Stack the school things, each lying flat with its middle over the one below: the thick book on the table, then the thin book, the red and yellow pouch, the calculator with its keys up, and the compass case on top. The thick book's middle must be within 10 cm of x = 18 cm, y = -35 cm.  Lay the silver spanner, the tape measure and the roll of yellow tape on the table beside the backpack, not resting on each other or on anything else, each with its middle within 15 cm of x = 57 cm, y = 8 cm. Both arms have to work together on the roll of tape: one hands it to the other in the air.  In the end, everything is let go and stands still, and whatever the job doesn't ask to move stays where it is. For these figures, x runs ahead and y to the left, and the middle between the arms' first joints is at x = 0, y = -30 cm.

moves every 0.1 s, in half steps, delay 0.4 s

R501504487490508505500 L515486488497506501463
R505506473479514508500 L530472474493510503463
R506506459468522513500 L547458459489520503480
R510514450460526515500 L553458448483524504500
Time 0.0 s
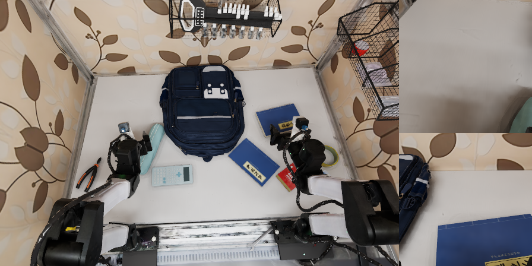C566 R578690346485524596599505514093 L430697338475546585596505526094

R513532445450530516500 L555478442477524507500
R516542444446534516500 L561490439473526509500
R518544441443534516500 L562500438473524509500
R520542437443536516500 L557500434475520510500
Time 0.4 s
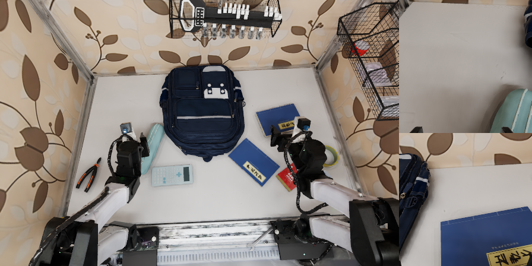C566 R578688342490531595599511507093 L436690333482546587598505518057

R522538434446536516500 L555500435479516508500
R520532430447536517500 L550498435481512507500
R518530429448536515500 L547500435484508507500
R518524429448536515500 L545498439486506508500
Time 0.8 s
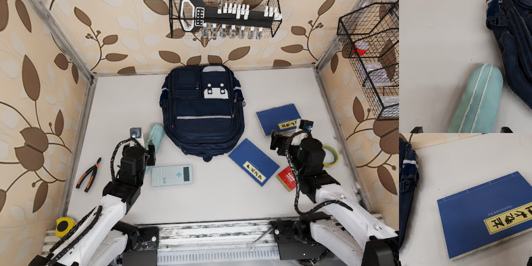C566 R578690336497548587598519493093 L446687325493552585600508503057

R518522429449534513500 L544498440489504507500
R518520429451534514500 L541496441489502507500
R516522425449534513500 L540494443490502505500
R514522424448534515500 L539492444491502506500
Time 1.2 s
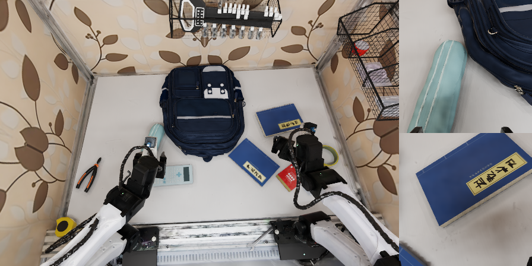C566 R580694327505570571593523471093 L459688314503560580598511487057

R511520425448532515500 L538496446491504506500
R510518424450532516500 L540500447490504508500
R510518419450532516500 L540498447490504508500
R512516416449534518500 L543496449491506506500
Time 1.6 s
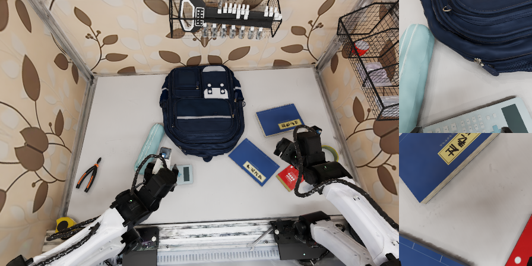C566 R582695319509584553585521452093 L470688304510565575596512476057

R510518419449532518500 L543494449491506506500
R508518423449532518500 L543496449491506506500
R503518431450530516500 L546496449491506506500
R501518437452530517500 L546496449492508505500
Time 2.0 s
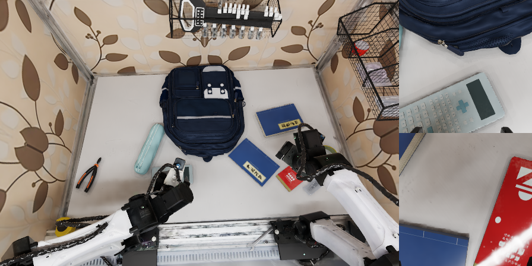C566 R583698310508594532576516436093 L481690294515571569593513466057

R500530451464522513500 L548496450492508505500
R500542458476514509500 L548496450491510506500
R499532467486506503500 L552496447490510505500
R500522474490504501500 L553498446490512505500
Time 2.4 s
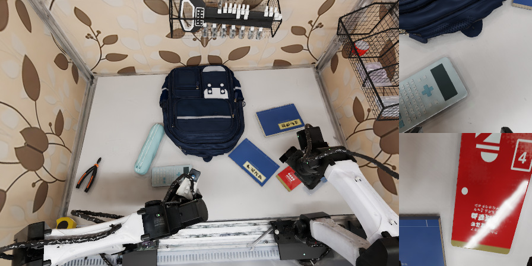C566 R584701302503600510564506423093 L491691284520575563589513456057

R502506485494504501500 L554500444489512507500
R501504487494502501500 L554502444489514507500
R502504482493502500500 L556502443487514506500
R503504480491502499500 L555502442487516506500
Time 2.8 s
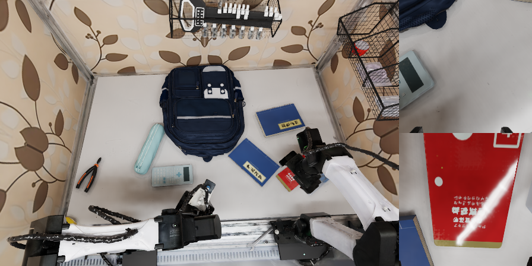C566 R584706298500600501560501420093 L500691275524579557585512448057

R503504480491502499500 L555502442488516509500
R503504480491502499500 L556502441488516509500
R503504480491502499500 L556504441488516509500
R503504480491502499500 L553506441488518509500
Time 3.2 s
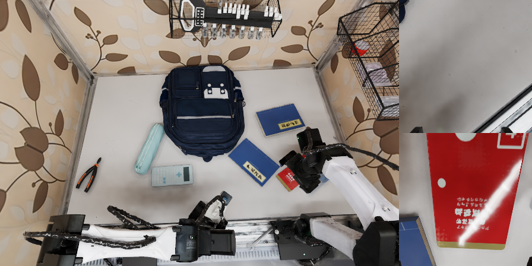C566 R583706299499600503560503420093 L511691266528582549579510440057

R503504480491502499500 L553506441488518509500
R503504480491502499500 L555506442489518510500
R503502483491502499500 L556506441489520510500
R503502488 L553508441491518511500
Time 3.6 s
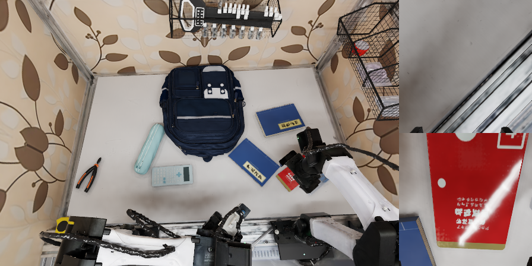C566 R584706299499600503559503420093 L522692256531586541573506432057

R503500492 L533508459494514510500
L527512467494514510500
L520516475495514511500
L525518475495514508500
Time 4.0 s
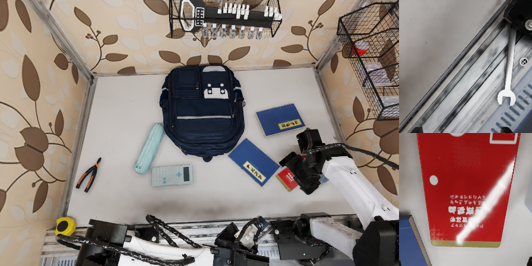C566 R584706297499600500559501419093 L531693248533588533567503426057

L521518478496514510500
L517518484499510506500
L515516491500506504500
L512516496
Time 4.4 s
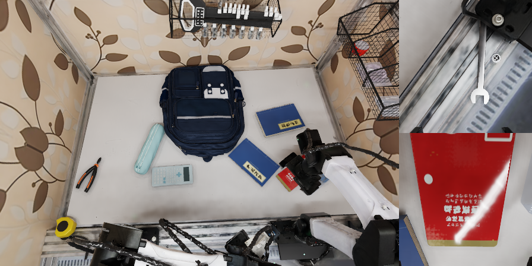C566 R584706297499600499559500419093 L537694242534590527562501422057

L511516497
L513516498
L513518498
L510516499
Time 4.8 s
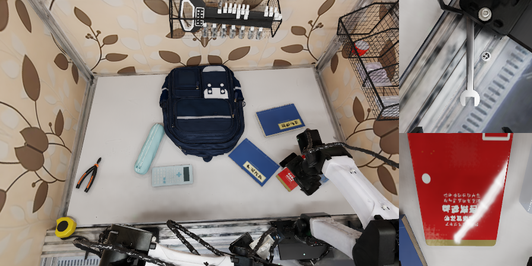C566 R584706296499600498559499419093 L539697240532591524559500419057

L506512501
L503506502
L502504501
L499506502
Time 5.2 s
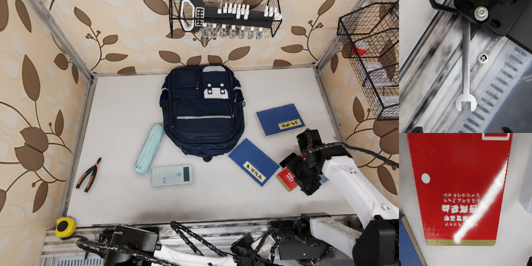C566 R584706296499600498559499419093 L541700240533592524559500419057

L499506502
L499506502
L499506502
L499506502
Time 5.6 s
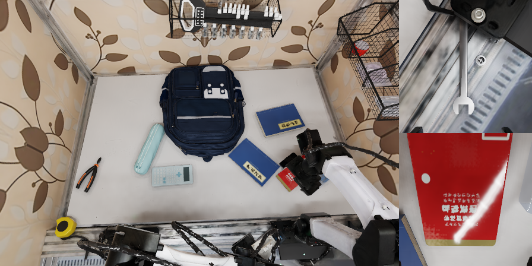C566 R584706296499600498559499419093 L542700240533591524559500419057

L499506502
L499504502
hold
L498498503
L498498503
L496500502
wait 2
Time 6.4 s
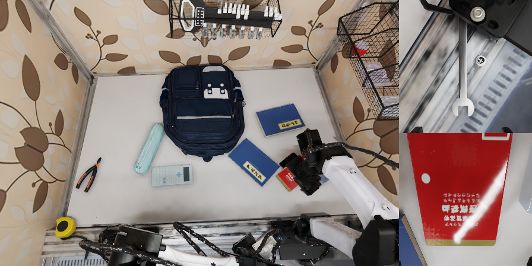C566 R584706296499600498559499419093 L542701240532592524558501419057

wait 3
R500520507 L505520508
R500542514 L514540511
R500558514 L519558514
R500568507 L519564514
R500550504 L512546515
R500544507 L511538512
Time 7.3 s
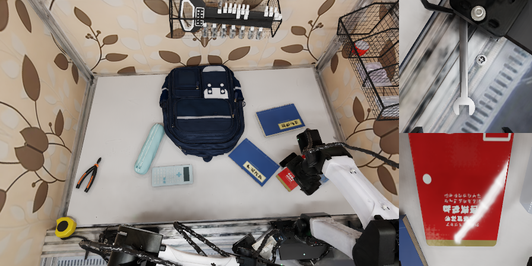C566 R584707298499600500558500419093 L542702239532592524558501418057

R501542506 L514534508
R501544498 L511536509
R500534496 L504538509
R500522496 L502534508
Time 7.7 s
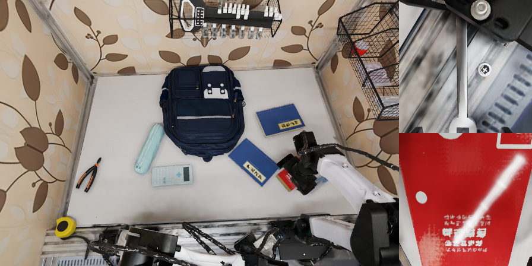C566 R584714299499600499558500419093 L544710241531592525558502418057

R502516497 L503530507
R500516496 L503530507
R501516494 L500530507
R500516493 L497524508
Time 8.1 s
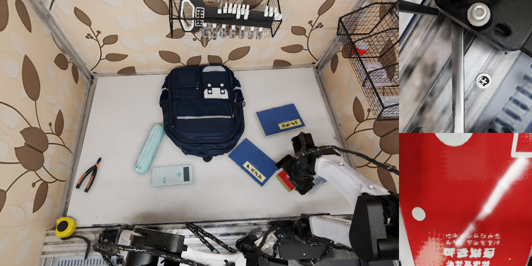C566 R584718299499600499558500419093 L546714242531592525558502418057

R501516491 L497518505
R500516493498500499493 L497514505498500499480
R501516491498500499493 L495514504497500501480
R501516491498500499492 L494514506499500502485
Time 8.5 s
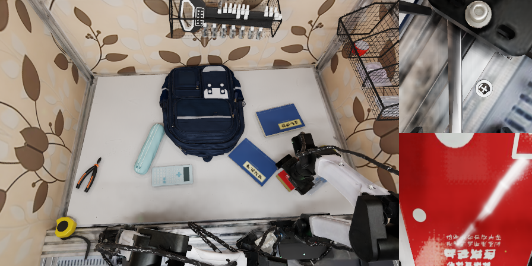C566 R584718299499600499558500419093 L547716242532592525558502418057

R500516488 L492514505499500502495
R500516488496500500494 L492514505499498502493
R499516490 L492516505499498502495
R499516490497500501494 L492516505499498502493
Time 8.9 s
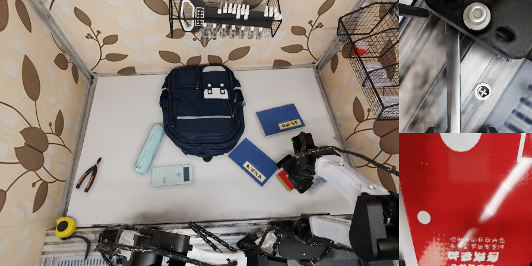C566 R584718300499600501558501419085 L547716242533591524557501418035

R499516490 L492516505
R499516490497500501487 L492516505499498502494
R499516490497500501487 L492516505499498502495
R499516490497500501488 L492516505499498502475
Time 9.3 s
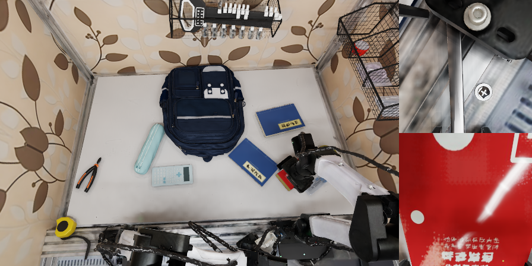C566 R584718299499600500558501419079 L547716242533591524557501418028

R499516490 L491516504498500503475
R499516490 L489516503498500503476
R499516490 L489516503
R499516490 L489516503
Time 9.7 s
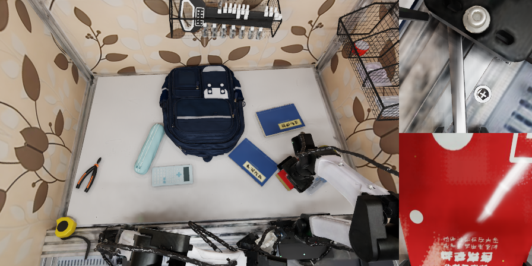C566 R584718299500600500558500419077 L548716242534591525557501418025

R499516490 L489516503
R499516490 L489516503
R499516490 L489516503
R499516490 L489516503
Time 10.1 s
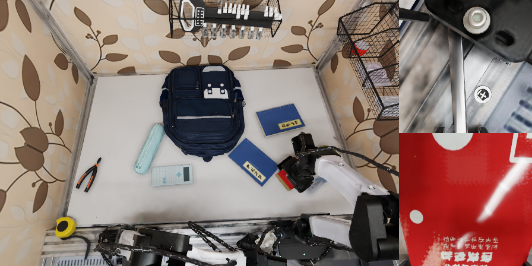C566 R584718299500600500558500419077 L548716242534591525557501418025

R499516490 L489516503
R499516490 L489516503
R499516490 L489516503
R499516490 L489516503
R499492490 L483504501
R499468490 L478494498
R495440492 L455492496499500506490
R491416499 L434492497499500506490
R481436500497484501490 L419490494499500506490
R474466493493470500490 L416488495499498506490
R465500488490456501490 L423478495
R461516495492448502490 L425468496
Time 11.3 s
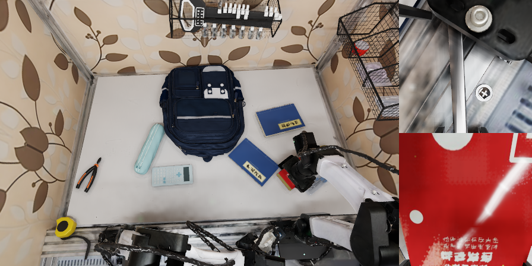C566 R584713300499600502558502418077 L546716242535590525557500418025

R456524506496442502490 L428448502
R453530515501440503490 L435428509
R452528520504440505490 L446416523499498494490
R452528520504440505490 L448416534497494493490
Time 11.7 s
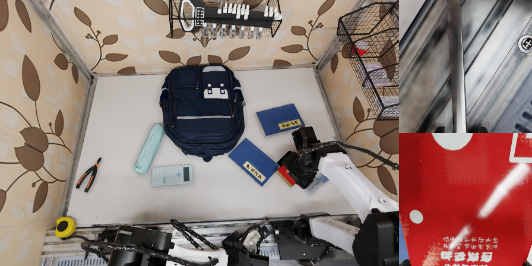C566 R580708300499600500569501428077 L532716243531592525558502419025

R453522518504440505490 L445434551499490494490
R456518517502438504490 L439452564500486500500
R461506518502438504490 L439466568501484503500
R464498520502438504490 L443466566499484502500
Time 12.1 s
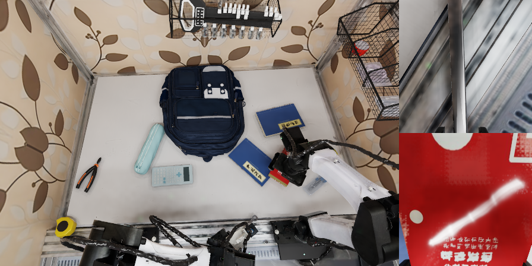C566 R574712302498600500587502450077 L523707246532592525559501419001

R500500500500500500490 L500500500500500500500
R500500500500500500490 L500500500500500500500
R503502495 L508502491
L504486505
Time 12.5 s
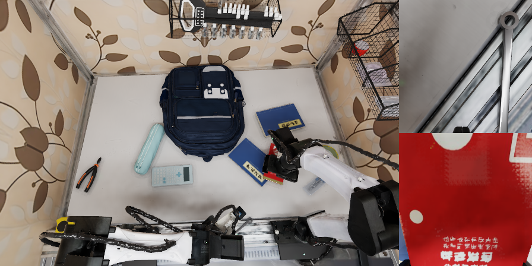C566 R570714303497600499596503472077 L515703256529592528567502425000

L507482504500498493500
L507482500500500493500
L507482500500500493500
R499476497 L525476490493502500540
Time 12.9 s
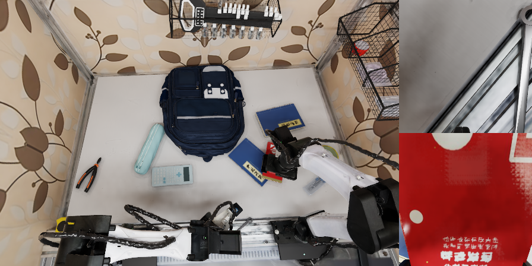C566 R569713304496600499597503476077 L513705258526592528567504426000

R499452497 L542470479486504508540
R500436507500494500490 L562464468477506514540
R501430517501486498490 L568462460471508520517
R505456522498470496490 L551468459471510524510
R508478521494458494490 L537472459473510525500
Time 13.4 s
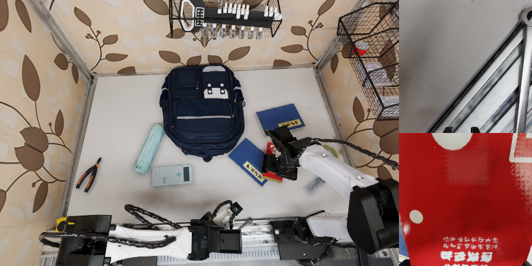C566 R569712304497600498597503476077 L515704257524593526567504426039

R509496520494448491490 L509480470480508521500
R506502520494444491490 L491484480488506516500
R498500518497440493490 L481486488492504509500
R493496515499440497490 L488484493495502504500
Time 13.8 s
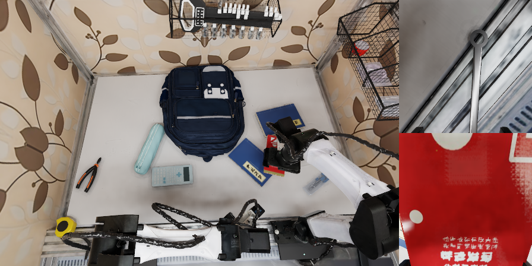C566 R568702309496600501599504485077 L529700252518597514564499423056

R486496508499438497490 L498482496
R480494502498438499490 L499482497
R473494495498436499490 L501482498
R469494493500438500490 L501482498
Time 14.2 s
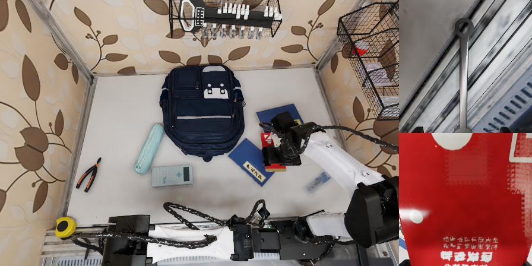C566 R569703311499600499600501507077 L528700250512599509563499422056

R469496490500438500490 L501482498
R470496491500438500490 L501482498
R472500492499440502490 L501482498
R475504491499442502490 L501482498
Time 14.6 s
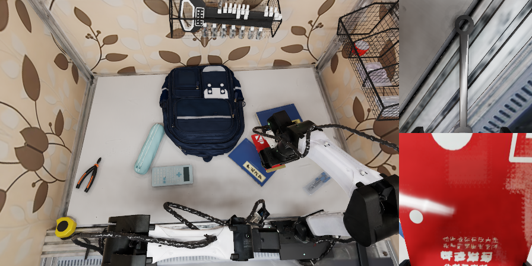C566 R566702311499600499594501534077 L528700250511599509563499422056

R480526495499458502490 L503484499
R482546496499472502490 L501488498
R486558496500484500490 L500490500
R489558498500490500490 L503490499
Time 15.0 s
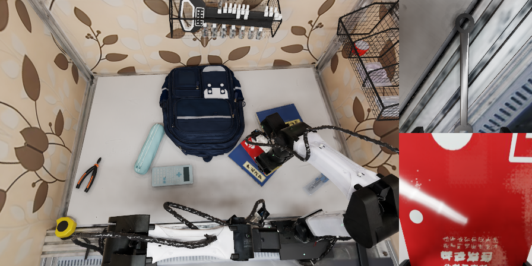C566 R562702310499600499581501559077 L528700250511599508563499422056

R489548503502492501490 L503490499
R490538508503494502490 L503490499
R491532506 L503490499
R493528503 L503490499
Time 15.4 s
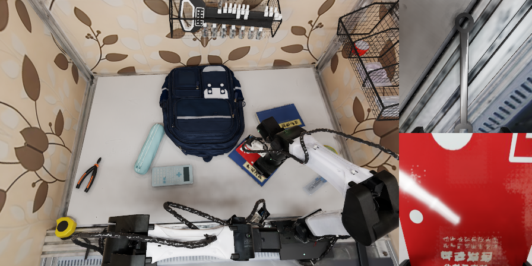C566 R561708308500600498573502569077 L528699250511599508563499422056

R493528500 L503490499
R495530497 L503490499
R495530497 L503490499
R495530497 L503492499
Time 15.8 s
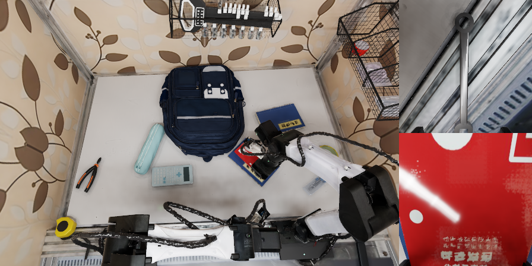C566 R560712309499600499572501569077 L528699249511599508563499422056

R494522499 L502494501
R495518497
R495514497
R496512495
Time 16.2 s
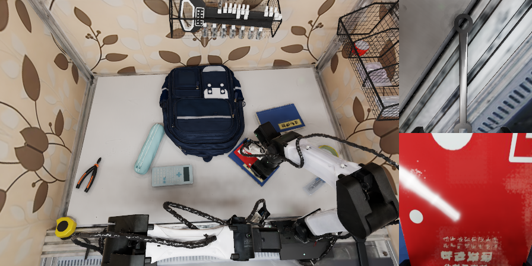C566 R560715309499600500572501569077 L528698249512599508563499422056

R497512493
R497512493
R497512493
R497512493
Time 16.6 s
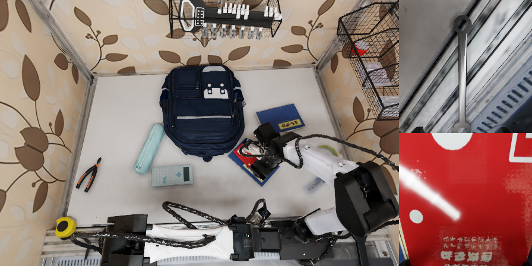C566 R560715310498600500572501569077 L528698249512599508563499422056

R497512493
R497512493
R497510493
R500510493
R500508493
R501508491
R503504492496498500517 L498524499501502503500
R501500494496498500517 L498548499
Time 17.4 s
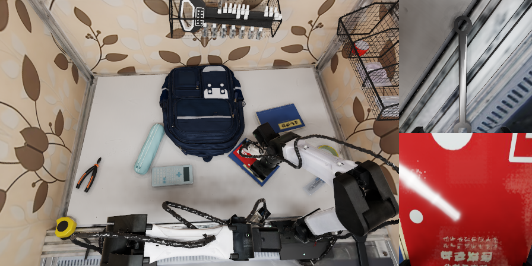C566 R560716309499600500571500570077 L528698250512599508563498422056

R501500494496500500513 L498570499501502506500
R504502500 L496588500501502510500
R506478501 L502592501502502508500
R505456503 L502592501500502507500
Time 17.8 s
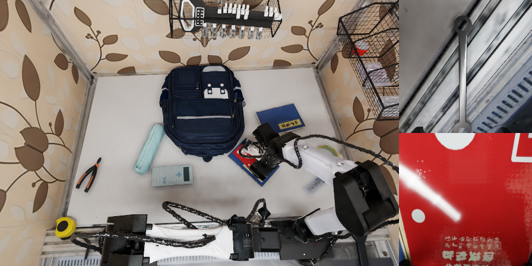C566 R559716309499600499570501571086 L528698250512599508562498422056

R507430504 L501586503
R507408507 L502580504
R529414502514506504460 L501564503
R554430493524512508460 L497550501
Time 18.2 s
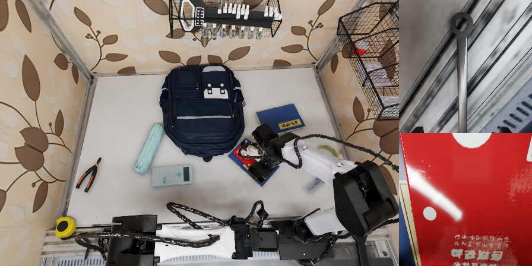C566 R559715308499600498570503572093 L528708249510599508562500421056

R578458488531516510470 L494536499501500506481
R587480486536516511490 L491534499501500506481
R585492496540516511495 L488534500500500507485
R577492508544514513500 L487534499500500507495
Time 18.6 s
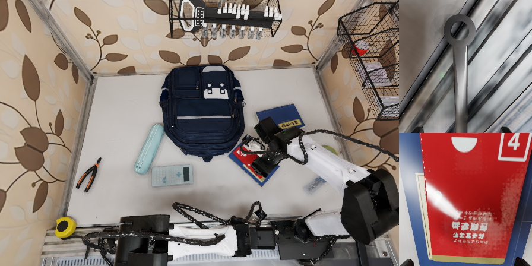C566 R561704309496600504571500570054 L529714250511599507562499421056

R574488518548510513500 L484536499501500510493
R571486518547508515500 L484536499501500510495
R569484517545504514500 L484536499501500510493
R567482518544502513500 L484536499501500510500
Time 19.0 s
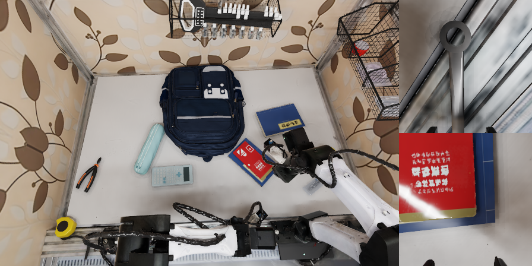C566 R577704304494598520579493561044 L530714250512599507562498421033

R564480519544500513500 L484536499501500510494
R564478519546498512500 L484538499501500510500
R563474523553498514500 L484532499502500508477
R561468526556498512500 L488522500501500506479
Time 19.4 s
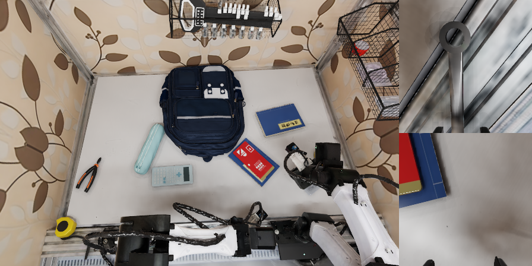C566 R591705303492592538586487549044 L530714250512599507562498421025

R551462532548498511500 L487522499500500507493
R543458536536498511500 L485522498500500507500
R538452540511502512500 L484522499500500507500
R544442544495508511500 L485522498500500507500
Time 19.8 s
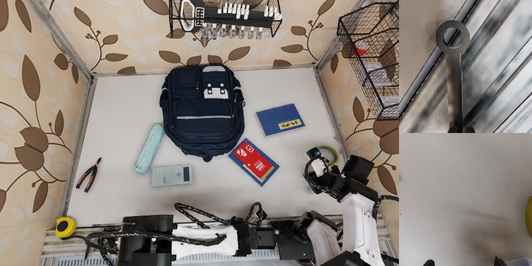C566 R604705303491583554592486537044 L530716250512599508562499421000

R545444545485514512500 L484522499500500507500
R537462532477518514500 L484524499500500507500
R523482519474520515500 L484522499500500507500
R514494511482516510500 L482524498499500509500
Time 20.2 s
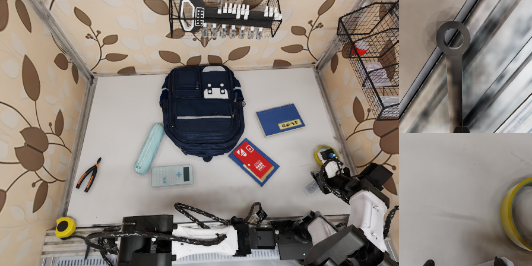C566 R611702307486579559593490534044 L530716250512599508562499421000

R506500509491512506500 L484522499500500507500
R505502508498510503500 L484522499500500507500
R506502513501508503500 L484522499500500507500
R507502516502506501500 L484524499500500507500
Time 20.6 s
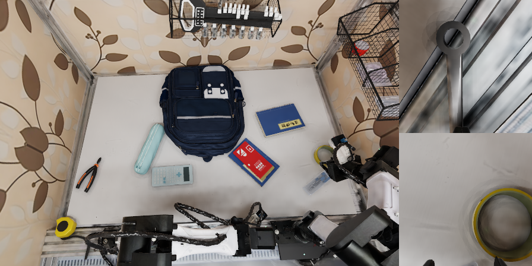C566 R616699312485584552595498531044 L530716250512599508562499421000

R506506518503506499500 L484522499500500507500
R505502515504506500500 L484522499500500507500
R504496512504506500500 L484524499499500509500
R506494509504506500500 L484524499500500507500
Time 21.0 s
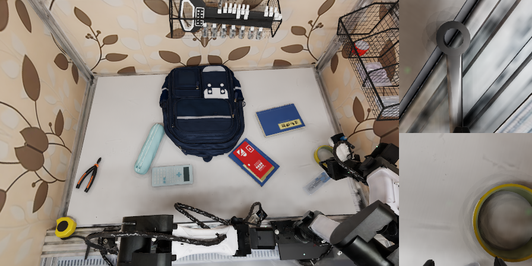C566 R616701312484586548596501529044 L530716250512599508562499421000

R505492508 L484524499500500507500
R503492507 L484522499500500507500
R503492507 L484524499500500507500
R501492506 L484524499500500507500
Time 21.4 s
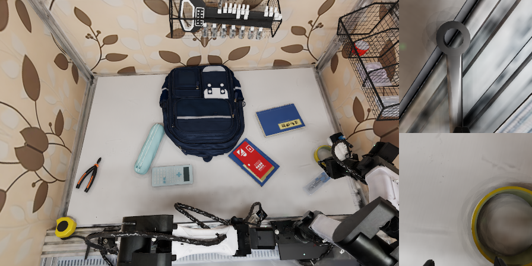C566 R616702313485586549596501528044 L530716250512599508562499421000

R501492506 L484522499500500507500
R501492506 L484524499500500507500
R501492506 L484524499500500507500
R501492506 L484524499500500507500
R502492504 L484522499500500507500
R502494504 L484522499500500507500
R502494504 L484524499500500507500
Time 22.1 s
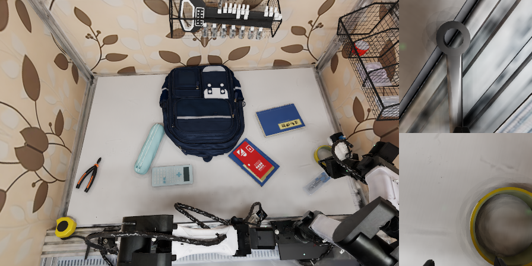C566 R617702313485586549596501528044 L530716250512599508562499421000

R501494503 L484524499500500507500
R501494503 L484524499500500507500
R501494503 L484524499500500507500
R501494503 L484522499500500507500
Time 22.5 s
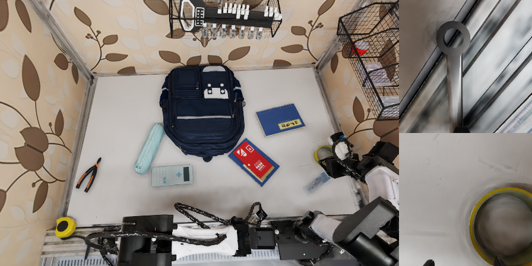C566 R617702314486586549596501526044 L530716250512599508562499421000

R501494503 L484524499500500507500
R501494503 L484522499500500507500
R501494503 L484524499500500507500
R501494503 L484524499500500507500
R501494503 L484524499500500507500
R501494503 L484522499500500507500
R499496502 L484524499500500507500
L484524499500500507500
L484522499500500507500
L484522499500500507500
L484522499500500507500
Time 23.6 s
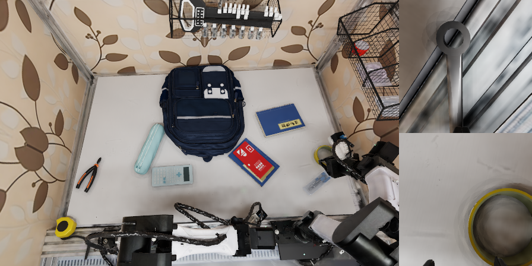C566 R617702314486586550597501526044 L530716250512599508562499421000

R499518513 L482514498500500507500
R496538528 L479504499500500507500
R493556534 L479494499500500507500
R494568532 L479484499500500507500
R502562527 L479484499500500507540
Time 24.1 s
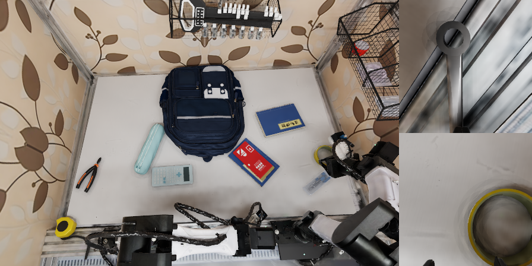C566 R617701314487585550597500526044 L530716250512599508562499421000

R509556527 L481484500500500507540
R511554524500504496500 L488482500501500503534
R509552520 L496480500500500500509
R508540514 L500480500501500498505
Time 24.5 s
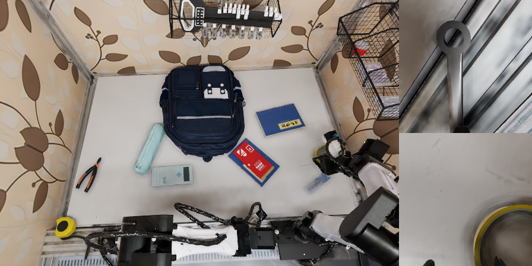C566 R614710319483585550596503528044 L529716250510599508562500421014

R507526507 L502488501
R508516503 L503496499
R507514497 L504496500
R504516493 L504502500
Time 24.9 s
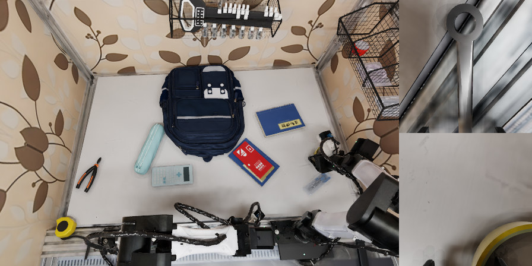C566 R614717322483585550596503527044 L527716250507599508562502421048

R503518492494502499500 L503510499
R501518491494502499500 L500512500
R501518491494502499460 L497518501
R502518489494502499460 L498520499
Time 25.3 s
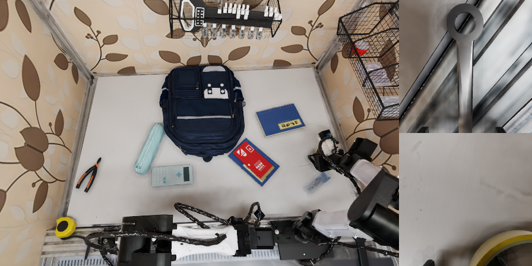C566 R615716324485584552596501527044 L527716250508599508562501421048

R502518489494502499477 L500522500
R502518489493500500492 L497520501
R502518489494500499492 L496520500
R502518489494502499492 L496520500
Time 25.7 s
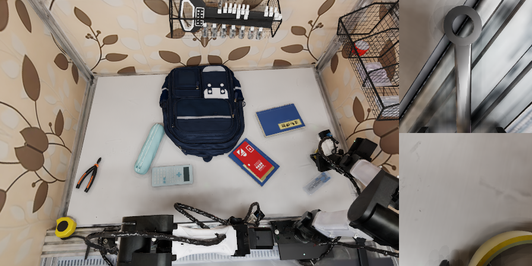C566 R615716324485584553596500527016 L528717250509599508562500421048

R502518489493502500492 L496520500
R502518489493502500492 L496520500
R500518488493500500492 L496520500
R502518489493500500492 L496520500
R502518489493500500492 L496520500
R500518488493502500492 L496520500
R502518489493502500492 L496520500
R500518488493500500492 L496520500
R502518489493500500492 L496520500
R500518488493500500492 L496520500
R502518489493502500492 L496520500
R500518488493502500492 L496520500501500503493
R500518488493500500492 L496520500501500503493
R500518488493500500492 L494520501
R500518488493500500492 L492520502
R500518488493500500492 L492520502
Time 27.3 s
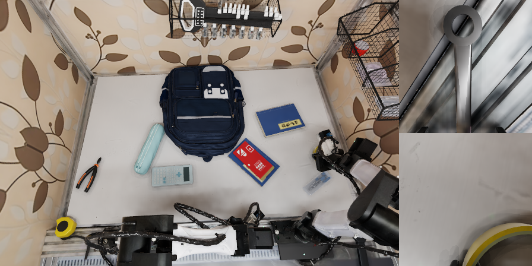C566 R615716324485584553596500527009 L528717250510599507561500421046

R500518488493502500492 L492518502
R500518488493502500492 L492518502502500504494
R500516488493502500492 L492518502502500504494
R500516488493502500492 L491518504502500504491
R500516488493500500492 L488518504503500507494
R500516488493500500492 L487518506503500507493
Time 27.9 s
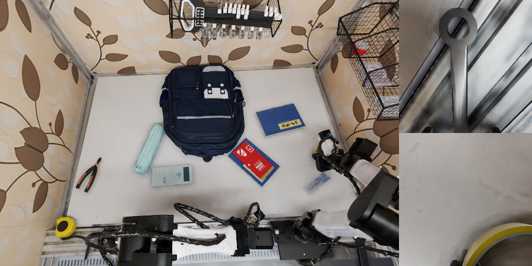C566 R615716324485584553596500527009 L528717250510599507561499421041

R500516488493502500492 L484518507505500508500
R500516488493502500492 L486518508505500508495
R500518488493502500492 L484516507505500508500
R500516488493502500492 L485516505503500507500
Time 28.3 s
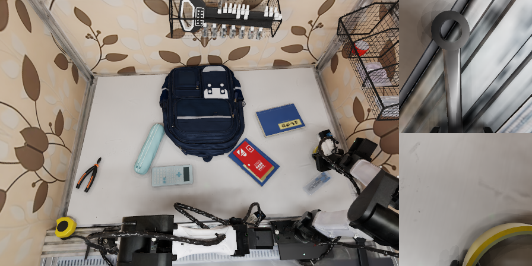C566 R615716324485584553596500527009 L529717249512599506561497421030

R500516488493500500492 L485516505503500507500
R500516488493500500492 L485516505503500507500
R500516488493502500492 L485516505503500507500
R500516488493502500492 L485516505503500507500
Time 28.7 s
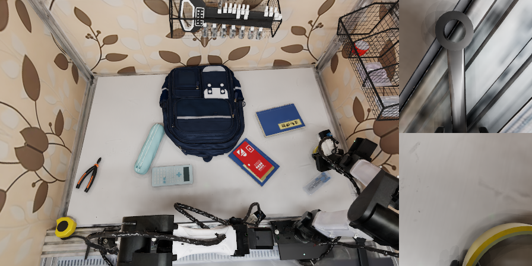C566 R615716324485584553596500527009 L529717249512599506561498421025

R500516488493502500492 L485516505503500507500
R500516488493502500492 L485516505503500507492
R500516488493500500492 L485516505503500507492
R500516488493500500492 L485516505503500507493
R500516488493502500492 L486516503503500507494
R500516488493502500492 L486516503503500507494
R500516488493502500492 L486516503503500507478
R500516488493502500492 L486516503503500507490
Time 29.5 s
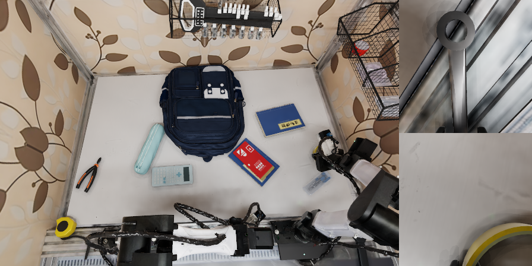C566 R615716324485584553596500527009 L529717250512599507561498421023

R500518488493502500492 L486516503503500507490
R500516488493500500492 L486516503503500507490
R500516488493500500492 L486516503503500507490
R500516488493502500492 L486516503503500507490
R500516488493502500492 L486516503503500507490
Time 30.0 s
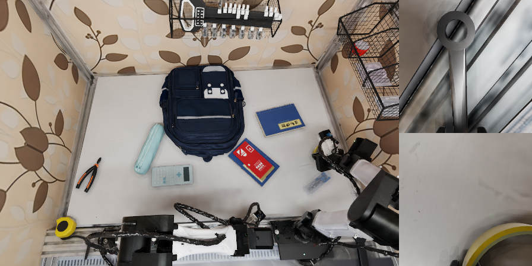C566 R615716324485584553596500527009 L529717250512599507561498421023

R500516488493502500492 L486516503503500507490
R500518488493502500492 L486516503503500507490
R500516488493500500492 L486516503503500507490
R500516488493500500492 L485490502503500507490
R500518488493502500492 L486464500503500507490
R500516488493502500492 L485436502501500506490
R500516488493502500492 L485408505
R500516488493502500492 L478396517501496498490
R500516488493500500492 L467392531501492494490
R500516488493500500492 L447412547501488494490
R500516488493502500492 L433436555500488496490
R500516488493502500492 L423456556501488498490
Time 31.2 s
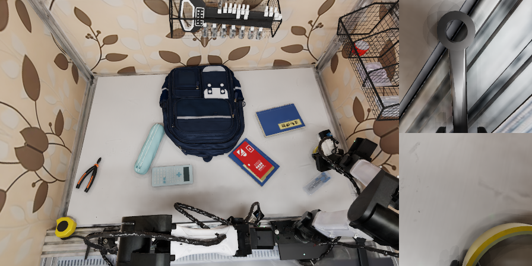C566 R615716324485584553596500527009 L526713250506600507561502421023

R500516488493502500492 L422464553501488498490
R500518488493502500492 L431460551500490496490
R500518488493500500492 L435458551501490494490
R500518488493500500492 L435458551501490494490
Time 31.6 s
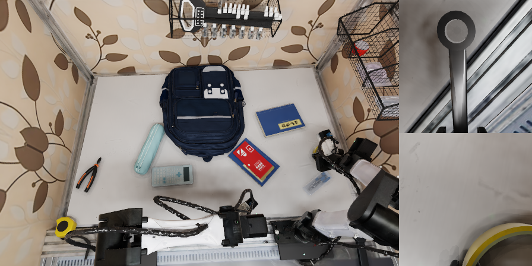C566 R615716324485584553596500527009 L517703259507599508568501426023

R500516488493502500492 L433462550500490496490
R500516488493502500492 L432464549500492496490
R500518488493502500492 L430464548499492494490
R500516488493502500492 L431464547499494494490
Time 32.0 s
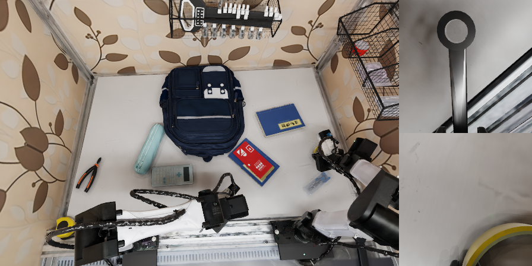C566 R615716324485584553596500527009 L506700268506599510574502433023

R500518488493502500492 L432464545499494494490
R500518488493500500492 L433466543499494494490
R500518488493500500492 L433468543499494494490
R500516488493502500492 L433468543500494496490
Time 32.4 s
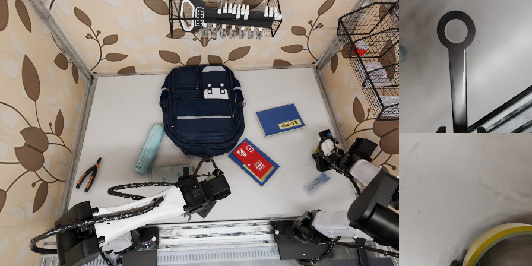C566 R615716324485584553596500527009 L494697278506599510580502439023

R500518488493502500492 L435468544500496496490
R500516488493502500492 L436468543500496496490
R500518488493502500492 L438466544501496494490
R500518488493500500492 L438462546503496492490
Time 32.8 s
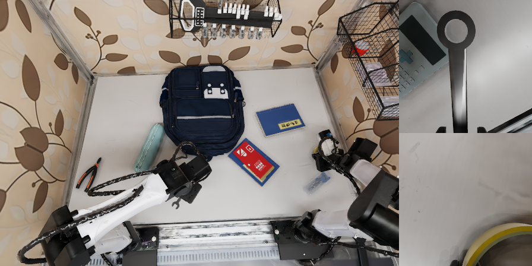C566 R615716324485584553596500527009 L484694287505599510584501445023

R500516488493500500492 L443458550504496490490
R500516488493502500492 L447454554506496490490
R500518488493502500492 L449454555508498491490
R500518488493502500492 L448458557505498492490
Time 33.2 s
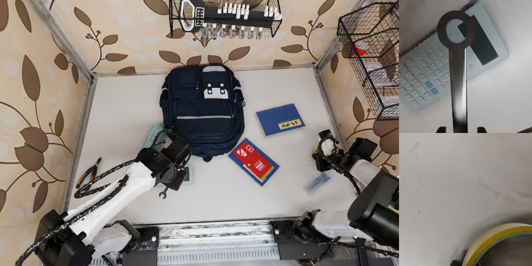C566 R615716324485584553596500527009 L472694295502600509588502452023

R500518488493502500492 L446462556504496493490
R500516488493500500492 L446462556504496493490
R500518488493500500492 L446462556504496493490
R500518488493502500492 L448462557504496493490
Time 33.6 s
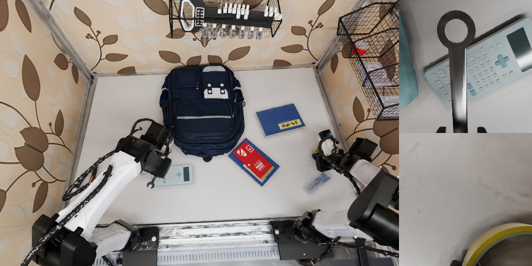C566 R615716324485584553596500527009 L459690305503599511592501460023

R500518488493502500492 L447462559506496494490
R500518488493502500492 L447464559506496494490
R500516488493502500492 L447462559506494494490
R500516488493500500492 L448466562506494494490
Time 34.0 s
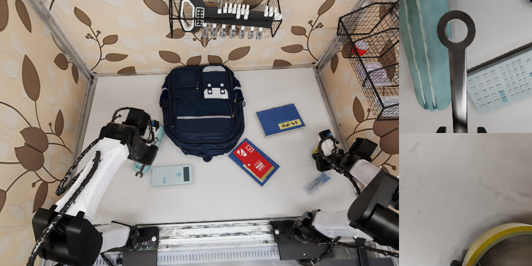C566 R615716324485584553596500527009 L448687314503599510594501467023

R500516488493500500492 L450468565506494494490
R500518488493502500492 L453472568506492494490
R500516488493502500492 L456476571506490494490
R500518488493502500492 L462482576506488494490
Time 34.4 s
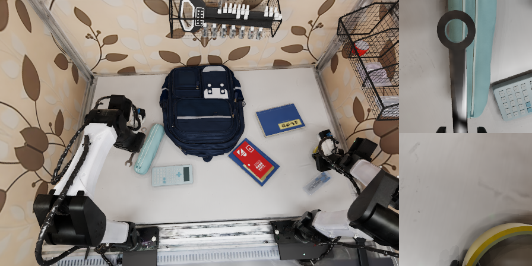C566 R615716324485584553596500527009 L437685324502599510596501473023

R500518488493502500492 L468488579506488494490
R500516488493500500492 L478496581506486494490
R500518488493500500492 L486502583507484493490
R500516488493502500492 L498508583507482493490
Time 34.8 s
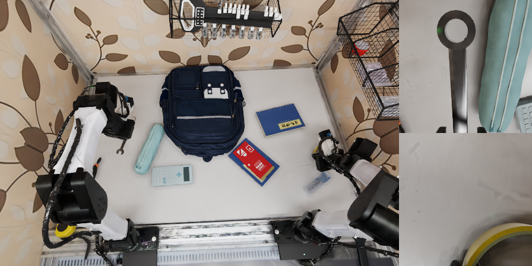C566 R615716324485584553596500527009 L429685333501599511598501479023

R500518488493502500492 L505512583507480493490
R500518488493502500492 L513518581506478494490
R500518488493502500492 L522520582506480494490
R500518488493500500492 L526524580508482495490
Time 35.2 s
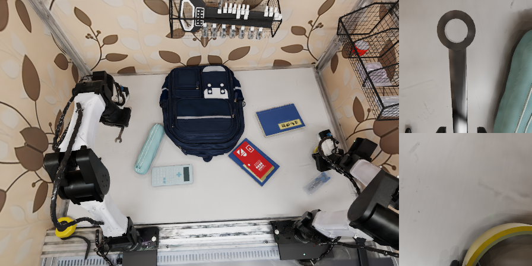C566 R615716324485584553596500527009 L423689348501599511599500485023

R500518488493500500492 L530526577508484495490
R500516488493502500492 L527532571507482497490
R500518488493502500492 L522536570507482497490
R500518488493502500492 L517544553507486497490
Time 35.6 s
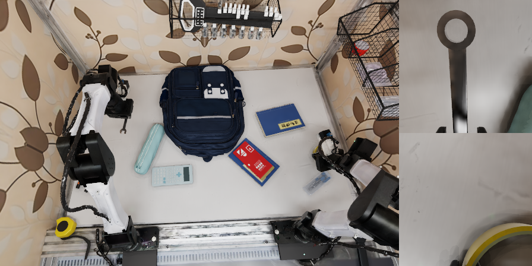C566 R615716324485584553596500527009 L423695359501599511600500494023

R500518488493502500492 L514542535508490498490
R500518488493500500492 L510532522508494498490
R500518488493500500492 L509526520508496498490
R500518488493502500492 L510520522510496499490
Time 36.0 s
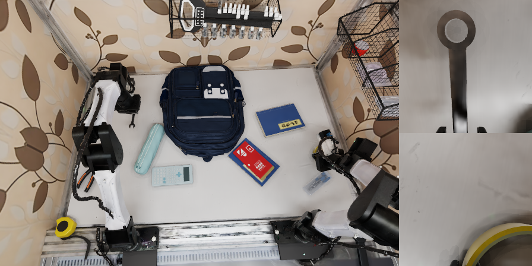C566 R615716324485584553596500527009 L426707369502599510600498501023

R500518488493502500492 L509520520510498499490
R500518488493502500492 L509514515507498500490
R500518488493500500492 L509510515506498499490
R500518488493500500492 L510506518508498498490
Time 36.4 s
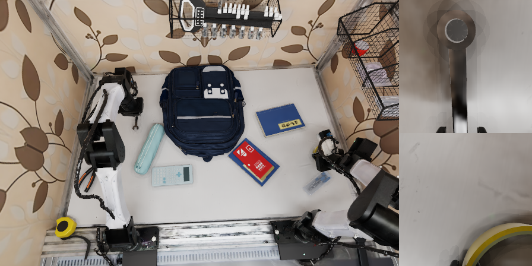C566 R615716324485584553596500527009 L427713370502599510600498503023

R500518488493502500492 L510508514506498499490
R500516488493502500492 L510510511
R500518488493502500492 L509512508
R500518488493500500492 L510512506
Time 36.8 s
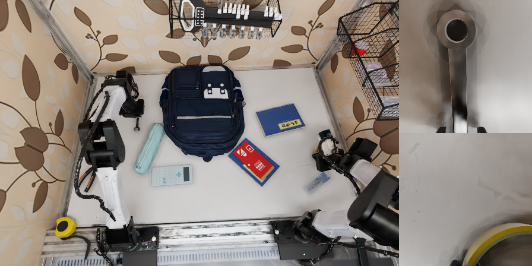C566 R615716324485584553596500527009 L427717370501599511600498504023

R500518488493500500492 L510510504
R500518488493502500492 L511508502
R500518488493502500492 L511508502
R500516488493502500492 L511508502
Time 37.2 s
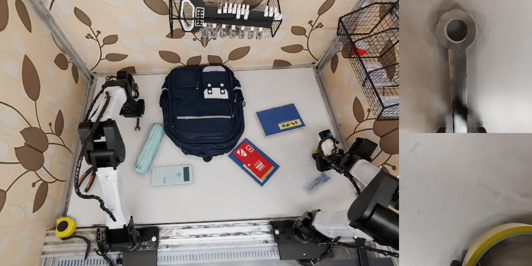C566 R615716324485584553596500527009 L426718371501599513600498504023

R500518488493502500492 L511508502
R500518488493500500492 L511508502
R500518488493500500492 L509508501
R500518488493502500492 L507508500
R500518488493502500492 L507508500
R501492484493502500492 L507502500499502497517
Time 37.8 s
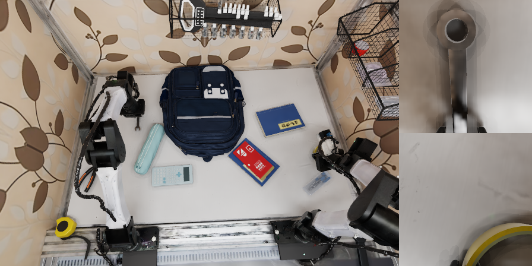C566 R615716324485584553596500527009 L427718371500599513600499505023

R502470478493502500492 L507498500499502497517
R500442474493502500492 L506498501499502497515
R499414478
R489406488508506503492 L498474499
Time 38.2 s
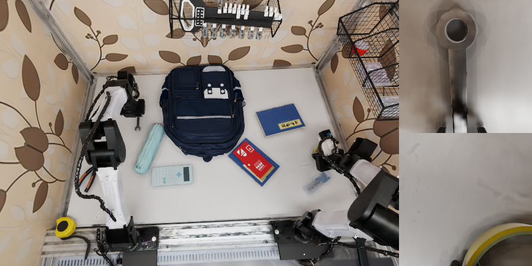C566 R615716324485584553596500527009 L427718371500599513600499505023

R468414487513512510492 L497450498
R442434487515518521492 L499422497
R425444491520522529492 L500398496
R413452496522524533492 L514392485509498489517
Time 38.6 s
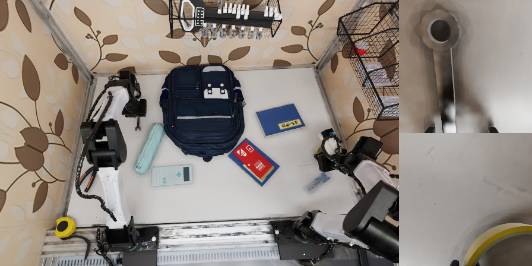C566 R614706322486584553597500526009 L429718372501599513600499504038

R415450501524528534492 L526390469513494480517
R423442511529530532492 L544388456518492471509
R429440515530532531492 L551376463527490467500
R437440518530534531492 L557374472536488466500
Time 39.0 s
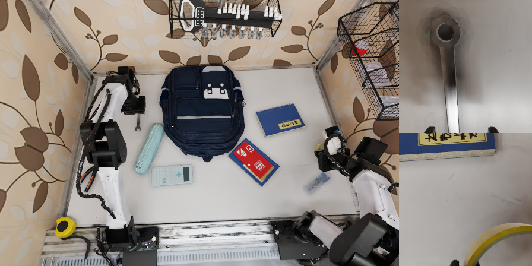C566 R607698320485578560598504519009 L429712372501599513600498504042

R442440518530536528492 L559380480538486462500
R446438518531540529492 L561386481539486460500
R450434520531542529492 L563388482539486460500
R456432522533546530492 L564388481539486460500
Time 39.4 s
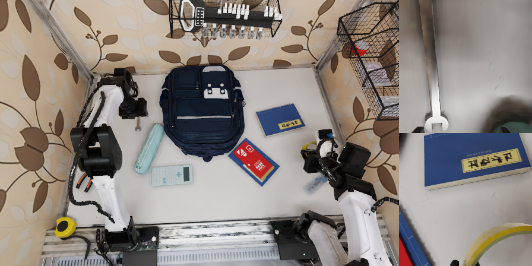C566 R589690319479566572598518512009 L435702362514598515598485509055

R459428524534548528492 L565386482539488460500
R464426524536550529492 L567386480540488459500
R467424527536552529492 L566390477540488459500
R470420526538554530492 L568394474540486459500
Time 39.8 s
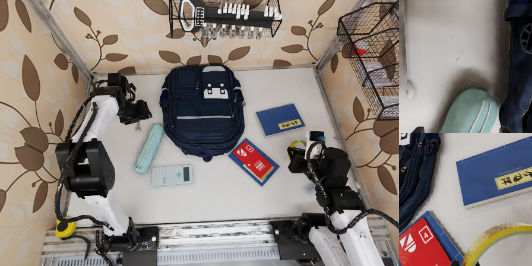C566 R575683319477554581595530507009 L443693355528592526593467515055

R468418525539554531492 L570394475541486457500
R466406524543552534492 L570396475541486457500
R465392523547552538492 L569398477542486455500
R461384521549552542492 L570402475537494455500
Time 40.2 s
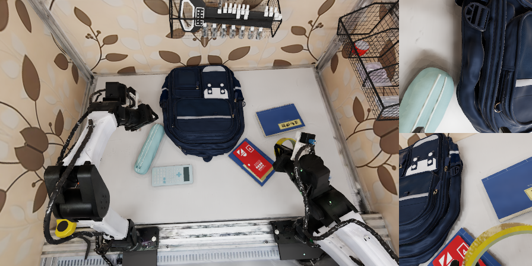C566 R563678319480545587593538501009 L451686348539584537586452518055

R458386519548552544492 L571404473532500452500
R464392513541542547492 L573406470527510449500
R469402509533530549492 L574412464523518448500
R478414505519512552492 L577416456521522447500
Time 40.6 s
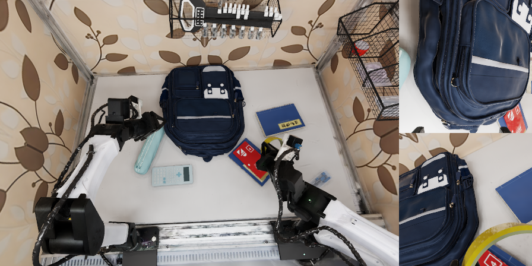C566 R550674320491534594589545493009 L463680339552570550572433518055

R477428502508494552492 L577420451521526447500
R473440502500480549492 L578422447521526447500
R468448499497470547492 L577422449521526447500
R463456498493464545492 L577424449523526448500
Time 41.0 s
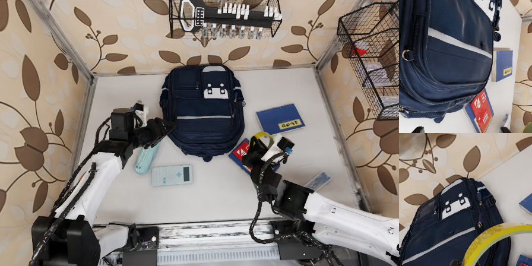C566 R542664321496520598579560490009 L473676333568555549556418514055

R459458498492462542492 L575424448524526447500
R455458496491458541492 L573424447527526446500
R452454494490458543492 L572420448527524446500
R453452492491456544492 L565422456527522449500
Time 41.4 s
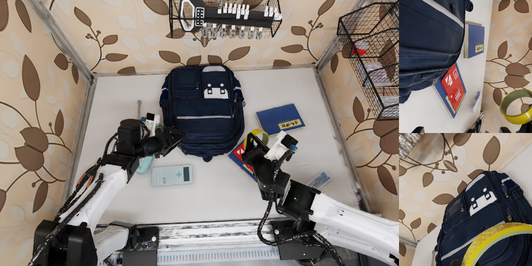C566 R537659321480520596565576498009 L484676323583538540537408511055

R451450491491456544492 L558422460526520450500
R452446489493456545492 L535420477528512463500
R451440488494454548492 L516420489529506473500
R449434487497454550492 L504422498529502480500
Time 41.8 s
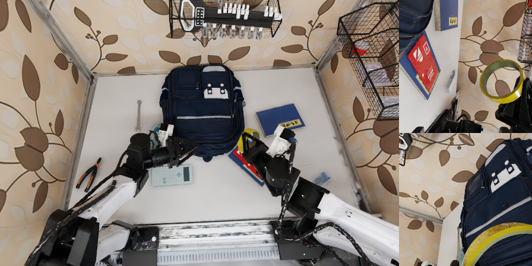C566 R532658321459523588552586502009 L496676314593520530517402510055

R449432487498456548492 L498438499525502487500
R458438488502466539492 L497450498520502491500
R462438488504470535492 L497458498519502493500
R469438490505474534492 L499458497519502493500
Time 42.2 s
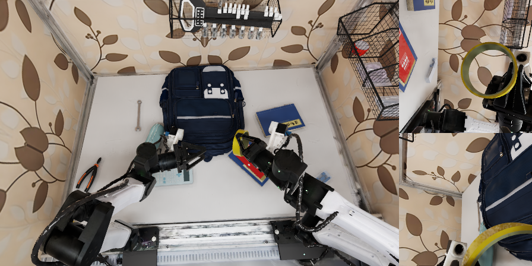C566 R526657320439522576535593502009 L501672311596507526505400506055

R474440496506478532492 L499460497519502493500
R480442497505482529492 L499462497518502494500
R482442498506482528492 L497464498516500493500
R484442499506484528492 L497464498515500495500
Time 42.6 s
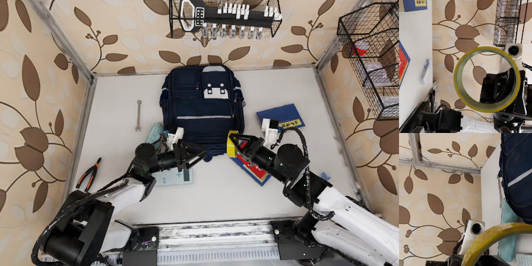C566 R521655318425516564522598501009 L501671311596505526504400505055

R484444499506484528492 L497464498515500495500
R486444500510486525492 L498464499516500493500
R493446500511492521492 L498464499515500495500
R496448502513496517492 L497464501517500496500
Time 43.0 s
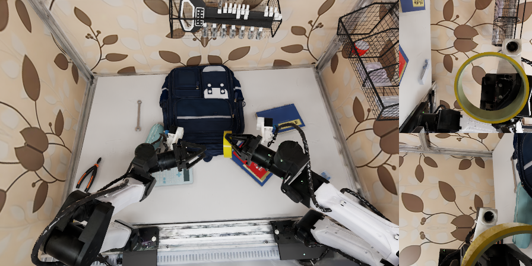C566 R517654317418512556513599498009 L501671311596504526503400504055

R502452504512500515492 L496464500517500496500
R503456507513502513492 L496466500517500496500
R505460508513502510492 L498466499517500496500
R505462508511502509492 L498464499517500496500
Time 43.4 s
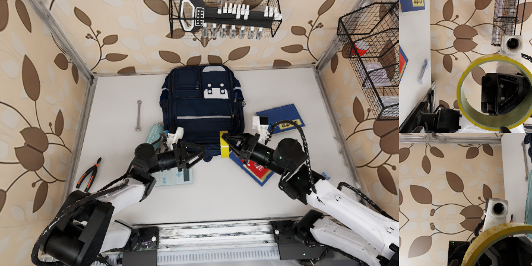C566 R515652316414508550507600497009 L501671311596504526503400504055

R505464508511504509492 L498466499517500496500
R505464508511504509492 L496464500517500496500
R505464508511504509492 L496466500517500496500
R505462508511504509492 L496464500517500496500
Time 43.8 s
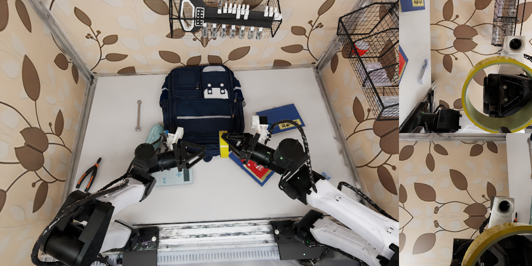C566 R515651316413506549506600498009 L501671311596504526503400504055

R506464509512504507492 L498466499517500496500
R505464508512504507492 L498466499517500496500
R505464508512504507492 L498464499517500496500
R505464508512504507492 L496466500517500496500
R505464508512504507492 L496466500517500496500
R505464508512504507492 L496466500517500496500
R505464508512504507492 L498466499517500496500
R505468508510504506492 L498466499517500496500
R504474505508502505492 L498466499517500496500
R504480505507502504492 L497466501517500496500
R504482505505502503492 L498466499515500495500
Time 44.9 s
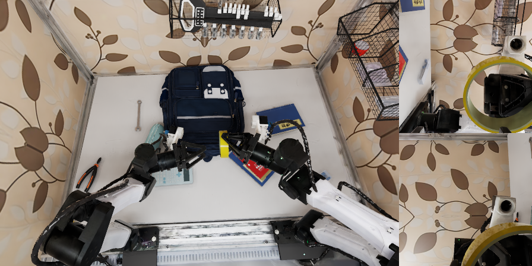C566 R515650316413504549504600499009 L501671311596504526503400504055

R502484504 L498466499515500495500
R502486501 L498466499515500495500
R502486501 L498466499517500496500
R502486501 L498466499515500495500
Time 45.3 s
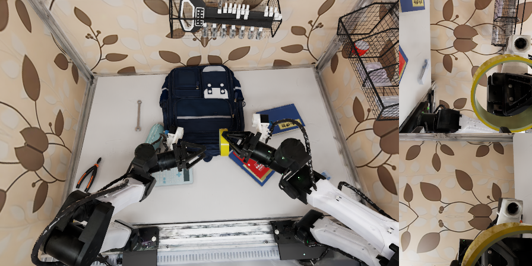C566 R515648316413502550503600500009 L501671311596504526503400504055

R502486501 L518464504518500494500
R502486501 L537462509519500493500
R502486501 L554460515519498493500
R502488501 L558458524519496493500
R502490501 L540454527520494491500
R502492501 L531456529519492493500
R502494501 L526458526519492493500
R502496501 L527458524516494493500
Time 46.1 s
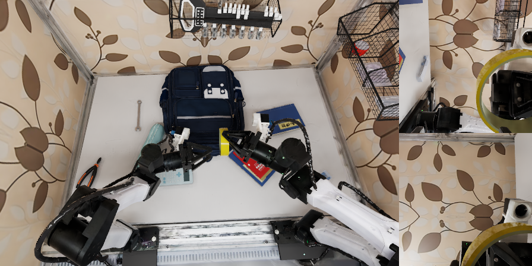C566 R515648316413502550502600501009 L508671310597504523503400503055

R502496501 L523462519516496493500
R502496501 L519464519516496493500
R502496501 L517466518515496495500
R502496501 L518464516516496493500
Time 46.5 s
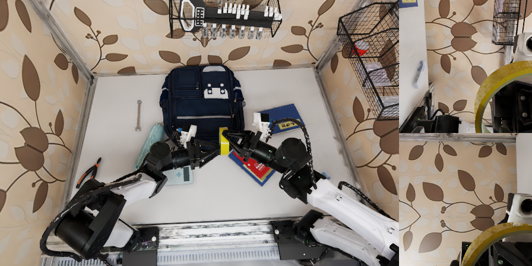C566 R515647316413501550502600501009 L513670312597503524503400502055

R502496501 L521460515516496493500
R502496501 L521464515513496494500
L515464514515496495500
L508464514513496494500
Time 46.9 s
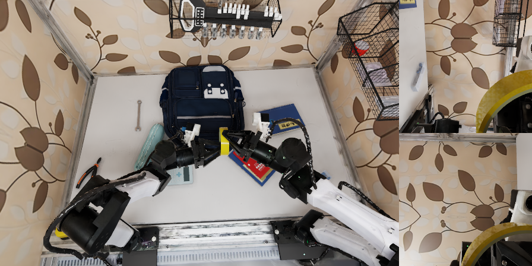C566 R515647317413501550502600502009 L516670313597503525503400502055

L503468514513498494500
L504468512513498494460
L504468512513498494460
L504468509512498496463
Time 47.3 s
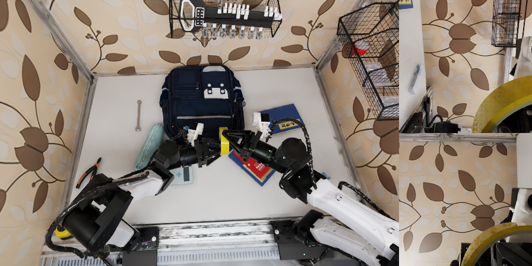C566 R515647317413501550502600502009 L518669314597503525503400500055

R500492500 L500482507508498498484
R500490500 L501486506507498500492
R502490501 L501484506510498499493
R502490501499502506492 L501484506510500499493
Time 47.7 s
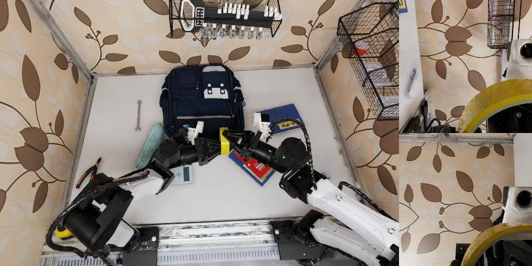C566 R515648317413503550504600502009 L518667315596500527500400498009

R502490501499502506492 L501484506510500499493
R502490501499502506492 L501484506510500499493
R502490501499502506492 L501484506510500499493
R502490501499502506492 L501484506510500499493
R502490501499502506492 L501484506510500499493
R502490501 L502484504510500499493
R502492501 L502484504510500499493
R502492501 L502484504510500499493
R502492501 L500484504510500499493
R503492502 L500486504510500499493
R502492501 L501486503510500499493
R502494501 L502486501510500499493
R502494501 L502486501510500499493
R503494502 L501486503510500499493
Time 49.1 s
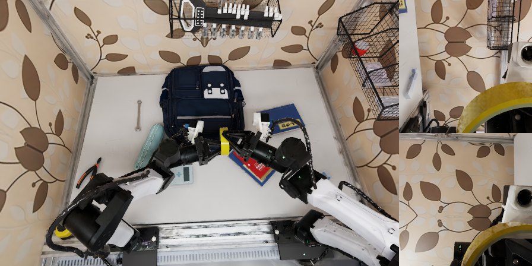C566 R515648317413502550504600503009 L518667315596500527500400499008

R502494501 L501488503510498499493
R502494501 L501488503510498499493
R502494501 L501488503510498499493
R502496501500500504523 L501488503510500499493
R500496500500500504522 L501488503510500499493
R502498501502500501517 L500488500507500500493
R498516499500500493500 L501490498
R498520499501500491500 L501492498
R498520499501500491500 L500492496
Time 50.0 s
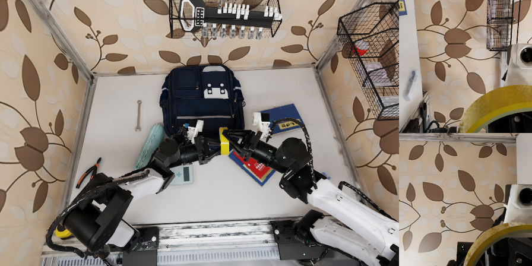C566 R515645317414498550499600503030 L518666316596500528501400497007

R500520500502500489500 L500492496
R500520500502500489500 L500492496
R500520500502500489500 L500492496
R500520500502500489500 L500492496
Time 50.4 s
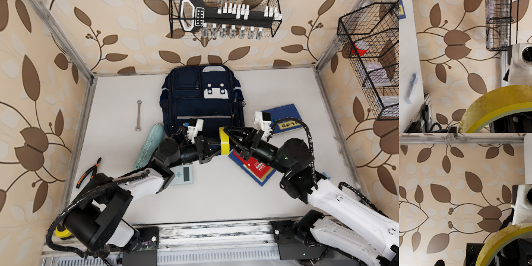C566 R515644317414497551497600501030 L518666316596499528501400495007

R519522488503500488500 L478494491
R540524478503500488500 L456494484
R555538480495500478540 L430504487492496505494
R555560492482502465540 L415518497484490511494
R539602501463498449540 L415520511478482517494
R527628505454494438524 L418522518474480519494
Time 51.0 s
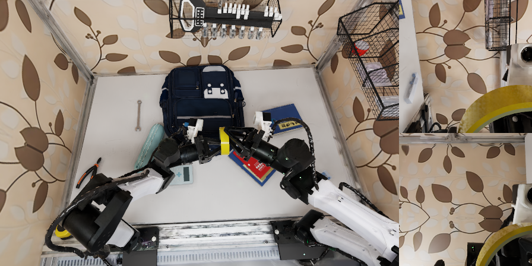C566 R518642315414495551496600503030 L517665315596498527500400494007

R529634506449492435515 L418534522468476525494
R532636501447492434500 L419548525464474527494
R534638498444490435500 L419548525461474528494
R539640491443490436500 L418542529464474527494
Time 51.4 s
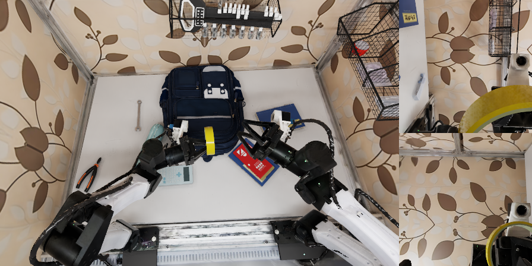C566 R528640318419502558502600500090 L504665317593506536506400501007

R542638486442490438500 L416534533465472526494
R545632481443490441500 L414532532467470527494
R547624477443490441500 L415534527466470528494
R550620477442490442500 L413532526466470528494
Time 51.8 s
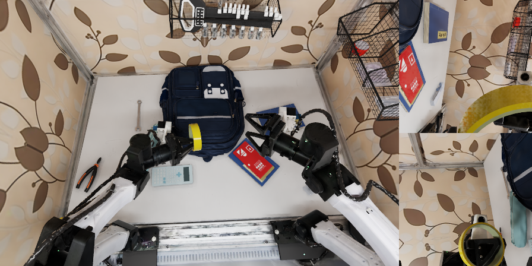C566 R534648323425529560523596482093 L491671321586525545518404520007

R552616473442492442500 L410532527466470528494
R556616471442492442500 L410532527466470528494
R559612466441492444500 L409540526466470528494
R562608465441492444500 L410544524463470529494
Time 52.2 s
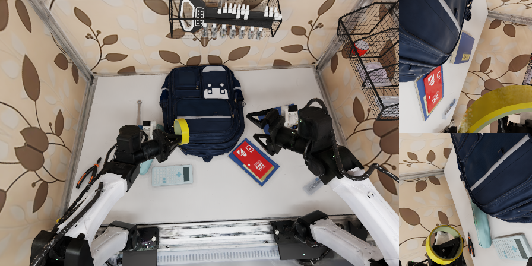C566 R540657327435554554541584464093 L478675326574543551526411538007

R564604462439492446500 L409544521463470529494
R563600459438494448500 L408538523463468529494
R565598456438494448500 L406536522466468528494
R566594454436494448500 L405538521466468528494
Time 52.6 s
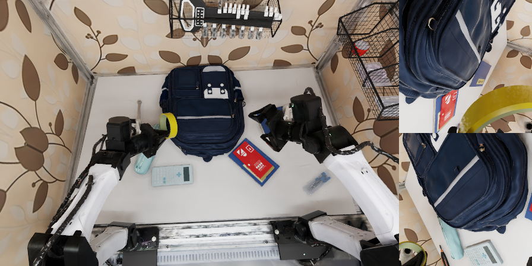C566 R545665331449573546553569451093 L467677330562558554530420552007

R569594453436494448500 L403538520463468529494
R570594452435494450500 L403538520463468529494
R565594444435494453500 L403536520463466529494
R559592440436494455500 L402536517463466529494
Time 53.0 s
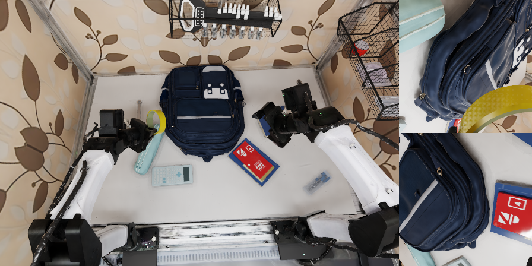C566 R552674335467588535562548438093 L454681335545573551531433568007

R547590435446490466500 L402536514463466529494
R537590433454490476500 L400536513463464529494
R527568430460488485500 L398536509462462531494
R522554431462488488500 L398536509460462530494
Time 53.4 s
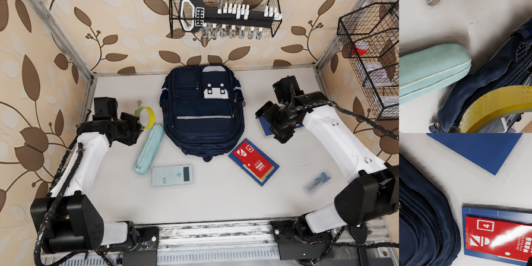C566 R560685339489598519566521428093 L440686341526587543528451583007

R519542436465488492500 L399534508461462528494
R517540435465488492500 L398536505463462529494
R517540431463488491500 L400538499463464529494
R517540431461488490500 L401542497461464528494
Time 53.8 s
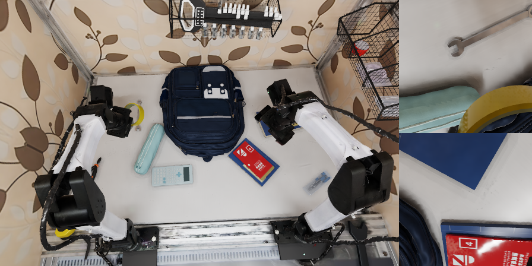C566 R562691339496599514567514427093 L427689346509594532521467592007

R517540428460488492500 L409548495461464528494
R517540428460488492500 L416554490461462528494
R517540428460488492500 L439566481468470520494
R517540428460488492500 L458568476476478516494
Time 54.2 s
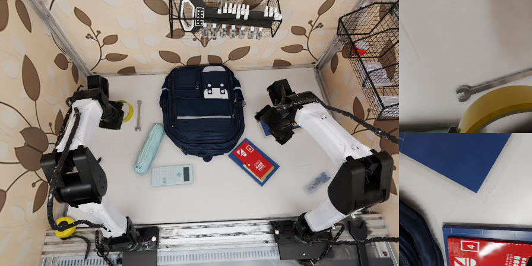C566 R562691339496599516566514427093 L414693352494598520511481598007

R517540428460488492500 L470560472484484511494
R517540428460488492500 L477556476489488507494
R514536431464488494500 L479556480491490506494
R513522437468492494500 L479552485491490506494
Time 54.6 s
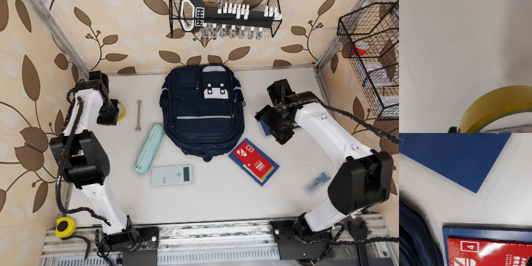C566 R562691339496599516566514427093 L406701354484598507502494600007

R509508451476494497500 L481544486491490506494
R506502459480496497500 L481540486491490506494
R505502461482498498500 L483540482491490506494
R505502461482498498500 L482542479490490505494
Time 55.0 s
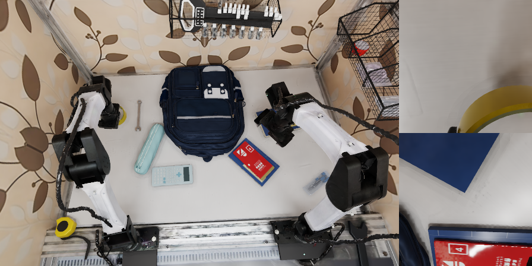C566 R563695336498600509569508428093 L406706353483598505501495600007

R504502463482498498500 L484544481490490505494
R505502461482498498500 L484544481491492504494
R505502461482498498500 L485538479491492504494
R505502461482498498500 L485532479490492505494
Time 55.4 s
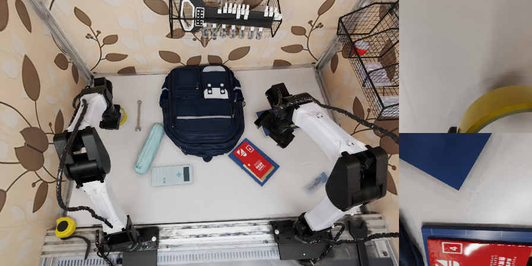C566 R564696335498600507570506429093 L405709354482598506500494600007

R505502461482498498500 L484526481490492505494
R504502463482498498500 L485526479490492505494
R505502465485500498500 L485524479490492505494
R505500473487500499500 L485524479490492505494
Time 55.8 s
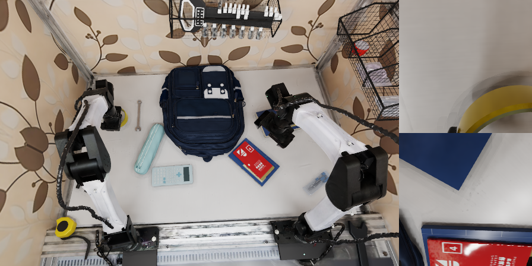C566 R564696335498600507570506429093 L405711354482598506500494600007

R505500477489500498500 L484524476490492505494
R504500479489500498500 L486524477490492505494
R504500479491500499500 L486524477490492505494
R503500480491500499500 L486522477490492505494
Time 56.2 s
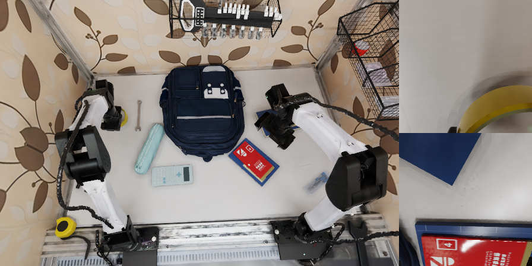C566 R564696334498600504571504429093 L405712354482598506500494600007

R504500482491500499500 L486522477490492505494
R504500482492500497500 L486522477489492503494
R504500482492500497500 L487520480491492504494
R504500482492500497500 L490516482492494502494
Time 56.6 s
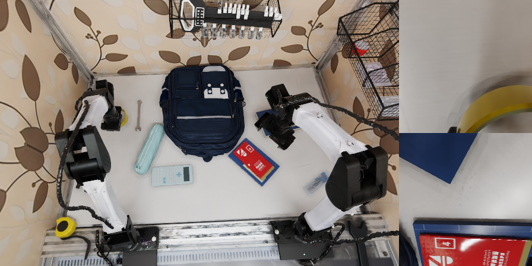C566 R564696333498600503571504429093 L405712354482598506500494600007

R504500482492500497500 L492510486494494501494
R504500482492500497500 L494508487494496501494
R503500483492500497500 L494508487494496501494
R503500488 L494508487494496501494
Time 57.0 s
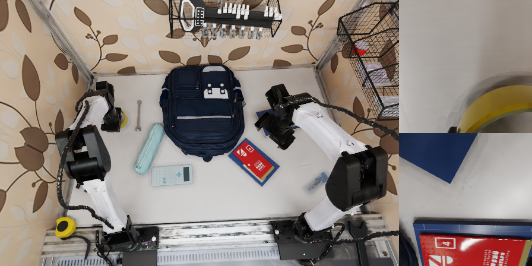C566 R564696333498600503571504429093 L404713353480598504499496600007

R503500492 L494508487494496501494
R500500496 L494508487494496501494
L494508487494496501494
L494508487494496501494
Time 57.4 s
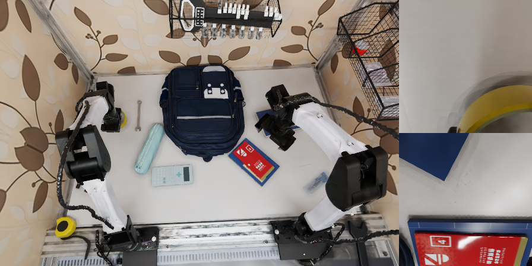C566 R564696331499600500571501429093 L404713353480598504498496600007

L496508488
L496506491
L500504493
L500502496
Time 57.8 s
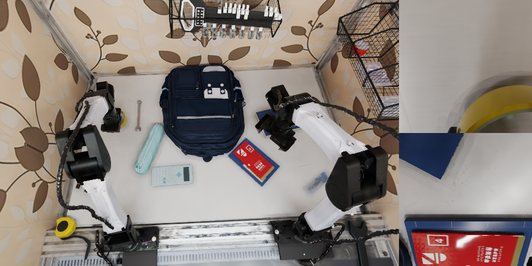C566 R565696331499600500571501429093 L404714353480598503497496600007

hold
hold
R502524501 L501484498498500499523
R501550503 L501470498498502499523
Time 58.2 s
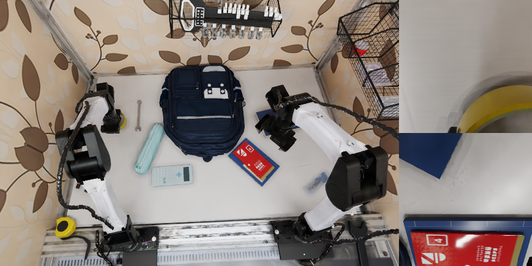C566 R565696331499600499571500429093 L403715352479598501496498600007

R499576502 L500470500501500498518
R497588508 L499472506
R495580516506500501500 L499476509
R494570525511500502500 L500476512
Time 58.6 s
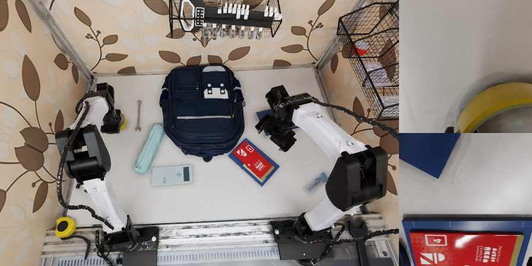C566 R565698330499600498571499429093 L404714350480598499496500600028

R493552526512500503500 L503452511507502500500
R494540525511500502500 L504426512507502500500
R493530519511500502500 L504400509507502500500
R490526513509500501500 L505382503509502501500
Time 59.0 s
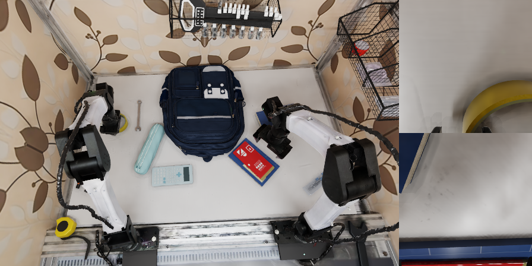C566 R565712328500600494571496429093 L403714350480598498496501600029

R485514498 L502394471508506503540
R479504489504500500500 L498408442507512507540
R469498478502496501500 L493430420508516510540
R460498466501492503500 L487450419509518512525
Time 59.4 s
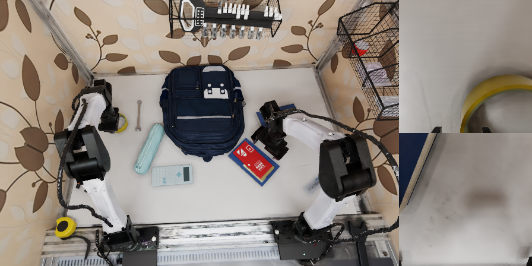C566 R565717329499600497571498429093 L403707351480598498496501600029

R456498456498488503500 L481462429513520513516
R452498452497484505500 L479466440517522515500
R450498452497484505500 L477464443518522516500
R450498452497482505500 L478462444518524516500
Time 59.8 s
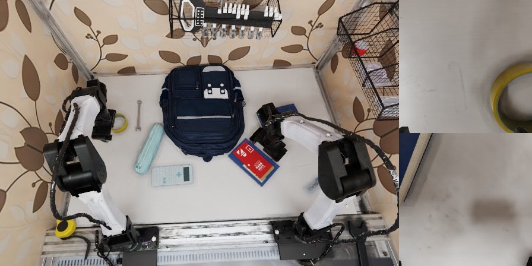C566 R563718328501600498571498430093 L403699339478598497499503600083

R447498453497480505500 L477462446518524516500
R449498454499480506500 L477466443518524516500
R448498456499478506500 L478468441516524517500
R448496456499478506500 L478470441516524517500
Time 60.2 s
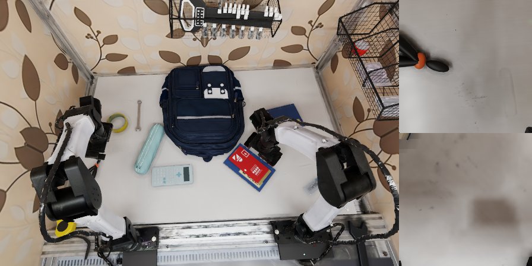C566 R557718322502600499577498436093 L401698322473596500507502600093

R448496456497478505500 L478468441516524517500
R450496455497478505500 L478470441513524517500
R453496454497476505500 L479470440513524517500
R453496454497476505500 L479472440513526517500
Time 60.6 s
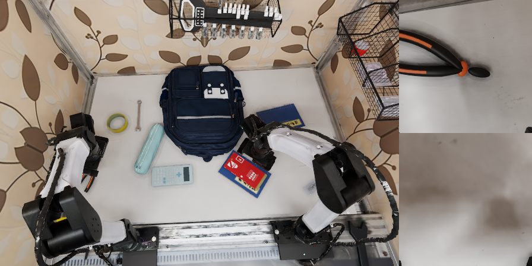C566 R550718317502600499583498445093 L399696308469595505515500599093

R455496451497476505500 L478476437513526517500
R456496449497474505500 L481476439511528516500
R459496449497476505500 L484476443511530516500
R461496450497476505500 L485478444512532515500
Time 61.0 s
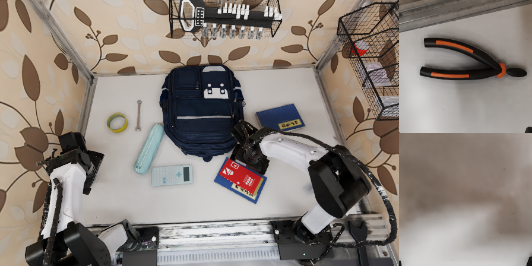C566 R543718312502600499589498454093 L396694294464593509521498598093

R470496460497482505500 L487478442510532514500
R482496472497488505500 L489480442509534515500
R492496483498494503500 L493482444508538514500
R492496486498496503500 L493484444508540514500
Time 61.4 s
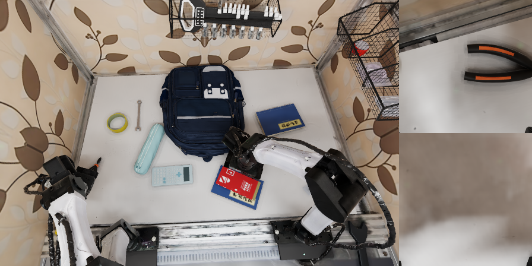C566 R537718306502600499594498465093 L393693279459590514526498596093

R492496486498496503500 L492482448508542514500
R493496484498496503500 L491482454507544516500
R492496486498496503500 L495482485507544516500
R494496487498496503500 L492484495507546519500
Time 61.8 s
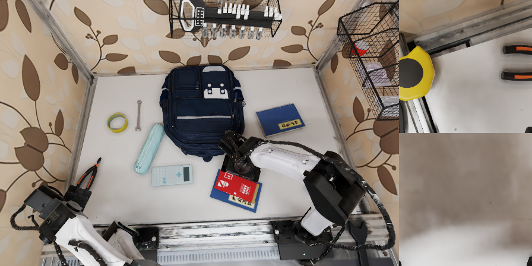C566 R536718304502600499595498468093 L390691266455588517529497596093

R494496487498496503500 L487486499509544520500
R493496484498496503500 L481488488509534520500
R492496486498496503500 L480488495509534520500
R492496486498496503500 L479490511508532521500
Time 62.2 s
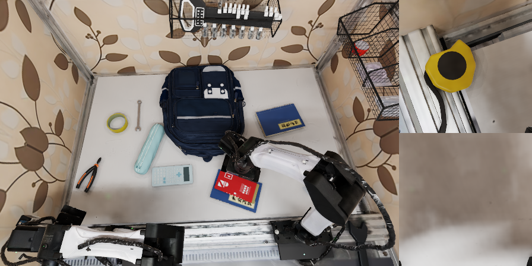C566 R536718304502600499595498468093 L389691254455587521537497593093

R495496485498496503500 L477494519506526520500
R494496487498496503500 L475494522506522520500
R492496486498496503500 L470492519505518522500
R492496486498496503500 L466490517505514522500
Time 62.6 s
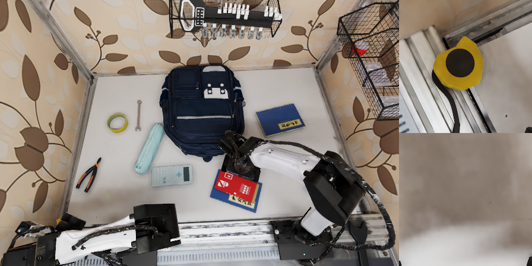C566 R536718304502600499595498468093 L389693248456586525543495590093

R495496485498496503500 L465492514503512521500
R494496487498496503500 L465488514503512521500
R492496486498496503500 L468482513504510519500
R495496485498496503500 L473478514504510519500
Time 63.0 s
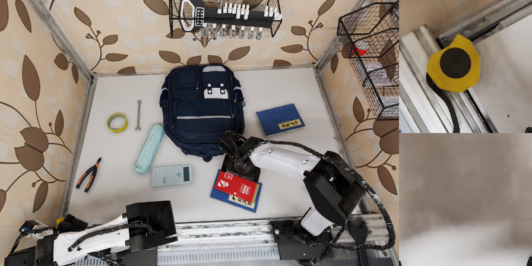C566 R536718304502600499595498468093 L388696249457586528547495588093

R492496486498496503500 L475476513504510519500
R492496486498496503500 L477476514504510519500
R495496485498496503500 L477476514504510519500
R494496487498496503500 L478476517504510519500
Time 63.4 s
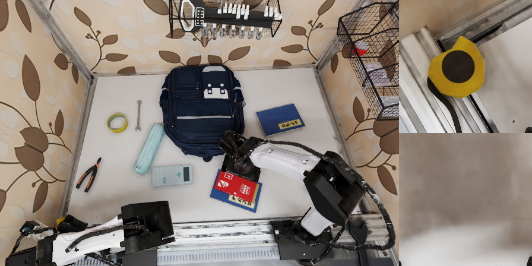C566 R536718304502600499595498468093 L387697249456586528547495588093

R492496486498496503500 L479476515506510518500
R492496486498496503500 L479476515506510518500
R492496486498496503500 L479478515506510518500
R494496487498496503500 L478478517506512518500
R492496486498496503500 L478476517506512518500
R494496487498496503500 L479476515506510518500
R496496488 L479476515504510519500
R496496488 L479476515504510519500
R496496488 L479476515504510519500
R496496488 L479476515506510518500
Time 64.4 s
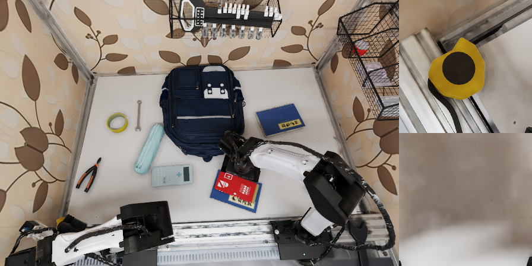C566 R536718304501600499595498468093 L387697249456585528548495588093

R497496489 L479476515506510518500
R496496491 L482480514505508515500
R496496491 L485482512503508514500
R497496493 L485482512503508514500
R497496493 L486484510503506511500
R497496493 L486484510503506511500
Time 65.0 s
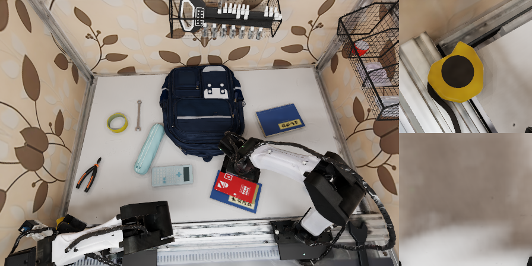C566 R536718303501600499595499469093 L386697250455584530549495587093

R497496493 L486484508503506511500
R497496493 L486484508503506511500
R496496495 L486482508502506513500
R497496498 L486482510503506514500
L486482510503506514500
L485484509503506511500
L486484510503506511500
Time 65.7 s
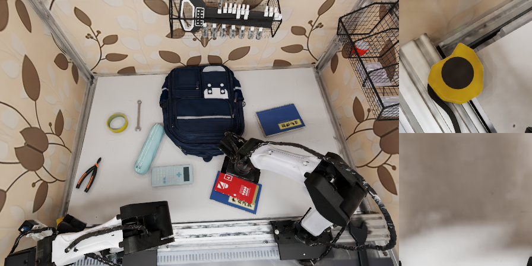C566 R535718303501600498595499469093 L386697250455584530549495587093

L488484509503506511500
R503486514 L481492507506516518500
R508472529503500499500 L475502506511528521500
R510446532 L470512507516540527500
R509422534 L464516508519548530500
R523418547507502500500 L461512513517554537500
R539426555508504498500 L458506514517558544500
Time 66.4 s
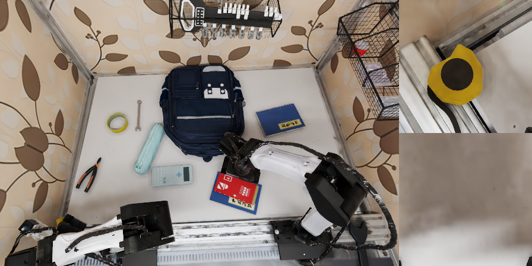C566 R535717302500600497596499471093 L385698249454583532552495585093

R558452566508504495500 L458504514516558546500
R566470572510502492500 L458502514517556548500
R567478577511500493500 L456498517513544543500
R566478583514500492500 L452496517508532540500
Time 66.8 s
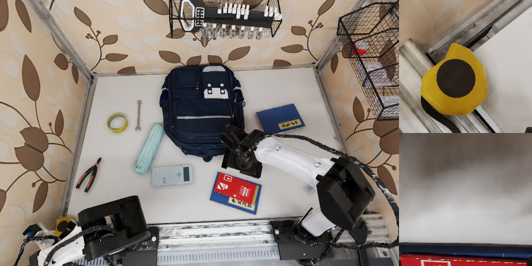C566 R536706307498600499596502471093 L383705249460578549567488574093

R566478591516500493500 L451500522505520534500
R565480592515498491500 L454506525502512527500
R566486591514498490500 L459514531503508521500
R567490589512498489500 L467516531505502515500
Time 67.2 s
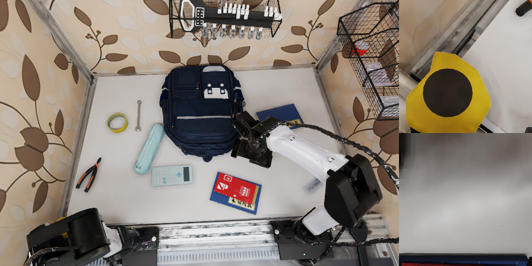C566 R544702315499600499595501468093 L381710250464570562580489559093

R571494587511498490500 L468506520507500511500
R573492588511498490500 L476498511506498509500
R572492589511500490500 L489496507507498504500
R572492589512500489500 L496496507
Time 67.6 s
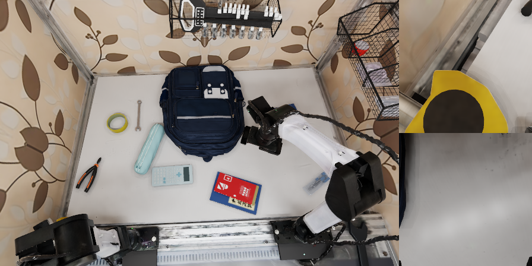C566 R554698328499600506595503468093 L377715254462567564585498553093

R570492588512500489500 L497496508504500500460
R573492588512500489500 L497496508504500500460
R574492589511500490500 L497496508504500500471
R575494587511500490500 L500496507504502500481
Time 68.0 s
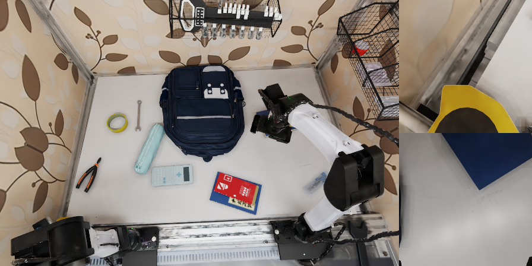C566 R563696339500599510595503467093 L374715255459565564585500553093

R575494587509500489500 L500496507504502500481
R577496585509502489500 L500496507504502500481
R577496585509502489500 L499496509
R578496584509502489500 L499496509
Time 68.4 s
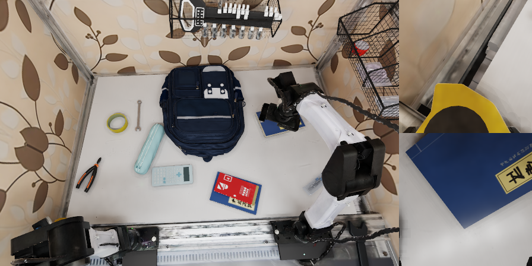C566 R571693349502599514595503467093 L374715255459565564584500554067

R579496582509502489500 L500496507
R578498579509502489500 L500496507
R562504560505502492500 L500496507
R557514552505502492500 L499496509
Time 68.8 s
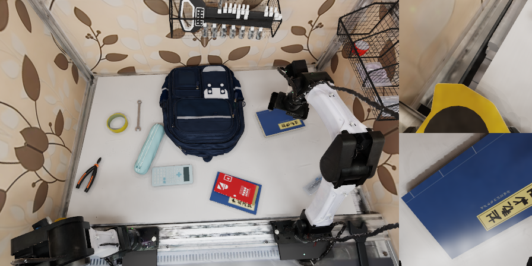C566 R581691362503598518594503467093 L374715255459565564584500554067

R550520548504502490500 L500496507
R549522549505504492500 L500496507
R548522548505504492500 L500496507
R544526539504506493500 L500496507
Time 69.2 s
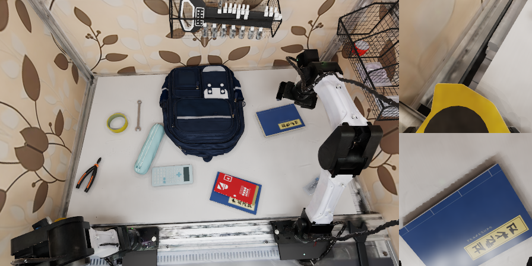C566 R589689370505597522595503468093 L374715255459565564584500554067

R538528533504506493500 L500496507
R533530527504504493500 L500496507
R531532529504504493500 L500496507
R530534531506504494500 L500496507
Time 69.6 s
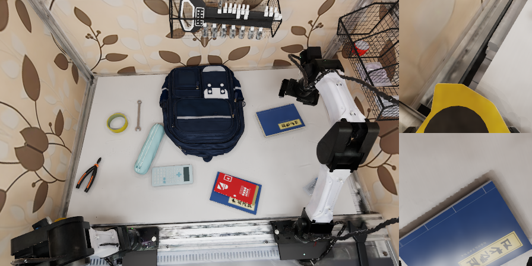C566 R592691375505597523595502468093 L374715255459565564584500554067

R533540530504506493500 L500496504
R531540529503506495500 L500496504
R531536526503506495500 L500496504
R530530523503506495500 L501496503
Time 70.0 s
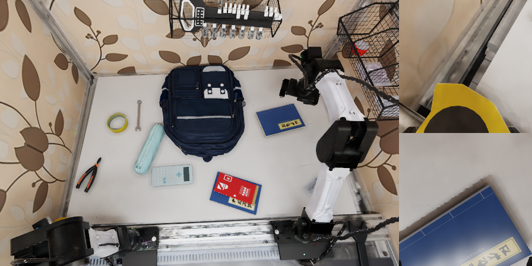C566 R593692375505597523595502469093 L374715255459565564585500553067

R528524522506506494500 L501496503
R527524521506506494500 L499496502
R527522521503506495500 L499496502
R527516521506506494500 L499496502
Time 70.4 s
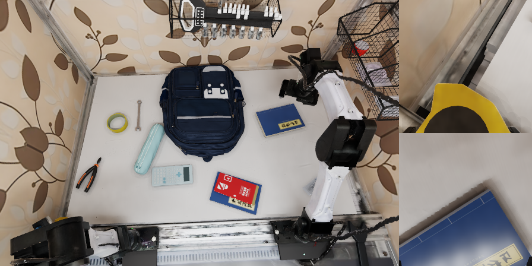C566 R593694376506597522595502468093 L374715255460565564585500553067

R526514523506506494500 L499496502
R526514523506506494500 L499496502
R526514523506506494500 L499496502
R526514523506506494500 L499496502
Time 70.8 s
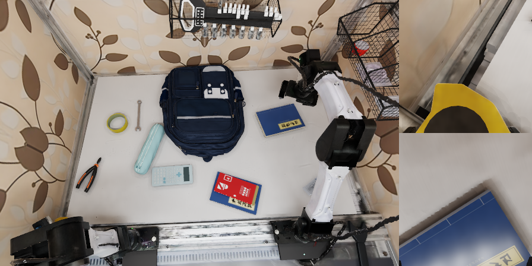C566 R593695376506597522595502468093 L374715255460565565585500553067

R527514521506506494500 L499496502
R525514520503506495500 L499496502
R519512514502504497500 L499496502
R513506513
R510502511
R510500511
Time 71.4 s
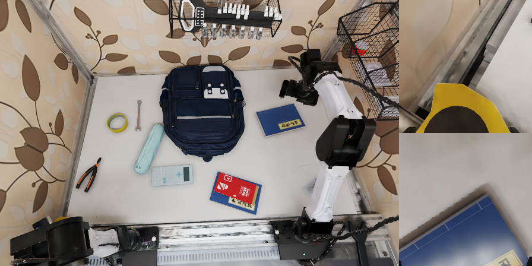C566 R595696377507597523595501468093 L374715255460565565585500553067

R510500511
R510500511 L498498499
R510500511 L498498499
R510500511
R508502510 L498498499
R506502506 L497498498
R502502504 L497498498
hold
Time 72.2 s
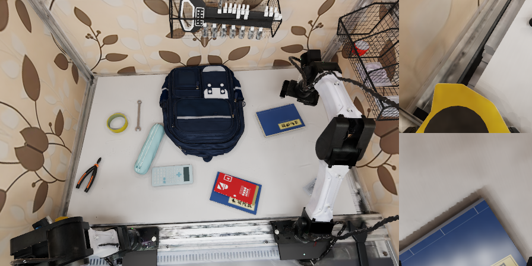C566 R596697378507597523594501467093 L374715256460564565585499553067

L497498501
R504524509 L506476494
R507546516 L514454485
R510572522 L518430490
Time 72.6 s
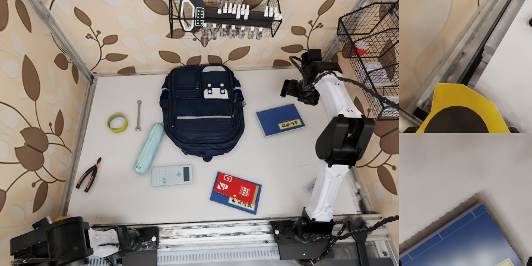C566 R597697379508597524594500466093 L374715256460564565585499553067

R510588522 L518414494
R508588514 L510432530
R504580509 L504454559
R502558504 L498478579501500494490
R501542503 L495492580501494494490
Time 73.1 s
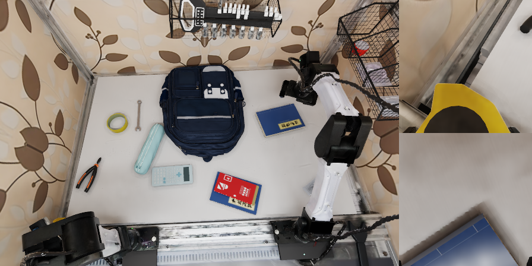C566 R598704382508597524594501466093 L376706254459564565585501553067

R500534500 L489500571499488494490
R498534496 L479500564496484500490
R494526482 L472496565493482503490
R492518471 L470492564494482506490
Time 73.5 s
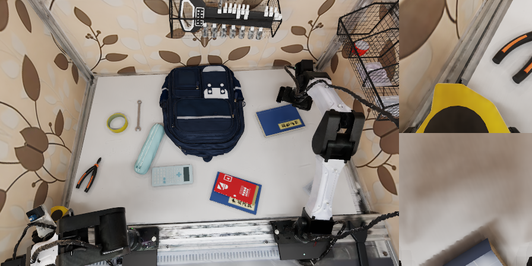C566 R598715383508597524594500466093 L379700267464563569588499547067

R489508460494502501500 L464488565495480508490
R500500500500500500500 L500500500500500500490
R500500500 L500500500500500500490
R500500507 L497502489
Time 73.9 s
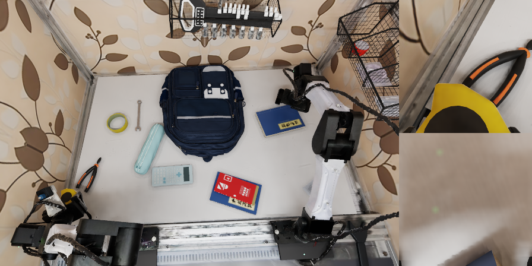C566 R598718383509597525594500466093 L382701282470565570589494544067

R498504496 L500498512497504505490
R497506489 L492496502499500506490
R497506489 L485496498497498508490
R497504493497500501500 L485496498497498508490
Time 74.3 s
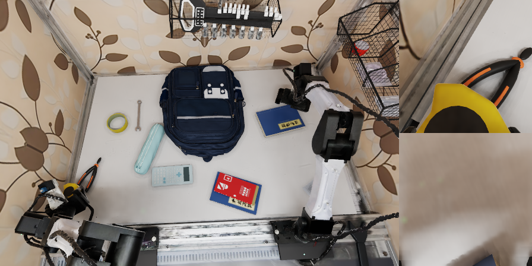C566 R598717385509596527594501466093 L382702284472566570589490545067

R498500499500500500500 L483496497497498508490
R499500502 L483496497497496508490
L483494497499496509490
L483494497499496509490
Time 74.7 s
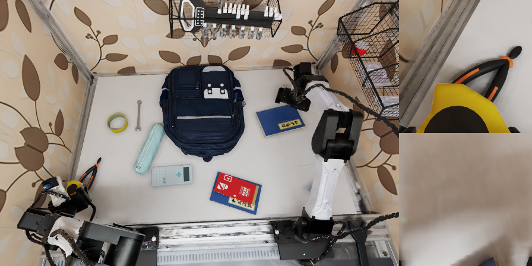C566 R598717385509596527594501466093 L384702285475566570590489542067

L483494497499498509490
L483494497499498509490
L483494497499498509490
L483494497499496509490
L483494497497496508490
L483494497497496508490
L483494497497496508490
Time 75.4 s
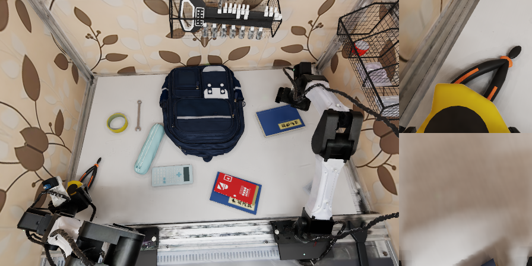C566 R598717385509596527594501466093 L384702286475566571590489542067

L483494497497496508490
L483494497499496509490
L483494497499496509490
L483494497497496508490
L483494497497496508490
L483494497499496509490
L483494497499496509490
L483494497497496508490
L483494497497496508490
L483494497499496509490
L483494497497496508490
L483494497497496508490
L483494497497496508490
L483494497499496509490
L483494497499496509490
L483494497497498508490
L486496496497498508490
L486496496497498508490
R497500489 L486496519497496508490
R495500478497500501500 L487496544496496510490
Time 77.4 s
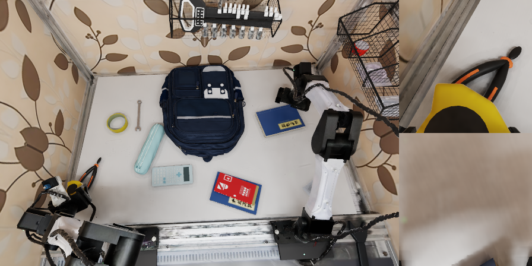C566 R598717385509596527594501466093 L384702286475566571590489542067

R493498470 L486496569496496510490
R493494462494500501500 L483498577496492510490
R490496451489502503500 L474498576498486511490
R488496443486504503500 L466492578499484513490
R484496427477508507500 L459484581502482515490
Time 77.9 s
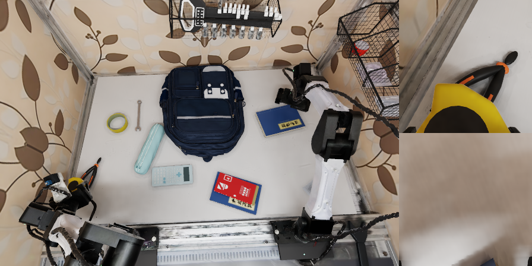C566 R598718384509596527594500466093 L385702290476566571591490540067

R482496411468510510500 L455476587503482518490
R479496402460514515500 L451466594506482520490
R475496388453516518500 L450462596508482521490
R474494378452518520500 L453464595508482521490
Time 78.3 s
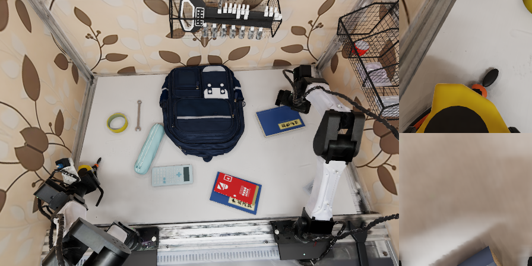C566 R598718381509596525594500465093 L389705302480570569592489537067

R475494374452522520500 L457466596509484520490
R473492370461522518500 L459468597509484520490
R471490369470524514500 L460468598510484518490
R471490372476524511500 L462468599510486518490
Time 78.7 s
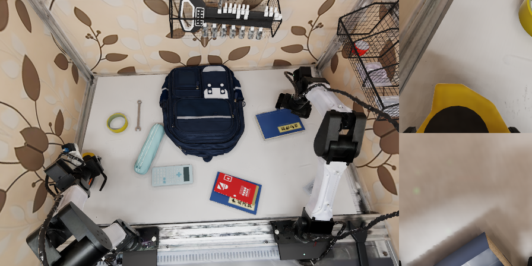C566 R597718373506599512591499458093 L388706317478571567592492538067

R473488384484524507500 L464468600508486517490
R473488399490524505500 L464468600508486517490
R471488407493524503500 L467468599508486517490
R468490412495524504500 L470472597507486516490
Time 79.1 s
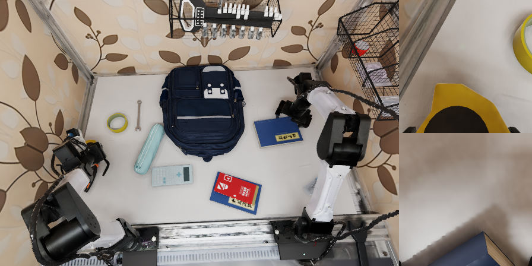C566 R594718358501600500586499449093 L388706331477571566592494539067

R466488415496524502500 L472478594505486515490
R465488417498524503500 L475480593506486513490
R463490416498526503500 L475484590504488512490
R462490417498526503500 L476484588504488512490
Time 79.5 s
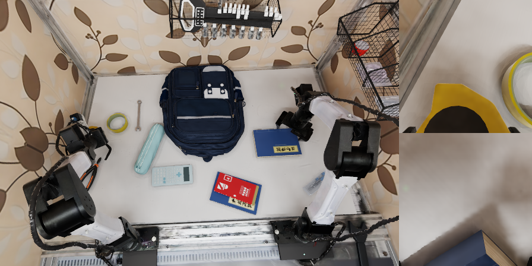C566 R592718345500600497579498439094 L387705346475569567592496539067

R460490416498526503500 L477482590503488511490
R460490421498526503500 L480482589503488511490
R459490418498526503500 L482482590503488511490
R460492421498526503500 L482484590502488513490
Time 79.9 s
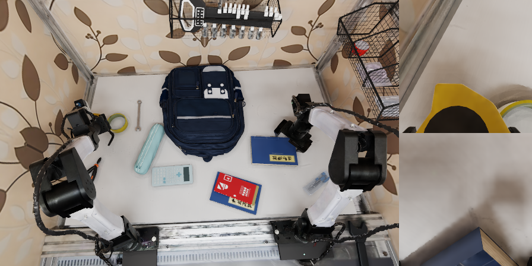C566 R588717334500600497571498430094 L387705361473569568592497539067

R461494422498524503500 L481486587500488512490
R472494443495518504500 L482486585500486512490
R482496461495512504500 L482484583503484511490
R488496474495506504500 L482482583503480511490
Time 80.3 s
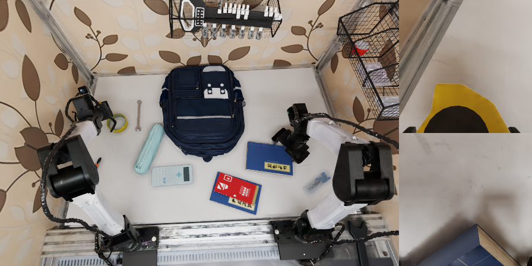C566 R583717324500600498563498422094 L388704376472568568592498539067

R490496475495504504500 L484482582503478511490
R488496474495502504500 L483494581503478511490
R488496474495502504500 L484506575503478511490
R488496474495502504500 L480534547501480510490
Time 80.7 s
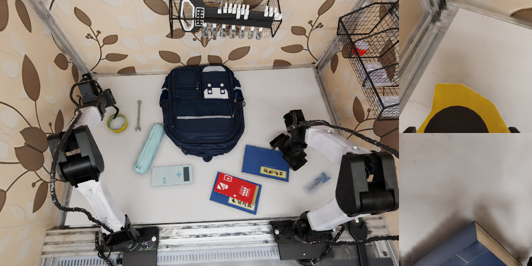C566 R581716320500600498557498418094 L388703390470567568591499541067

R488496474495502504500 L478550520499482509490
R488496474495502504500 L476550501497484508490
R488496474495500504500 L477536502501488510490
R488496474495500504500 L475524506505488510490
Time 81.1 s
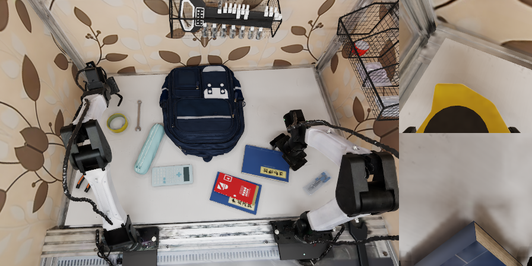C566 R581716320500600498557498418094 L389703403467566568590500544067

R488496474495500504500 L476516509509488512490
R488496474495500504500 L474510507509488512490
R488496474495500504500 L475512506507488511490
R488496474495500504500 L475512506507490511490
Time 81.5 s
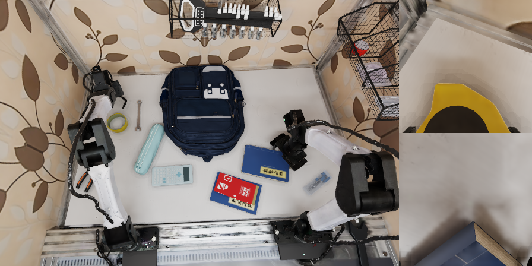C566 R581716320500600498557498418094 L390712403467569564589501545067

R490496478 L475514506507490511490
R494498482 L476518504507490511490
R497500486 L477522502505490510490
R497500489 L477522500504490509490
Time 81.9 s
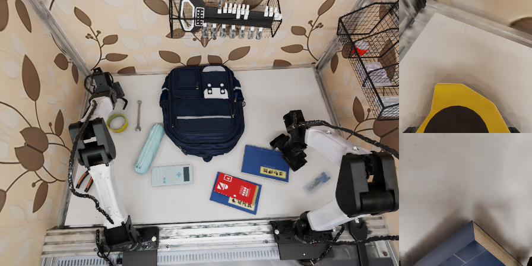C566 R581716319500600498556498417094 L390715403466569565589501545067

R497500489 L478522498501490510490
R497500489 L479522496499490509490
R497500489 L480522495499490509490
R497500489 L478522493499490509490
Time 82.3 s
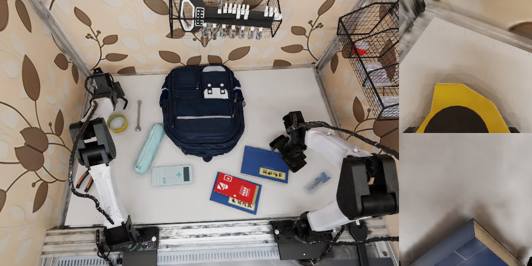C566 R580716318500600498556498417094 L389715405466566567589500545067

R497500489 L478522493499490509490
R499500490 L478522493499490509490
R500500493 L478522493499490509490
R501500494 L478522493499490509490
R501500494 L481520493497490508490
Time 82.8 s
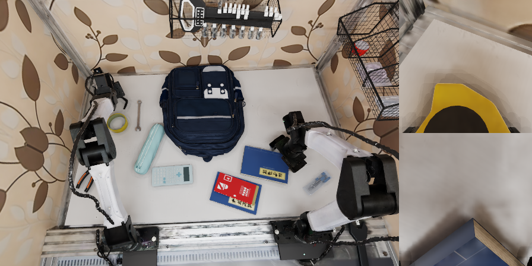C566 R580716318499600497556498417094 L389715405466566567589500546067

R503500495 L487520490497492505490
R502502497 L491518488493494503490
R502502497 L494518487493496500490
R502502497 L496518488493496500490
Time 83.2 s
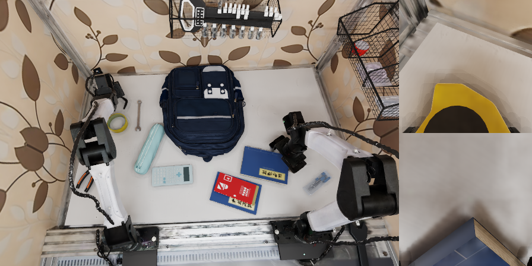C566 R580716317499600497556498417094 L388715405463564568588501547067

R502502497 L496518488493496500490
R502502497 L496518488493496500490
R502502497 L496518488493496500490
R502502497 L496518488493496500490
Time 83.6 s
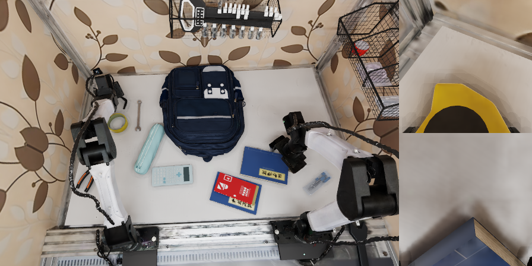C566 R580716317499600497556498417094 L387715406461563568587501549067

L496518488493498500490
L497518489493498500490
L499518490493498500490
L499518490493498500490
L499518490493500500490
L501518491493500500490
L501518491493500500490
R511494509503500499500 L501514491493500500522
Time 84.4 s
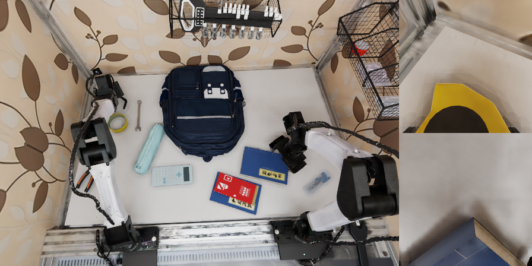C566 R580716317499600497556498417094 L387715405460562567587502550067

R521488523506500499500 L501510491493500500522
R523462524506500499500 L501508491494500499518
R522438525506500499500 L503502495
R508424514512494500464 L505502496
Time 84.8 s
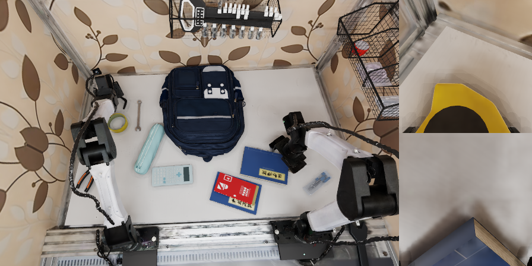C566 R580716317499600497556498417094 L387715405460563567587502550070

R491420504520488503464 L505502496
R476438482525480506481 L508478491
R462458470525474509500 L511454486
R455476458522472509500 L519430477496502500461
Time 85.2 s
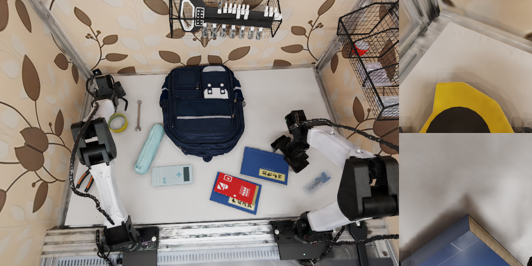C566 R581711316499600494558496419078 L386716405459563566586503551088

R451480465524470510500 L526406469496504500461
R450478471529472511500 L543398461498510496478
R449476473530472512500 L556392459500516493484
R448476474531472515500 L568390462505522492484
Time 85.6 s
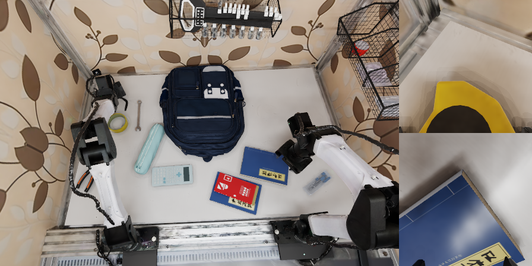C566 R577704309496600500566503425058 L386716404459564565586503551079

R447474476531474515500 L579390471511526490484
R445476475528474515500 L586394476514528490490
R441474473527476514500 L586396476515528488490
R442476471525480516500 L583398476515526488490
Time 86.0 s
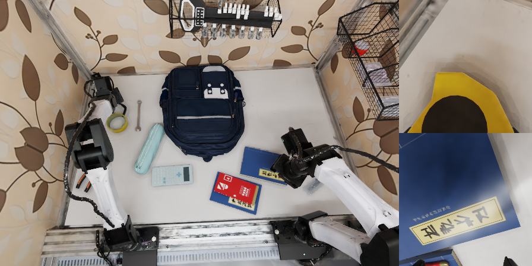C566 R569702296490599508580513441058 L391714391464574557587506549065

R442474471525484516500 L581398475515526488490
R444480472525486516500 L582400474515526488490
R440482475525488516500 L583404472513528487490
R451498491524494515500 L583410469513528487490
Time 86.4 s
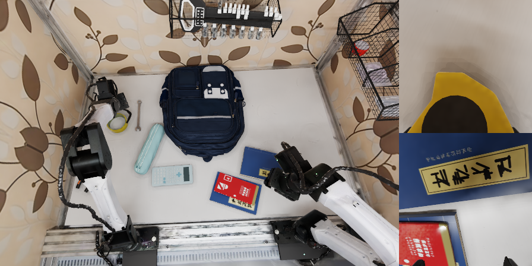C566 R561700286482598512589521460058 L402711382475579556592501540065

R456508510523502516500 L584414467511528486490
R465502530521510515500 L583418465511528486490
R464486539520512517500 L586420464511528486490
R462472542519512519500 L587424462510528485490
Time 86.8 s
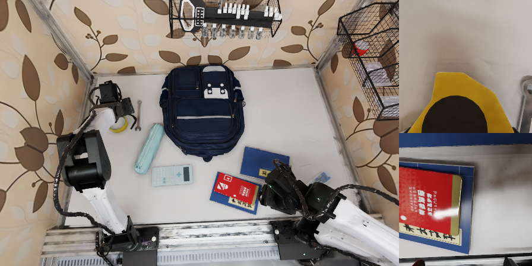C566 R555701274477596514594526479058 L413707374485582555595496531065

R464472539517510518500 L587426462510526485490
R466474535516510517500 L586430460507526485490
R466474535516508517500 L586434457504524486490
R466474535516508517500 L586436457504524486490
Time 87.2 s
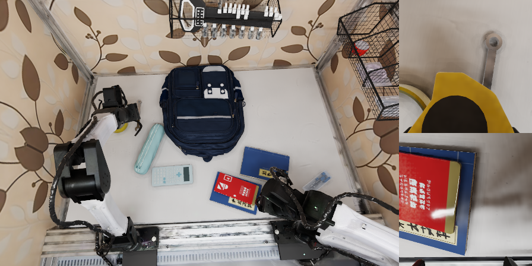C566 R555704274477596516594527479058 L422705366494585553597492523065

R468474537516508517500 L585440454502524485490
R469474535516508517500 L584444451502522485490
R469474535516508517500 L584446448501522484490
R469474535516508517500 L584448448501522484490
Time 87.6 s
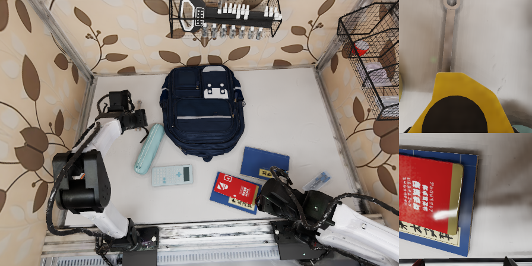C566 R554704274476596517594527478058 L435702356505588547598487513065

R469476535515508514500 L584450448501522484490
R470476533515508514500 L585452447500520481490
R471476531514508516500 L587456443497520482490
R473476528512506515500 L586458441496518481490
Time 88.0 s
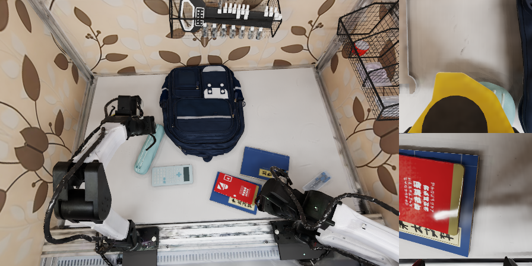C566 R554704274476596517594528478058 L444701348512590541599485505065

R473478528512506515500 L586460441496518481490
R474478526511506512500 L585462440496518481490
R474478526511506512500 L583462439494518480490
R474478526511506512500 L583462439493518481490
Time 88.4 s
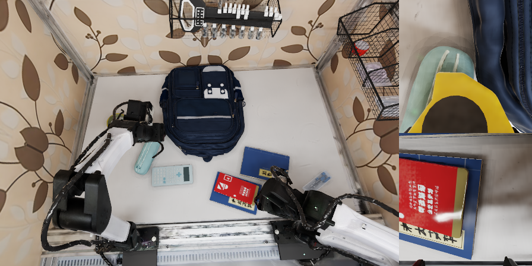C566 R554704275475595519593529478058 L456700338520592534598480496065

R474478526510506514500 L582460440493516481490
R474478526510506514500 L583462439492516483490
R476478523511504512500 L584462437491514485490
R480480521510504511500 L582464436491514485490
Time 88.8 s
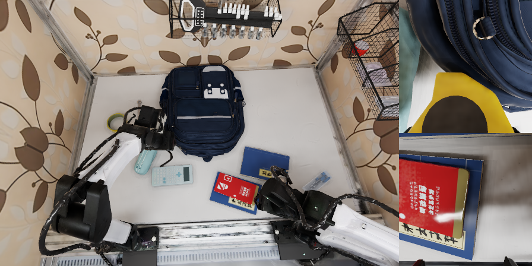C566 R554704275475595519593529478058 L466701330525593525597476490065

R480480521508504510500 L581464435489514484490
R481482519508504510500 L580464436489512484490
R481480519508504510500 L580464436489512484490
R481480519508504510500 L581464437489512484490
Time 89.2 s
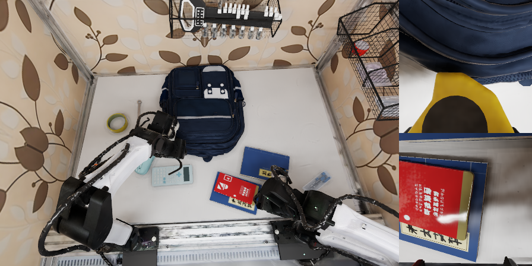C566 R553703276474594520593530478058 L478701319529595514595473483065

R481480519508504510500 L581466437486512484490
R481480519508504510500 L582466440486512484490
R481480519508504510500 L583468443486510484490
R481480519508504510500 L565468463491506485490
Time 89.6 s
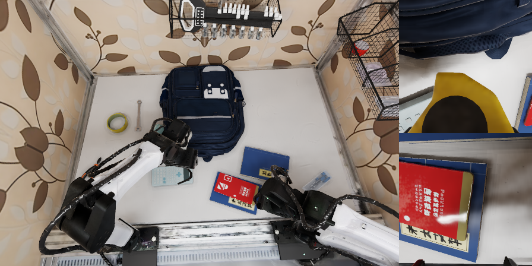C566 R553703276474594520593530478058 L489701309531595505593471478065

R482482517508502510500 L558470468491506485490
R484486514506502509500 L555470473491506485490
R490492508 L555472473492506486490
R495496504 L553472472492506486490
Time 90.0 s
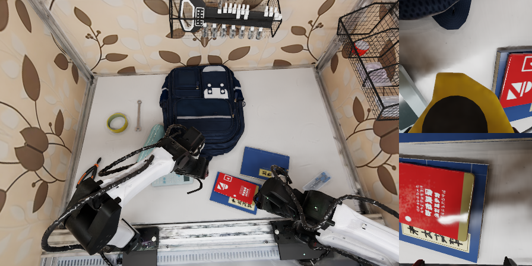C566 R552703277473594521592532477058 L498702299532595496591468474065

R498498503 L548476476493506484490
R498498503 L542478486495504485490
R498498503 L539480491498504485490
L538480493498504485490
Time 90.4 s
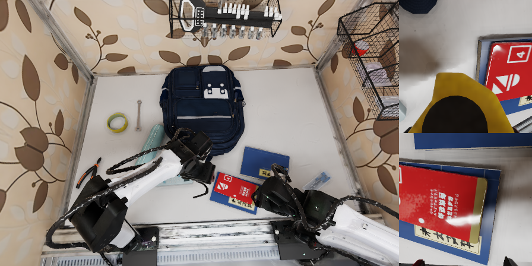C566 R551702278471593523591535478058 L503703295532594491591467473065

L538480493499504483490
L536482492498504485490
L534482491498504485490
L530480490497504486490
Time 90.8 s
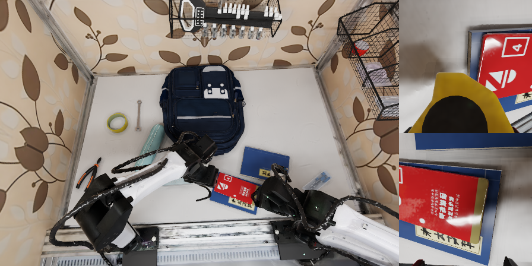C566 R551701278471593524591535478058 L504704293532594488590466474065

L526476493497504486490
L523476493498504487490
L523474493498504487490
L523474493498502487490
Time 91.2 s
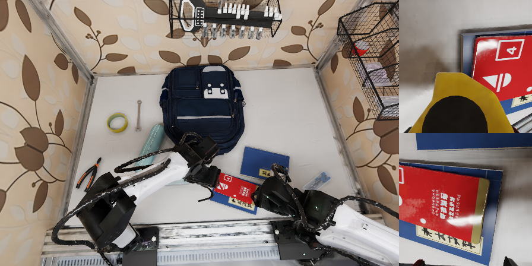C566 R550701278470592524591535478058 L506706293533594488590465473065

L523474493498502487490
L523474493498502487490
L522474495498504487490
L522474495498504487490
L522474495498504487490
L522472495500504486490
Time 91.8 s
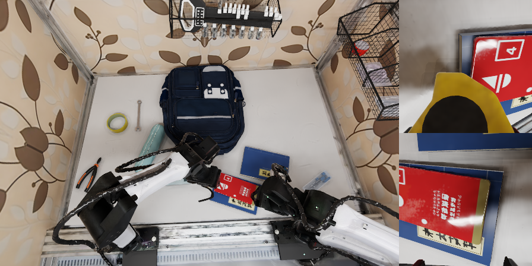C566 R550701278470592524591535478058 L507706293533594488590465473065

L522472495500504486490
L522472495500504486490
L522472495498504487490
L522472495498504487490
L519474496500502488490
L518474497500502488490
L518474497502502489490
L518474497502502489490
L518474497502502489490
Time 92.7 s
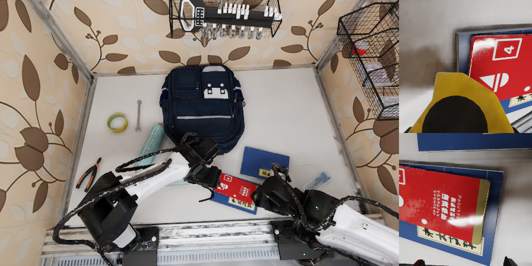C566 R550701278470592524591535478058 L507706293534593487589464474065

L517474499502502489490
L515474498502502489490
L514476500502502489490
L514476500501502491490
L514476500501502491490
L512476500503502492490
L512476500503502492490
L501456503503502492490
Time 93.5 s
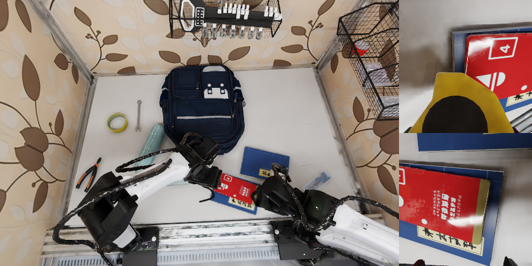C566 R550701278470592524591535478058 L508705292535593486589463473065

L487436506503502492490
L467422519505498492490
L454414533510496492490
L443432550516492493490
L440452555517492496490
L440470559519492500490
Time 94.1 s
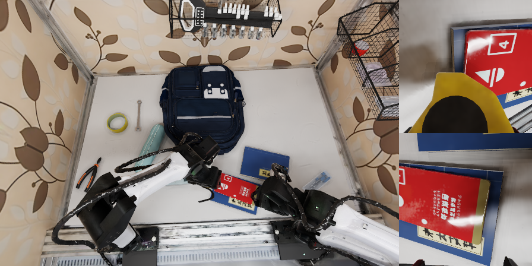C566 R550701278470592524591535478058 L507703292535593485589463474065

L438476562521492501490
L438476565521492501490
L437476567523490500490
L438476570523490500490
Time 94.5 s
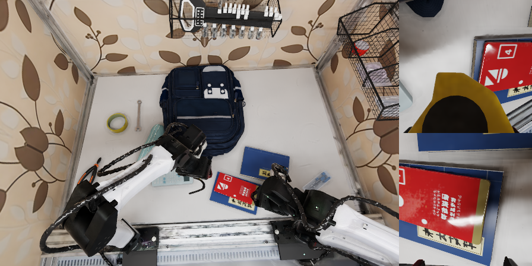C566 R550701278470592524591535478058 L498696300537592493590462478065

L440474571526492500490
L441474572528492501490
L442472575529492499490
L443472577529490499490
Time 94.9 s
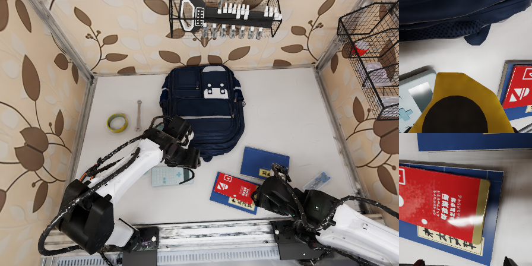C566 R550701278470592524591535478058 L486696311535593502592465484065

L440472581531490500490
L442472582529490502490
L443474585529490502490
L443474587529490502490
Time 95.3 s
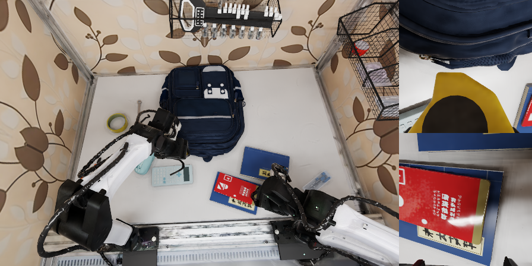C566 R550701278470592524591535478058 L476696320534593512594467489065

L441476591529490502490
L440476592528490504490
L440476592528490504490
L440476592531490503490
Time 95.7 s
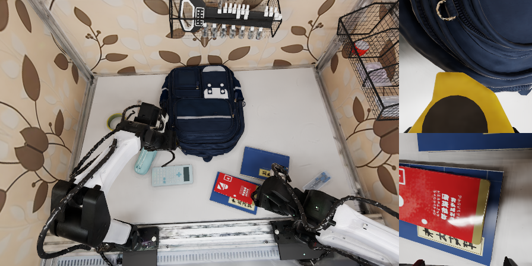C566 R550701278470592524591535478058 L466695330532592523595469493065

L439476591531490503490
L436476592529488506490
L434474595530488509490
L434472595528486512490
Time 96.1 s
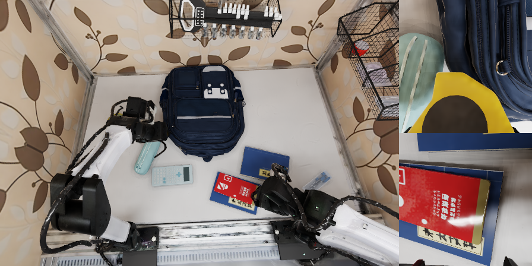C566 R550701278470592524591535478058 L457695340528590532596470499065

L430474593527484514490
L429474592524484518490
L427476591524482518490
L422476591523482519490
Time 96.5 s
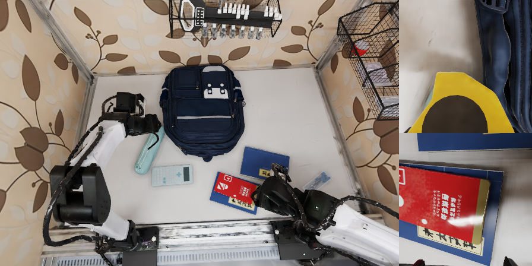C566 R550701278470592524591535478058 L447696350523588541596473504065

L421476590523480519490
L418476590523480519490
L419476589523480519490
L417476588523480519490
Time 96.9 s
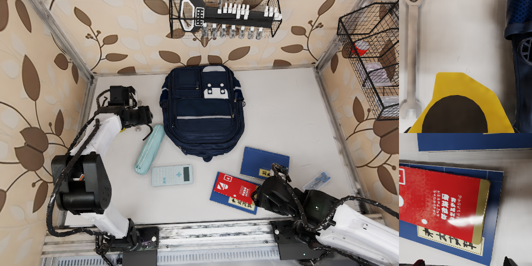C566 R550701278470592524591535478058 L437698360513587547597479512065

L416476586523478519490
L416476586523478519490
L413474587522476521490
L413474587522476521490
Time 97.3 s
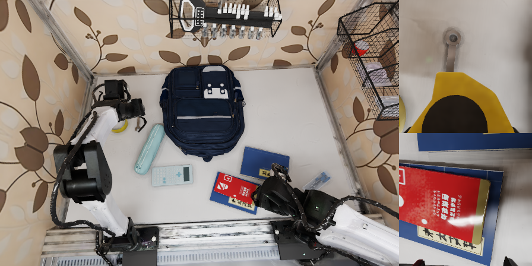C566 R550701278470592524591535478058 L428699369504586551597485518065

L411472586524476522490
L413472583523476519490
L412472582523476519490
L409474582523476519490
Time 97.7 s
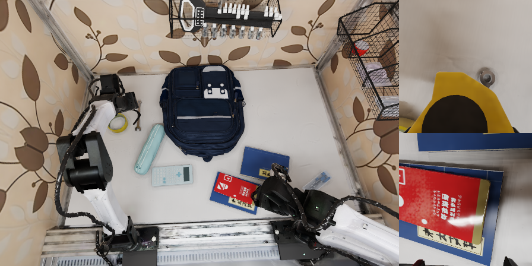C566 R550701278470592524591535478058 L418701378493584554596491527065

L410476581523476519490
L413486575522476521490
L415496572521474523490
L436512554519478519490
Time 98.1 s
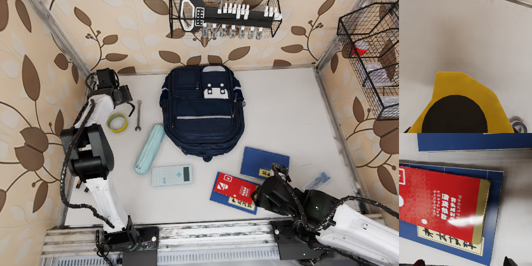C566 R550701278470592524591535478058 L406703390480580557593498536065

L452520539518484513490
L465514526515490510490
L471506524516492508490
L474506519516492508490
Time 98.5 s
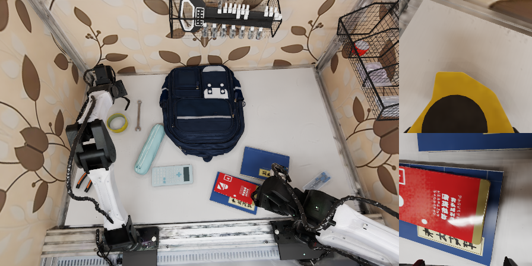C566 R550701278470592524591535478058 L397707398470576558590502544065

L476508516515494507490
L477506514512494507490
L479502515510494506490
L480504513510494506490
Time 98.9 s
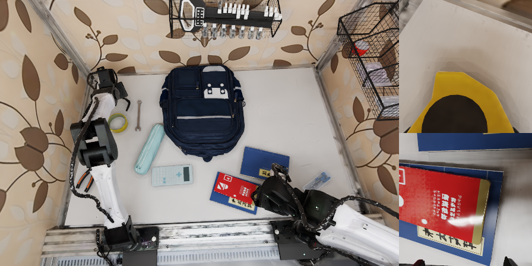C566 R550701278470592524591535478058 L395713400467574558589503546065

L479508511508494505490
L481514507507494504490
L482520506507494504490
L483518504505494503490
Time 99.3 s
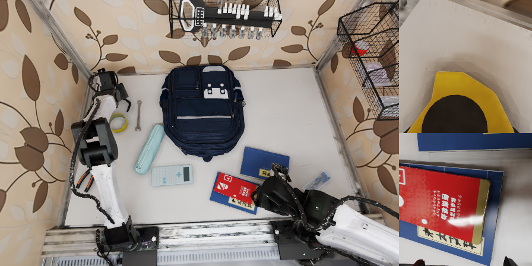C566 R550701278470592524591535478058 L394715401466573559588503547065

L483518501502494504490
L485518498
L485518498
L486518496
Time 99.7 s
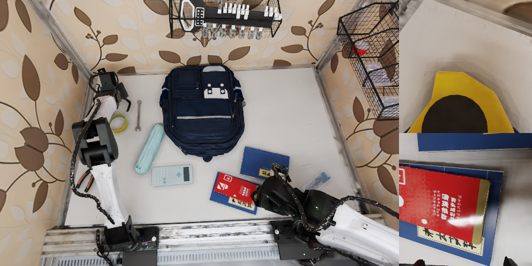C566 R550701278470592524591535478058 L394716402465571561588502547065

L486518496
L486518496
L486518496
L486518496
L489518495
L490516494
L493516493
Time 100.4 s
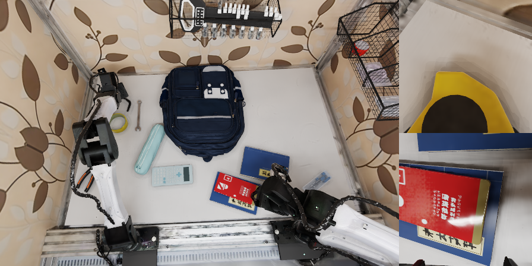C566 R550701278470592524591535478058 L393716402465570562588502547065

L494514491
L496514491
L496514491
L496510491494500499529
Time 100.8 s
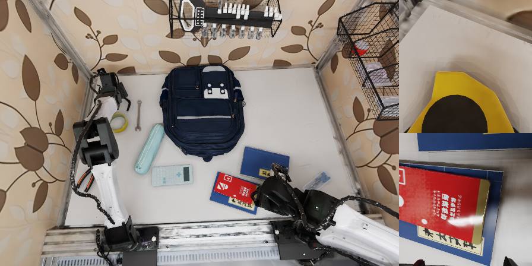C566 R550701278470592524591535478058 L392716403463569563587503549065

L496506491494500499529
L496504491496500500521
L500502493
L503502492
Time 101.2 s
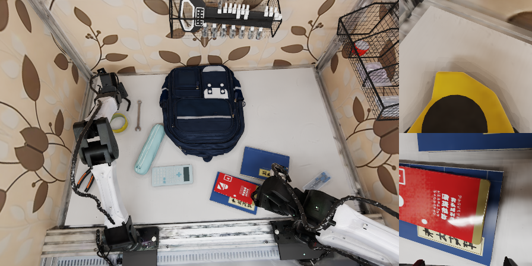C566 R550701278470592524591535478058 L392716403463569563587503549072

L503502492
L506478487
L509454482
L517428473494502499500
L523404467494502499500
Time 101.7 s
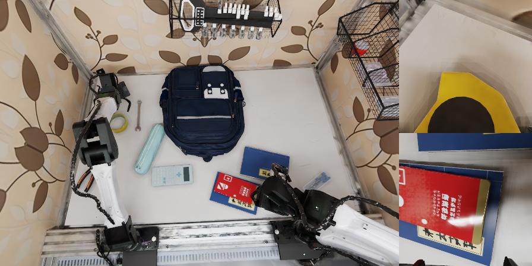C566 R550701278470592524591535478058 L392716403462569562587503550093

L541396457496510495500
L559392454500516493500
L572404448499522490500
L583414453500526488500
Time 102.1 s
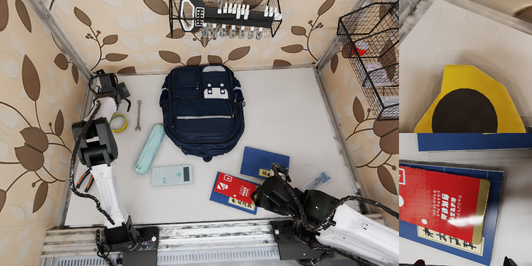C566 R550701278470592524591535478058 L392716399463572559586504550093

L591426453501528487500
L593432452500530486500
L590432450500530486500
L589428452501528487500
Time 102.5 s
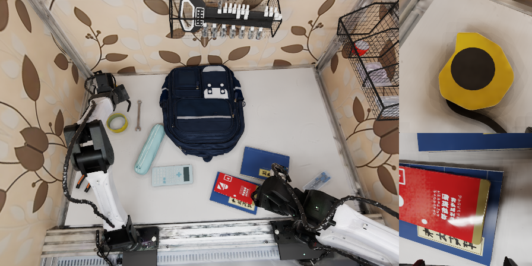C566 R550701278470592524591535478058 L398708390468576557589502546093

L588430449502528485500
L589432447502530485500
L589438447501530484500
L589440444500530486500
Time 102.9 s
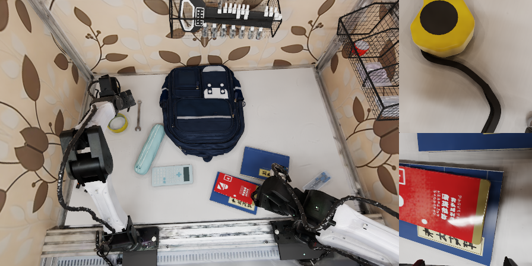C566 R550701278470592524591535478058 L409706380479580556593498537093

L591444444498530485500
L592446439498530485500
L590448438498528485460
L590452436495528485460
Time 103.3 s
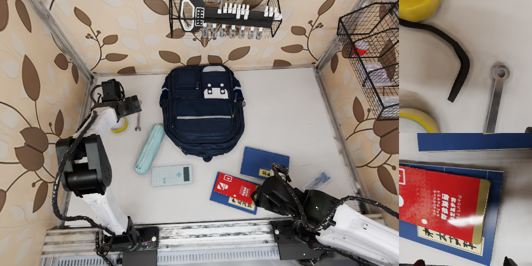C566 R550701278470592524591535478058 L420702372490583555596493528093

L590454436494526487474
L588456434492526486494
L588460430492526486500
L585462428491524485500
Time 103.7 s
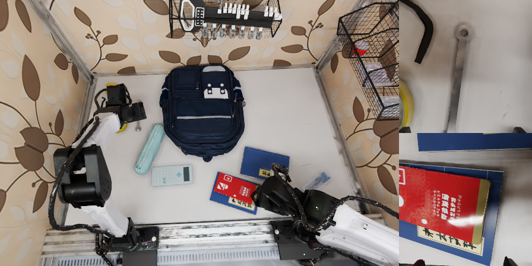C566 R550701278470592524591535478058 L431700362501586551598488518054

L586464426490524486500
L585464428491524485500
L586466426491524485500
L582468424491522485500
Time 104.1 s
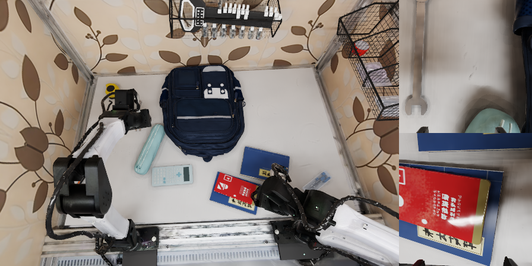C566 R550701278470592524591535478058 L442699353510588545598484509049

L582468424489522484500
L582470424489520484500
L582470424489520484500
L582472421487520483500
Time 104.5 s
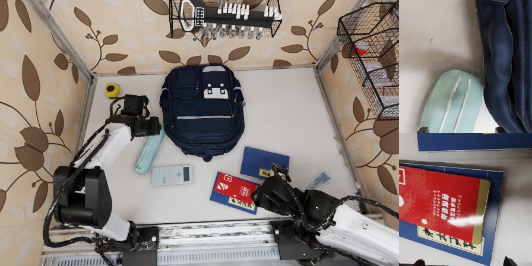C566 R550701278470592524591535478058 L452698345517590539598481501049

L580470420486520484500
L579470422485518486500
L578472419484518488500
L577474418484518488500
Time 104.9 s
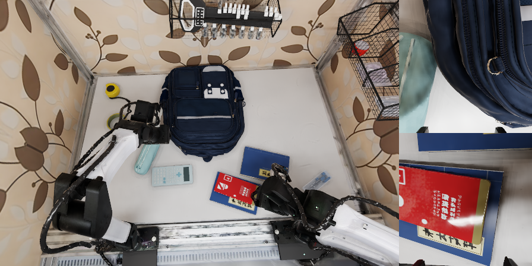C566 R550701278470592524591535478058 L465698334526592530597476492049

L573476416483516489500
L573476416483516489500
L572474418481516488500
L572474418481516488500
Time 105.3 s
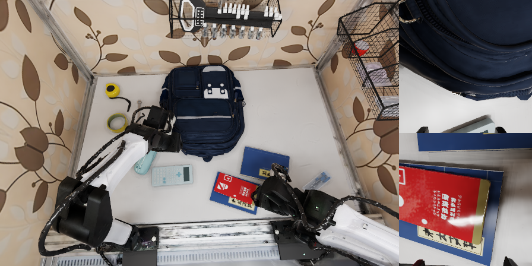C566 R550701278470592524591535478058 L476698325531593520595472485049

L570476418481514488500
L571476419481514488500
L573476421480514490500
L568478425482512491500
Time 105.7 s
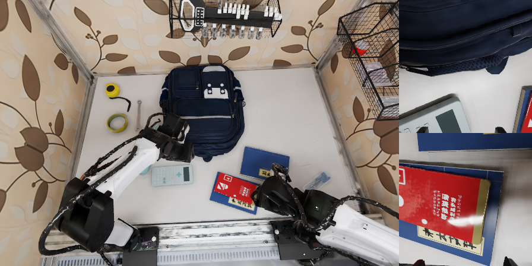C566 R550701278470592524591535478058 L486698316533594511593469480049

L551478445484508492500
L546480453486508492500
L544480459488508493500
L544480459488508493500
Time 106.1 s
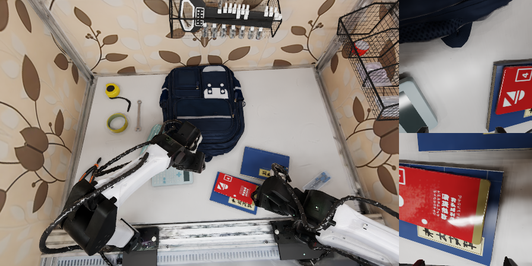C566 R550701278470592524591535478058 L498698303536593500590465475049

L543478461489508491500
L536482468492506490500
L528484477494506491500
L526488481494506491500
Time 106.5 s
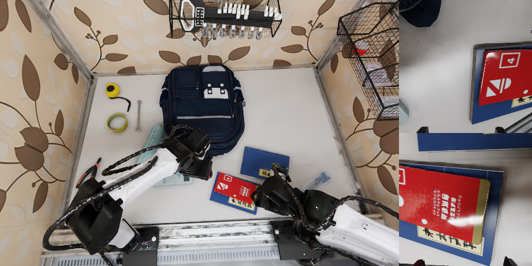C566 R550701278470592524591535478058 L502700299536593495590464474049

L523492481494506491500
L523490481494506491500
L523490479494506491500
L520490479495506492500
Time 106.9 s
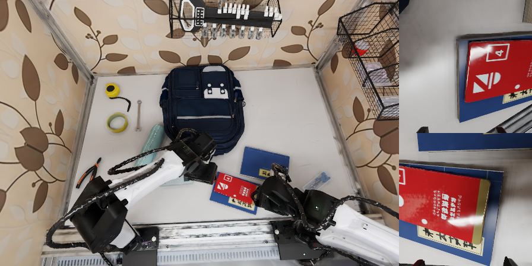C566 R550701278470592524591535478058 L506701295536593491589463473049

L517488480495506492500
L512486481495504492500
L509486482494504494500
L507486481493504496500
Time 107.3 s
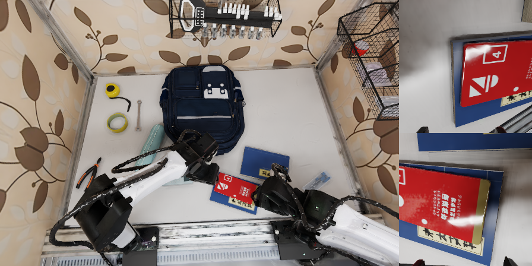C566 R550701278470592524591535478058 L508702295537592490588462473049

L507486481493504496500
L507486481496504495500
L507484481496504495500
L506484483496506495500
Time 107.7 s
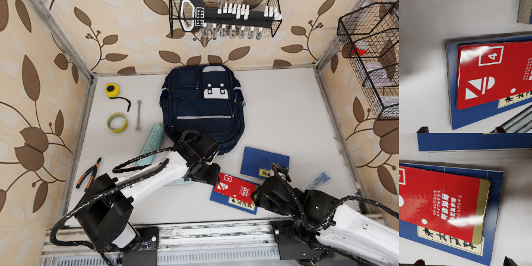C566 R550701278470592524591535478058 L509702295538592490588461473049

L506484483496506495500
L506484483496506495500
L506484483496504495500
L506484483496504495500
L506484483496504495500
L506484483496506495500
L506484483496506495500
L505484484496504495500
L502484485495504497500
L502484485495504497500
L502484485497504498500
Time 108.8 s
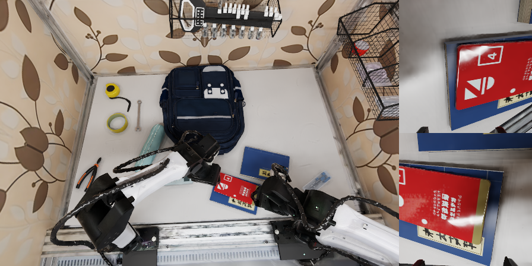C566 R550701278470592524591535478058 L509703294538592489588461473048

L504484486
L503484488
L503484488
L503484488
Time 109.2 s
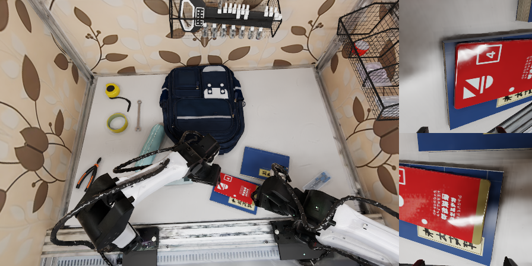C566 R550701278470592524591535478058 L509703294538592489588460473048

L502484489
L502484489
L503494488
L506508490
L506516490
L505514492
L505504492
L507492493
L507490493
L505490492
L504490490
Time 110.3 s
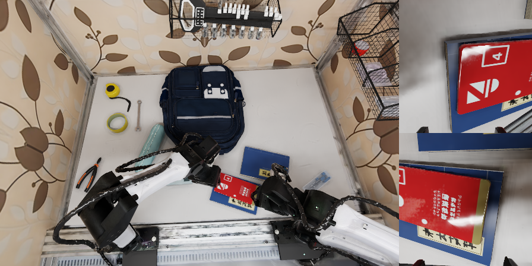C566 R550701278470592524591535478058 L509706294538592488588461473048

L504492490
L504492490
L504492490
L504492490
L504492490
L504492490
L504492490
L504492490
L503492492
L500492496
L499492497
L498494499
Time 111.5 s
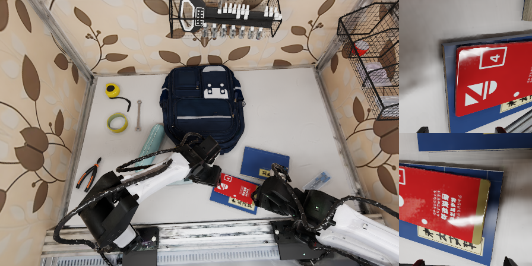C566 R550701278470592524591535478058 L510706293538592488587460472048

L498494499
L498494499
L498494499
L498494499
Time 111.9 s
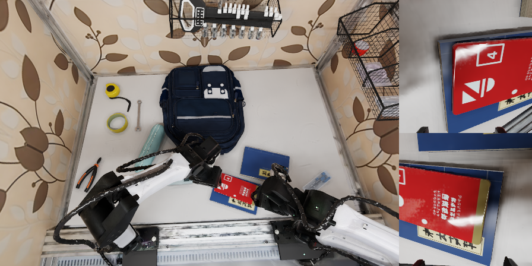C566 R550701278470592524591535478058 L510705293539591487587459472048

L498494499
L498494499
L500494500
L500494500
L500494500
L502492501
R499524506 L508514505
R499548513 L517536511
R497566517 L519546512
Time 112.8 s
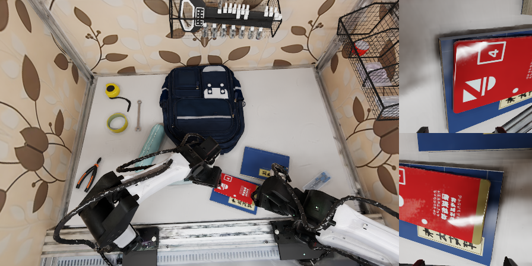C566 R550701278470592524591535478058 L510706293538591486587460473048

R494570517 L515554510
R488550516502496504500 L510548506
R483534516506496506500 L509540508
R484526511506496506500 L509536508
R488528509506496506500 L506538506
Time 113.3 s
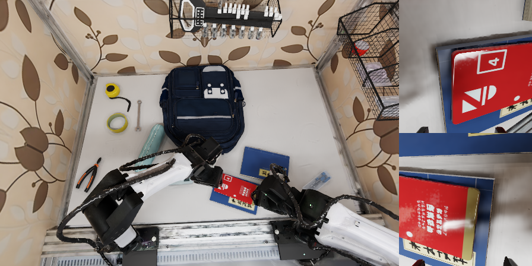C566 R552710279473594523591532475058 L511710293538591486587459472048

R489520507504498505500 L508530503
R487512506 L511520502
R486508503 L514512500
R486506503 L516508501
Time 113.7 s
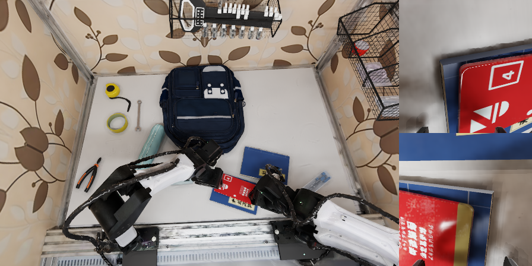C566 R551715281472593523591533476058 L512714294539591487587459472048

R486504503 L516508501
R485502505 L517506503
R483502504 L519504507
R482500506 L521502508
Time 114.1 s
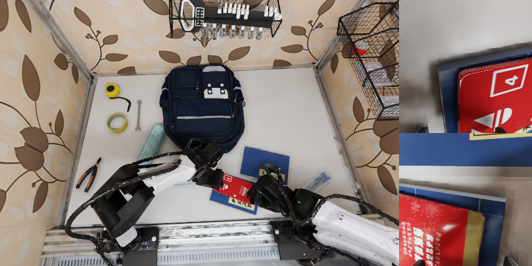C566 R549715282470592524591535477058 L513715293539591486586459471048

R474494507503500507500 L525498509502498497500
R468488510504500512500 L529496506501500494500
R473490509504500512500 L524498508501500494500
R467486512507500516500 L529496506501500491500
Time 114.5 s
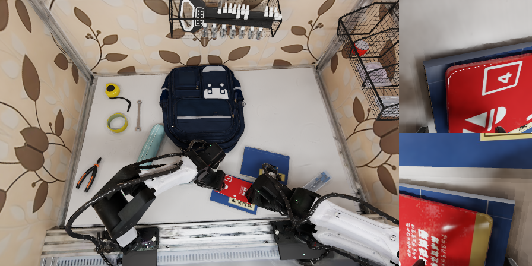C566 R548715282471593523591534478058 L515715292539591486586458471048

R458482514507498519500 L535494505500502488500
R454478516510498522500 L538492503501502487500
R453478518510498522500 L540492504501504487500
R450474520510498525500 L543490503501504484500
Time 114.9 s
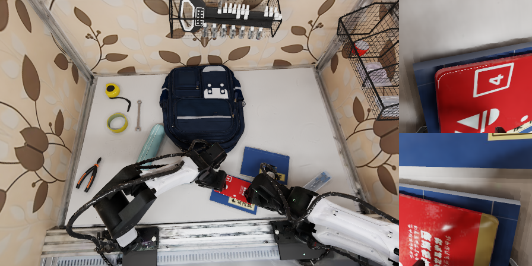C566 R547715282472593523592533477058 L515715292539591486586458472048

R444472522512498526500 L547488501502506482500
R440468524513498529500 L549486500500506481500
R434466527514498530500 L554486501501506479500
R434466527513498532500 L554486501501506479500
R434466527513498532500 L554486501501506479500
R434466527513496532500 L554486501501506479500
R435466525513496532500 L554486501501506479500
R435466525513498532500 L554484501501506479500
R435466525513498532500 L554486501501506479500
R434466527513498532500 L554486501501506479500
R434466527513496532500 L554486501501506479500
R434466527513496532500 L554486501501508479500
R432434530515498533500 L558456501501508475500
R428404533517498537500 L562426503502508473500
R428378533517498537500 L562402503502508473500
R429366531517496537500 L562382503504508472500
R433368532517496534500 L566372503505508470500
R438376532517496534500 L570372506506508468500
R454398544517494534500 L584392517504508467500
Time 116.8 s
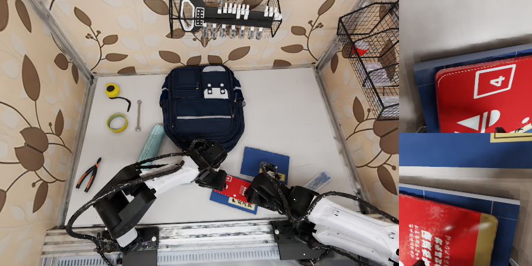C566 R547711283472593523592533477059 L515713291538591485587460473048

R471418558518492532500 L597412525504506467500
R486440571518490532500 L613432537505506465500
R494452574520482529500 L619458539502506471500
R497458576520476529500 L619478539500506474500
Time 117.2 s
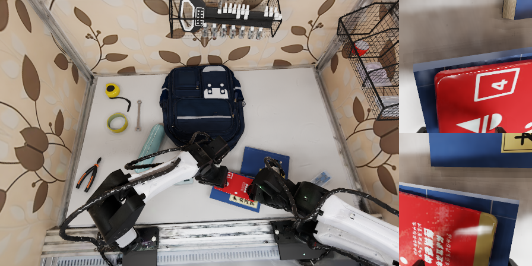C566 R547699283472593524592533477059 L516701292537592485588461473048

R500462575519472526500 L621480537499506476500
R480462558519470526500 L601476523499506476500
R482464559519468526500 L600474525499506476500
R489466564518470528500 L605474528499504476500
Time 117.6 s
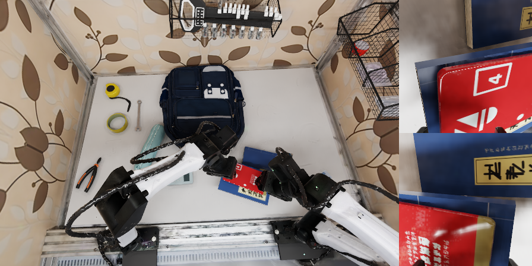C566 R557698291474593525590533471059 L525696300540591488586458472048

R504470573516474527500 L621476540500504474500
R509472576517472525500 L626480540500504474500
R504474573519470526500 L618484533498504477500
R500476573518470528500 L614484529499504478500
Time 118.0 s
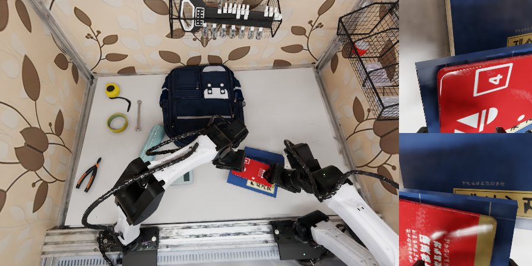C566 R565699297473594523591532474059 L533697306540591488587458474048

R484486560520472529500 L596496515499506478500
R469494547520474529500 L582506501499508478500
R456502534520476529500 L567514490498508480500
R451510526518480528500 L567516490499508478500
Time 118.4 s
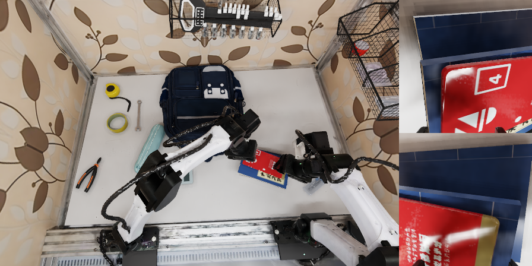C566 R574700304474594520591531473059 L543698315542590489587457475048

R450506520514484527500 L567506490500508477500
R451508519513488529500 L568504493504508474500
R452506517511488528500 L568506493504508474500
R452508517511488528500 L568510493505510473500
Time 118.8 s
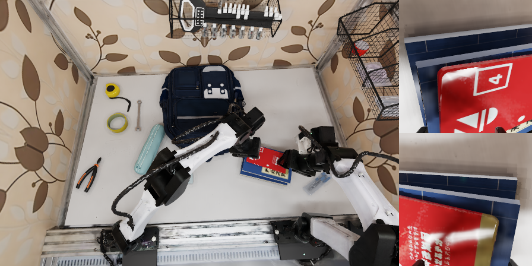C566 R578703309472594521593532480059 L546702317540591488588458477048

R452500517511488528500 L568502493505510473500
R453498515511490528500 L568502493505510473500
R453498515512490526500 L568502493504510474500
R453502515511490528500 L568506493504510474500
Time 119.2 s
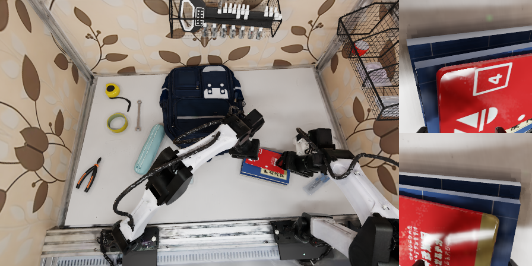C566 R578707309472594521593532481059 L546705317540591487588459478048

R453504515511490528500 L568510493504510474500
R453500515511490528500 L568506493504510474500
R453494515511490528500 L568500493505510473500
R451490514511490528500 L568494493505510473500
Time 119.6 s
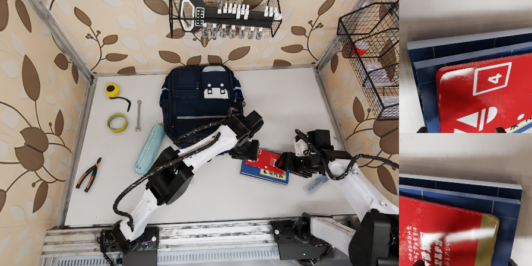C566 R578709309472594521593532481059 L546707317540591487588459478048

R451490514511490528500 L568492493505510473500
R451490514511490528500 L568488493505510473500
R451490514511490528500 L568488493505510473500
R451490514511490528500 L568488493505510473500
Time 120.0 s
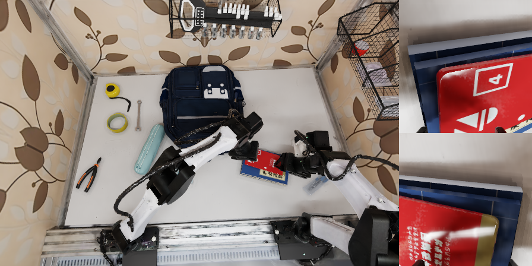C566 R578711309472594521593532481059 L546709317539591487588459478048

R451490514511490528500 L568488493505510473500
R451490514511490528500 L568488493505510473500
R466494509508492521500 L548494499504506482500
R480498506507494516500 L530500505505502489500
R489502503505496510500 L513504510503500495500
R498506499502498504500 L498510515504498500500
R512496496 L482500517
R526486493 L468488520
R528462489 L465462518
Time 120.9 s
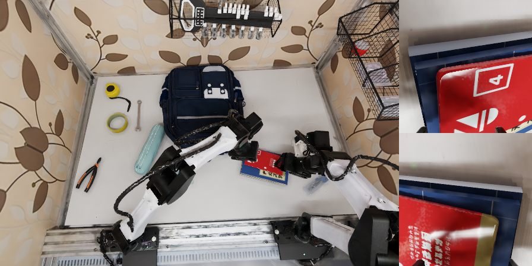C566 R578711309471593521592533481059 L546710317539591487588459478049

R521438489501494503500 L468426525507498497500
R508424498499498502535 L462402519509506496540
R503428499494504501535 L459396510512514496540
R496450500482518498519 L442412499514526500527
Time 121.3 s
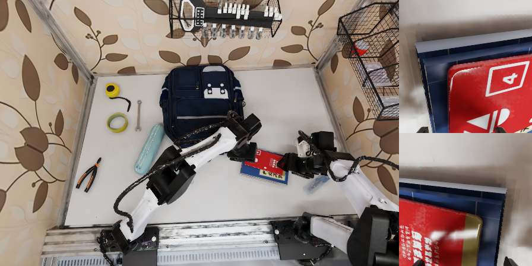C566 R582710309471593522592533479059 L543712316537592486589460478048

R494466501475532494500 L425430491518534502506
R493478507469542490500 L417454486520544505500
R497486512468548487500 L412472483520548510500
R501488517467552484500 L412482486522552509500
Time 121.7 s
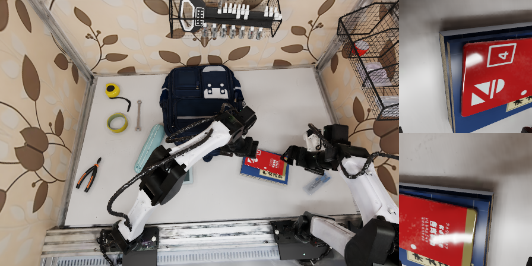C566 R585698312473593525592532479093 L537699318538592488588460473090

R502486520468556483500 L410488486524554510500
R503488518468556483500 L402490486525552509500
R504492517469556481500 L404488488525550509500
R506500509469556481500 L403492489525548506500
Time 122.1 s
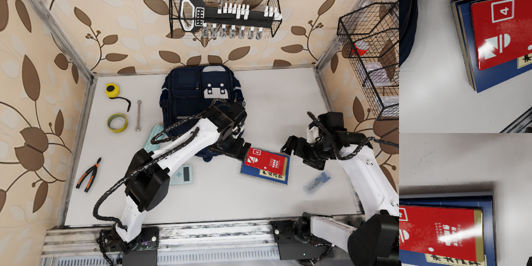C566 R583693316482597517588524460093 L526693314534593487580464452093

R505506503469554481500 L406496491525546506500
R504528498476540485500 L406502491523544505500
R505548496483526489500 L412504494523542505500
R504542490488516493500 L414506494523542505500
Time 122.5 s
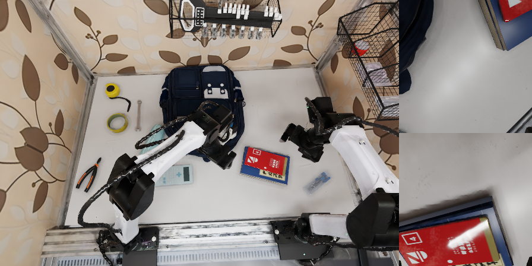C566 R582691322491599510579514440093 L513693311528595487569471434093

R504530490492510495500 L416506495523542505500
R503518492496506495500 L413508496525544506500
R501514491496504495500 L413508496525546506500
R502514489493502496500 L412510494525546506500
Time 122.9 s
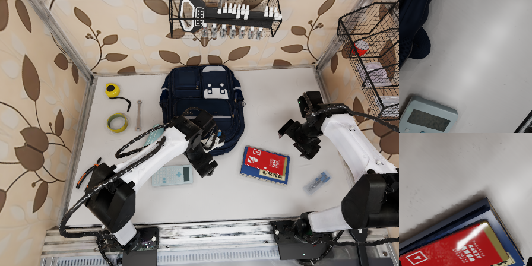C566 R583695324497600501567503426093 L497694306522597489554478419093

R502512489493502496500 L418512496523544505500
R499512490495502497500 L442508502518534504500
R499512490495502497500 L453512504518534504500
R499512490495502497500 L459516505518534504500
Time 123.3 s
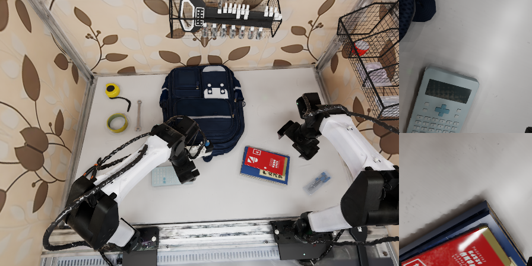C566 R583695324498600502566503425093 L483695302518598493537486408093

R500512488493502496500 L457520501516530505500
R500512488493502496500 L464516506514526504500
R502510489495500497500 L478516510512518503500
R502510489495500497500 L486518510511510502500
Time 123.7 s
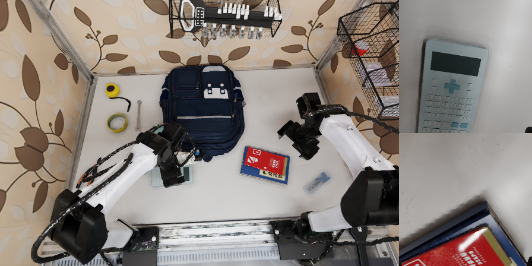C566 R583695324498600502566503425093 L474698300516599496522493403093

R502510489495500497500 L491518511508506503500
R501510491495500497500 L493518512506502501500
R501508491 L494516513506502501500
R501508491 L492520509
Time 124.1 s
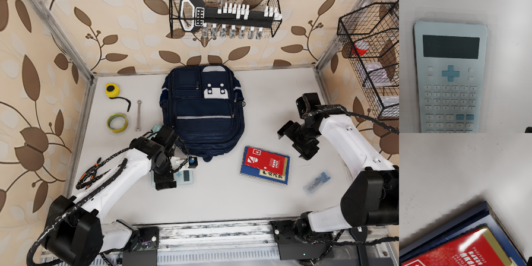C566 R583696324498600502566502425093 L470700299515599498512496401093

R501508491 L492520509
R501508491 L492514509
R501508491 L494508510
R500508493 L492508509
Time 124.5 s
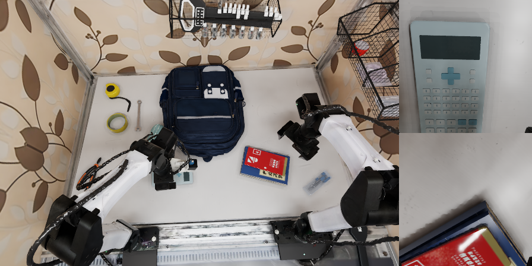C566 R583696324498600501566502425093 L470702299515599500510498401093

R500508493 L493508507
R499506494 L491508506
R500504496 L492508505
L492508505
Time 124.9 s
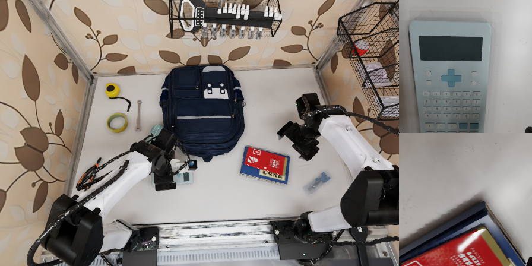C566 R583696323499600501566501425093 L470704300515599500510499400093

L492508505
L492508505
L492508505
L492508505
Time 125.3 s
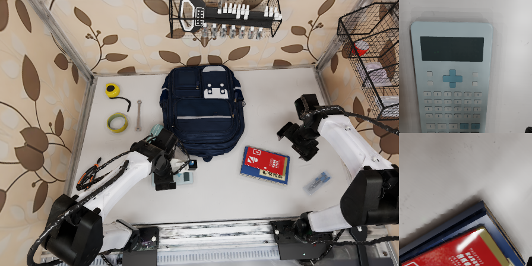C566 R583696323499600500566501425093 L470704300515599501510499400093

L493506503
L497504501
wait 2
R499524497 L497512508500504500500
R499548497 L496522518500508500500
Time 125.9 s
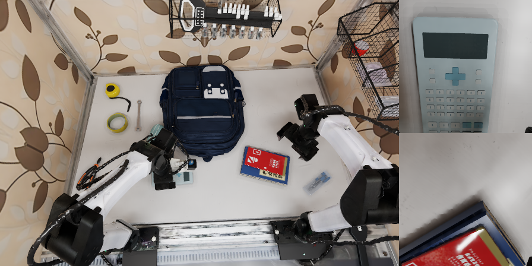C566 R583697323499600500566500425093 L469704300514599501510500401093

R499568502 L497532517500508500500
R499572513 L500534512
R498568522509500501500 L506532506
R499562525512500500500 L507530507
R498548527513500501500 L507532507
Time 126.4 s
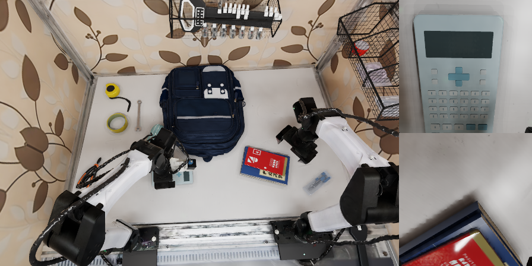C566 R583703320500600495566496425093 L468707302513599500509499400093

R498536527513500501500 L508532505
R488518519512500500500 L508532505
R480508509509500501500 L510532506
R473500495506500501500 L508522505
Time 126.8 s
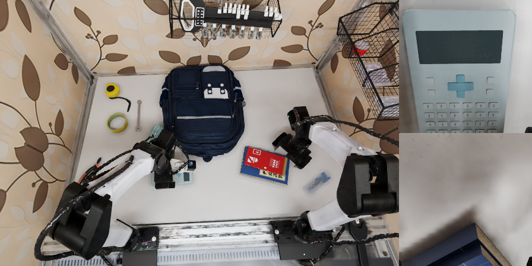C566 R583714319500600494566496425093 L468712302513599500507499400093

R470496488 L507512504
R461492480503500507500 L506502506501500498489
R447492465498498511500 L505502503501500498489
R434492454494496513500 L506502501500500500486
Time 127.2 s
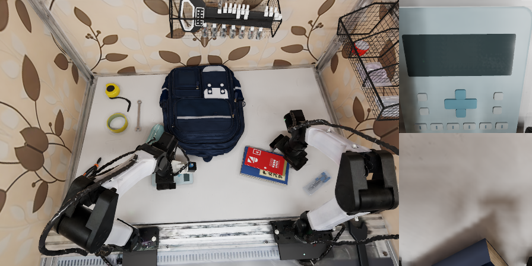C566 R581718319500600496566497425093 L469717302513599500507499400093

R425492446493496515500 L506502499500500500492
R422492444494498513500 L504502500500500500481
R422490444494498513500 L503502499500500500485
R422492447495500511500 L503502499500500500486
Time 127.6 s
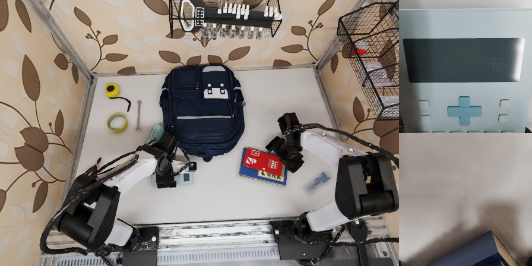C566 R577718317502600498566497425093 L469718303514599501507500400081

R425490451495500511500 L503502499500500500486
R426490452497502512500
R426492452497502512500
R445490463497504512500
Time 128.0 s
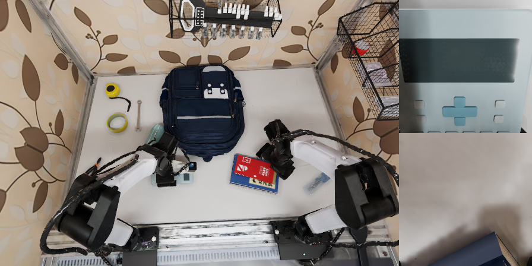C566 R566718310501600497570497428094 L469718303514599501507500400075

R449490468497504512500
R452492470497504512500
R449492468497502512500
R454492471497500512500
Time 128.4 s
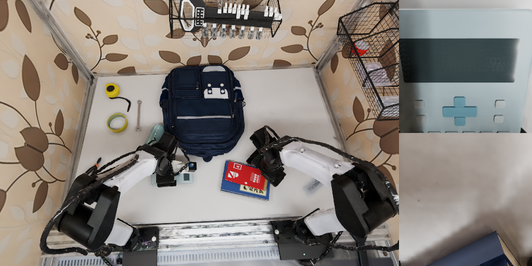C566 R557717303501600497571497430094 L469718303514599501507500400075

R461492476497500512500
R463492480497500512500
R465492481497500512500
R463492480497500512500
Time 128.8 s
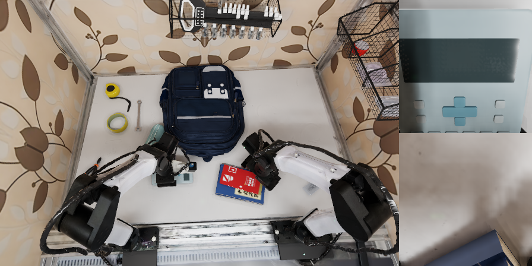C566 R552717300502600498571497429094 L469718303514599501507500400075

R463492480497498512500
R462492481497498512500
R467492484497498512500
R472492488495500511500
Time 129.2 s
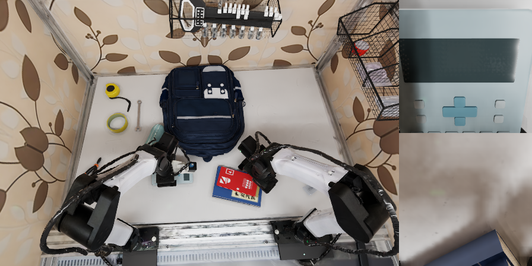C566 R550717299502600498570497429094 L469718303514599501507500400075

R474492489494500513500
R476492490494498513500
R475492491494498513500
R475492491495498511500
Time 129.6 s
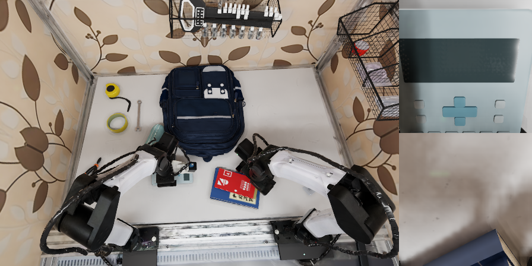C566 R548717297502600498570498429094 L469718303514599501507500400075

R475492491495498511500
R476492492497498512500
R476492492495498511500
R476492492495498511500
R476492492495498511500
R476492492497498512500
R476492492495498511500
R476492492495498511500
R476492492495498511500
R476492492495498511500
R478492493495498511500
R478492493495498511500
R482492496498498511500
R485492498499498509500
R485492498499498509500
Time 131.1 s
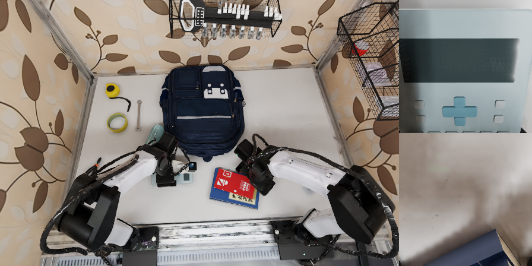C566 R548717297501600498570498429094 L469718303514599501507500400075

R499488509502500504500 L499478497
R512482522504500500500 L498456499
R517460525 L503428499
R521438527506500499500 L507404500
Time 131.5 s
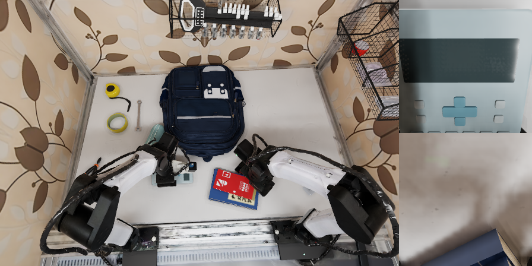C566 R547717296500600497570498429094 L469718303514599501507500400075

R535424524508500498471 L533400499504504498490
R548420513508500495471 L550414491502508497490
R574438502505502492485 L565440482498510499490
R590456495505502489500 L570456478498508499490
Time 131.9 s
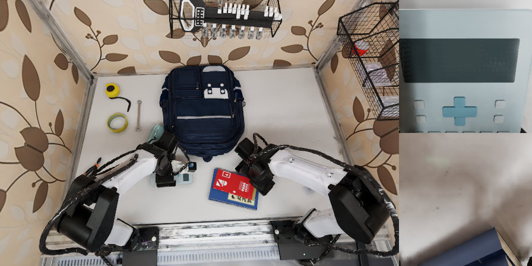C566 R547714297499600496570498428094 L469713302513599499507499400075

R603470493506504487500 L575464481498508499490
R608482489505502484500 L577470486500506500490
R609486488505502484500 L579470490500506500490
R606486488505500484500 L580468493501506498490
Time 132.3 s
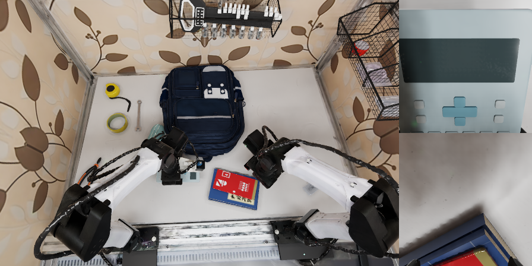C566 R553704299497600499567502426065 L479703301514599500499500400075

R606484488505500484500 L581468491501506498490
R604484487505498484500 L579468490501506498490
R603486486505498484500 L579468490501508498490
R604486484505496484500 L579468490501508498490
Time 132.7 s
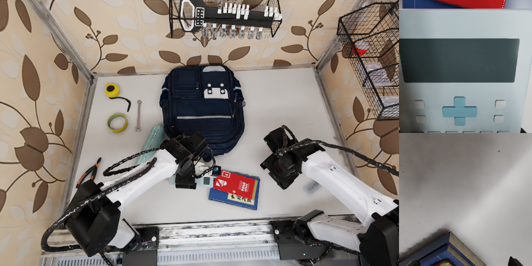C566 R567701298499600501563501422065 L493701297513599498491499400075

R602486483505496484500 L581468491501508498490
R602486483502494485500 L579468490501508498490
R600488482502494485500 L580470489501508498490
R599490484501494484500 L578472488501506498490
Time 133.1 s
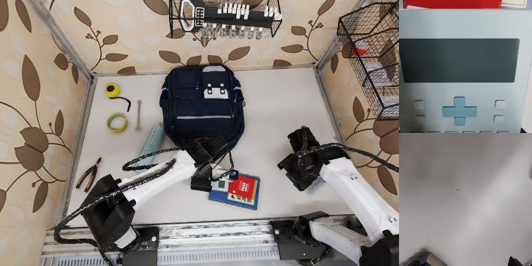C566 R581699296501600504559502419065 L506699295513599498484500401075

R597496485502494485500 L576484488500508500490
R596504486502494485500 L573496489500510500490
R575520493504492486500 L549518493500506500490
R552532499503488488500 L524532499
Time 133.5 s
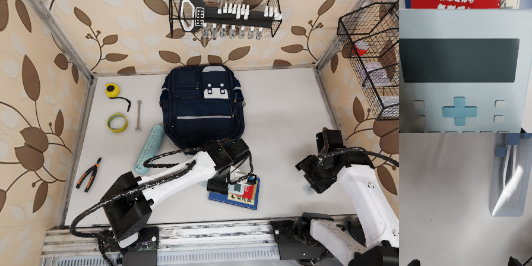C566 R594697295504600506555503417065 L518697293514599497478500402075

R535534505503488488500 L511530505
R528522508504492490500 L507530507
R527508510505496489500 L508526510
R524500508505498489500 L508522510
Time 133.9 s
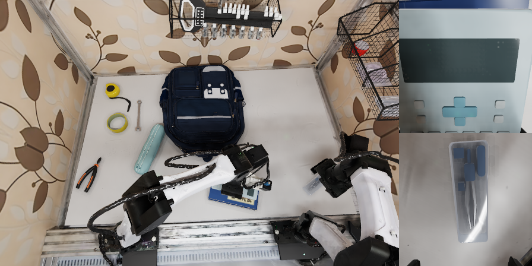C566 R606700292506600505554501416065 L529701289512599495472499404075

R520500505504498490500 L508514510
R520500503501498491500 L508510510
R519500500501498491500 L508510510
R519500500501498491500 L506510509
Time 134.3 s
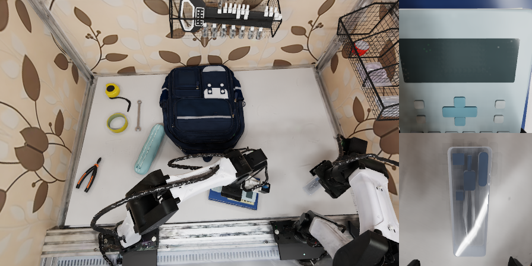C566 R606702293507600506557501418065 L529707289511599495472498404075

R519500500501500491500 L505514508
R519500500501500491500 L502512508
R519500500501500491500 L500510507
R519500500501500491500 L497510505
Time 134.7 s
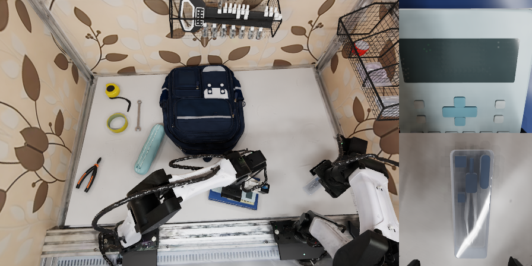C566 R607702293507600506557501418065 L529709290512599496473499404075

R519500500501500491500 L498510503
R519500500501500491500 L497510505
R517500499503500492500 L497510505
R513500498 L497510505
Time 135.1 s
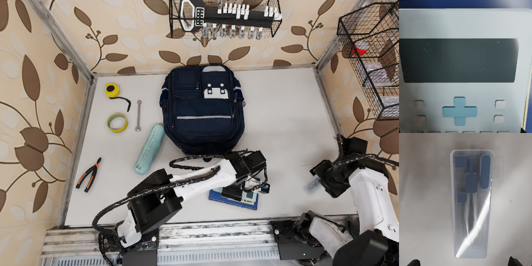C566 R607702293507600506557501418065 L530710290513599496473500404075

R507498500 L498510503
R505496503 L497510505
R503496502 L497510505
R503496502 L497510505
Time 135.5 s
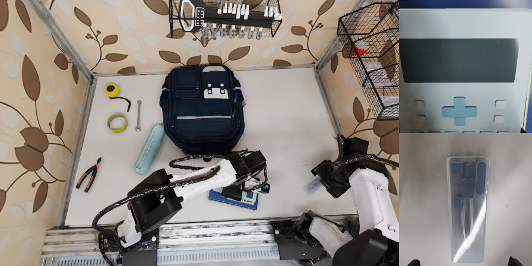C566 R608703293509599506557500418065 L530710290513599496473500404075

R503496502 L498510503
R504496500 L498510503
R503496499 L498510503
R502496501 L497510505
R502496501 L497510505
R502496501 L497510505
R502496501 L497510505
R502496501 L497510505
R502496501 L497510505
L498510503
L498510503
L498510503
L497510505
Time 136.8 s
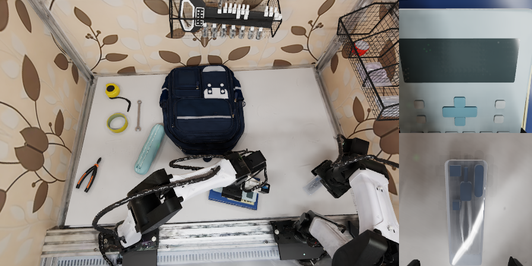C566 R609702293510599507557500418065 L530710290513599496473500404075

R506518506 L498502503500498500517
R511536509 L499494502502498501517
R513550513 L499494502500498500514
R515556514 L498494503
R514552518 L498494503
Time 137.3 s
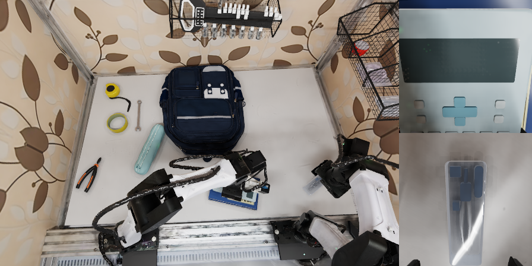C566 R609702293511599508557500418065 L530710290513599496473500404077

R513548517 L500494504
R511544516 L498468503
R510542514 L497442505
R510528511 L490416505
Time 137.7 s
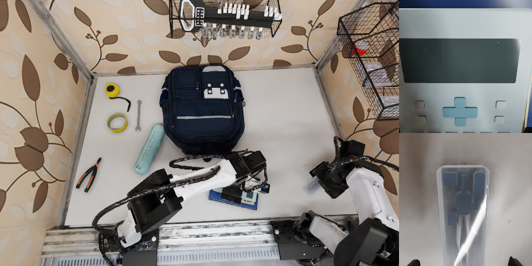C566 R610711293510599506557499418065 L530710290513599497473500404091

R506516509 L486394508
R505506508 L457400501503492495500
R502506504 L432410496507484493500
R501506498497498501461 L409430495508478491500
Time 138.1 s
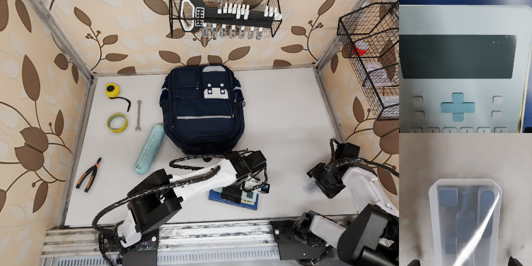C566 R611716294510599506557500418065 L530708290512599496473499404091

R499506497496498502461 L402450498508474491500
R499506497496498502479 L409460502509474489500
R499506497496498502490 L417464505510474487500
R499506497496498502489 L421462505511474486500
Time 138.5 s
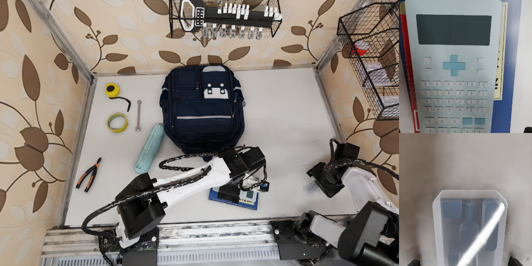C566 R612717296511599509557501418047 L522697288514599498477501403091

R499506497496500502489 L423462506514474485500
R499506497 L421462505513474487500
R499506497 L420464504513474487500
R499506497 L418466503511474486500
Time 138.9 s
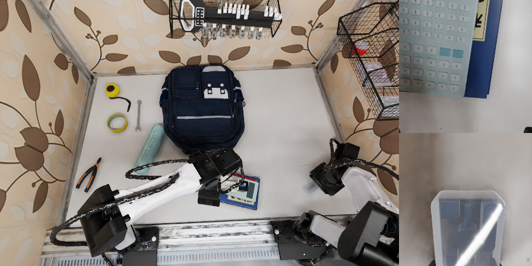C566 R612717296511599509557501418038 L505694286515599502489503401091

R499506497 L416470502510474487500
R498506496 L415470501511476490500
R498506496 L412472497510476492500
R498506496 L410474493509476494500
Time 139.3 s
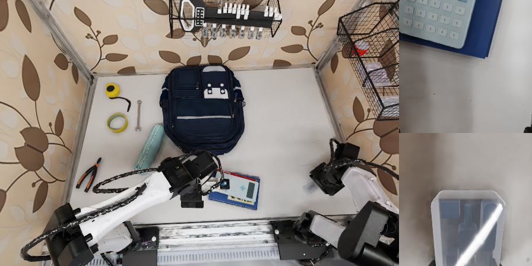C566 R612717296511599509557501418038 L494691285519598508500508400091

R498506496 L409476491507478493500
R498506496 L435482490505486496500
R498506496 L445486490503490495500
R498506496 L452488489502494497500
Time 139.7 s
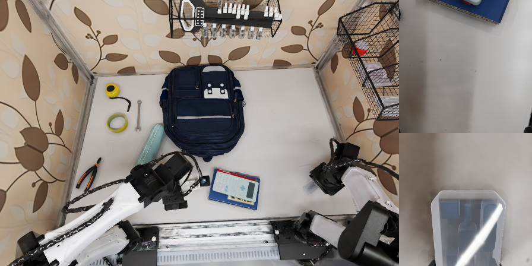C566 R612717296511599508557501418038 L478687285523596516516513402091

R498506496 L450488490503492495500
R498506496 L460486489503496495500
R498506496 L468488487501498494500
R498506496 L475490487
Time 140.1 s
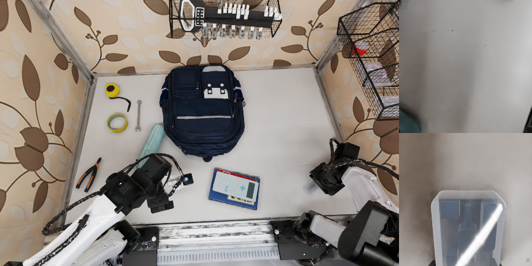C566 R612717296511599508557500418038 L468686285523595521526515405091

R498506496 L480490487500500496500
R498506496 L483490489
R498506496 L485490490503500495500
R498506496 L482490491
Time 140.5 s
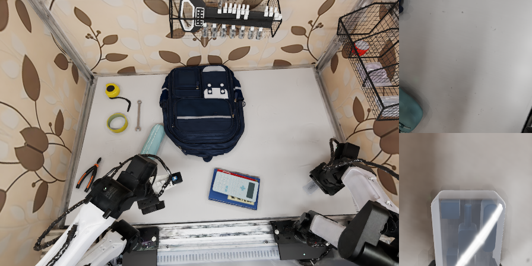C566 R612717296511599508557500418038 L462684284523594524531516406091

R498506496 L485490490503500495500
R498506496 L491490492
R498506496 L497492493
R498506496 L500494493
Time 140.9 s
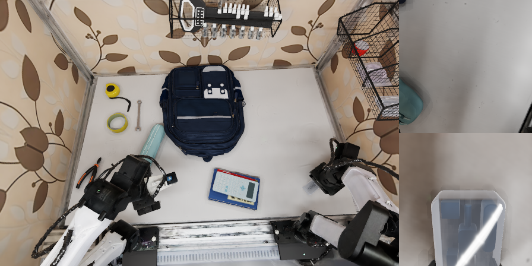C566 R612717296511599508557500418038 L459684284523594525533516407091

R498506496 L500494496
R498506496 L501494494
R498506496 L500492496
R498506496 L500492496
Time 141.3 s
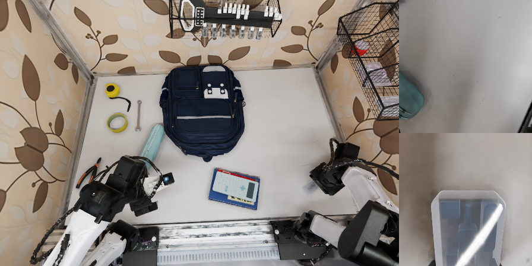C566 R612717296511599508557500418038 L458684283523594525534517407091

R498506496 L500492496
R498506496 L502492497
R498506496 L502492497
R498506496 L502492497
R498506496 L502492497
R498506496 L502492497
R498506496 L500492496
R498506496 L499494497
R498506496
R498506496
R498506496
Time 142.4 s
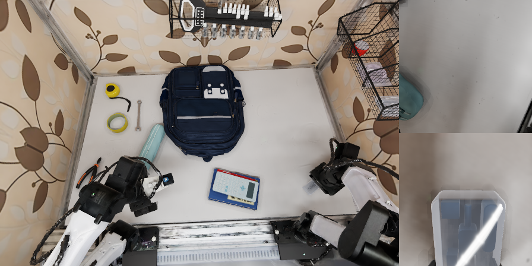C566 R612717296511599508558500418038 L458683283524594525533517407091

R498506496
R497482493
R495458492
R490430494
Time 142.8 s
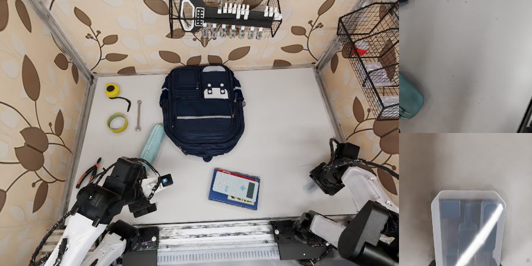C566 R612717296511599508558500418038 L458683282525593526533517407091

R483410497
R468422494500484500490
R455444486496470502490
R442466480493458503490
R438474483495452504490
R434476492499448502490
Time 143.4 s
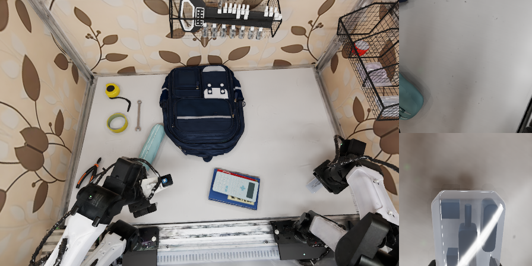C566 R611706297512599510559501419038 L458683282525593526533517407091

R433478494501446503490
R430480494501446503490
R432482493500446504490
R432482493500448504490
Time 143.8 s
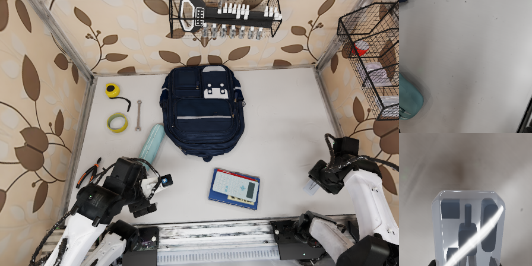C566 R602702294509599510576499435038 L458683282525593526533517407091

R432482493500448504490
R432480496501448503490
R431478497502448504490
R432476500504448505490
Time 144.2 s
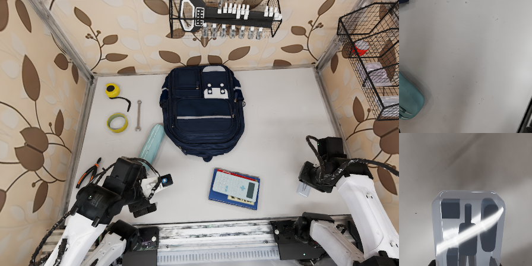C566 R592701294506599512591499459038 L458682283525593526533517407091

R432476500504448505490
R432476500502448504490
R430476499501448506490
R430478499501448506490
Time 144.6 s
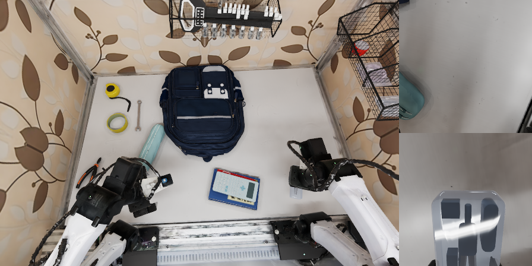C566 R583700293503599512599499483038 L458682283525593526533517407091

R431478497501448506490
R428478498501448506490
R428478498501448506490
R428478498501446506490
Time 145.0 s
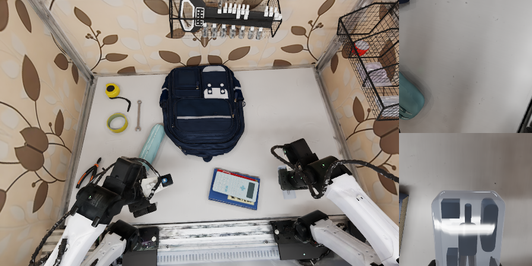C566 R573698292500599512599499511038 L458682283525593526533517407091

R427478500501446506490
R425478500500446507490
R422478501500446507490
R421478498502444508490
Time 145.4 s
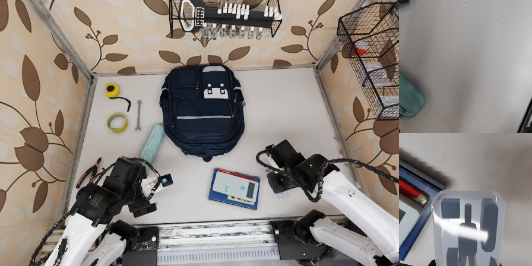C566 R563696291497599511591498540038 L458682283525593526533517407091

R421476498502444508490
R417476498502442508490
R411476496501442510490
R412482494499442509490
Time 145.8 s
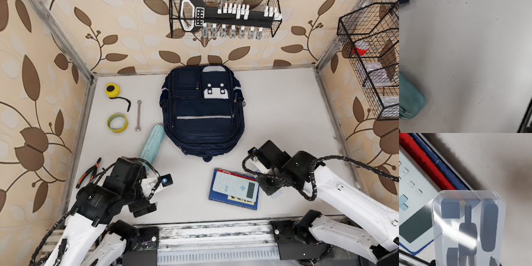C566 R553694291495599509577498563038 L458682283525593526533517407091

R417486493499442509490
R429494493499442509490
R439498493499442509490
R450518493499456509490
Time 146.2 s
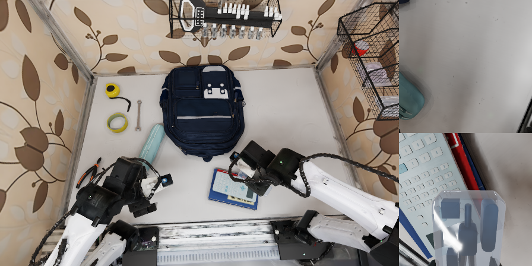C566 R543693291492599508559498580038 L458682283525593526533517407091

R457532494499470509490
R466536493499482509490
R476538492497488508490
R482534491497492508490
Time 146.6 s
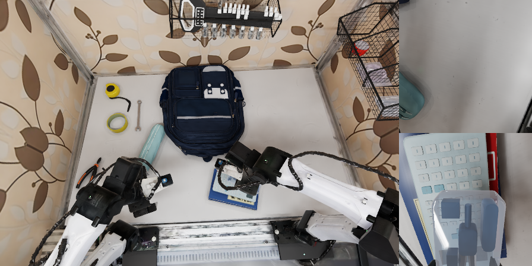C566 R535694291491599505537499593038 L458682283525593526533517407091

R481528493497494508490
R482522491497496508490
R482518491496496507490
R485518490497496505490
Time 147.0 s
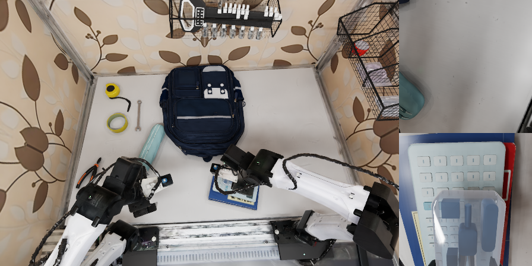C566 R532700291489599504529499596038 L458682283525593526533517407091

R485518490497496505490
R487520490495496504490
R487520490497496505490
R487514490497496505490
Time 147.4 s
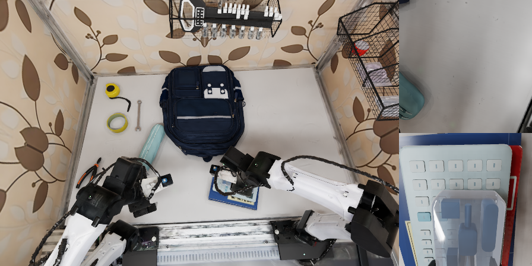C566 R531703292489599505528499596038 L458682283525593526533517407091

R491510488495496504490
R497510486494496501490
R497510486494496501490
R497510486494496501490
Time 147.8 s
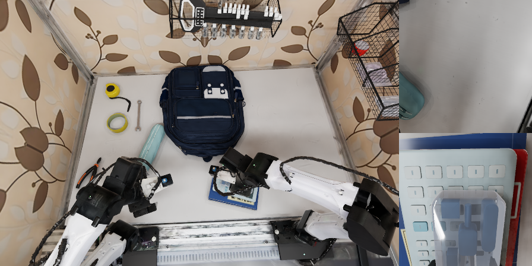C566 R531705292487599505528499596038 L458682283525593526533517407091

R497508486494496501490
R497510486494496501490
R497510486494496501490
R497510486494496501490
R497504486494496501525
R497500486494496501525
R497500486494496501518
R496498488
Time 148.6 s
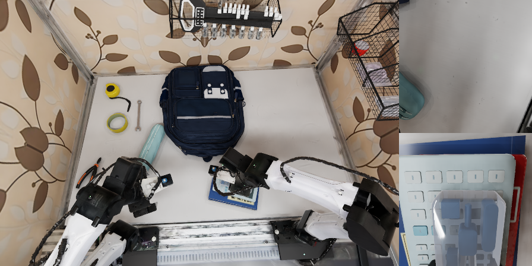C566 R530705292487599505528499596038 L458682283525593526533517407091

R496498488
R496498488
R497476489
R499454490
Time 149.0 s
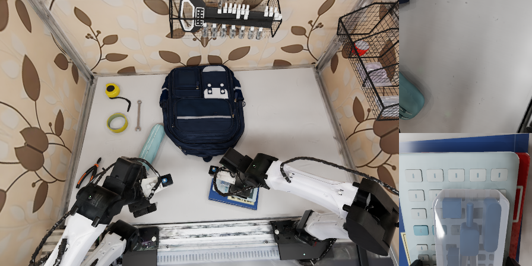C566 R531706292487599505528499596062 L458682283525593526533517407091

R500428496
R499410497
R518408497503506507500
R538416495506512509500
R564434495508520510500
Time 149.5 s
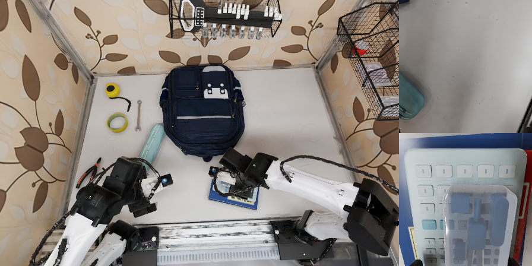C566 R531704291488599503527501596062 L458682283525593526533517407091

R574446502510526511500
R582460504511530512500
R581468503510530511500
R557478503507524507500
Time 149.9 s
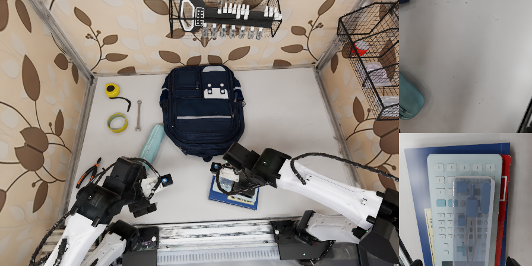C566 R533690290483598506529499596062 L458682283525593526533517407091

R549478505507522507500
R543484506506520506500
R546484505507520507500
R537482504507518507500
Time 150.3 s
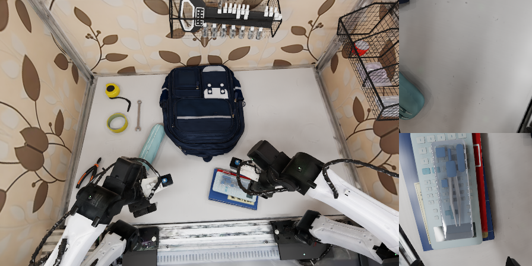C566 R545684291477596515541496591062 L458682283525593526533517407091

R529484502506514506500
R527488502504512505500
R524492503502510504500
R522492502504508505500
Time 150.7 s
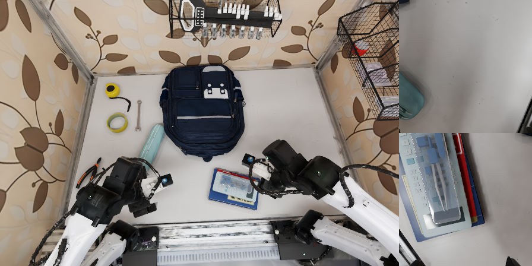C566 R550682291476595519548494588062 L458682283525593526533517407091

R519490500504508505500
R519490500504508505500
R514490500504506505500
R509494501
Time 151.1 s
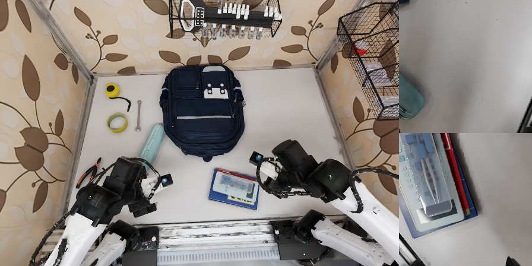C566 R554680292475594523553493584062 L458682283525593526533517407091

R504496500
R503496499
R503496499
R503496499
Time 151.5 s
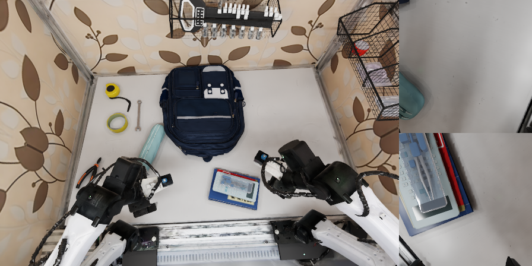C566 R556679292474593525556493583062 L458682283525593526533517407091

R502496501
R502496501
hold
hold
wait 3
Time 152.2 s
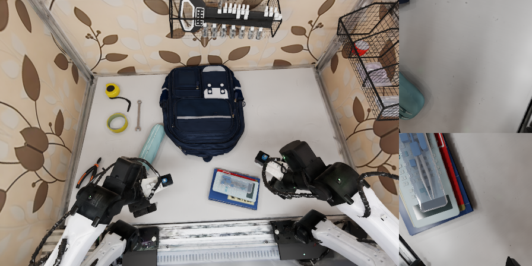C566 R556679292474593525556493583062 L458682283525593526533517407091

hold
hold
hold
hold
hold
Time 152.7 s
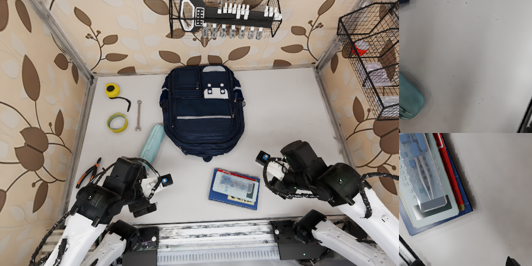C566 R557679292474593526556493582062 L458682283525593526533517407091

hold
hold
hold
hold
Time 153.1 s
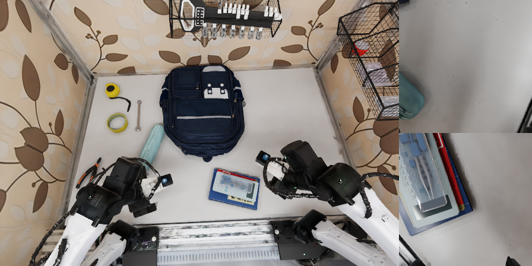C566 R557679292474593526556493582062 L458682283525593526533517407091

hold
hold
hold
hold
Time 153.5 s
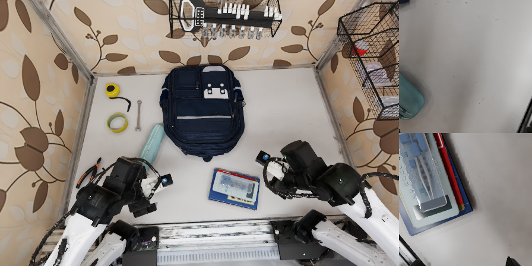C566 R557679292474593526556493582062 L458682283525593526533517407091

done
